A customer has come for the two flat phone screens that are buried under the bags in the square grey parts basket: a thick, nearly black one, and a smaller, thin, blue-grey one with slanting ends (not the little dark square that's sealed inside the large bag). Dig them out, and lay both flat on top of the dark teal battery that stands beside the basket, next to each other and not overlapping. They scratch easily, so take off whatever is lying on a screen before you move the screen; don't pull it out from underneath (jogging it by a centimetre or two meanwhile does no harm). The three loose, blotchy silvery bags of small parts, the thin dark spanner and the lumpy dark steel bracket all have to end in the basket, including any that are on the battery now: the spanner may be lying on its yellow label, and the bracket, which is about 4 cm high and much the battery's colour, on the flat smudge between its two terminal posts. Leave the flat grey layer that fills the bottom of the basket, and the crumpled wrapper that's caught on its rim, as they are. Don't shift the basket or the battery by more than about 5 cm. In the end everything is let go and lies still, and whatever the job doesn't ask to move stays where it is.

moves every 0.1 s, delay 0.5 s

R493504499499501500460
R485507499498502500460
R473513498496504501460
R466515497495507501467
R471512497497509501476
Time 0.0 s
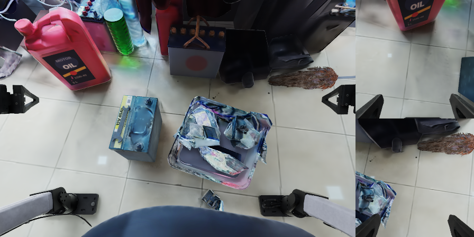C568 R605604307499586551600502500092 L385608310501589545600499500092

R472511497497511501492
R473512497497513501500
R467515497496513501500
R479512499497512501500
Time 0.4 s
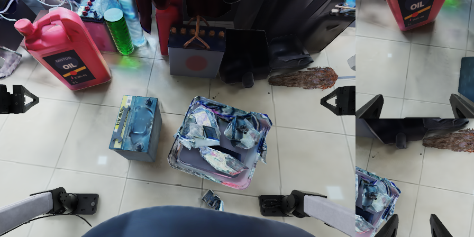C568 R596609306497589545600502503028 L385608310501589545600499500092

R479515501496513501500
R476516501495513500500
R467520499494512500500
R476515499496510500500
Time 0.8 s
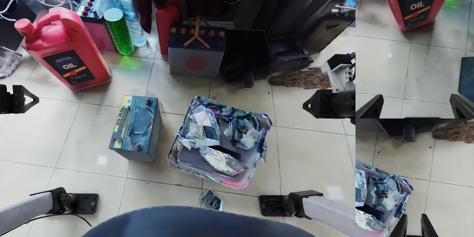C568 R584613305498591541600503499020 L385608310501589545600499500092

R479515499496512500500
R476515499496512500500
R466519498494511500500
R475515499495509500500
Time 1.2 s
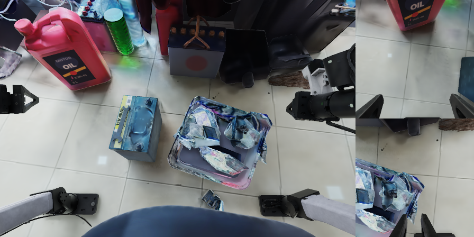C568 R574618304499593536600504492020 L385608310501589545600499500092

R476512500496510500500
R473510500497511501500
R464512499496510501500
R473508500498509500500
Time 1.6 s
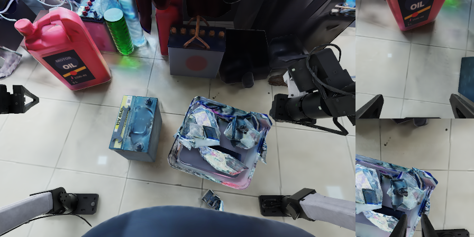C568 R564624303501596529599504486020 L385608310501589545600499500092

R474507501498509501500
R471507500498510502500
R462510499496510502500
R471508499496508501500
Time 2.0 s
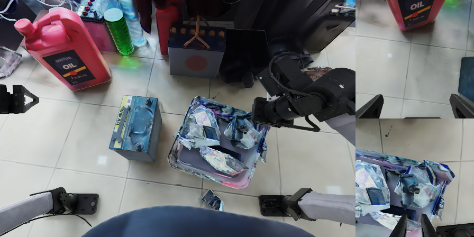C568 R555630302502597522598502480020 L385608310501589545600499500092

R470509498495508502500
R469510497495509502500
R461513494493509502500
R471511493494507501500
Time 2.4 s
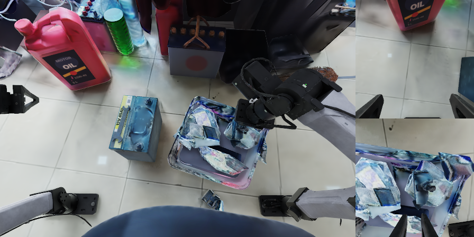C568 R545634303503598519597502474020 L385608310501589545600499500092

R471511492493508501500
R470510492493508501500
R464512492492508502500
R474512489492507500500
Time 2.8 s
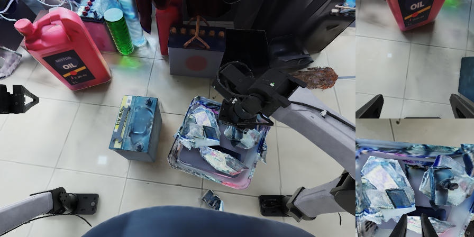C568 R537638304503599516595502469020 L385608310501589545600499500092

R480511488492507499500
R484507490493506499500
R484506490493505498500
R488507487492504497500
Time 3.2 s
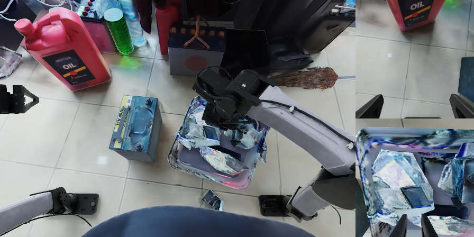C568 R523643304500599512593504464020 L385608310501589545600499500092

R492507486492504496500
R497505486492504496500
R498504487493503496500
R499504487493503496500
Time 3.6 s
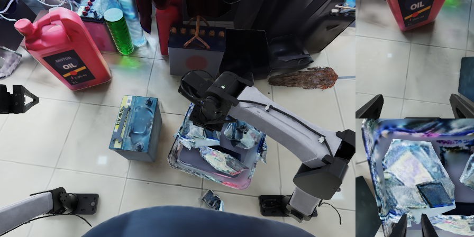C568 R516646304498600509591505459020 L385608310501589545600499500092

R498504487493503496500
R497505487493503496500
R500504487494502496500
R503503487494502496500
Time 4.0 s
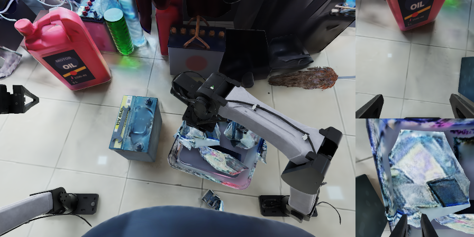C568 R512648304498600506590505457020 L385608310501589545600499500092

R505501487495501495500
R506501488495501495500
R506501488495501495500
R506501489495501495500
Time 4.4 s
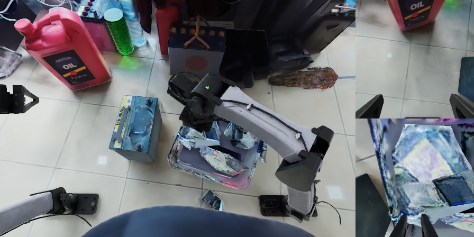C568 R509649304497600505590505456020 L385608310501589545600499500092

R505501490495501496500
R505501492496501497500
R504501495497500498500
R503500497
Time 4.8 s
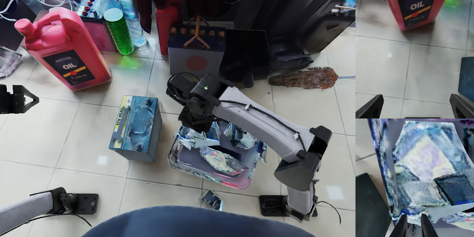C568 R509650303497600504589504455020 L385608310501589545600499500092

hold
hold
hold
hold
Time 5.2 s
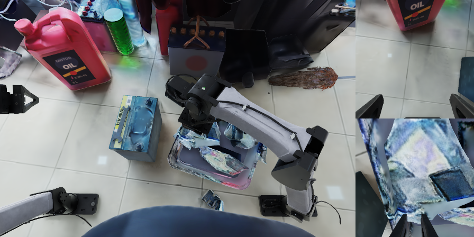C568 R510650301501600500589499454020 L385608310501589545600499500092

R499503501
R499506501
R499509501
R499512501
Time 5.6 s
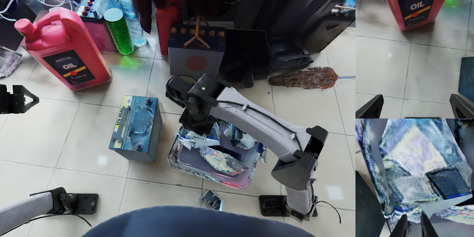C568 R510650300501600499589498454020 L385608310501589545600499500092

R499512501
R498511503
R497510503
R497511503502500502500
R497511503502500502500
R497510504503500503500
R496510504503500503500
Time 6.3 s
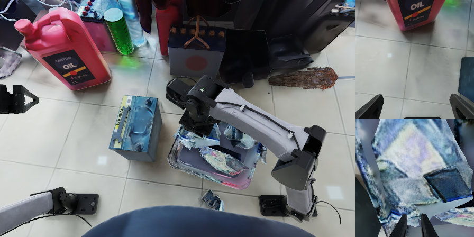C568 R511653300503600498589496455020 L385608310501589545600499500092

R497506504503500503500
R496504504503500503500
R496505504503500503500
R497505504503500503500
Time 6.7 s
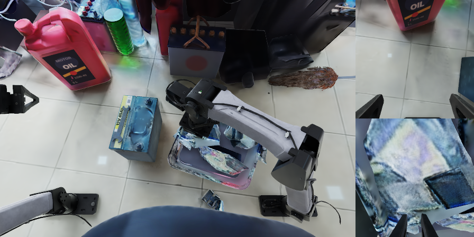C568 R511656299504600497589495455020 L385608310501589545600499500092

R500500500500500500500
hold
hold
hold
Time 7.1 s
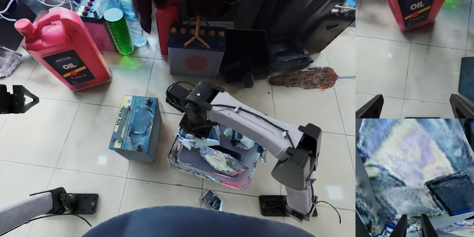C568 R511658299504600497589495455020 L385608310501589545600499500092

R500501500
R500503500
R502502499
R505502498
R507503497
R509503497
R511502496
R513502495
R513502496
R512502496
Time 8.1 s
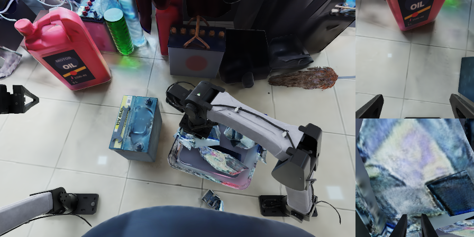C568 R511658299504600497589495455020 L385608310501589545600499500092

R510496496
R510490496
R505484490499500499533
R501478485499500499533
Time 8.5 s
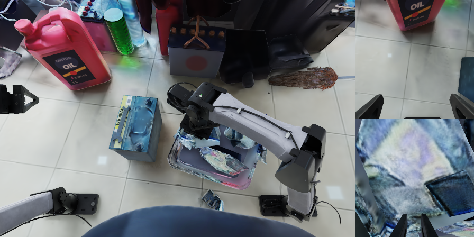C568 R512658299502600498589497455020 L385608310501589545600499500092

R494472480500500500518
R488470476
R493478481
R500487489
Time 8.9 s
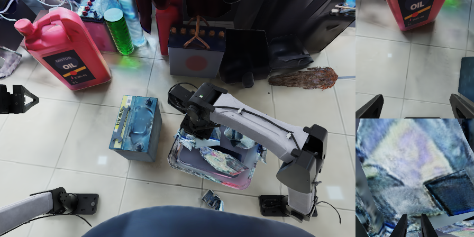C568 R513658298503600497589496455035 L385608310501589545600499500092

R506495496499503498500
R506497499
R504497501
R503497502
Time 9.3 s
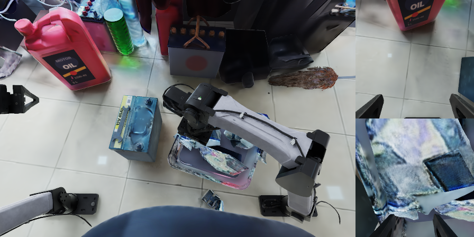C568 R508650293502600498590497457052 L385608310501589545600499500092

R502497502
R501497501
R501498501
hold
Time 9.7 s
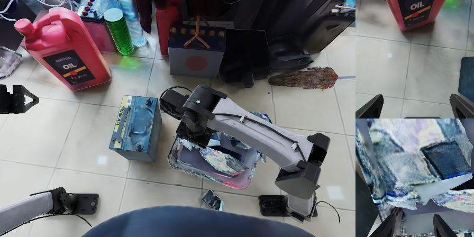C568 R509649291504600497589495456052 L385608310501589545600499500092

hold
hold
hold
hold
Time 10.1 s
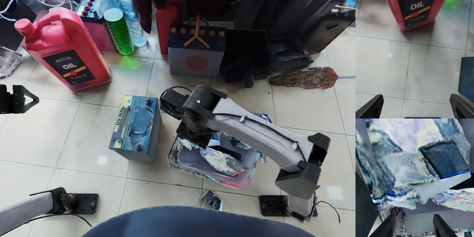C568 R509649291504600497589495455052 L385608310501589545600499500092

hold
R499501502501499501500
R497503503501498501500
R495506504502497502500
R495506504502496502500
R494509504502496502500
R494510505502495502500
R493512505503495502500
R493511505503495503500
R493512505503495502500
R493511505503495503500
R493511505503495503500
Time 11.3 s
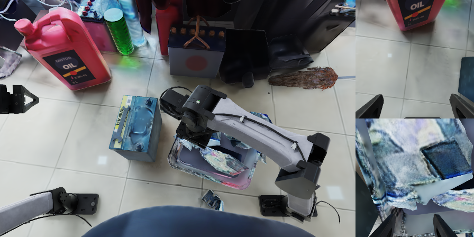C568 R509650291504600497589496455052 L385608310501589545600499500092

R495510504503496502500
R495508504503496502500
R495508504503496503500
R496509504503496502500
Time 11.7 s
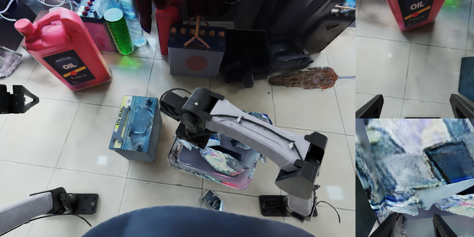C568 R508653292503600497590496456052 L385608310501589545600499500092

R496510503503496502500
R495509504503497503500
R495508504503497503500
R495507504503497503500
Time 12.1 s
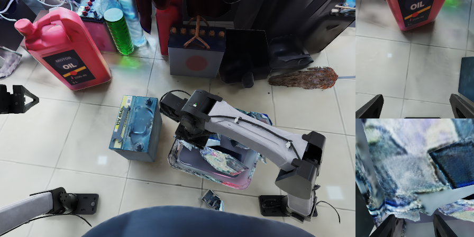C568 R508655292503600497590496457052 L385608310501589545600499500092

R495507504503497503500
R496506503503497502500
R497507503503496502500
R498508503503497502500
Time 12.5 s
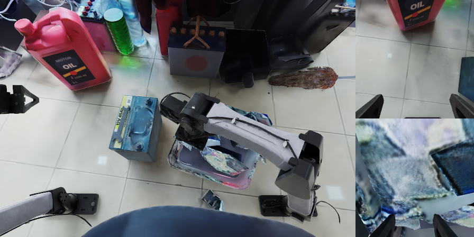C568 R508659292503600497590496457052 L385608310501589545600499500092

R498508502502497502500
R498509502502497501500
R498511502502497501500
R499510502502497500500
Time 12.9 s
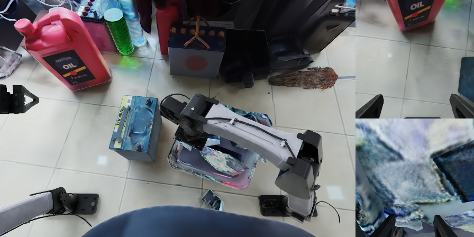C568 R507660292502600498590497457052 L385608310501589545600499500092

R500510501501497500500
R500509501501497500500
R500509501501497500500
R500509501501497500500
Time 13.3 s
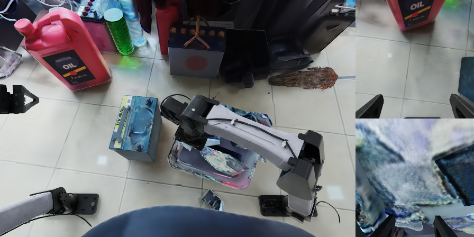C568 R507661292501600499590499457052 L385608310501589545600499500092

R500509501501497500500
R500509501501497499500
R500508501
R500508501
R501500501
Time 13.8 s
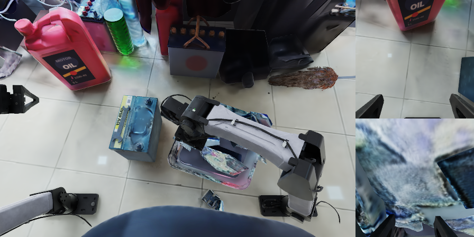C568 R507661292500600499590499457052 L385608310501589545600499500092

R501492501
R499488500
R498484499
R497486498
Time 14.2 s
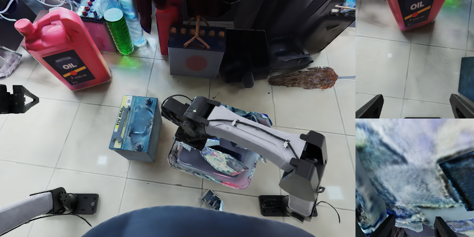C568 R507661292499600500591500459052 L385608310501589545600499500092

R497491496
R499500496
R499505496
R499508496
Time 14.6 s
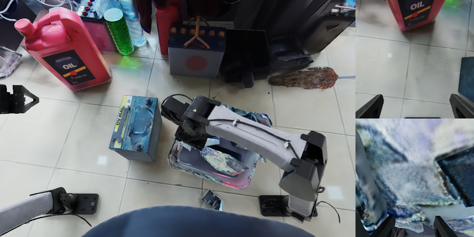C568 R506659293499600501591501459052 L385608310501589545600499500092

R499510496
R498512497
R496511498
R496512498
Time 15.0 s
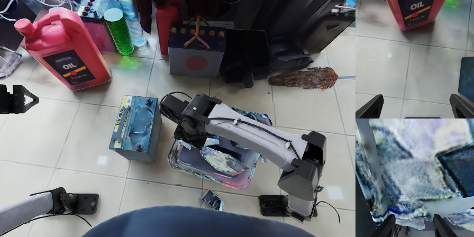C568 R506658293499600501591501459052 L385608310501589545600499500092

R496513498
R497511497
R498509497
R499508496
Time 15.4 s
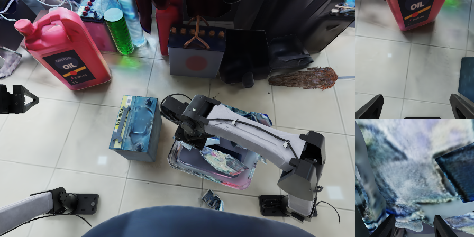C568 R506660293500600500591500459052 L385608310501589545600499500092

R499508496
R499508496
R499508496
R499508496
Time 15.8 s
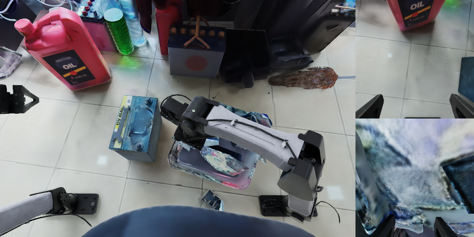C568 R506661293499600501591501459052 L385608310501589545600499500092

R499508496
R501508496
R503507496
R505507495499500498493
R507505495499500498493
R509504494498500497492
R513504494498500496495
R515504493497500496500
R516504492497500495500
R516503491497499494500
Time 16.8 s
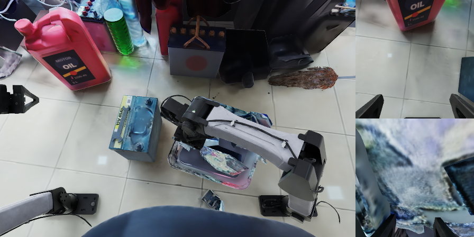C568 R505662293498600502591503459046 L385608310501589545600499500092

R517503491496500494500
R516503491496500494500
R516503491496500493500
R516503491496500493500
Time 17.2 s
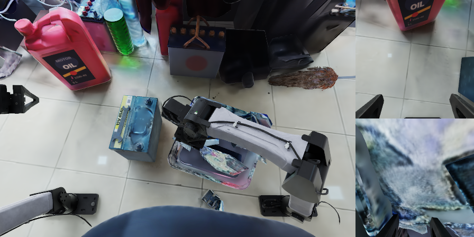C568 R505662293495600503591506460042 L385608310501589545600499500092

R516503491496500493500
R516503491496500493500
R516503492496500493500
R516503492496500493500
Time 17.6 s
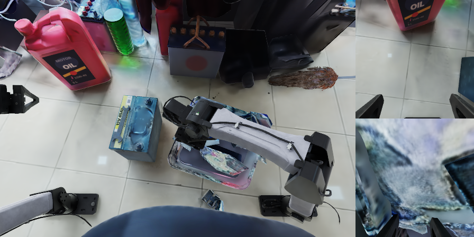C568 R505662293495600504591506460042 L385608310501589545600499500092

R515503492496500493500
R517503491496500493500
R518502491496500493500
R520502490496500493500
R520501490496500494500
R519502491496500494500
R516502493496500494500
R513502494496500494500
R513502494496500494500
R513502494496500494500
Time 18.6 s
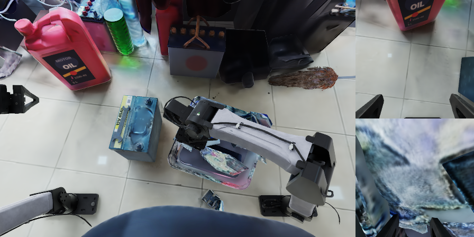C568 R507662292495600503591506460042 L385608310501589545600499500092

R513502494497500495500
R509500496497501495500
R506497497497501495500
R504490498497501495500
R500484500497501496500
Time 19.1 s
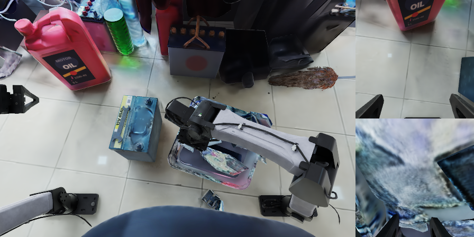C568 R508662292496600503592505460042 L385608310501589545600499500092

R495481501499501498512
R491479500501501501512
R491480500501501502507
R490482502502501502500
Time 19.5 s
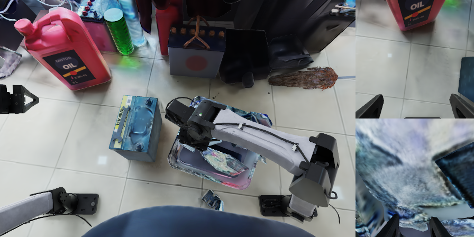C568 R509661291499600501592501461042 L385608310501589545600499500092

R489486504502501503500
R489491504502501503500
R489494504503501503500
R488494505503501504500
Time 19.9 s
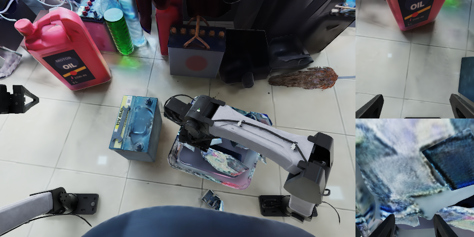C568 R511657290504600498592496461053 L385608310501589545600499500092

R487494506503501505500
R487494506503501505500
R488495505503501504500
R490497504502501504500
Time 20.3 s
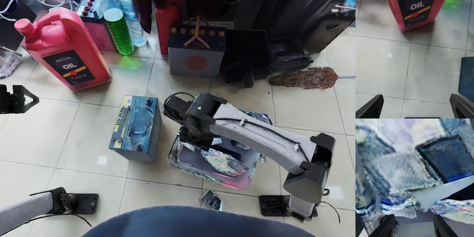C568 R511655290505600497592494461053 L385608310501589545600499500092

R492499502502501502500
R494500501
R494500501
R496500501
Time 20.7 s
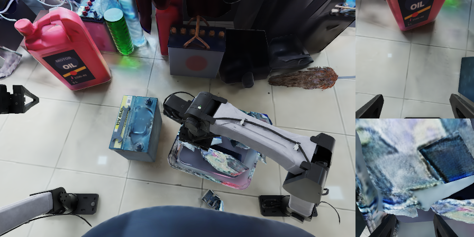C568 R510654290503600498592496461053 L385608310501589545600499500092

R497500502
R498499502
hold
hold
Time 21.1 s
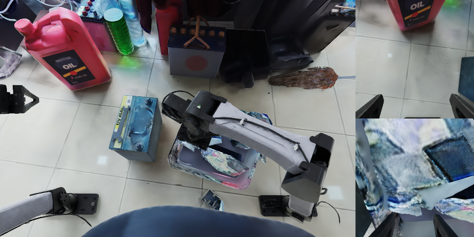C568 R509654291502600499592497460053 L385608310501589545600499500092

hold
hold
R497501501500498500500
R494502501500496500500
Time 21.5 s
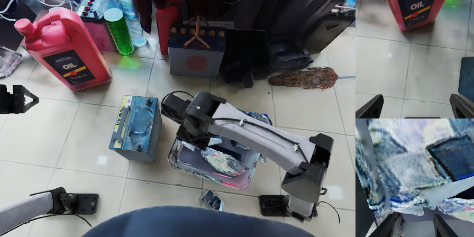C568 R508654291501600500591499460053 L385608310501589545600499500092

R495506501500496500500
R498510499499497500500
R500514499499497500500
R502518498499497499500
R504517497498497498500
R504515497498497498500
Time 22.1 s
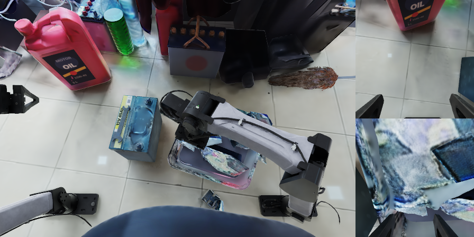C568 R507654292501600501592500460053 L385608310501589545600499500092

R504515497498497499500
R505517496498497498500
R506515496498497498500
R504513497498497499500
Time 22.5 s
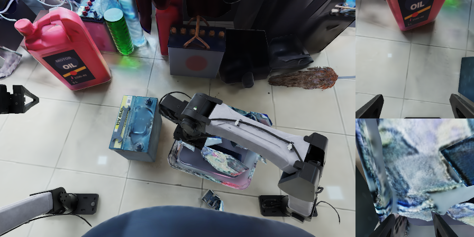C568 R506657292500600501592501460053 L385608310501589545600499500092

R505514497498497498500
R505516496498497498500
R506514496498497498500
R506511496498497498500
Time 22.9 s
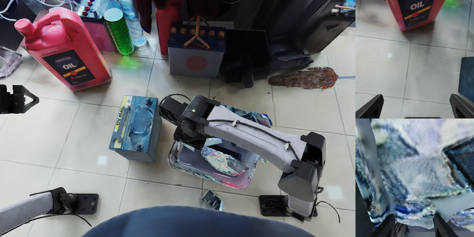C568 R505659292500600501592501460053 L385608310501589545600499500092

R506509496498497498500
R506507496498497498500
R506507496498497498500
R506507496498497498500
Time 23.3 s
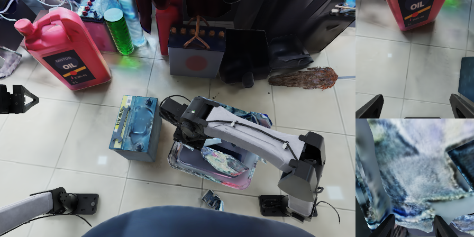C568 R505661292499600502592501460053 L385608310501589545600499500092

R505506496498497498500
R503503498
R502501499
hold
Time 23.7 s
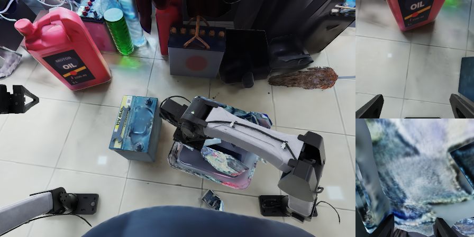C568 R505662292499600502592501460053 L385608310501589545600499500092

hold
hold
hold
R500499500500501501460
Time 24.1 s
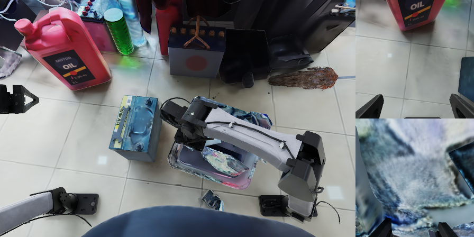C568 R506663292501600500593499463053 L385608310501589545600499500092

R500499500500501500460
R500499499500501500460
R500498499500501500460
R500498500500501500460
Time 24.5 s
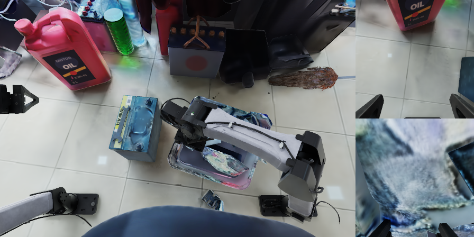C568 R507664291501600500593499463053 L385608310501589545600499500092

R500493500
R500487500
R500476500
R500464500
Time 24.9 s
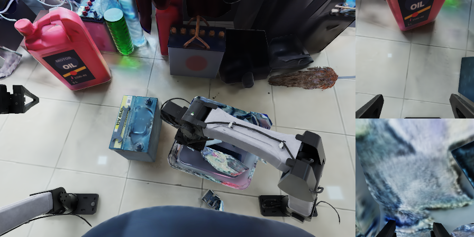C568 R507664291501600500593499463041 L385608310501589545600499500092

R500455500
R503453498
R506469495498500497490
R509486494497501495490
R510499493496500494490
R507500495497500496490
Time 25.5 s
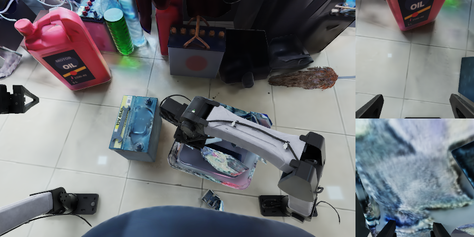C568 R505656293498600502593502463041 L385608310501589545600499500092

R504498497
R503497498
R502497498
R500497499
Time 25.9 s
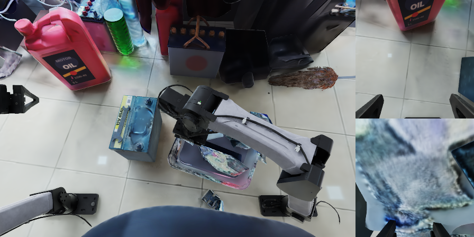C568 R505648292499600502593502463041 L385608310501589545600499500092

hold
hold
hold
hold
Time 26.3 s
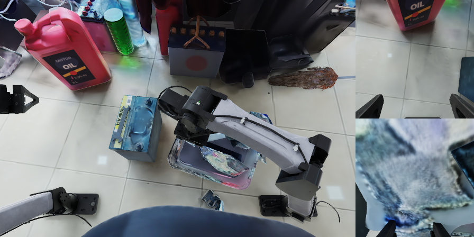C568 R506648292501600500593500463041 L385608310501589545600499500092

hold
hold
R500492500502501502490 L508501499499501500460
R500484500503501505490 L515502498499501500460
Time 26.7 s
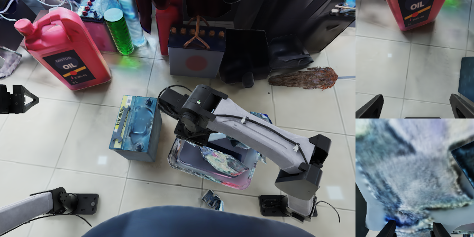C568 R506648292501600500593499463041 L385608310501589545600499500092

R513478500504501506490 L528505496497502501468
R527472500505501507490 L536507494496502501489
R529471500505500508490 L530507493496500501494
R533474505505500508490 L528507491496498501500
R534483508505499507490 L528507490496497502500
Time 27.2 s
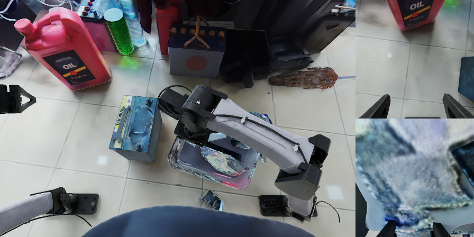C568 R506648292501600500593499463041 L387608310502589545600499498053

R540491506503498504490 L535508489495498502500
R528493505504498505490 L523507490496497502500
R527490505504497506490 L521509490495496502500
R530490504505496506490 L523511491494496503500
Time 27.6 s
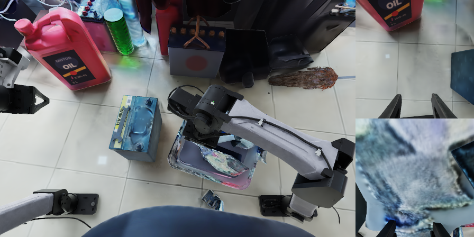C568 R515642290499600501592502462041 L399609310505591542600498491042

R539491504504497505490 L533513490492498503500
R530491505504497504490 L523512493493497503500
R529492505505497504490 L521510494494496503500
R532494503504496504490 L524506494496496503500
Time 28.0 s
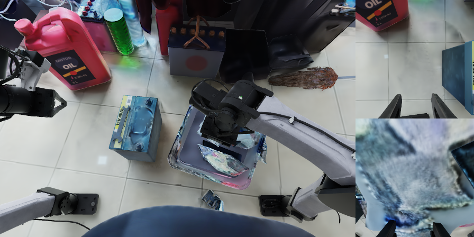C568 R526642290500600500592500460041 L410610308507591541599498487042

R542496501503496503490 L533505493496498504500
R532493503504497503490 L523503495496498503500
R531493502505496503490 L521503496497497503500
R535495500504496502490 L523503495497497503500
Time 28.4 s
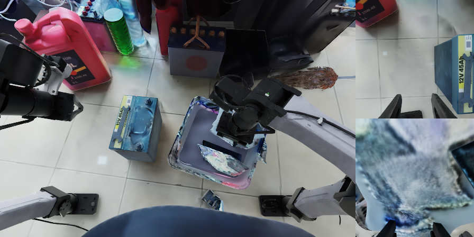C568 R537640291498600500592501460041 L421613306507593536599498485042

R544497499503496501490 L532504493496499504500
R534495501503497502490 L524503495497499503500
R534496499503495501490 L517504496497498504500
R537498496502495500490 L515502496497498504500
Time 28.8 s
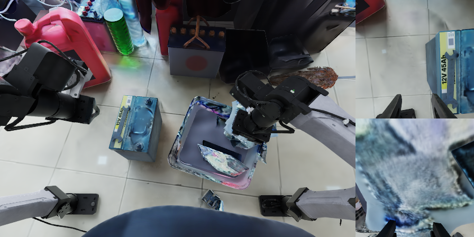C568 R548639292498600500592502460041 L432616305507595532599499483042

R545498494501495500490 L521502496497499504500
R535497495502496500490 L515503495497499504500
R534497494502495500490 L508504496498498504500
R536498493501494500490 L503501496498497504500
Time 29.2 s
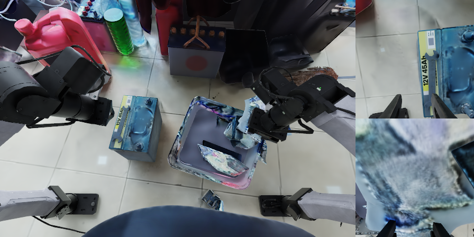C568 R559638293497600501591503459041 L443617304507595529598498480042

R546499494501495500490 L505500497499498504500
R535498494501495500490 L503501497499499504500
R532498492501493499490 L498502497499499504500
R534499492501493499490 L495501498499498504500
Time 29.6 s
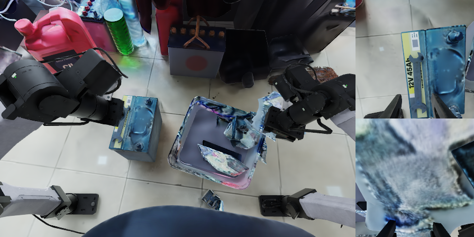C568 R571638293497600501591503459041 L450618303507596527598498479042

R543499493501494499490 L494501498499498504500
R534499493502496499490 L495500498499498504500
R532499493502494499490 L494501498499498504500
R534498493502493499490 L495500499499499504500
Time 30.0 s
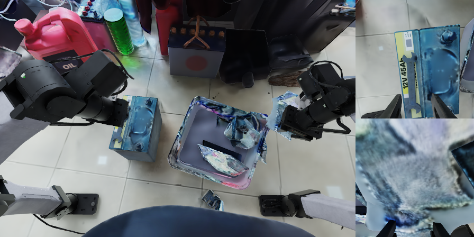C568 R582637293498600500591502458041 L452618303508596527598498479042

R541498493502494498490 L497501499
R533498494502495498490
R526498496502493498490
R523497498502493498490
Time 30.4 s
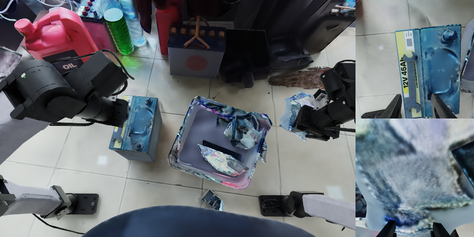C568 R594637293497600499591502459041 L452618302506596526598499480042

R524497499502494498490
R523497500502496497490
R519497501502496497490
R516496502502496497490
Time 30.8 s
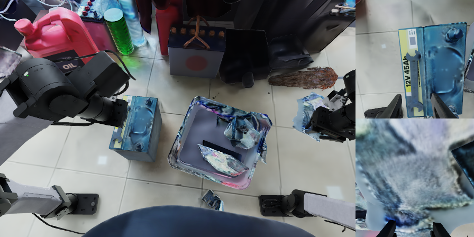C568 R605637292497600499591502459041 L451618302503597525598502480042

R515496502502496497490
R515496502502497497490
R515496501502497497490
R515496500502498497490
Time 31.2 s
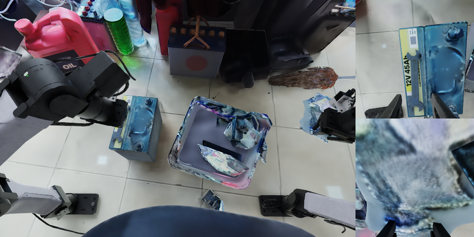C568 R610637291497600498592502460041 L451618302503597525598502480042

R513496500503498497490
R510497500502498497490
R507497501502498497490
R506497501502498497490
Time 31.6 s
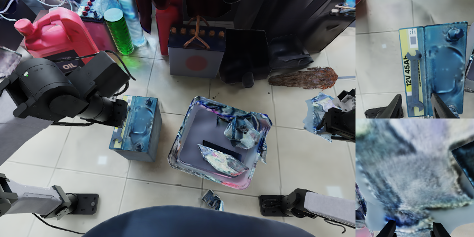C568 R613637292497600498592502461041 L451618302503597525598502480042

R506497501502498497490
R506496501503498497490
R506497501503498497490
R505497502503499497490
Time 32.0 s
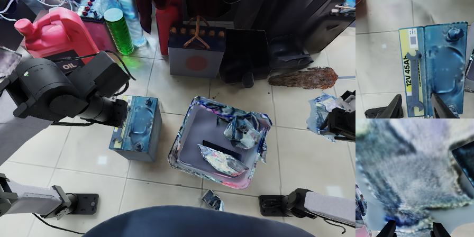C568 R615637291497600498592502461041 L451618302503597525598502480042

R503497502503500498490
R502497503503500498490
R501497503503500499490
R501497503503500499490
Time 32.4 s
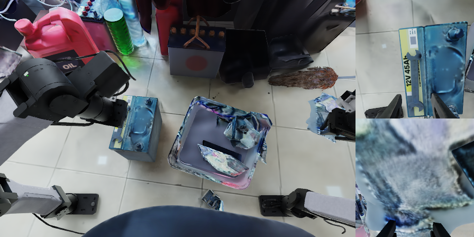C568 R616637291497600497593501463041 L451618302503597525598502480042

R501498503
R500499503
R500500502
hold
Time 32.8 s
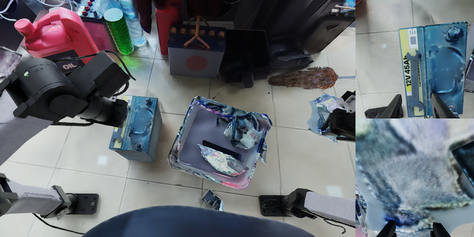C568 R616637291499600498593500463041 L451618302503597525598502480042

hold
hold
hold
L499502498
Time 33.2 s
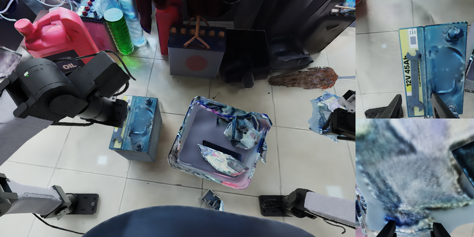C568 R617637291499600500593500463041 L451618302503597525598502480042

L499504496
L498507494500499500500
L497509492
L497507494
L497502495503498497500
L497500495504498496500
L496500494504498496500
L496501494504498497500
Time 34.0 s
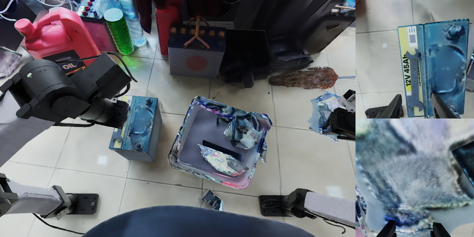C568 R617637292500600500593500463041 L451621301501597523598504480042

L497500497503498497500
L498502499503498497500
L498503500503498497500
L497505500503497498500
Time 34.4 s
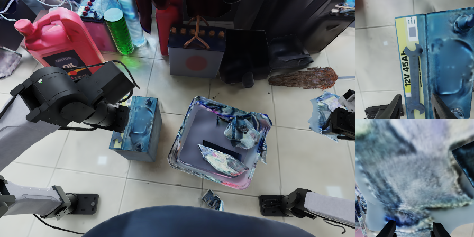C568 R617637292500600500593500463041 L450623299501597523598504480042

L497502500503497497500
L497502500504498497500
L497503500504498497500
L497501499504499497500
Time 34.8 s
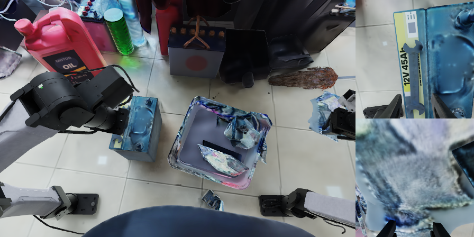C568 R617637292500600500593500463041 L450625298501597523598504480042

L498501500504499497500
L498502500504499497500
L497501500503499498500
L497501500503499498500
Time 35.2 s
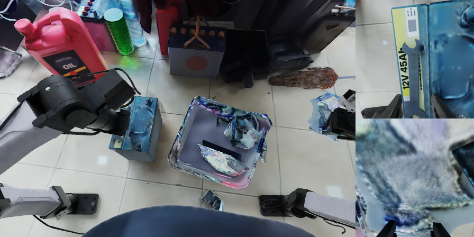C568 R617637292500600500593500463041 L450628298501597522598504481042

L498502500504499497500
L497502500503499498500
L497503500503499498500
L497506500503499498500
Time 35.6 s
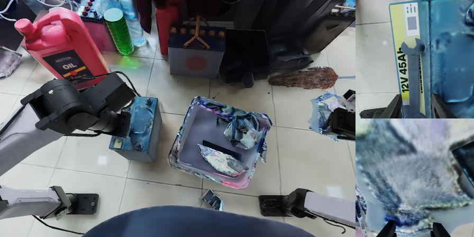C568 R617637292500600500593500463041 L450630298501597522598503481042

L497506500503499498500
L500500500500500500500
L500500500500500500500
hold
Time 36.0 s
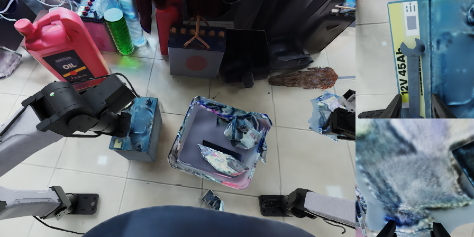C568 R617637292500600500593500463041 L450630298502597523598503481042

hold
L499501499
L499503499
L499503499500500500460
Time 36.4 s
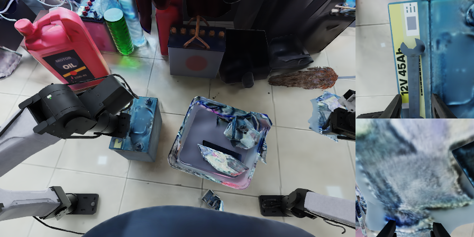C568 R617637292500600500593500463041 L450630299504597525598501481042

L498503499500500500460
L498503499500500500469
L498503499500500500469
L498503499500500500469
L498495499
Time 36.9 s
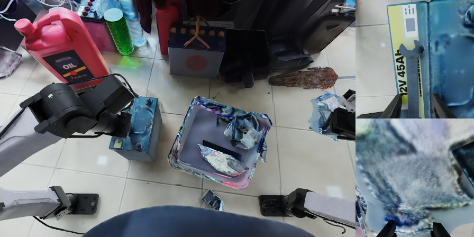C568 R617637292500600500593500463041 L450630299504597525598501481032

L498488499
L498474499
L499461500
L499469499
L495486496498500503490
L492500494496500504490
L494502496497500504490
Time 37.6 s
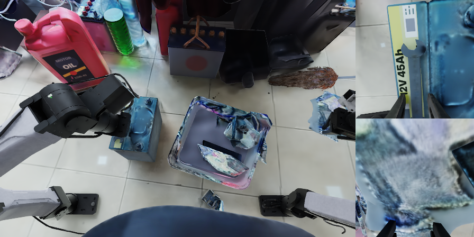C568 R617637292500600500593500463041 L451629299504597525598501481032

L497500498
L498500499
hold
L499498500
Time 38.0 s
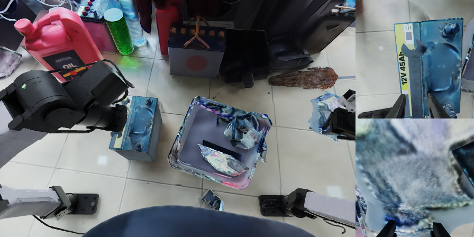C568 R617637292500600500593500463041 L451620299506596527598499481032

L499498500
hold
hold
hold
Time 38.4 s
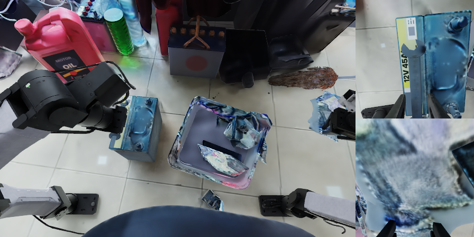C568 R617637292500600500593500463041 L451621299504597525598501481032

L508496500501501498490
L517494498502502497490
L530491496504503495490
L540491494505504494490
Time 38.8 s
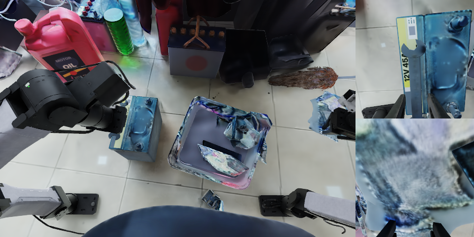C568 R617637292500600500593500463041 L450620298504597525598501481032

L538492495505502493490
L539496496504501494490
L542499498505501494490
L549500499505502493490
L539501501505501494490
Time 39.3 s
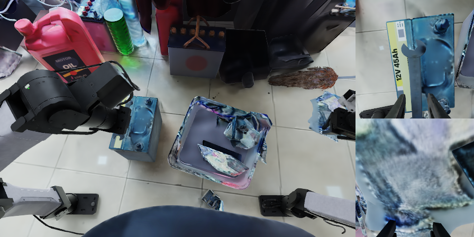C568 R617637292500600500593500463041 L458618297508596527597498476032

R500504500 L539506503504500494490
R500509500 L540510503504500495490
R500514501 L547515501503501495490
R500514501 L539513502503501496490
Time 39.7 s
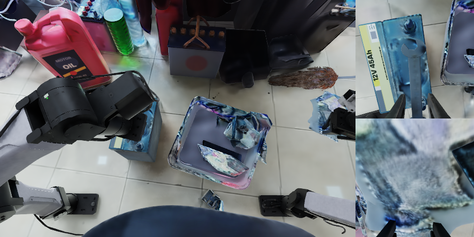C568 R617637292500600500593500463041 L469617293512595529595496470032

R501520502 L536517502502501497490
R501526504 L535520503502500498490
R501533504 L539525501501501499490
R501525505 L533522501
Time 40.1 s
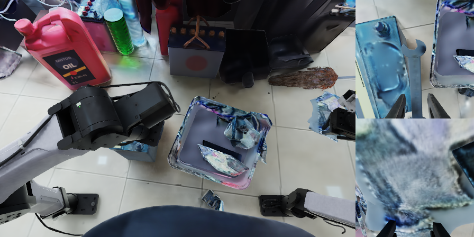C568 R617638291499600499593500463041 L479621292514595529594496467032

R503528507 L531525501500501499490
R503533508503500499490 L531525501500501499490
R502542506 L535530500500501499490
R502533506 L530526499
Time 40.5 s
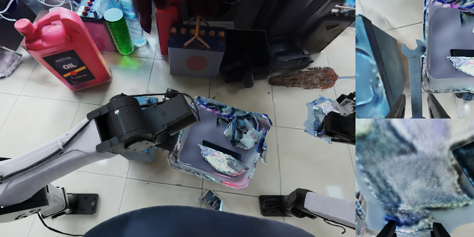C568 R616645290498600497593500463041 L488628291512595528593498464032

R503533509503500499490 L525531499500500499490
R503537509503500499490 L523532501500500498490
R502544506 L523538501500500499490
R502538505 L519538500
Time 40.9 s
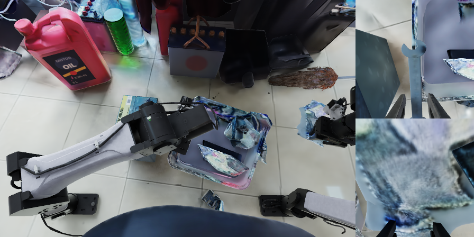C568 R616654290498600497593501463041 L496636290510596526592501462032

R503533506 L513541499
R503528507 L509536499
R502528504 L508532500
R501526502 L509526501500499497490
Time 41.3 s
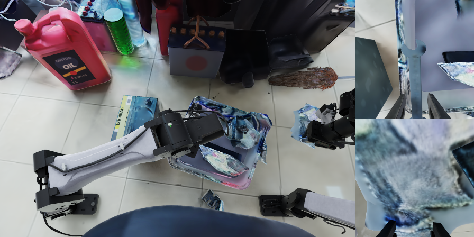C568 R616663291499600499593500463041 L501644290509596525592502460032

R501523501 L509522501500499496490
R501519501 L508520500500499497490
R500518500 L506518500
R500517499 L506517499
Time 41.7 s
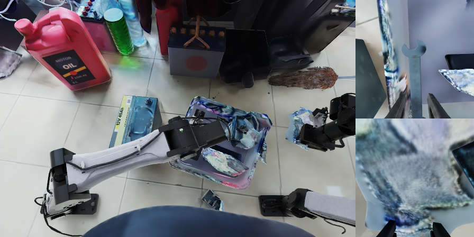C568 R616671292500600501593500463041 L502654289506597524591505459032

R500518498 L505518499
R499518497 L504519498
R499517497 L504517499
R499514497497500500514 L503515498500499499514
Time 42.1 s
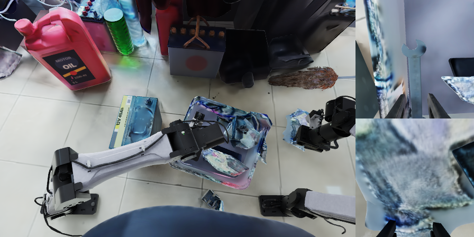C568 R617674292500600501593500463041 L504658289507597525591503459032

R499512497498500500510 L503513498500499499511
R499511497498500501509 L503511498499499499510
R499511495497500501500 L502511498
R498510494496500501500 L501511498
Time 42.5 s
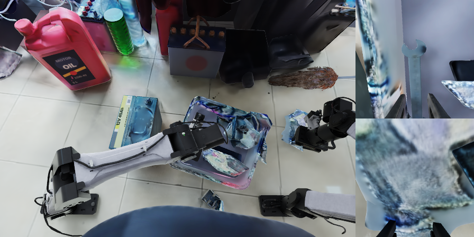C568 R617677293500600501593500463041 L504661290508597525591503459032

R497509494497500501500 L501511498
R499506496 L501510498
R500503498 L501507498
L502505498
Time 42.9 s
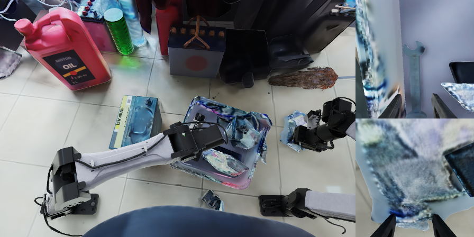C568 R617678294501600503593500463051 L504661290509596525591503459042

L501504498
L500503498
L500502498
L499501499
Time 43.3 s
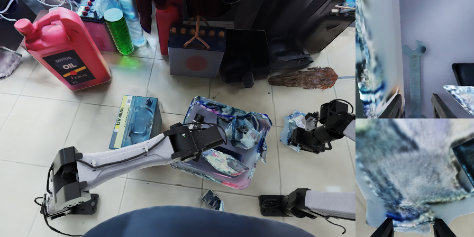C568 R616680292500600500593500463051 L504663290509596525592502460042

hold
hold
hold
R500492499 L499492499
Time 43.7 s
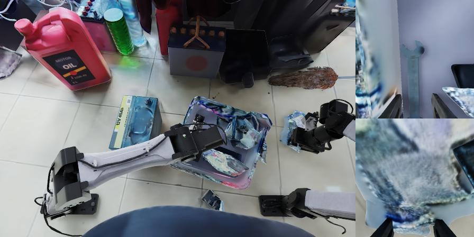C568 R617680292500600501593500463051 L505664289509596525592502460042

R500484499 L499483499
R500467499 L499463500
R500450500 L499444500
R495432504501499499513 L484433499502502500500
R487425501501499500513 L465434497503504502500
R467434496498498501508 L445438495503507504500
R469456489496499501500 L453444498504506502500
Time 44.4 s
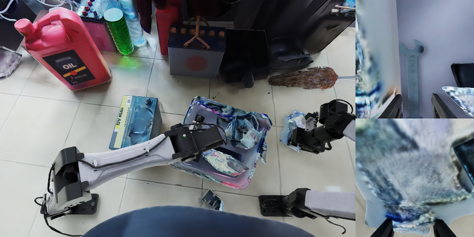C568 R616679291499600499593501463051 L505662289509597524592501460042

R460463487495499502500 L450437499506507499500
R461470489496500501500 L452445502506507499500
R458468495 L447452502506508501500
R458469497501500500500 L449453503506508500500
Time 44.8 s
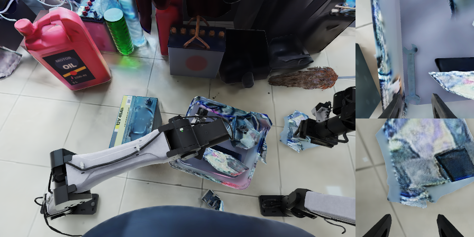C568 R615660297501600504594501465063 L503648288511596524591501458042

R472475496 L460461503506507500500
R472476497501502500500 L458465502506507500500
R468478498 L454469501506508500500
R461477499501500500500 L447468501506508500500
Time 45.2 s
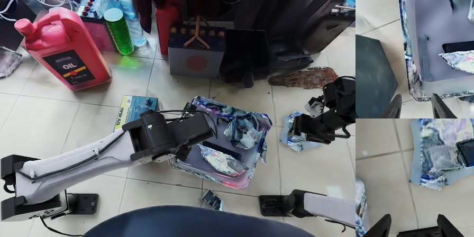C568 R601654296500600499596500471063 L492634287514595526588500452042

R471481498 L457468501506507498500
R472485498499502500500 L458470500506508498500
R469489498498501500500 L454477498506509499500
R460489500 L448481498505509500500
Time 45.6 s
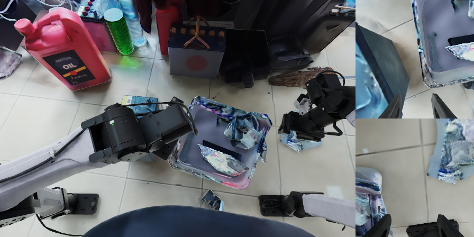C568 R591650296500600499596500473063 L482627287515595528585502447042

R470489500500500500500 L459480498505508498500
R471490500 L461479498506509497500
R469492500500501500500 L458484497506510498500
R461493502 L451487498506510498500
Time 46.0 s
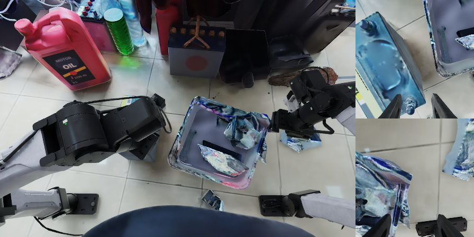C568 R580647297500600500597500476063 L470621288517594530581504442042

R469493501500500500500 L462484498506509497500
R474493502500501500500 L464483497507510496500
R476492503 L463486496506512497500
R471493503501500500500 L455489497506512498500
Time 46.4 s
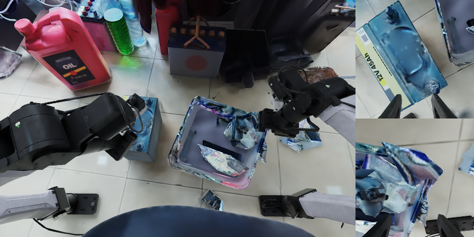C568 R569646297500600500598500478063 L457619287518593532578507437042

R478493501 L465487497506510497500
R484493501 L466487493507512498500
R489492502 L463490492506513499500
R488492502501501501500 L456491491505513499500
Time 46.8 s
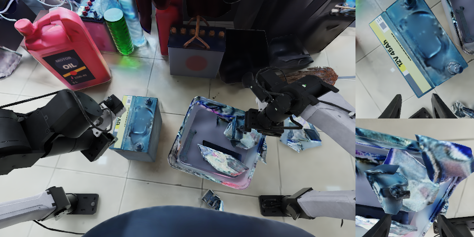C568 R560647298500600499598500481063 L445618287520592533574508433042

R489492501 L464491490505512499500
R493492501 L472492487505513499500
R495491501 L478494487504514499500
R496491500 L478494488503512499500
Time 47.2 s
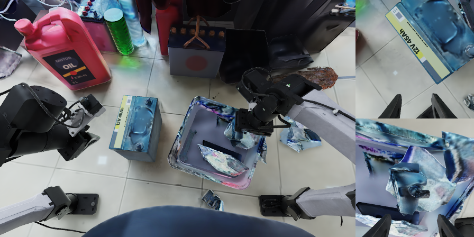C568 R554648298501600499598499482063 L433616289523591535570510429042

R496491500 L481493488504511499500
R497492500 L486493486504511499500
R498493499 L490493486504510498500
R500497497 L492493487504508498500
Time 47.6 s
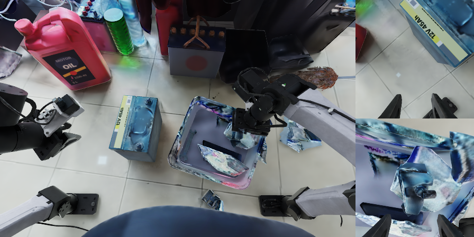C568 R552648299501600499598499482063 L422615289525590536566511426042

R501499497 L493494488503508498500
R501500497 L493494488503507498500
L493494488503506498500
L495493488503506498500
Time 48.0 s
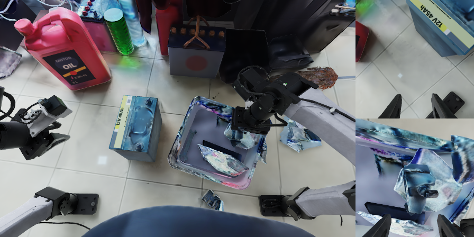C568 R551646300499600501598501481063 L415614289527589536563512423042

L498493488503505498500
L501493489503505498500
L502493489503504498500
L502493490504503498500
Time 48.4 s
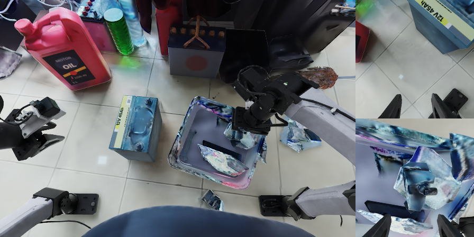C568 R551646299500600500598500481063 L412614289528589536561512421042

L501493490503502498500
L501494491503502499500
L501496494
L501498498
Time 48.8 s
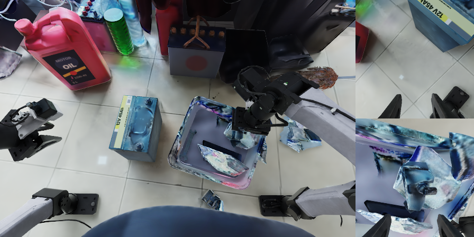C568 R551646299500600500598500481063 L411615288529589535558512420042

hold
hold
hold
hold
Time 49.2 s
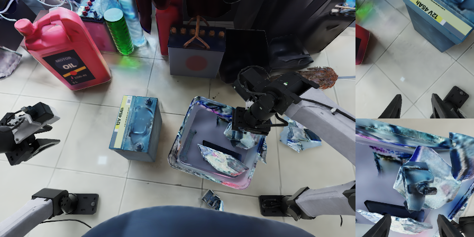C568 R551646299500600500598500481063 L412613286531588537557514419042

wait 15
R500507498
R500514495500502500500
R500523495
R500528495
R499521499502502501500
R498514502503502502500
R497509504504502502500
R498509503503502502500
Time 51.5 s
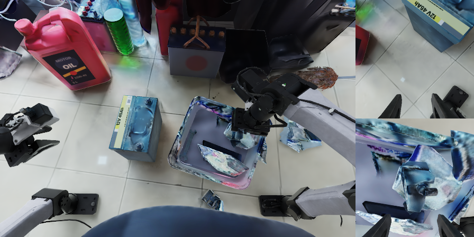C568 R552649297501600498598498481063 L412613286531588537557514419042

R499507501502501501460
R500504500502501501460
R500503500502501501460
R502503499501501500461
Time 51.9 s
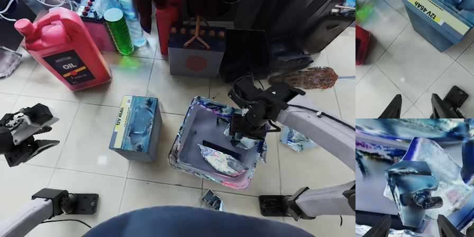C568 R551655297501600498598498480063 L412613286531588537557514419042

R502503499501501500461
R502503499501501500461
R502496499
R502488500
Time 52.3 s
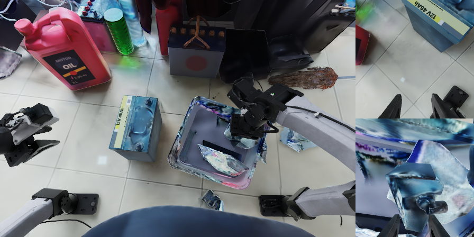C568 R551656297500600498598499480040 L412613286531588537557514419042

R502475500
R502462500
R502465499501501499463
R504477497500500498487
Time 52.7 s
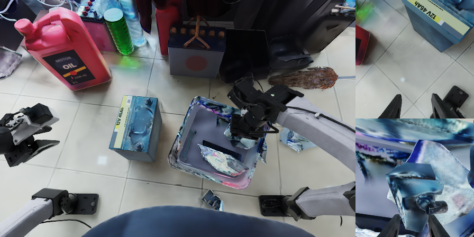C568 R551656297500600499598500480040 L412613286531588537557514419042

R507489493498500497500
R507491495499500497500
R500500500500500500500
R500500500
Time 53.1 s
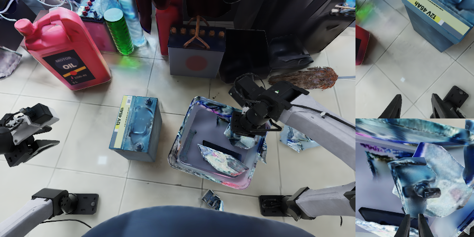C568 R549649299498600501598503479000 L412613286531588537557514419042

hold
hold
R500500500500500500540
R500500500500500500540
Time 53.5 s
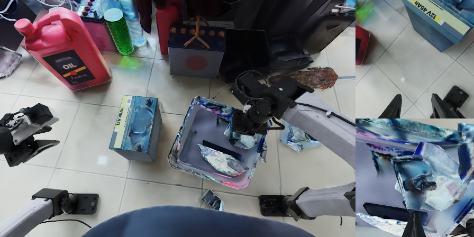C568 R550649298499600500598501479000 L412613286531588537557514419042

R500500500500500500540
R500500500500500500537
R500500500500500500530
R500500500500500500512
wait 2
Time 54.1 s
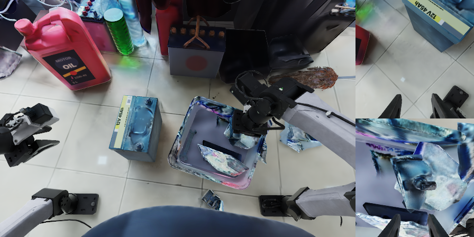C568 R550649297499600500598501479046 L412613286531588537557514419042

hold
R502501507500497500500
R505502513500494499500
R507506519500492499500
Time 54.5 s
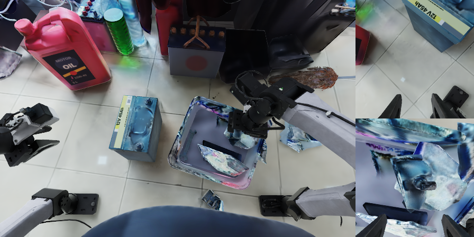C568 R550649297499600500598501479075 L412613286531588537557514419042

R508510523500490498500
R507511524500491498500
R503512520501492499500
R501511516502494500500
R500511513503496500500
R502513511502497499500
R503515508
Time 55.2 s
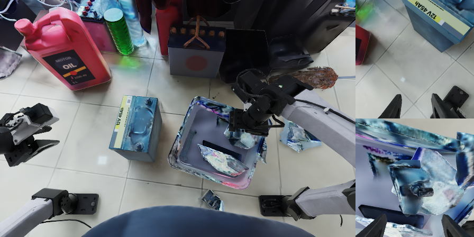C568 R552651300500600497599499485075 L412613286531588537557514419042

R504515507
R504515507
R505516506
R505514506
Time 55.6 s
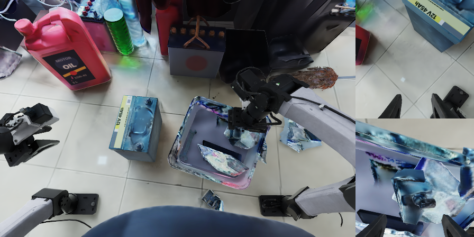C568 R551653302499600500599501488075 L412613286531588537557514419042

R505512506
R504509506499498498460
R505509506499498498460
R505509505499498498460
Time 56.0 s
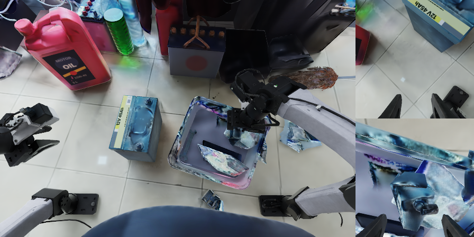C568 R551655302498600500599502488075 L412613286531588537557514419042

R506509505499499497460
R505509504499500497461
R505508504499500497461
R505508504
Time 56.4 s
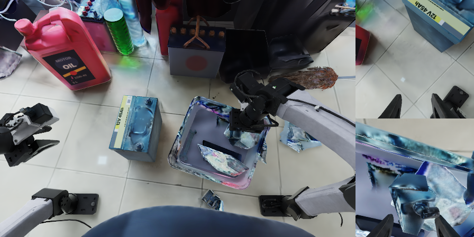C568 R551655303498600501599502489049 L412613286531588537557514419042

R505508504
R505508504
R505508504
R505508504
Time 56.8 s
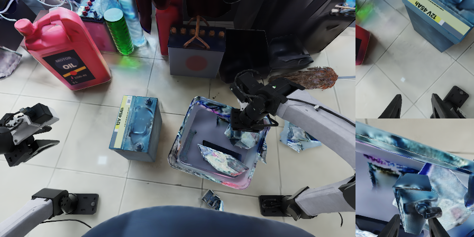C568 R551655303498600500600502491040 L412613286531588537557514419042

R505508504
R505507504
R505508504
R502504502499501498523
R500500500499501498523
R500501499499501498521
R498497497
R496495496
R495495494
R496495495
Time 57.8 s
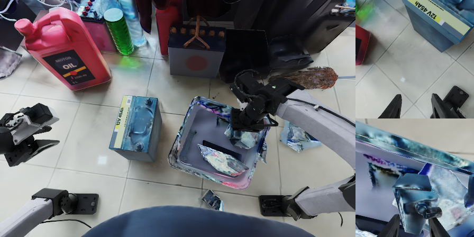C568 R552657303499600500600501491061 L412613286531588537557514419042

R496495495
R496495495
R496495495
R496495495
R497495496
R499495497
R500496498
R500496498
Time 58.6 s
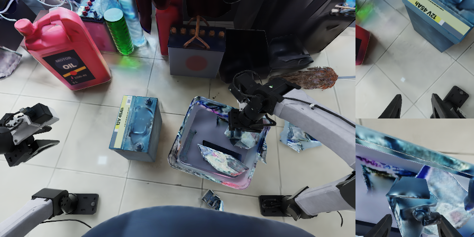C568 R552657303500600499600500491061 L412613286531588537557514419042

R500496498
R500496498
R500496499
R500497499
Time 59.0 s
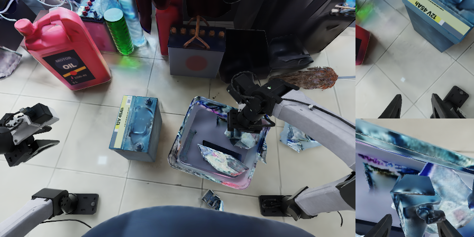C568 R551657302500600499599500489061 L412613286531588537557514419042

hold
hold
hold
hold
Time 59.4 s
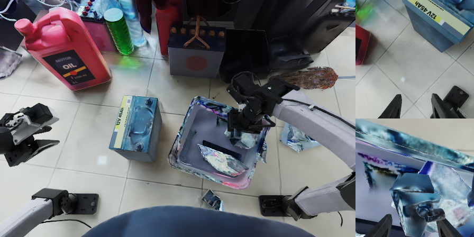C568 R551657302500600499599500489061 L412613286531588537557514419042

R499502501
R499504501
R499506501
R499508501
R499510501
R499511502
R499512502
R498512503
R498513503
R498513503
R498513503
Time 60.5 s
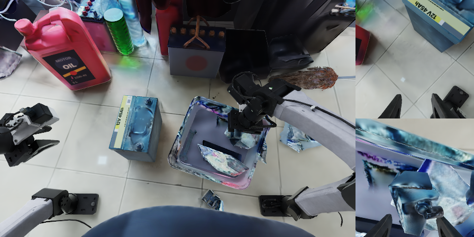C568 R551657301501600499599499489061 L412613286531588537557514419042

R498513504
R498512504
R498510504
R498509503501500500460
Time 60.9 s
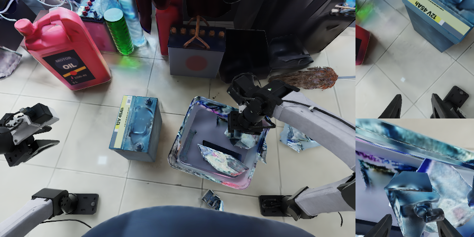C568 R551658301501600499599499489061 L412613286531588537557514419042

R498509503501500500460
R499509503501500500460
R499509503500500500460
R500500500500500500460
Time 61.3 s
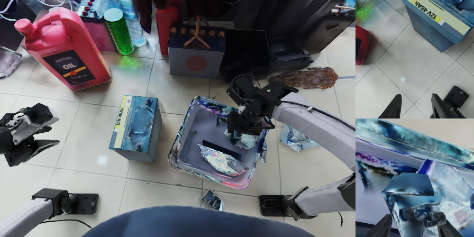C568 R551659301500600499599499489061 L412613286531588537557514419042

hold
hold
hold
R499497501
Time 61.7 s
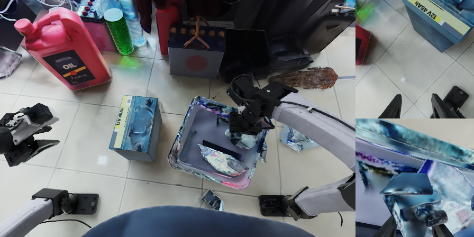C568 R551659301500600499599500489047 L412613286531588537557514419042

R499494501
R499491501
R499487501
R499482501
R499477501
R499471501
R499467501
R501473499
R502480498
R502487496
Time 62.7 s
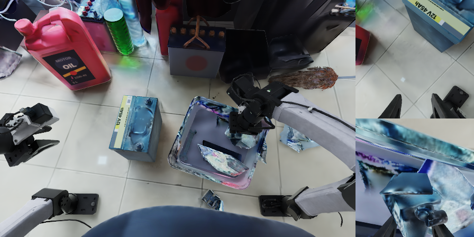C568 R551658301500600499599500489047 L412613286531588537557514419042

R502488497
R500488499
R500488500
R500489500
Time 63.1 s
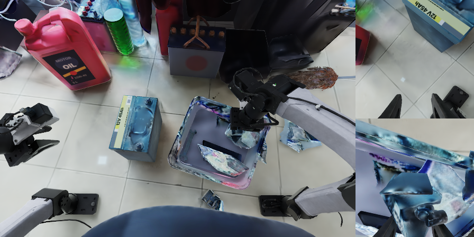C568 R550652302500600500599500489047 L412613286531588537557514419042

R500493500
R501496499
R500498499
R500498500
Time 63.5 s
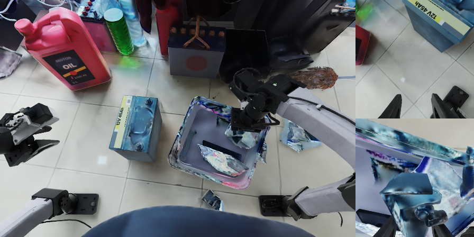C568 R551651302500600499599500489047 L412613286531588537557514419042

R499498501
R499498501
R499498501
hold
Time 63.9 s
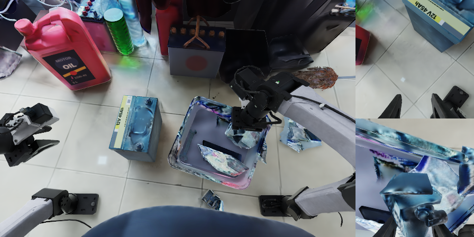C568 R551650301501600499599499489047 L412613286531588537557514419042

hold
R492499498
R484499496501501501490
R471500491501503501490
R463502489500505500490
R464505490499506499490
R464509490498507498490
R465514489497508497490
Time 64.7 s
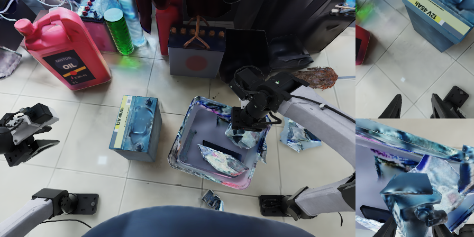C568 R549649301500600500599500490047 L412613286531588537557514419042

R462515487496508497490
R472514491497506497490
R472513492497507497490
R471513491497507496490
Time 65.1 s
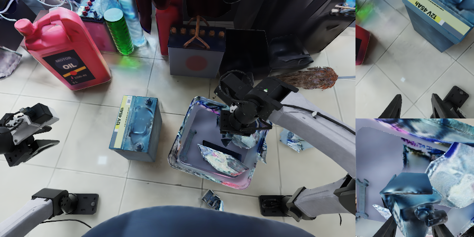C568 R536646297497600503599503488047 L412613286531588537557514419042

R465514489497507496490
R471515490497505496490
R479519491497505496490
R485521494497505495490
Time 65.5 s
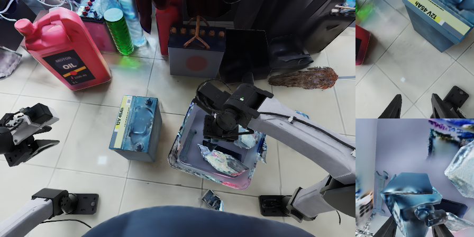C568 R525647293497600502599503484047 L412613286531588537557514419042

R486522495497505495490
R485522495497503496490
R488521496498502496490
R491519498498502496490
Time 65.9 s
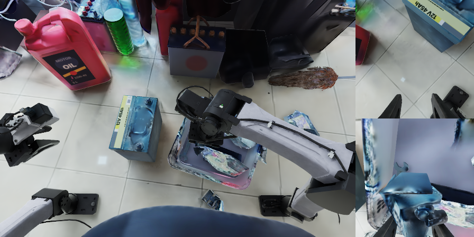C568 R514647290496600503598504481047 L412613286531588537557514419042

R491518500498502497490
R492520500498501497490
R493521499498501497490
R493522499498501497490
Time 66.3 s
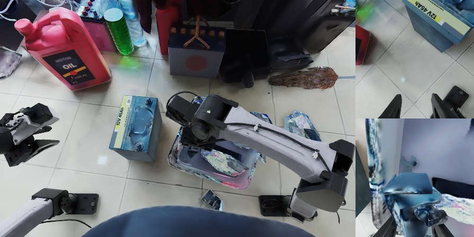C568 R509650287498600502598503478047 L412613286531588537557514419042

R492521500499500497490
R493520501
R494518503
R495516504
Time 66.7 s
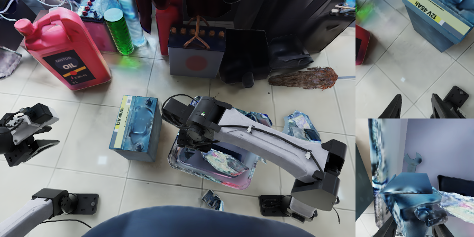C568 R507651287498600501597502477047 L412613286531588537557514419042

R495516505
R495516505
R495516505
R496514504
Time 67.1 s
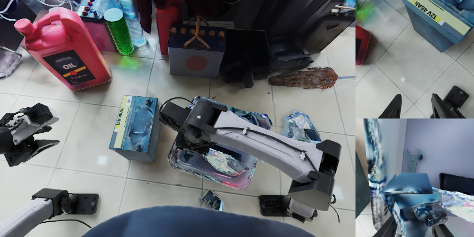C568 R507652286499600501597501477046 L412613286531588537557514419042

R497508503
R499502502
hold
hold
hold
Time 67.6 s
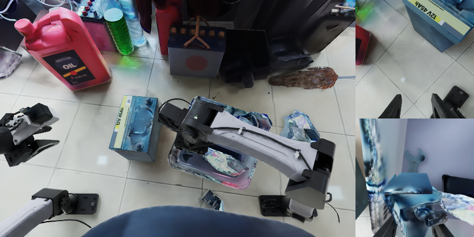C568 R506656286501600500597499477046 L412613286531588537557514419042

hold
hold
hold
hold
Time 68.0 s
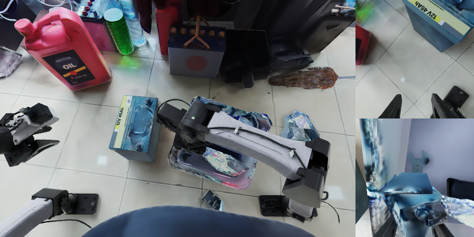C568 R505656287500600501597500477046 L412613286531588537557514419042

R501503500
R502506500
R502508500
R502511499
R503514499
R503513499
R503513499
R503513499
R503512499
R503510499
R503512499
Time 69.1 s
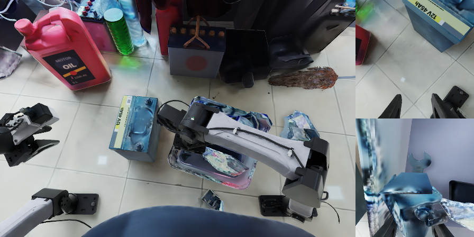C568 R505658287500600501597500477046 L412613286531588537557514419042

R503513499
R500500500500500500490
R500500500
hold
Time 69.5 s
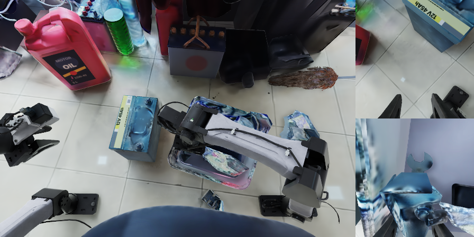C568 R505660287500600501597501477046 L412613286531588537557514419042

hold
R499501501498500501490
R499502501496500501490
R499503501494500502490
R499505498493499502490
R501505498491499502490
R501506498490499502490
R501507497489498502490
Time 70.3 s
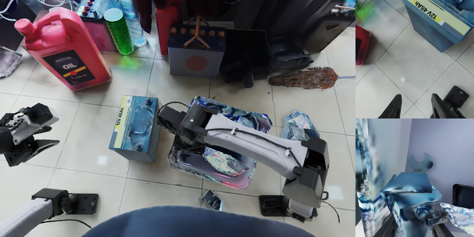C568 R504660287499600501597501477046 L412613286531588537557514419042

R501509497489498502490
R501511497489498502490
R502512497488498502490
R502513497488498501490
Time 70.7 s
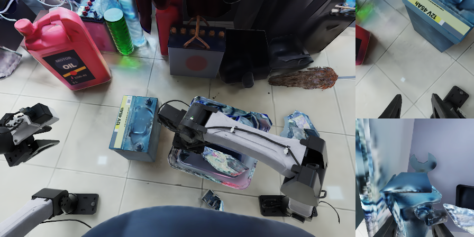C568 R504660287497600498597502476046 L412613286531588537557514419042

R500500500500500500490
R500500500500500500490
hold
hold
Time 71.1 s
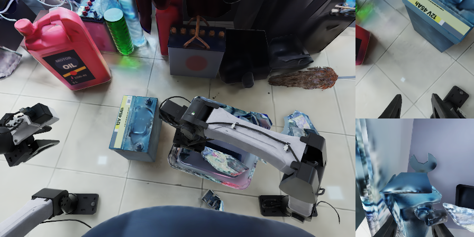C568 R504660287495600493597503475046 L412613286531588537557514419042

R501501501500500500514
R501501501500500500508
R501501501500500500507
hold
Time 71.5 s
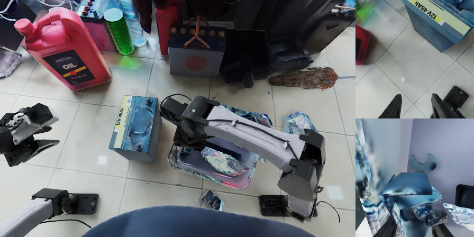C568 R504659288495599491597503475046 L412613286531588537557514419042

hold
hold
hold
hold
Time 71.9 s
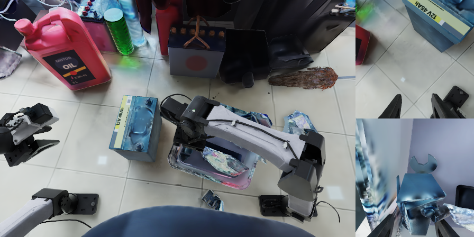C568 R504660288495599491597503475054 L412613286531588537557514419042

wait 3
R500493499
R500485499
R504469499
R509455499500500499500
R527464496502501497500
R545479492503502494500
R557490491504503491500
R556491496506504493460
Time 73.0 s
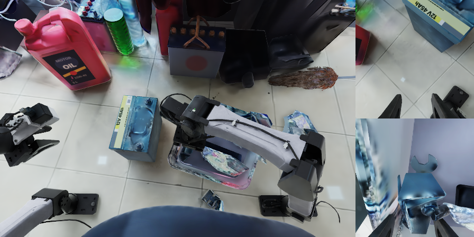C568 R503657288493599492597505475054 L412613286531588537557514419042

R551492502509503496460
R549496503510503497465
R547497504510502497485
R546497505511502497500
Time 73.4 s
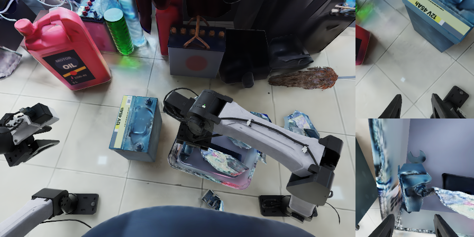C568 R511650286496600494596502474054 L412613286531588537557514419042

R545497505511501497500
R546499504510501497500
R546500504509500497500
R543501504508500497500
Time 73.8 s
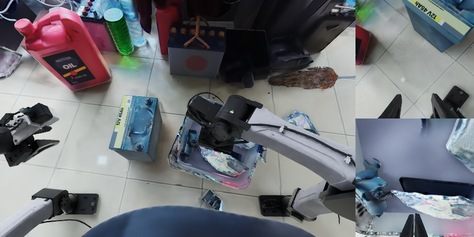C568 R527649285501600500595499469000 L412613286531588537557514419042

R532500504506499498500
R526501504505498498500
R522502503503497499500
R523504502502497499500
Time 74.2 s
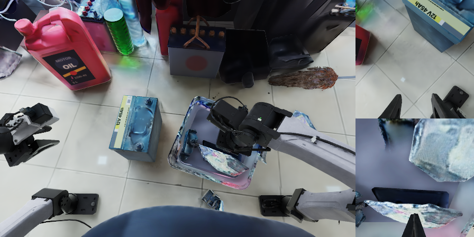C568 R542650285504600508594499466000 L412613286531588537557514419042

R521502502502497499500
R517501501502497499500
R513500501502497499500
R512501500502498499500
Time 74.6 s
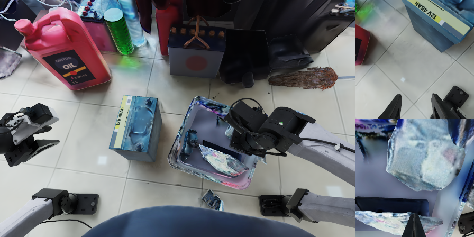C568 R550651285505599511594499465000 L412613286531588537557514419042

R513501500
R514501500
R514500501
R510500501
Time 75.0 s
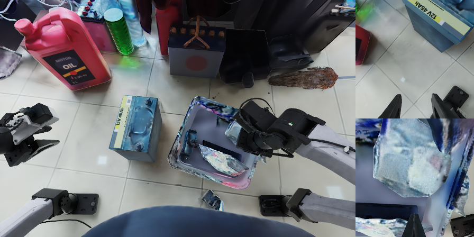C568 R555652286505599511594499465000 L412613286531588537557514419042

R507499500
R505499500
R505499500
R505499500
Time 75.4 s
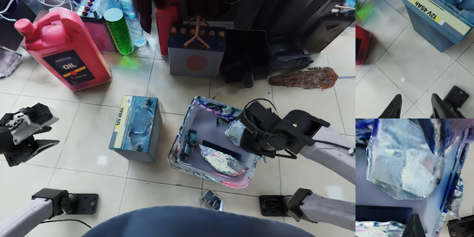C568 R558653286505599512594499465000 L412613286531588537557514419042

R505499500
R504499500
R503499501
hold
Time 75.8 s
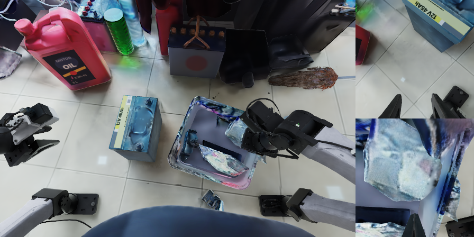C568 R559653286505599512594500466000 L412613286531588537557514419042

hold
hold
hold
hold
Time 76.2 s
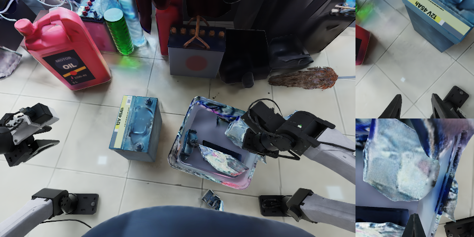C568 R560652286505599513594500467000 L412613286531588537557514419042

R501503499
R503505498
R504507498
R503507499
R502506501
R501506501
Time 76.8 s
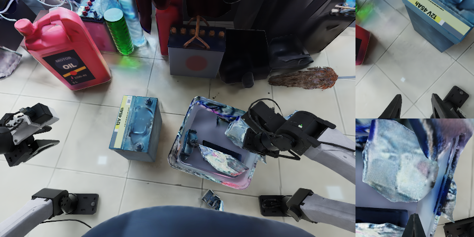C568 R560653286506599513594499467000 L412613286531588537557514419042

R501506501
R501507501
R501507501
R500505502
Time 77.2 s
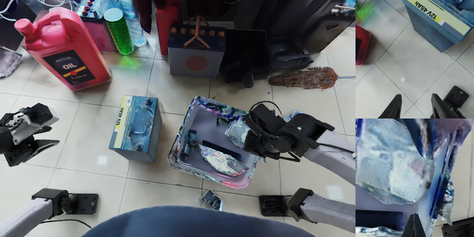C568 R562655284506599512594498467000 L412613286531588537557514419042

R499506502
R498506502
R498507502
R496507503
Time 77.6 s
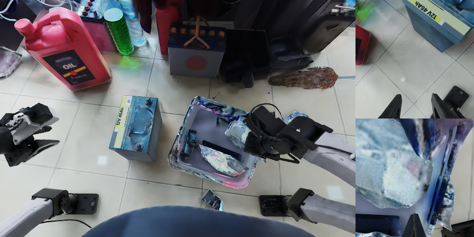C568 R563658284507599512594498466000 L412613286531588537557514419042

R495507504
R494508504
R492507503
R490506502
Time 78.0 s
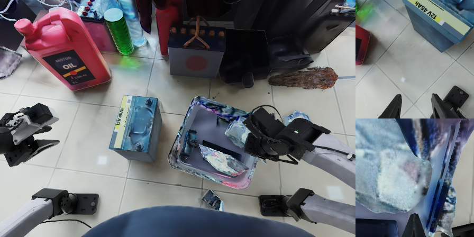C568 R563660284506599512594498467000 L412613286531588537557514419042

R488506502
R490505501
R488503502
R487501502
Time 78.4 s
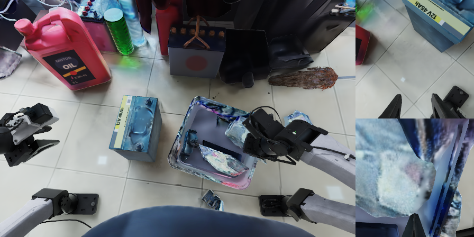C568 R563661285505599514594500467000 L412613286531588537557514419042

R484501502
R485500503
R484498505
R483496507502502502500
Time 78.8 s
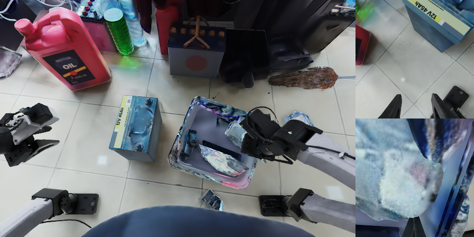C568 R562662285506599513595499468000 L412613286531588537557514419042

R482495507502502502500
R484496506502502502500
R487496506501502502500
R489497506
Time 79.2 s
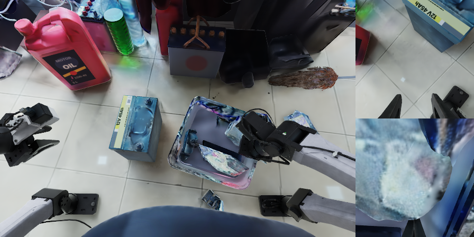C568 R560664284507599512595497468000 L412613286531588537557514419042

R489497506
R490497505
R490496505
R491497504
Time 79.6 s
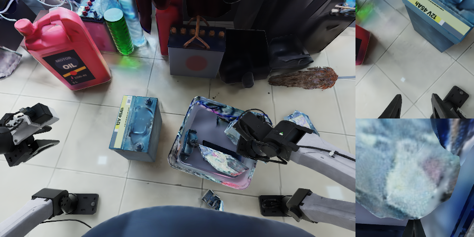C568 R558664284506599512595498468000 L412613286531588537557514419042

R494498502
R497500500
hold
hold
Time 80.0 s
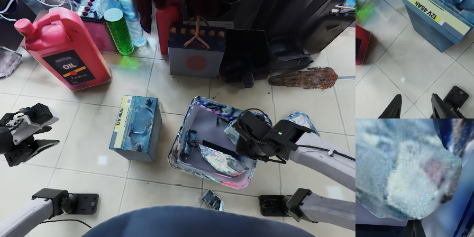C568 R557663285506599513595498468000 L412613286531588537557514419042

hold
R502500500
R506500500
R508500500
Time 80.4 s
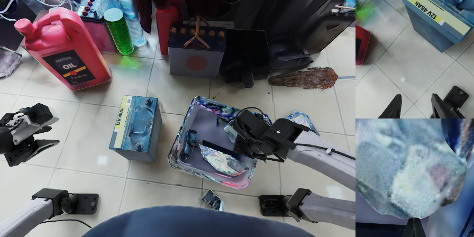C568 R556663285505599513594499467000 L412613286531588537557514419042

R510499501
R512499501
R513499502
R514499501
R512499500
R512499500
R512500500
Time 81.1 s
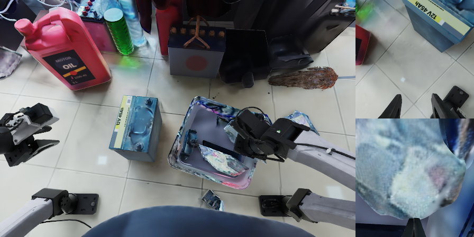C568 R557663286506599513594499465000 L412613286531588537557514419042

R512501501
R512501502
R512500502
R510500500
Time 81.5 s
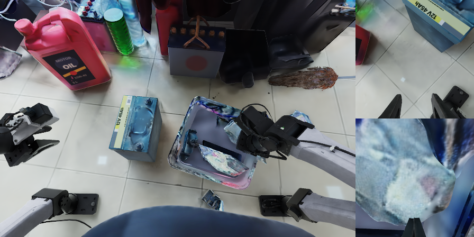C568 R559662288506599513594499465000 L412613286531588537557514419042

R509500501
R508500502
R509500503
R508500504
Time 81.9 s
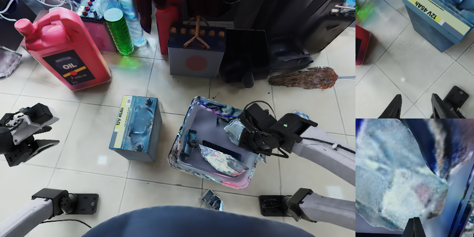C568 R561662290506599513594499465000 L412613286531588537557514419042

R507500505
R506500505
R503500506
R499500507
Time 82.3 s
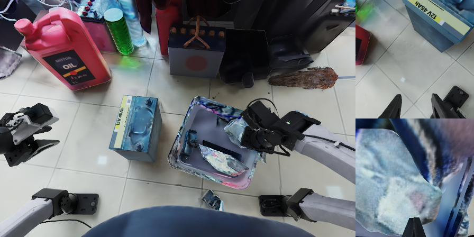C568 R563662291506599513594499465000 L412613286531588537557514419042

R497500506
R495501506
R494501505
R492501505
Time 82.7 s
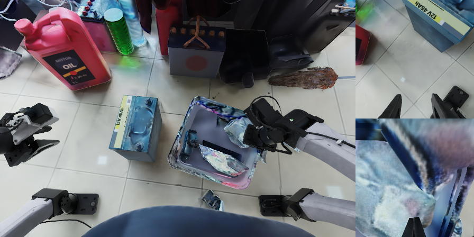C568 R565662293506599513594499465000 L412613286531588537557514419042

R493500504
R492500503
R491500502
R489501502
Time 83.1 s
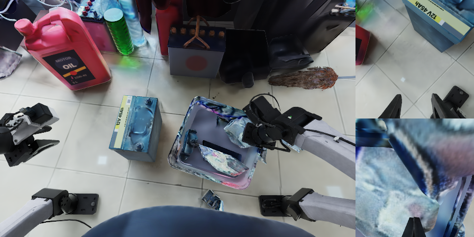C568 R564662294506599513594499465000 L412613286531588537557514419042

R490501502
R490500502
R490500503
R490500503
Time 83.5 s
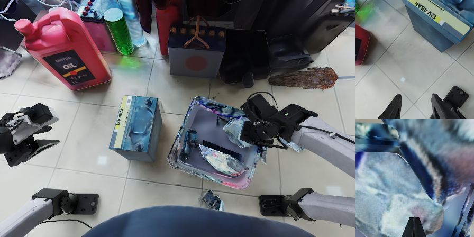C568 R562663296506599513594498466000 L412613286531588537557514419042

R491500502
R494501501
R496500500
R498500500
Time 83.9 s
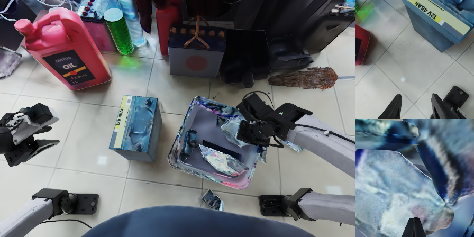C568 R560663297506599513594499467000 L412613286531588537557514419042

R498500499
R498501499
R498501499
R498501499
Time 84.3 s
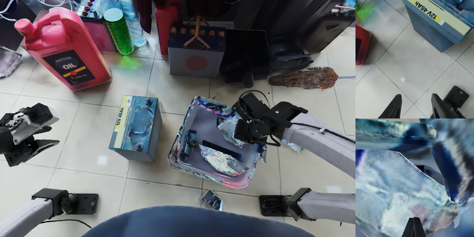C568 R558663297506599513594499467000 L412613286531588537557514419042

hold
hold
hold
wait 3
R497500501
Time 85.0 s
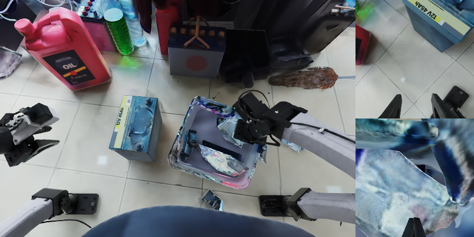C568 R557663297505599513594499467000 L412613286531588537557514419042

R495500502
R492500503
R492500503
R495499502
R495499502
R494499503
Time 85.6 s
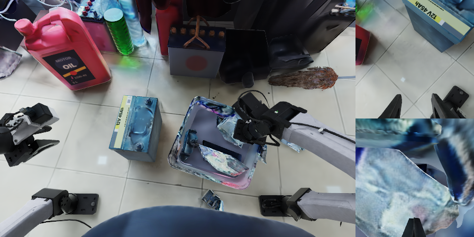C568 R556663297505599513594499467000 L412613286531588537557514419042

R493499503
R493500503
R496499502
R495499501
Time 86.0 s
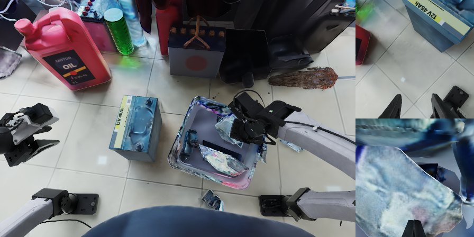C568 R554663298505599513594500467000 L412613286531588537557514419042

R495499501
R494500502
R494500502
R497500501
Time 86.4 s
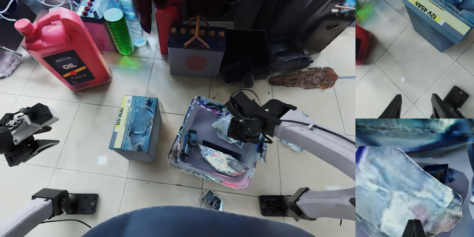C568 R551663299504599513595500467000 L412613286531588537557514419042

R497499500
R496499500
R495500501
R495500501
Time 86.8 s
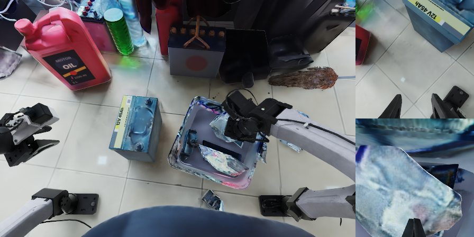C568 R549663300504599513594501467000 L412613286531588537557514419042

hold
R499500499
R498500499499501497500
R497500500499501497500
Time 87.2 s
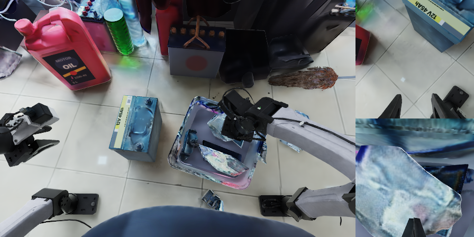C568 R546663301503599514595501467000 L412613286531588537557514419042

R497500500499501497500
R501500499498501497500
R502500498498501496500
R501501498498500496500
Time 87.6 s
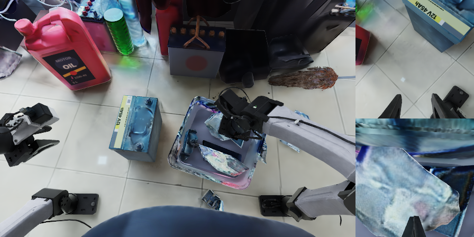C568 R543663302503599514594502467000 L412613286531588537557514419042

R500501498498500496500
R500501498498500496500
R503501497498501496500
R503501497498501496500
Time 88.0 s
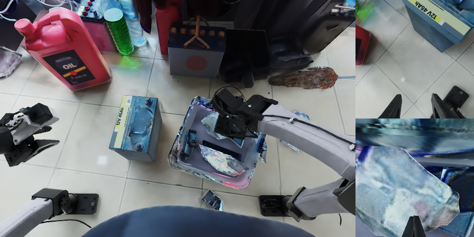C568 R540663303502599515594503467000 L412613286531588537557514419042

R502501497498500496500
R500500498498500496500
R500501498498500496500
R503501498498501495500
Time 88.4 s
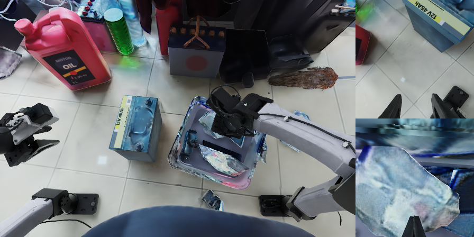C568 R538663304502599515594503467000 L412613286531588537557514419042

R503501497497501495500
R503501498497501495500
R502501498498500495500
R501501498498500496500
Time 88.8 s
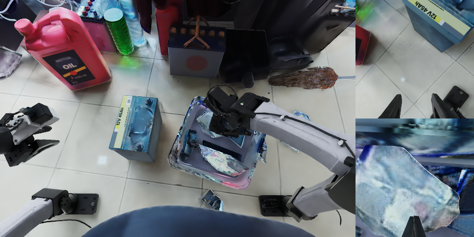C568 R536663305501599515594504467000 L412613286531588537557514419042

R504501496498500495500
R506501496498500495500
R508501496498501495500
R509501496498501495500
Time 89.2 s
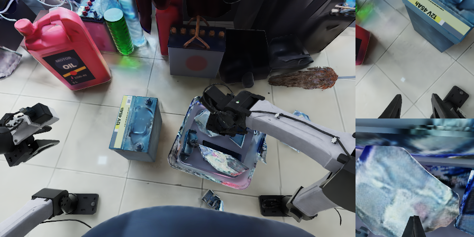C568 R533663306502599515594503467000 L412613286531588537557514419042

R510502496498501495500
R510502496498500495500
R509502496498500496500
R507501498499500496500
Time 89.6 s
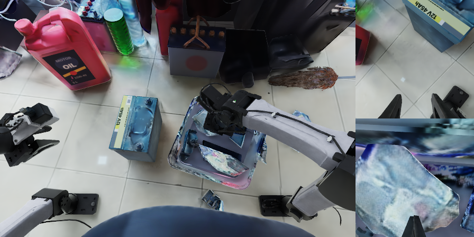C568 R531663306501599515594504467000 L412613286531588537557514419042

R506500499
R504500500
hold
hold
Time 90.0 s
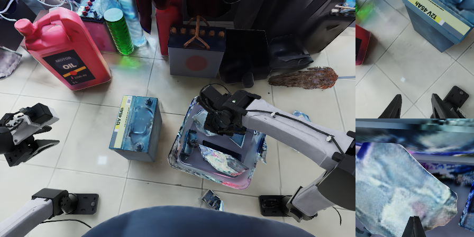C568 R532663305503599513594501467000 L412613286531588537557514419042

hold
hold
R499491501
R499482501
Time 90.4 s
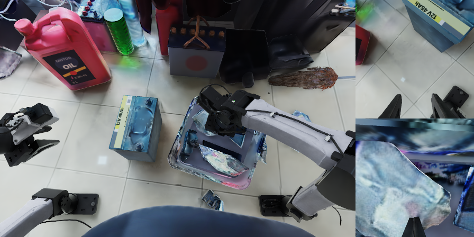C568 R534663305506599513594499467000 L412613286531588537557514419042

R506474498506500499540
R515471495511500496540
R525476489517501493540
R531480487522501492529
R534488489524502492521
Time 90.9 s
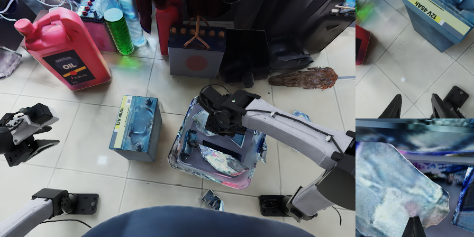C568 R533661305506599513594499467000 L412613286531588537557514419042

R528492497526503494508
R517493504522503497500
R513492506521503499500
R511491507520503500500
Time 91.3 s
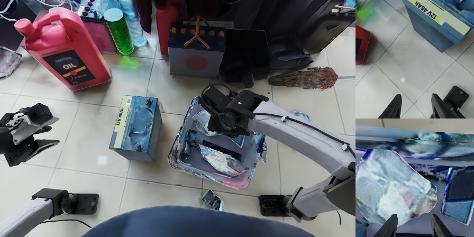C568 R537656304511597522595497467053 L412613286531588537557514419042

R513492504519502500500
R511491503518502500500
R506492504514502501500
R505493504513502502500
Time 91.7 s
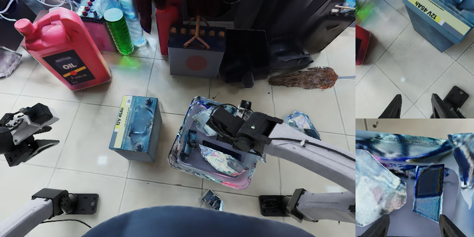C568 R547655299521589540594493467068 L412613286531588537557514419042

R506495503512502502500
R509495501512501501500
R509494501513501501500
R506494502511501502500
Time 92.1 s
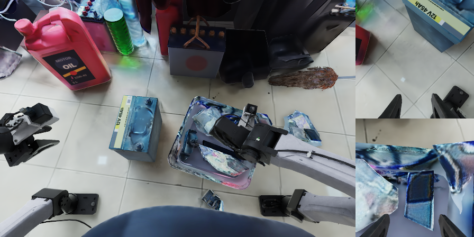C568 R551654299525582551594493466068 L412613286531588537557514419042

R503494503509501503500
R500495503507501503500
R500496502506501503500
R500497502505501503500
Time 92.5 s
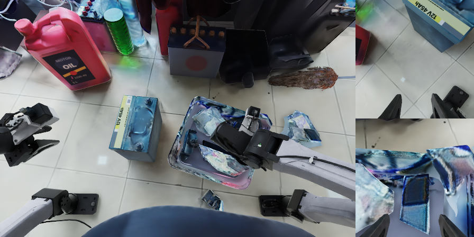C568 R553654299527578557593493465068 L412613286531588537557514419042

R501497502505501503500
R500497501504500503500
R499497501503500503500
R499499501
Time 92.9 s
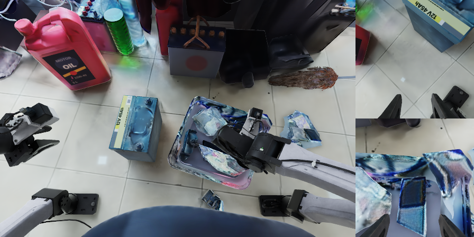C568 R554653299527576559593494464068 L412613286531588537557514419042

hold
hold
hold
hold
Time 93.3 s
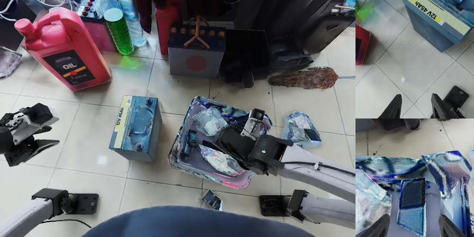C568 R554652299526574562593497464068 L412613286531588537557514419042

hold
R500503500
R500506500
R499509500
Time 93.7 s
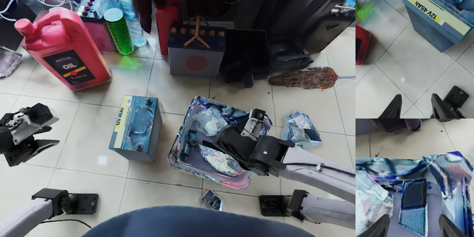C568 R554652299525574563593499464068 L412613286531588537557514419042

R499510500
R498511501
R498511501
R498512501
R498513501
R498515501
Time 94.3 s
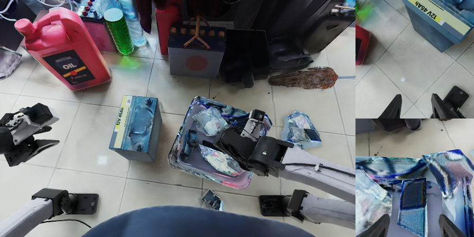C568 R554654299525574563593499464068 L412613286531588537557514419042

R498515501
R498515501
R498515501
R499512501
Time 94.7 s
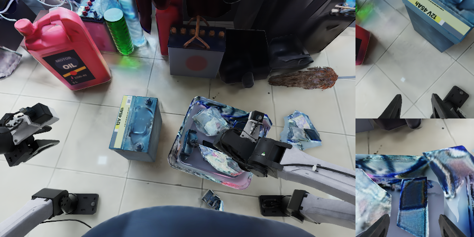C568 R554656299525573563593500464068 L412613286531588537557514419042

R499513500
R499513500
R499512500
R499513500
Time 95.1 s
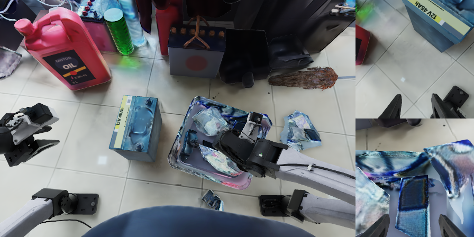C568 R554658299525573563593500464068 L412613286531588537557514419042

R499514501
R499513500
R499513500498500497500
R499513500
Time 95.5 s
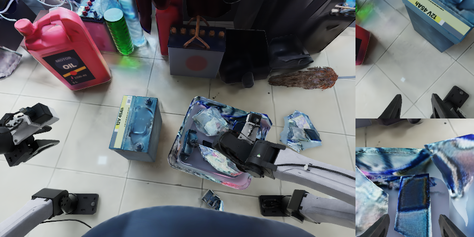C568 R554661299525573563593500464068 L412613286531588537557514419042

R500512500
R500513500
R500513500
R500516499
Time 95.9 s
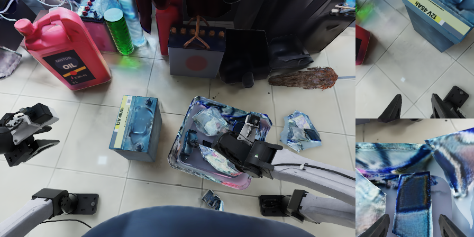C568 R554663299525573563593500464068 L412613286531588537557514419042

R500500500500500500500
R500500500500500500500
hold
hold
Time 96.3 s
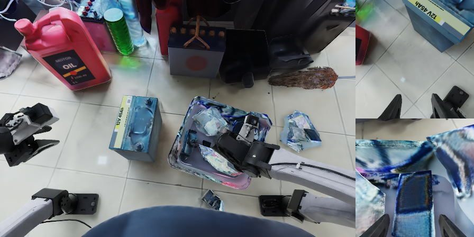C568 R554664300525573564593501463068 L412613286531588537557514419042

R500502499
R500503499
R500503499499500500460
R500503499499500500460
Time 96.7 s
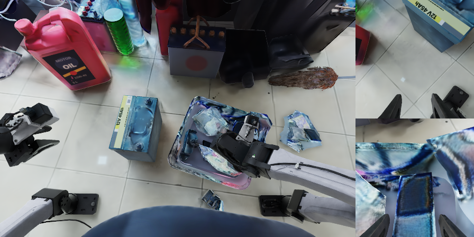C568 R554664300525572565593501463068 L412613286531588537557514419042

R500503499499500500460
R500503499499500500460
R500503499499500500460
R500495499
R500487499
R499471500
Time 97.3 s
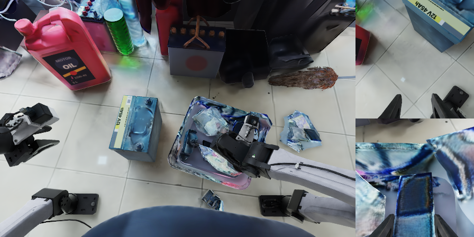C568 R554664300525572565593501463053 L412613286531588537557514419042

R499456500
R497459501
R499473500
R503489497
R502494497498500498490
R500493499
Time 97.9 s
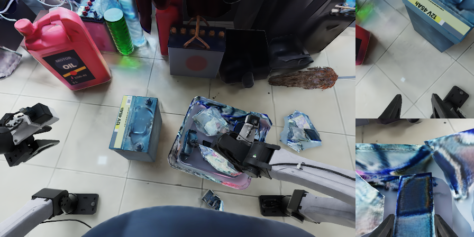C568 R554660300525572565593500463053 L412613286531588537557514419042

R499493500
R498493500
R497495501
R498497500
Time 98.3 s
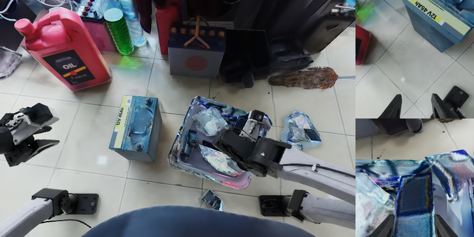C568 R554654300525572565593501463053 L412613286531588537557514419042

hold
hold
hold
hold
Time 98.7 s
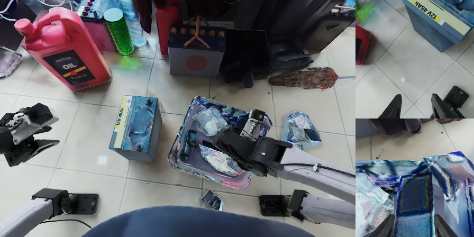C568 R554653300525572565593501463053 L412613286531588537557514419042

hold
R491496500500495500490 L502500504501505500526
R483492500500490500490 L505500508502510500526
R470485500500483500490 L508500512504517500514
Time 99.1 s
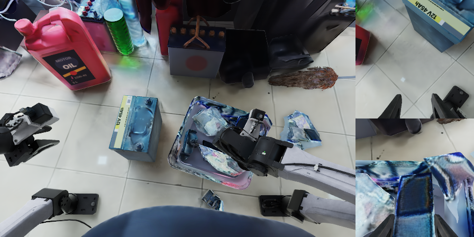C568 R554653300525572565593501463053 L412613286531588537557514419042

R463481501500478499490 L510499515506521499500
R470484502500482499490 L509497513506517498500
R468484503501480499490 L510495514508518498500
R463483503501477499490 L512493515509520498500
R467486503501481500490 L510493512508517498500
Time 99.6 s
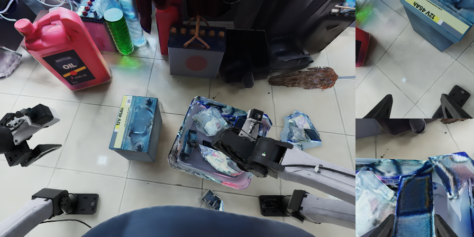C568 R550651299521572566595501469053 L412613287532588535552515416067

R462482504502479501490 L510493514509518498500
R459482504501477501490 L511492515509520498500
R465486504501481501490 L510491513508517498500
R460484504502479501490 L511492515508518497500
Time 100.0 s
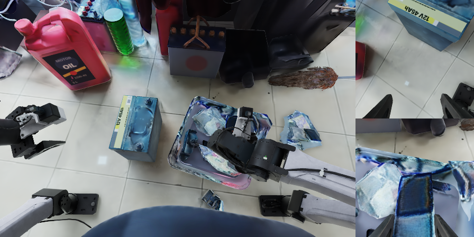C568 R541647299510573567599499487053 L414615290537588530537516408067

R456485504501476500490 L511493514509520497500
R462489504501480500490 L509493512508516497500
R457487504501478501490 L510493513508518497500
R454487503501476500490 L511493514508520498500
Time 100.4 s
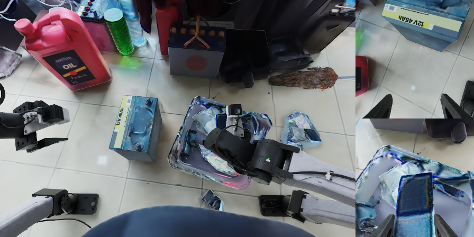C568 R533642298499573568600499503053 L416615293542587527524519405067

R460490503502479501490 L510492512507516498500
R456487503502477501490 L509494509506515497500
R454486502502475501490 L509494507506515497500
R458487503502480502490 L508493505505512497500
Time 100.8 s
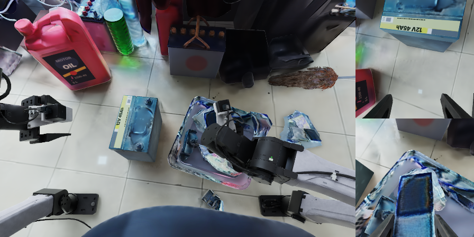C568 R524636298486574566598499522053 L418616297547585523507523403067

R456486502502478502490 L507494503503509497500
R453486501501475501490 L505495499502505497500
R459488502501479502490 L505494499501504497500
R458489500501477501490 L504494499501503497500
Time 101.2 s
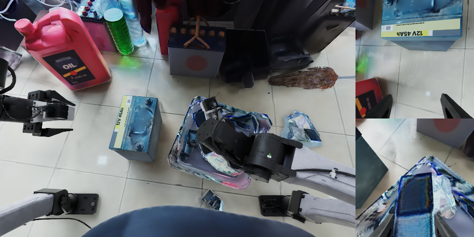C568 R514632298474575561592499540053 L420615301550584521493528404067

R457491499501475500490 L504494499501502497500
R449490500501471500490 L503496499
R446491500501469500490 L502498499
R448494499501468500490
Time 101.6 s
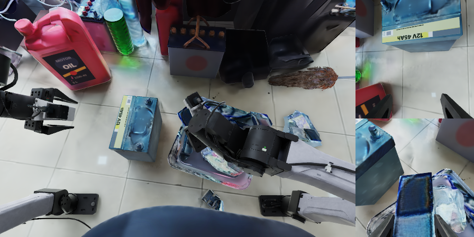C568 R503626299462574556583500556053 L421615302551584520488530405067

R449496498501468500490
R450499497501467501490
R450501498501468501490
R451504499501468501490
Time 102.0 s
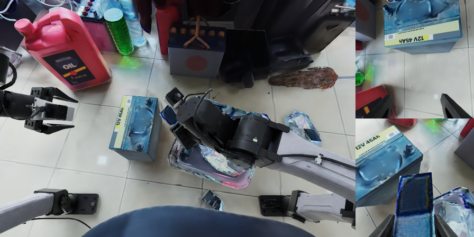C568 R491621298450574546568500573053 L422614302553582520487532406067

R453506499501469501490
R467508499501475500490
R480519499500482499490
R489527499499487499490
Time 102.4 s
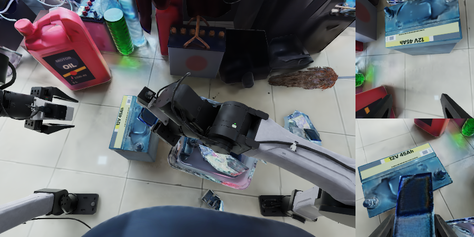C568 R477618297440573531546500589053 L422614302554582520487532406067

R490529502499490500490
R489532505499491500490
R486524508500493502490
R484516509501494504490
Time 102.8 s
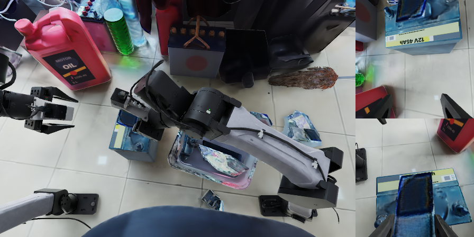C568 R466618296434573518525499597053 L422614302554582520487532406067

R485518510501495504490
R486520510501495504490
R486521509501496504490
R487521509501496504490
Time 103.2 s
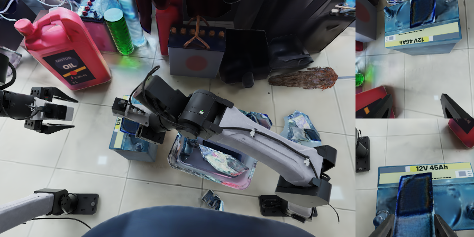C568 R467624294437577512519500598053 L422614302554582520487532406067

R487517510501496505490
R488511509501496505514
R489509509501497505509
R490508508501497505508
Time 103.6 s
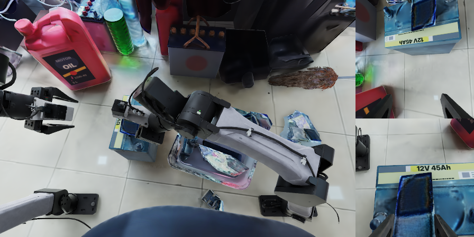C568 R466627294438577511518500598053 L422614302554582520487532406067

R490509508501497505500
R491509508501497504500
R491507508501497504500
R492504507501497504500
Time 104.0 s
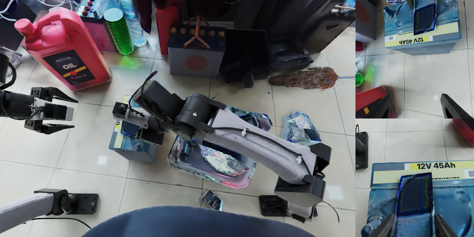C568 R465629294437577511518500598063 L422614302554582520487532406067

R493504505501497503500
R495505503
R496505502
R497506501
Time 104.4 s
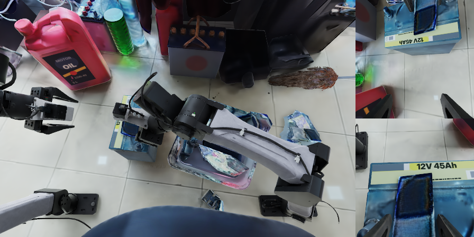C568 R465630295436576511517500599062 L422614302554582520487532406067

R499506501
R501503500
R501504500
R501504500
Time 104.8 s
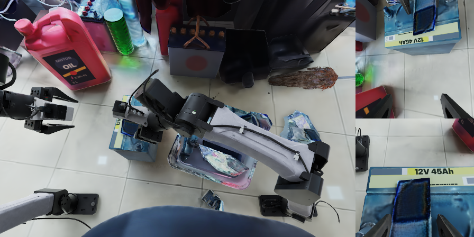C568 R463630296433574510515500599062 L422614302554582520487532406067

R502503500
R502503500
R502503500
R501503500
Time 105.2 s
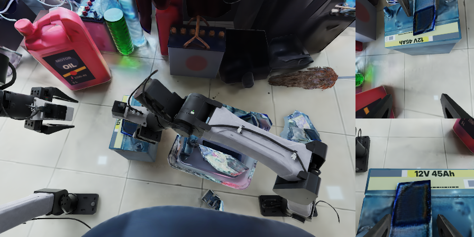C568 R462630296433574510514500599062 L422614302554582520487532406067

R501503500
R501503500
R501503500
R501503500
R501503500
R501503500
R502503500
R502503500
R502503500
R502494500
R502486499500501500500
R505472498
R508457497
R508453497501501503500
R520465493501502501500 L504501499499500501500
R534486488499503496500 L509501499498500501500
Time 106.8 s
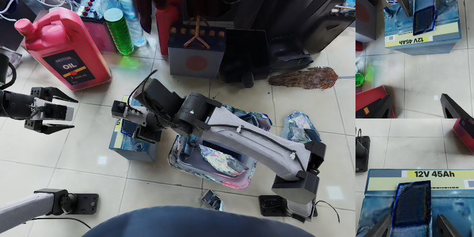C568 R462630296434574509514500599062 L422614302554582520487532406067

R545498486498504493500 L513501499497500501500
R535480490501504499500 L512500499
R536478491501504499500 L518500500497499501500
R536486491501505498500 L524500500496499502500
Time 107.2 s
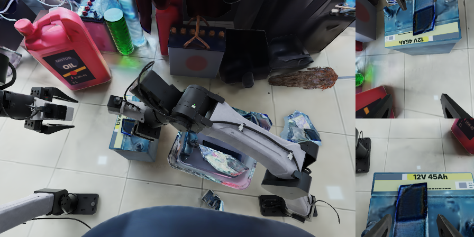C568 R463624296435575510515500599062 L422614302554582520487532406067

R543491488500505496500 L531500500495500503500
R533483491501504500500 L523499503497498502500
R531480492502505501500 L525500503496497502500
R534482492502505501500 L530500503496497502500
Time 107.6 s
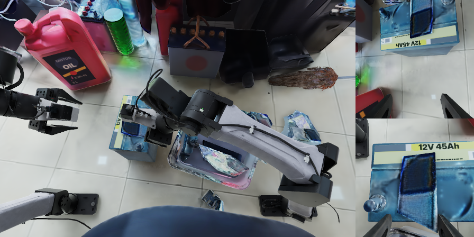C568 R474630293445583508517502599062 L425615301552584516486527405067

R541487489501506499500 L540500502494498503500
R530481493502505502500 L531500503496497502500
R529482493502505501500 L530500504496496502500
R532486492502505500500 L532500503496496502500
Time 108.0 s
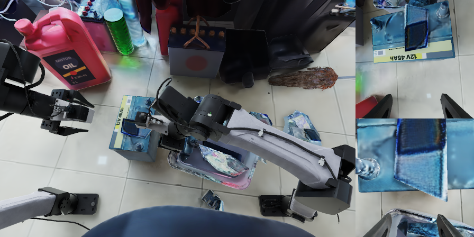C568 R485636289455589506519503598062 L433616299550586509483520403067

R541493488501505497500 L541500502495497502500
R533488491501505499500 L531501501496498501500
R532488492502505499500 L526501502496497501500
R534490491502505499500 L524499502497497501500
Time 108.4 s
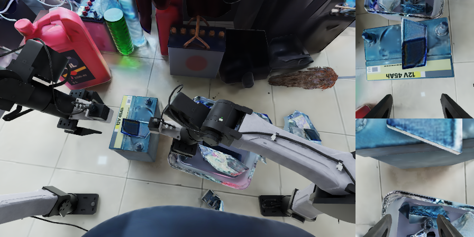C568 R495640287462592506522503597062 L443618298546589502482511402067

R542496488501506497500 L529498502497497501500
R532491492501505500500 L524500499497499501500
R531491492502505499500 L517500498497498502500
R533495491501505498500 L511500498498498502500
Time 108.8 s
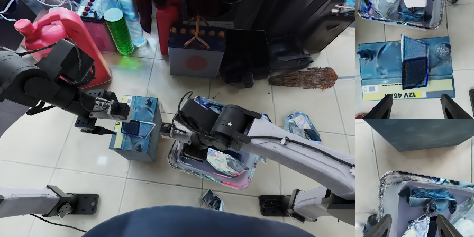C568 R504644284470595504525504597062 L453619297544590496481505402067

R539499489501506496500 L511499498
R533495491501505498500 L510500497498499501500
R528493492502505499500 L507500498
R524492493502504500500 L505500499
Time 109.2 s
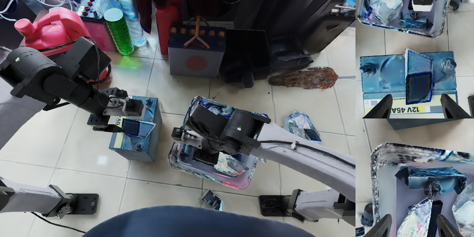C568 R515648281478597503528503596062 L460619298543590494482502402067

R524493493502504499500 L504499498
R522493494502504500500 L504499498
R519492494502504500500 L503500498
R517490494502504501500 L502500499
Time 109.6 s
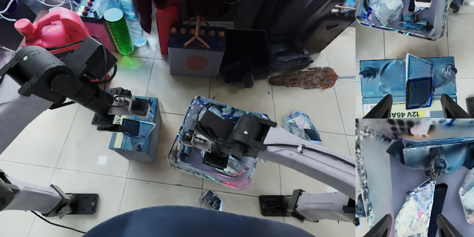C568 R524652278486599501531503595062 L462619298542590493484500401067

R515489495503503502500
R515489496503503502500
R515490495502503502500
R514490496502503502500
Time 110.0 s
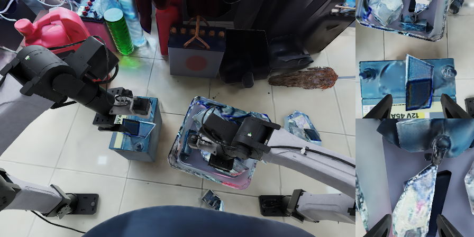C568 R530655277491600500533503595062 L463619298542590493484500401067

R512490496502503502500
R510488496503503502500
R508487496503502503500
R507487496503502503500
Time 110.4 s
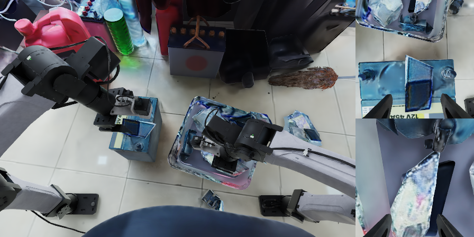C568 R532656276493600500534502594062 L463619298542590493484500401067

R507487496503502503500
R507487496502502503500
R505488497502502503500
R503492498502501503500
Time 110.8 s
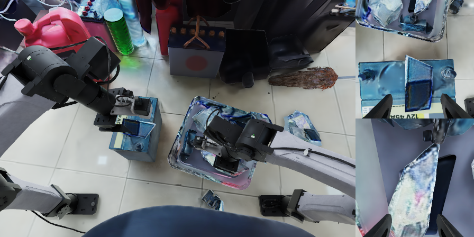C568 R534656276494600500534502594062 L463619298542590493484500401067

R501496499
hold
hold
hold
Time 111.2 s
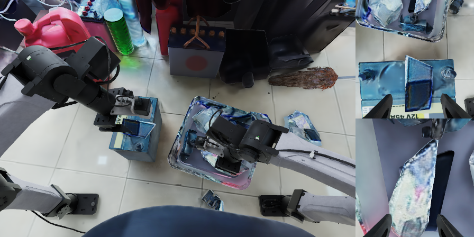C568 R535654275492600502535501594062 L463619298542590493484500401067

hold
hold
hold
L500503499
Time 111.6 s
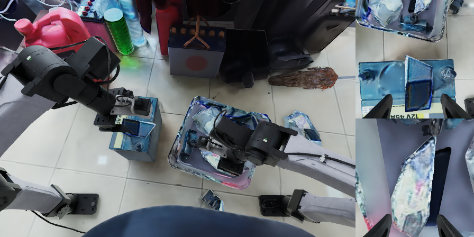C568 R536653275491600503536501593062 L463619297542590493484500401067

L500506498
L500509498
L499511497
L499511497
L500505499503500498500
L501503500504500497500
L501501501504500496500
L500503500504500496500
L501504500504500497500
L501503500504500497500
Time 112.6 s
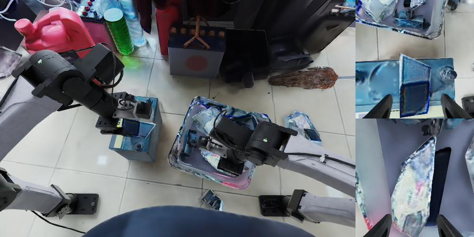C568 R536653275491600503536501593062 L463624296539592489483495402067

L501503501504500496500
L501503501504499496500
L500501501504499496500
L501500502504499496500
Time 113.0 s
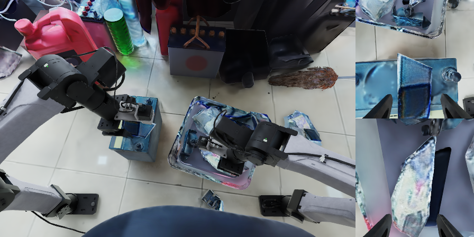C568 R536653275491600503536501593062 L463627296539592489483495402067

L501501501504499496500
L500501501504499497500
L500502500503499497500
L500505500503499497500
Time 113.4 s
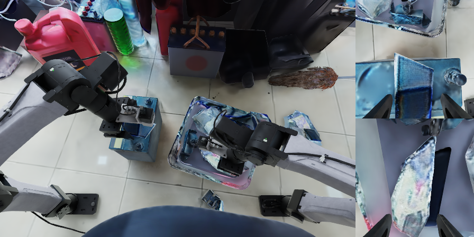C568 R536653275491600503536501593062 L463629296539592489483495402067

L500505500502499498500
L500508501
L500510500
L500510500
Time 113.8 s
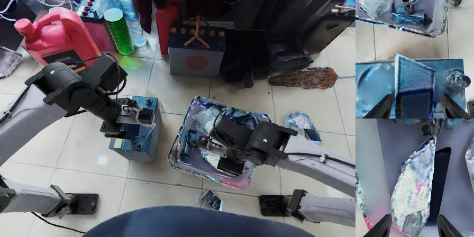C568 R536653275491600503536501593062 L463630296540591490483497402067

L500500500500500500500
hold
hold
hold
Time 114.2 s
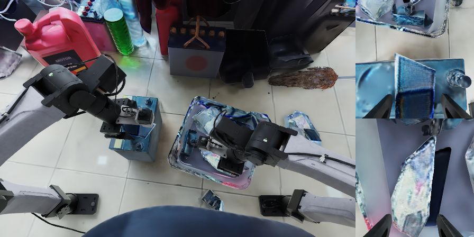C568 R536653275491600503536501593062 L463630296541591492483499402067

L500503500
L500504500
L500503500500500500460
L500503500500500500460
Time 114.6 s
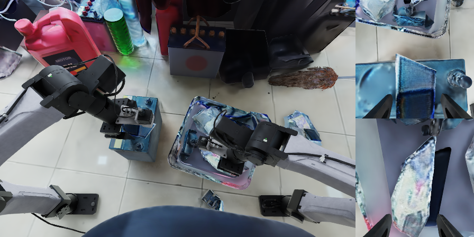C568 R536653275491600503536501593062 L463629296542591493483500402067

L500503500500500500460
L500503500500500500460
L500503500500500500460
L500495500
L500486500
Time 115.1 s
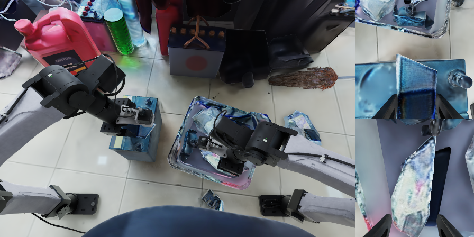C568 R536653275491600503536501593062 L463630296541591493483500402052

L500471500
L500458500
L498467497
L495483494
L493499492496500503490
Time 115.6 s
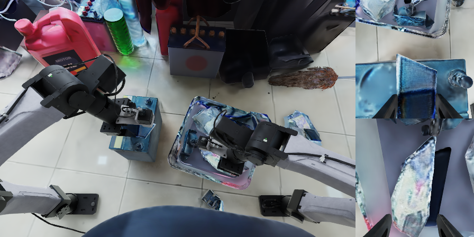C568 R536653275491600503536501593062 L463629296541591492483499401052

L496501495497500502490
L498499498
L498498498
L499498499
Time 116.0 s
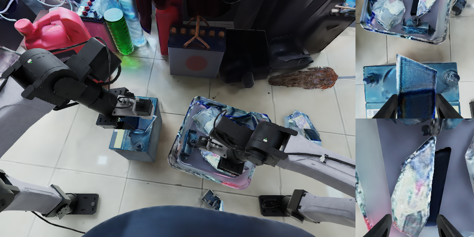C568 R536653275491600503536501593062 L464618297543590495483503402052

L500498500
L500498501
hold
hold
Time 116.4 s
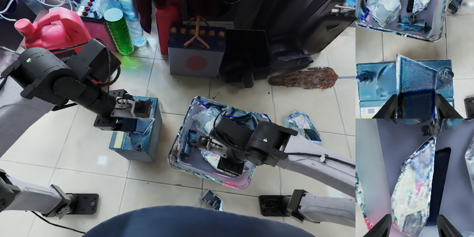C568 R536653275491600503536501593062 L463619296541591493483500401052

hold
hold
R501503500
R502506501
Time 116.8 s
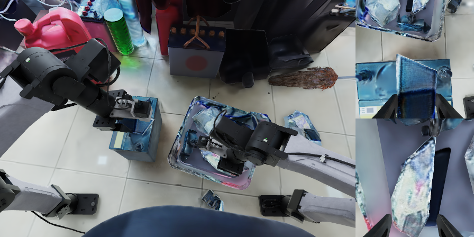C568 R536653275491600503536501593062 L463619296541591493483500401052

R503509501499501499500
R505512501
R507515500
R507518499
R507519497
R506519497
R506520497
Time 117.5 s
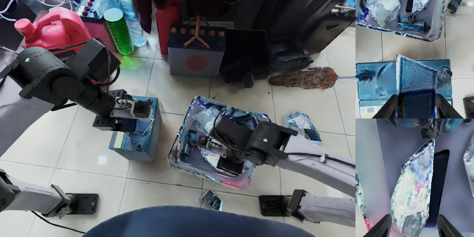C568 R535653275490599503536500593062 L463619296541591493483500401052

R507521497
R506521497
R506519497
R506518498
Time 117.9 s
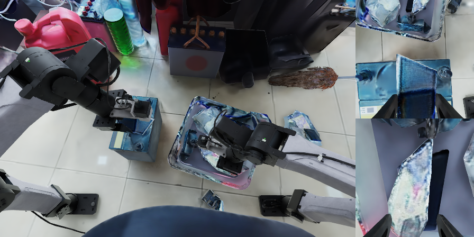C568 R535655276490599504537500593062 L463619296541591493483500401052

R507518497
R507519497
R507520496498500498500
R507520497
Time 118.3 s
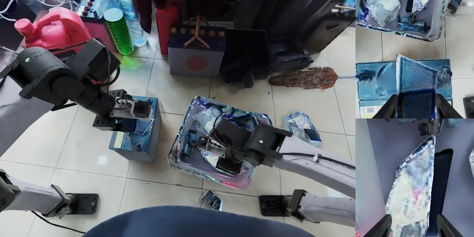C568 R535658276490599504537500593062 L463619296541591493483500401052

R507519497
R506518497
R506519497498500497500
R507517496498500497500
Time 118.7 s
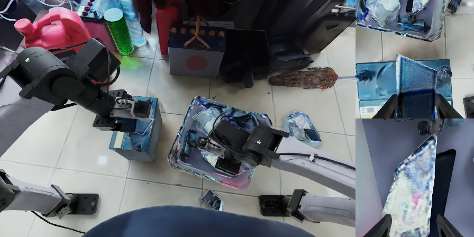C568 R535660276489599504537500593062 L463619296541591493483500401052

R507516496498500497500
R500500500500500500500
hold
hold
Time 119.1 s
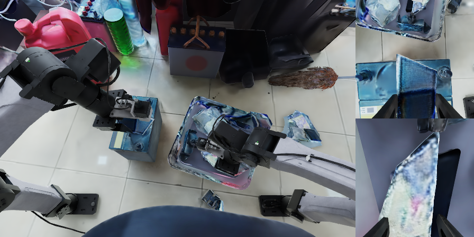C568 R535662276489599504537500593062 L463619296541591493483500402052

hold
R501501500
R500502500
R500502500500500500460
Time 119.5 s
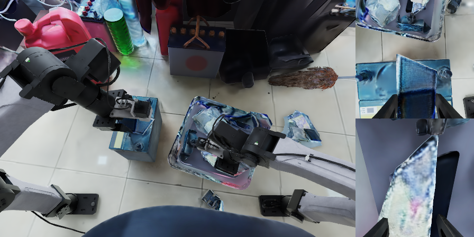C568 R535662276488599505537500593062 L463619296541591492483500402052

R500502500500500500460
R501502500500500500460
R501502500500500500460
R501502500500500500460
R500502500500500500460
R502496499
R504490498
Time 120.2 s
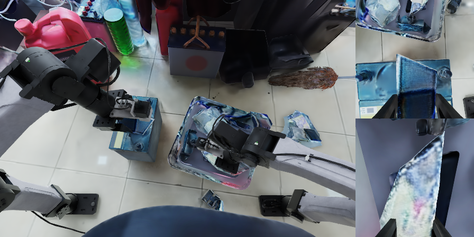C568 R535662276488599505537500593042 L463619296541591492483500402052

R505477498
R505464498
R505467498
R508477496
R511490493498500498490
R511494494498500497490
R508494495
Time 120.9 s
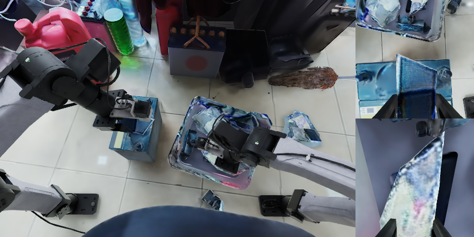C568 R534659277488599505537500593042 L463619296541591492483500402052

R507494496
R505493498
R503494499
R501495500
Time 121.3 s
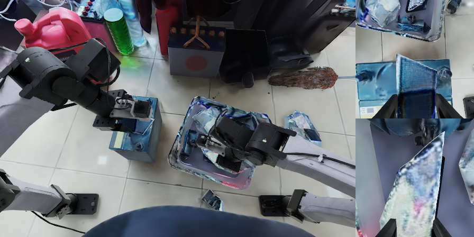C568 R534655277487599506537499593042 L463619296541591492483500402052

hold
hold
hold
hold
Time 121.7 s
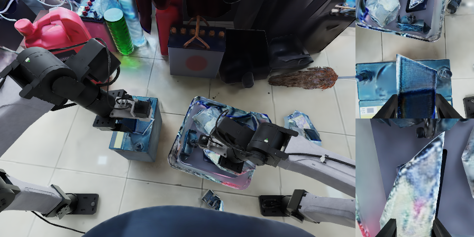C568 R536654276489599505537500593042 L463619296541591492483500402052

R500501508 L501500500500494500490
R500500516501499502490 L503500501500488500490
R502501530501499503490 L503500502500481500490
R502503539501499503490 L503500503501476500490
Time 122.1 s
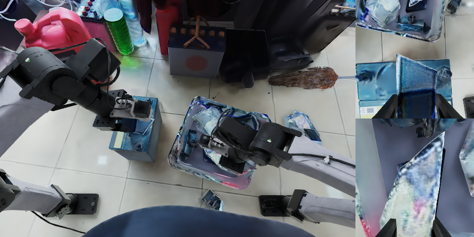C568 R536653276489599505537500593042 L463619296541591492483500402052

R498505531500498502490 L500498503502480500490
R496507531499496503490 L499494505504478500490
R494508534499495504490 L499493506505477500490
R493507530499496505490 L499495505505480500490
R494507535500497505490 L499495505505478500490
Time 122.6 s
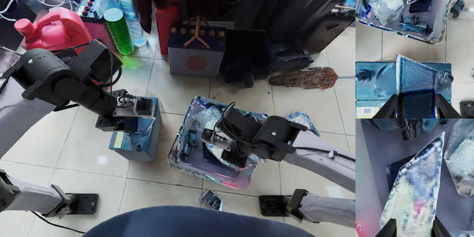C568 R539651284487599508540498592042 L465620296541591494494496400052

R492507536500496506490 L498495508505476500490
R490507532500496506490 L498495507505479500490
R492508535500496506490 L498494508506477500490
R492510535500496506490 L499494508506474500490
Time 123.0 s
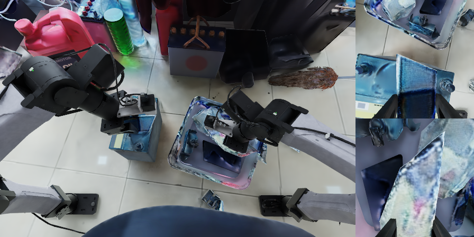C568 R541651294487599508540498592042 L466620296541591501511496401052

R491517529500496506490 L499493508506471499490
R491525521500497505490 L499493509506469499490
R490527509499497504490 L498492511507468499490
R489529504498497504490 L498492512507468499490
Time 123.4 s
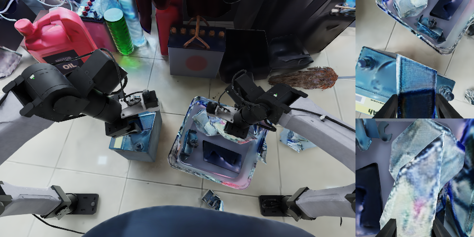C568 R542651304484598509539498592042 L466620297539592507528496404052

R492530500497498503490 L498492513507467499490
R493530499496498502490 L498492514507467499490
R494526499497499502490 L498491515508466499490
R494522499497499502490 L500491515508467499490
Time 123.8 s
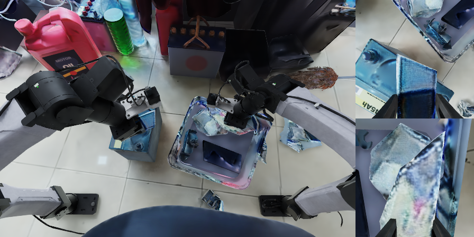C568 R541653312481597512538496592042 L468620297534593516550497413052

R495520498497499502514 L500492516507467499490
R495519498496499502514 L499495515506466500490
R495519498496499502513 L496498514505466502490
R495519497496499501500 L495499512505466503490
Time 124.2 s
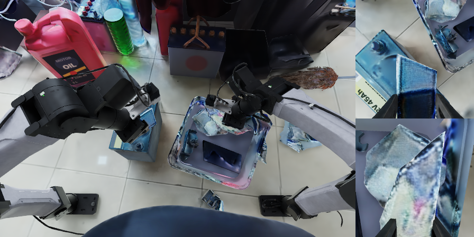C568 R541656312480597512537497593042 L468620297528593523568498427052

R496517497496499501500 L494502511505467503490
R497511498 L492505511506467503490
R498504499 L490511510506473503490
R499500500 L490514509506480503490
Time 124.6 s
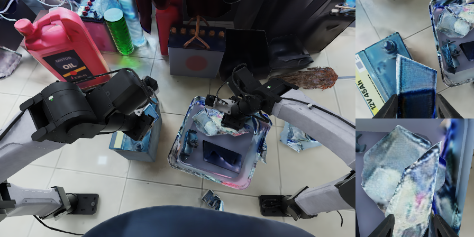C568 R540657313479597512537497593055 L471619299521592533587498450052

L490515509506485503490
L491517508506489504490
L494512509508492502490
L496509510508494501490
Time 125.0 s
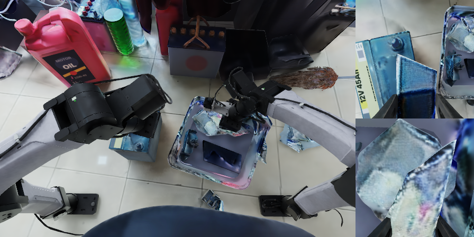C568 R540661312479597509537500593055 L472622300511592536597498474052

L497507510508495501490
L496504510509495500490
L495505508508496500490
L494506506507496501490
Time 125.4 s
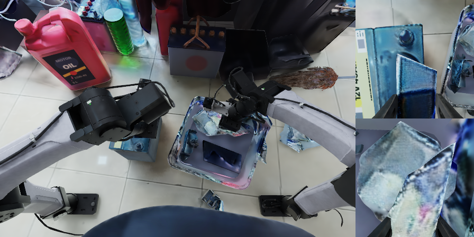C568 R539661312478597508536500593055 L470627299506593536599501483052

L494505505506496501514
L494504505505496502511
L493504504504497502509
L492503504504497502500
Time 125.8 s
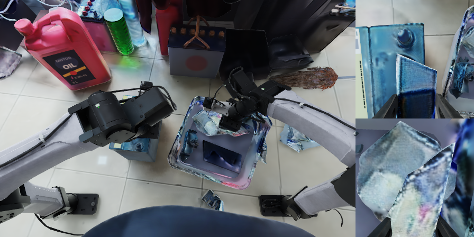C568 R539661312478597509537500593055 L471629300505592538599501484052

L492503504504497502500
L492503504504497502500
L492503504503497503500
L492503504503497503500
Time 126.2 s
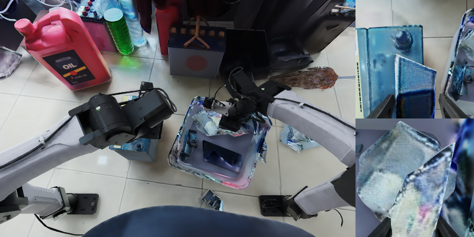C568 R539661312478597509537500593055 L472630301506592540599500485062

L493503503503497503500
L494503502502498503500
L494503501501498503500
L494503501
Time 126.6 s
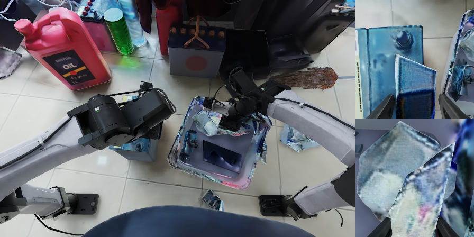C568 R539661312478597509537500593055 L471630301507591541599499485062

L495503501
L495503500
L496502500
L496503500
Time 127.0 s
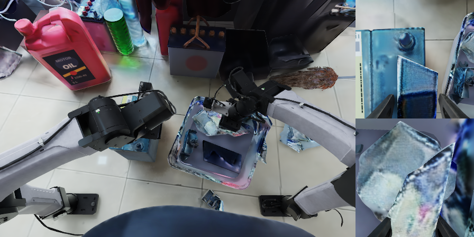C568 R539661312478597509537500593055 L471630301506590543599500486062

L497502499
L498502499
L499500500
L500499501
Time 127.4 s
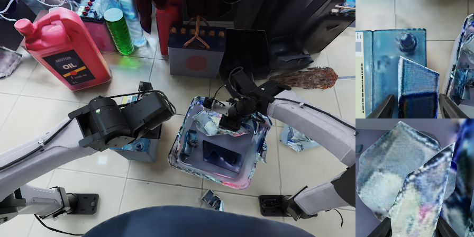C568 R539661312478597509537500593055 L471630302505590543599501487062

L498499501
L497499501
L495499501
L494499501
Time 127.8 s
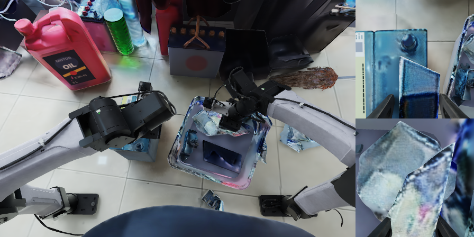C568 R539661312478597509537500593055 L470630302504590544599501487062

L494499501
L494499501
L494499501
L494499501
L495499501
L495499501
L496499500
L496499500
L497499499
L498499498
L499499498
L499499498
R500491500 L500491498
R500481500 L502482498
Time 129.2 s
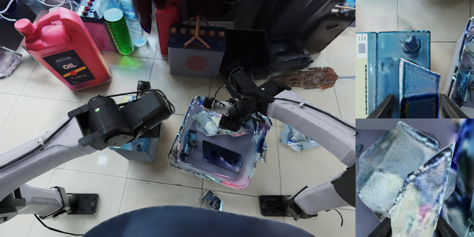C568 R539661312478597509537500593055 L470630303504590544599502488062

R501462500 L503466498500501499500
R502446500501501500500 L509453500501503497500
R517451494499509499511 L519467498501510497521
R533463486496516498511 L526488494500517498521
R547479479493523497506 L533508490499523499511
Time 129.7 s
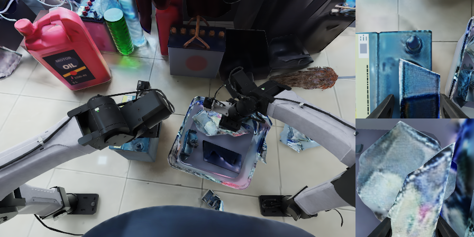C568 R539660312478597508537500593055 L468629302502590543599504488062

R550483479494527497500 L541514490500526498500
R549489477494528497500 L548517489501529495500
R547494477494529497500 L554513490503530492500
R547495478494529497500 L557509492504530489500
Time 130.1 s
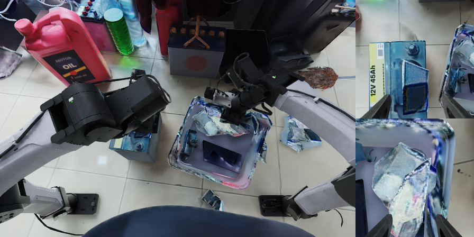C568 R541648314478597510540499592065 L469617302506589544598502483082

R547495479494529498500 L559504492504530487500
R547494479495529498500 L560503492504530486500
R546496478495529498500 L560504491504530486500
R545499477495529497500 L560506491504530487500
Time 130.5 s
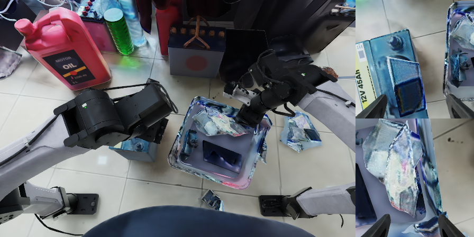C568 R555644311483598511562502578065 L474625298510592538591506460082

R544501477494528497500 L560507490504530488500
R544505478494528497500 L560512487502531489500
R544507478494528498500 L561513487502531489500
R544511478495528498500 L560512487502531489500
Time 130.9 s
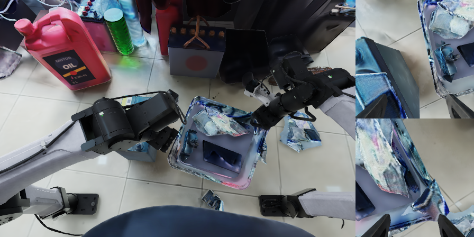C568 R570643307487599510582505558065 L484629296523591534578503438082

R542512478495527497500 L559511487503530488500
R528508483497519498500 L550505489503524488500
R526511486498518498500 L550502489503523488500
R528515487499520498500 L550503488502524488500
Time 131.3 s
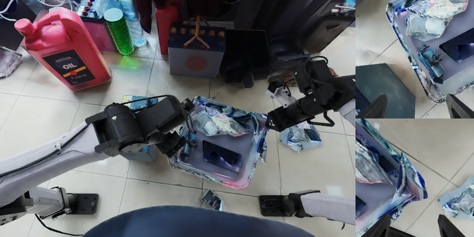C568 R584645304491599508594506533065 L494633293534590526560501420082

R526514489500518497500 L548504489502521489500
R527517491500519497500 L550501489502522488500
R528519494501518496500 L552495489502523486500
R527520494501518497500 L552490490503522485500
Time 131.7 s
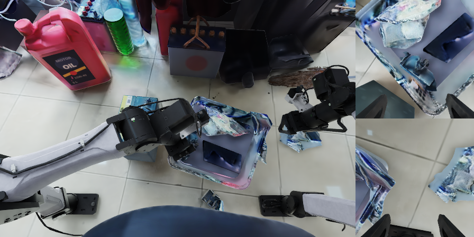C568 R595649299494600503599506511065 L502638291541590518541499409082

R529525494501519496500 L553493489502523486500
R528529495500518496500 L553496487502524486500
R525528495500516497500 L550496487502522487500
R521524497500514497500 L550500484501524487500
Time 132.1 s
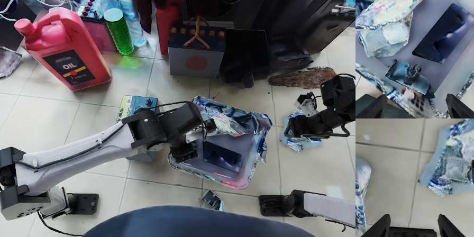C568 R604655296495600500600505493065 L507644288542590509525498403082

R517519499500511497500 L551499484501525487500
R511513500500508497500 L546497485501522488500
R507509499500506498500 L541499484500521489500
R503506498500504498500 L535500482500519491500
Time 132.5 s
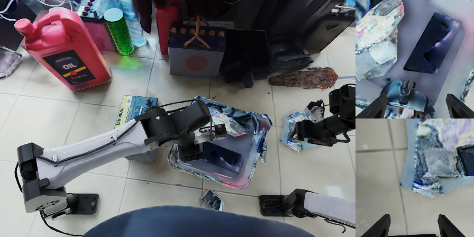C568 R612663293497600499597503475065 L515647287546589501508497400082

R502504497500503498500 L535499483500518491500
R501504497500503499500 L532501483499517492500
R501504496499503499500 L527500483498514493500
R500503497499503499500 L524500484498513494500
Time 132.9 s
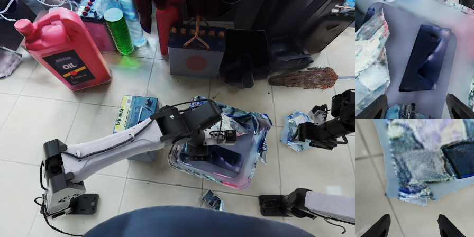C568 R616667293498600499595502468065 L523649286550586494490499401082

R501501498 L524499484498512494500
L525499484498512493500
L525501484498512493500
L523502484498511494500
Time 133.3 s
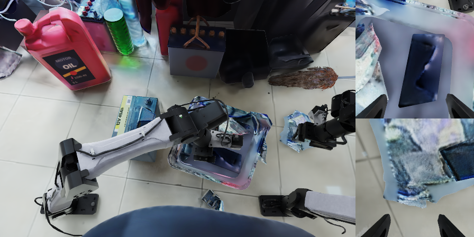C568 R617668293498600499594501467065 L529650285551585488478500402082

L521500485498509494500
L518499485498507494500
L517498486498506494500
L517497486498505494500
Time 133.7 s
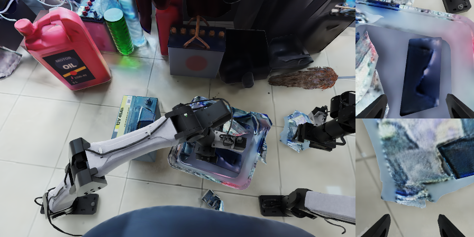C568 R617669292499600499594500465065 L531651284551585485472500404082

L517497486497505494500
L516497489498504494500
L513498494499503495500
L509497500500501496500
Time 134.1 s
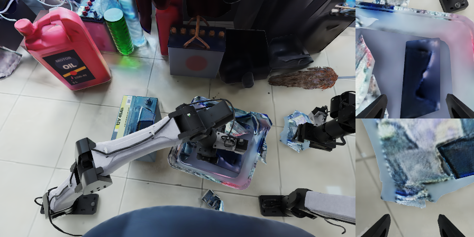C568 R617669292499600499594500465065 L532652283550585483468500405082

L507496503501500497500
L504496504
L502498503
L500501502
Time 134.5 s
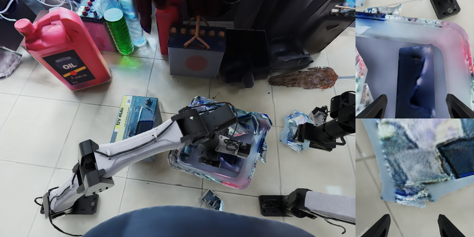C568 R617669292499600499594500465065 L534652279551583479464498407082

L500501502
L499501502
L499501502
L499501501
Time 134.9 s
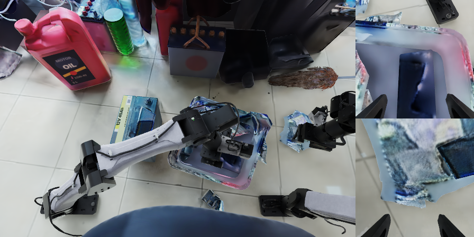C568 R617669292499600499594500465065 L536651279553582479464500407082

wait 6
L498501501
L498501501
hold
R500508500 L499508500
R500517500 L499516500
R500526500 L499525500
R502531503 L499529500
R503527506 L501519501
R504522507 L504508503502499496500
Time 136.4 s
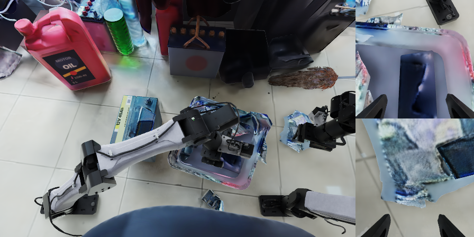C568 R617669292499600499594500465065 L537651280554582479464500407082

R504516507 L505501503502499495500
R503515506 L504499502502499496500
R502513504 L501500501501499497500
R502510503 L498502500
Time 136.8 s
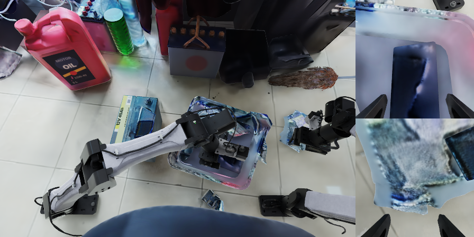C568 R616676290499600498594500465065 L535662279550584477464496407082

R502508502 L496502499500499500460
R501507501 L494502498500499501460
R501507501 L492501497499499502460
R501507500 L493501497499499502460
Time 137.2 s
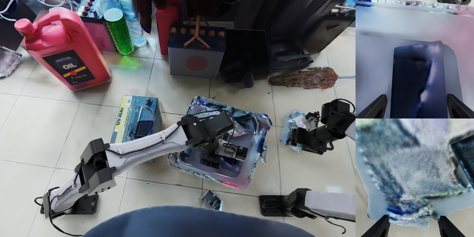C568 R616679292500600500594500465065 L537663280553582479463500407082

R501505500 L493501497499499502460
R501503500500499500460 L493501497
R500501501500499500460 L493501498
R500501500500499500460 L493502498
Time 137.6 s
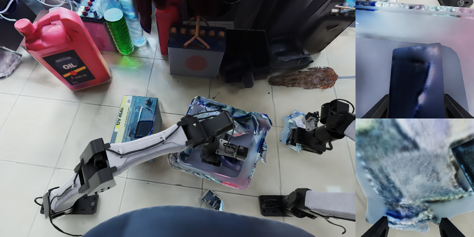C568 R617679292500600500594500465065 L538663280555581479463501407070

R500500500500499500460 L495501498
R500500500500499500460 L496501499
R500500500500500500460 L497501499
R499496500 L497496499
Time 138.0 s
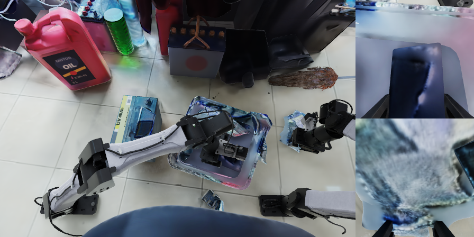C568 R617681292499600499594500465041 L537663280555581480464501407070

R499491500 L497490499
R500480500 L498479500
R500470500 L498468500
R500459500 L500456500
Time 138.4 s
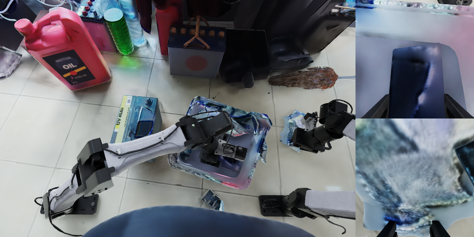C568 R617681292500600499594500465040 L537663280555581479464501407070

R500450503 L505448501501500497490
R500458502 L507461502501501496490
R499471499 L506481501
R497483496 L504499500
R498486497 L505504501
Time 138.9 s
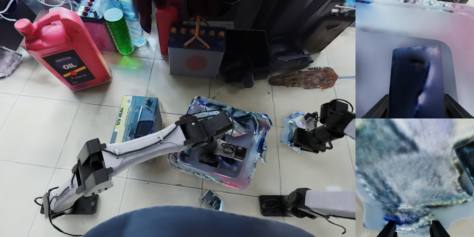C568 R617678292499600497594500465040 L534659279551584479465498406070

R499486500 L508499502500501497490
R500486501 L511493503501501495490
R500487503 L511491503501501494490
R501490503 L509492502501501495490
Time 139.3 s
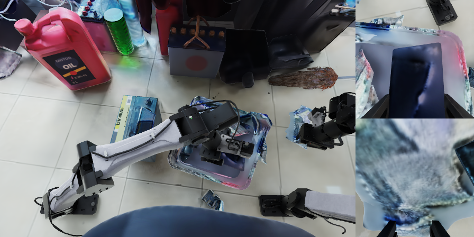C568 R617671292499600498594500466040 L534649279551583479465499406070

R500495502 L506495500501501496490
L506496500501501497490
L505496500500501497490
L504496500
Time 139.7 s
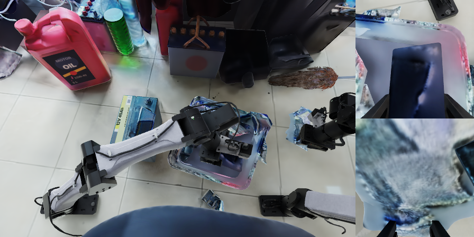C568 R617669292499600498594500466040 L535650280551583479465498406070

L503498500
L502499499
hold
hold
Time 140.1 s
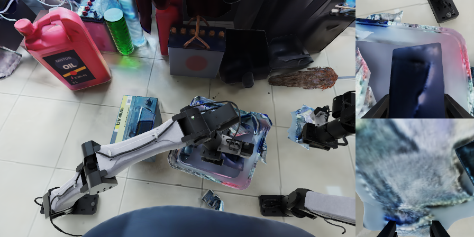C568 R617667292499600499594500466040 L536649280552583480465499406070

hold
hold
hold
R500491501 L493496502500496500490
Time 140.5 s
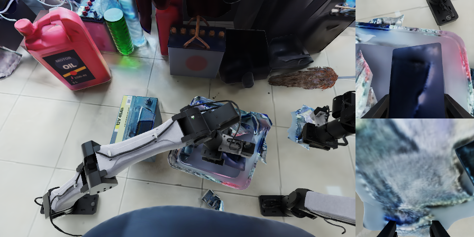C568 R617667292499600499594500465040 L536649280553582479464500407070

R500482501 L487491504500492500490
R499468500500499500490 L478484506500487500490
R496460496499498500490 L473463508502483498490
R494459492498497501490 L475445513505481494490
R481460485498490501490 L473436518506477493490
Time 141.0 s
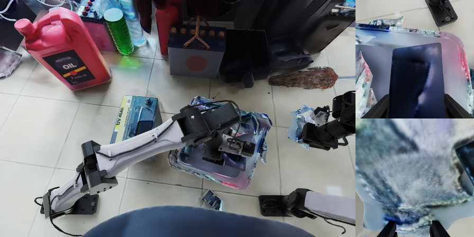C568 R617667292499600499594500465040 L537649280554582479464500407070

R469462480497483502490 L466441521506473494490
R460471477497476502490 L460451522504471497490
R460479478498473502490 L457456522504470499490
R471491482497479502490 L469464520504476499490
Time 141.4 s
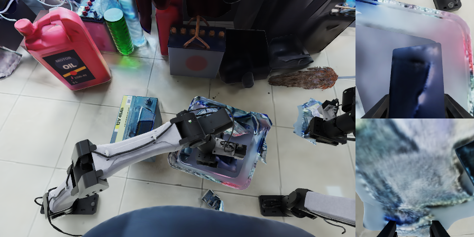C568 R619655295501600503594500465040 L530652278550584481473494404070

R472495483498479501490 L467465519504475499490
R469496484498478501490 L463466518503474499490
R473498486499480501490 L465472515503478500490
R472499484498479501490 L461467517504476499490
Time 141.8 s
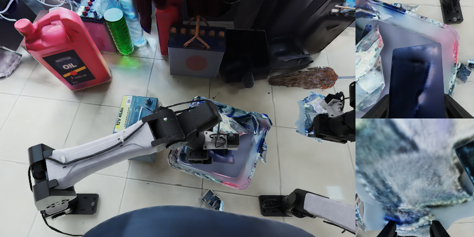C568 R609644292501600505598500481040 L520638282556583494494497400070

R470500483498477501490 L456466518504473500490
R462499481498473501490 L448469518503470502490
R460498480499471501490 L444470519503468502490
R462498479499472501490 L441474519503467502490
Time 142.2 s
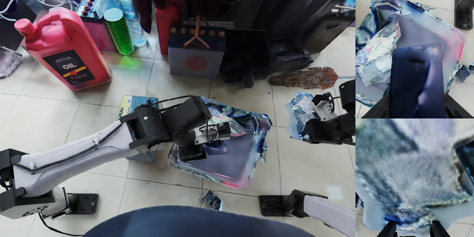C568 R600640289501600507600499501040 L514631285556582505513497401070

R463499480499472500490 L439480519502467503490
R463500481498473500490 L439484519502466503490
R463501482498473499490 L439486519502466504490
R464503484498473498490 L439489518503466504490
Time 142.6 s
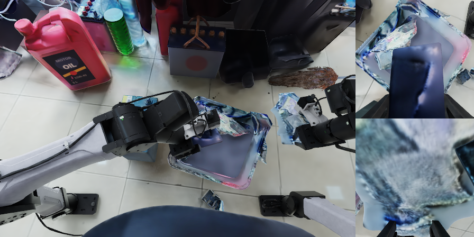C568 R590638286499599510597499524040 L506623289556581518533498406070

R465504486498473498490 L438491517503466503490
R465507487497474497490 L437493517503466503490
R465511489496474496490 L436494518504466503490
R464516490495474495490 L436494518504466503490
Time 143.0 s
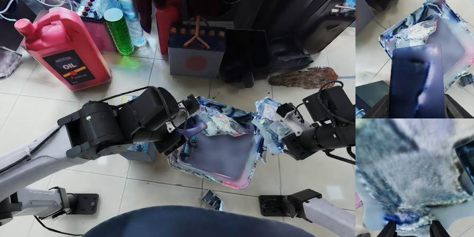C568 R578636280496599510586498550040 L494618293549582530556497417070

R464519492496474495490 L436496517504466504490
R467528495497477497490 L439496515504468504490
R471535498498480498490 L442497513505470504490
R476539500499483499490 L446497511505473505490
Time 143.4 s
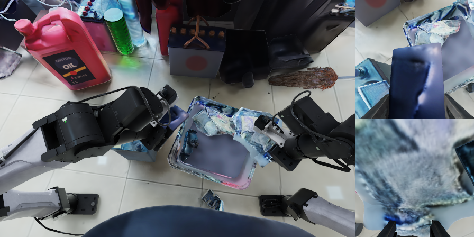C568 R566637274495600506569499572040 L482617297539583541576497435070

R485547499498488498490 L443499511505472505490
R490548500499491499490 L441501511505472505490
R494539502500494500490 L446501508505476505490
R494532502500495501490 L455506505505481505490
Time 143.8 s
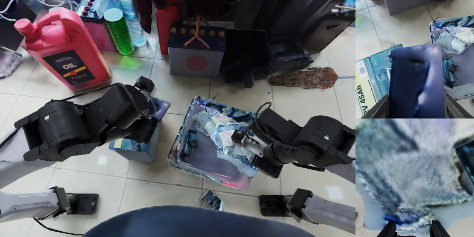C568 R556643271499600501551500586040 L470618301527583548590497456070

R494526503501495501490 L464510503506486505490
R496526501500495500490 L468513503506488505490
R498522499499496499490 L474506506507490503490
R499520499499496499490 L479499508509491501490
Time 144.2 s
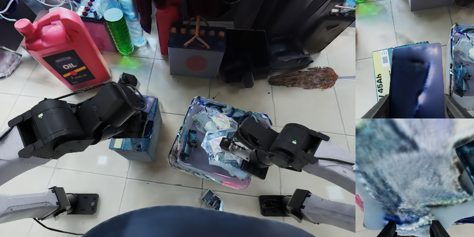C568 R554654270501600499546501589040 L461620304516584552597497475070

R499519498499496499490 L481497508510492501490
R500519497499496498490 L480498507509493501490
R501518497498496498490 L480498506508493502490
R501517497498496498490 L480500505507493503490
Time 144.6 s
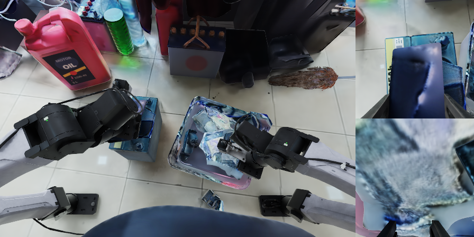C568 R553658271499600500545500589040 L456627303509586550598500481070

R501517497498496498490 L480503504507493504490
R502516496498496498490 L479502504506494504490
R502515496498496498490 L478503502505494505490
R502514496498496498490 L478504501504494505490
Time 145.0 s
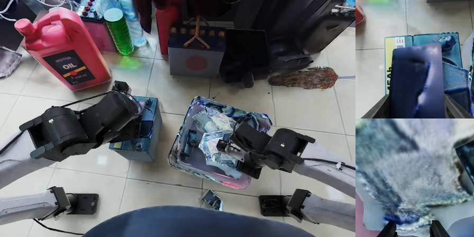C568 R553660271499600501545500589040 L456628304511585552598498482070

R502513496498496498514 L478504501504494506490
R502513496498496498513 L478503500504494506490
R502511497498496498512 L477503500504494506490
R501507497499497498500 L477503500503494506490
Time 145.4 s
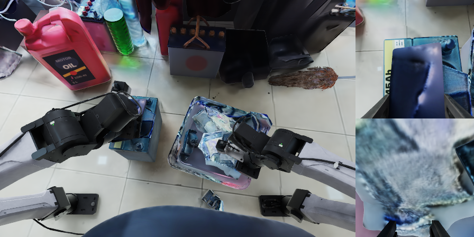C568 R553661271499600501545500589040 L457629304512583554598497483070

R501504498 L477503500503495506490
R501501498 L479502499502495507490
L483502500502496506514
L487502500501497505507
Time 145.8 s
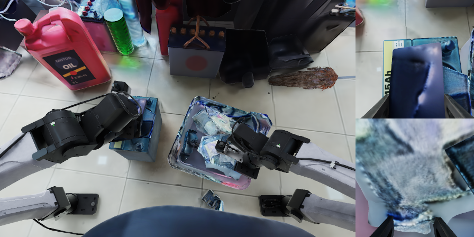C568 R553663271499600500543500590051 L457629305512583555599496483070

L490502499501498504506
L494502499
L497502499
L498502499
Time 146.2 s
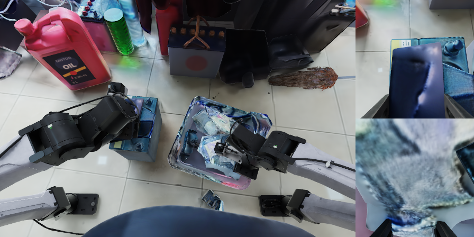C568 R552664271500600500542500591051 L454629305509581557599498486071

L500500499
hold
L502499500
L502499500
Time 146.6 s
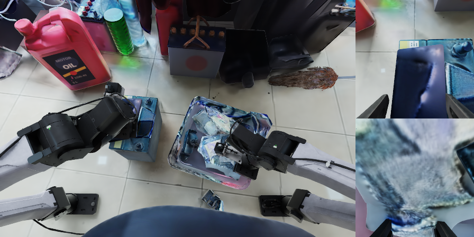C568 R552664271500600500542500591051 L451629305506581559599501488077

L502499500
hold
hold
hold
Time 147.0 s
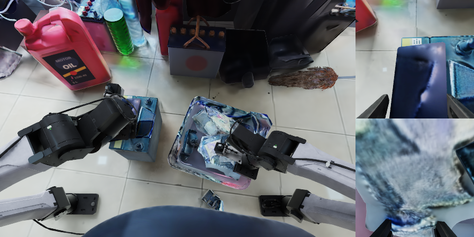C568 R553664271500600500542500591051 L451629305505581558599502488077

R501491499 L502496500
R501482499 L503493500
R500467500 L503488500
R497453503 L504483501
R497449504502500503500 L505480501
R520450502503500502500 L503468502
R542452501505500502500 L500459501
R553459502506500502500 L489463498
R552465504507499502500 L476477495
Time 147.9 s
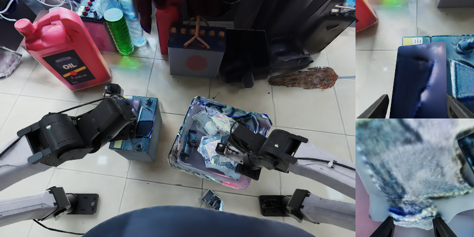C568 R553659271502600499541500591051 L450628304504582557599503488077

R547473503507496501500 L466489491497501503500
R534481503505495501500 L472489490
R531482503505495501500 L472492487498504500500
R531483503505495501500 L470498486497504500500
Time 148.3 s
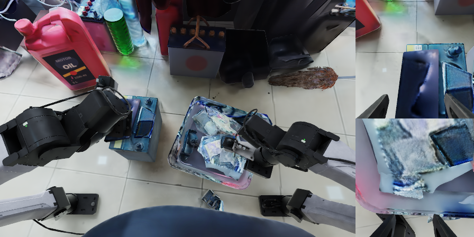C568 R561646272499600503544498590051 L450616304507580560599500489077

R532483504506496502500 L467500486497504500500
R523484502506495502500 L478499489498504499500
R514486501505494502500 L484498491498505499500
R509487502504494502500 L489500493498506499500
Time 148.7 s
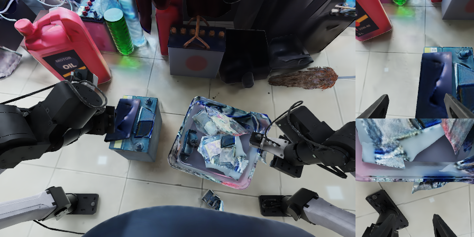C568 R574641273499600507545494589051 L438612302503580560600502492077

R507488503504496502500 L489501494497505499500
R506487504505497503500 L491500493498505499500
R504487504506497503500 L495499494498505498500
R502486504506498503500 L498501496498505499500
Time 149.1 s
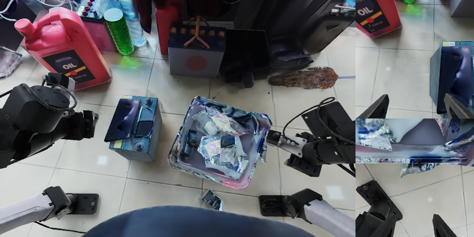C568 R583639273499600510544492589051 L427611299503580560600502492077

R500487504506498504500 L499501497498505498500
R499488504505499504500 L499501497499505498500
R498488504505500504500 L499500497499504498500
R497488503505500504500 L499499497499504498500
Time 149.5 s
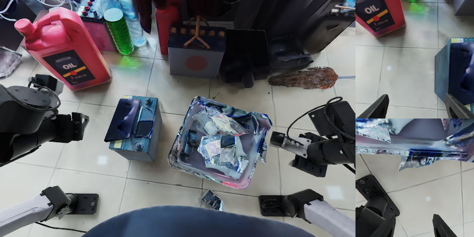C568 R586638273500600509542492590052 L421610297502581559600503492077

R497488503505499504500 L502499499499504498500
R497490503504500503500 L504500499499504498500
R497494501502500502500 L507500500499505497500
R498498501 L507500500500504497500
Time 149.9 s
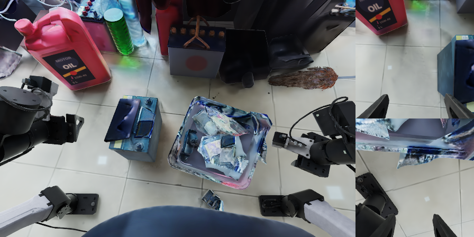C568 R587638273500600510541491591052 L418610296502581558600504492077

R498500500 L507500500500504497500
L508499501500504497500
L508499502500503497500
L506498502500502498500
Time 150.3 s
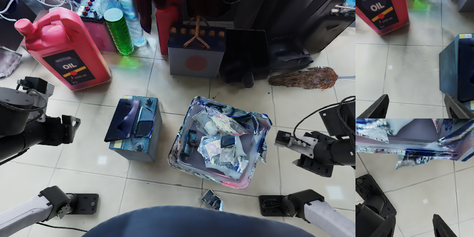C568 R587635274498599514541488590052 L417610296502581558600504491077

L505498503
L503498504
L503497504
L503497504
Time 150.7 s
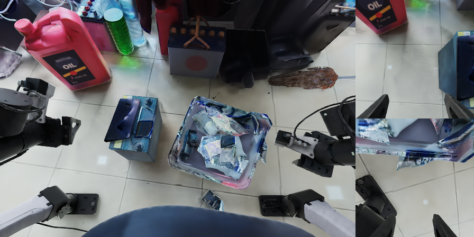C568 R586635274497599514541488590052 L418611295504582557599503489077

L502497504
L501497503
L501497502
L500497501
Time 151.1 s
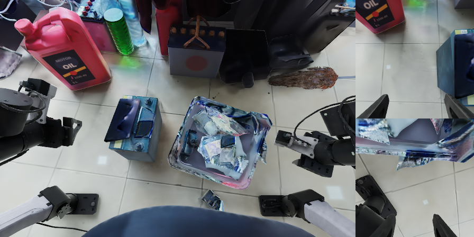C568 R586635274497599514541488590052 L418611295505582556599502488077

L500497501
L500497501
L500498501
hold
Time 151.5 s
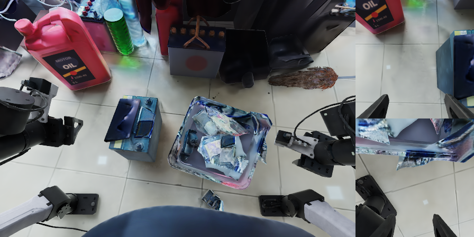C568 R586635274497599514542488590052 L419611296505582556599502488077

hold
hold
hold
hold
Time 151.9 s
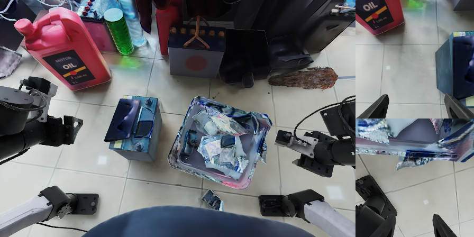C568 R586635274497599514542489590052 L419610296506582557599502488077

hold
hold
hold
hold
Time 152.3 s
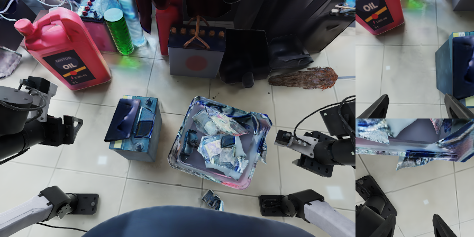C568 R586635274497599514542489590052 L419610296506582557599502488077

hold
hold
hold
hold
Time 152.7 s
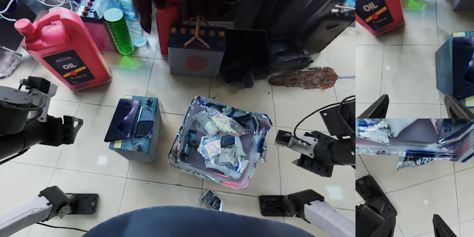C568 R586635274497599514542489590052 L419610296506582557599502488077

done
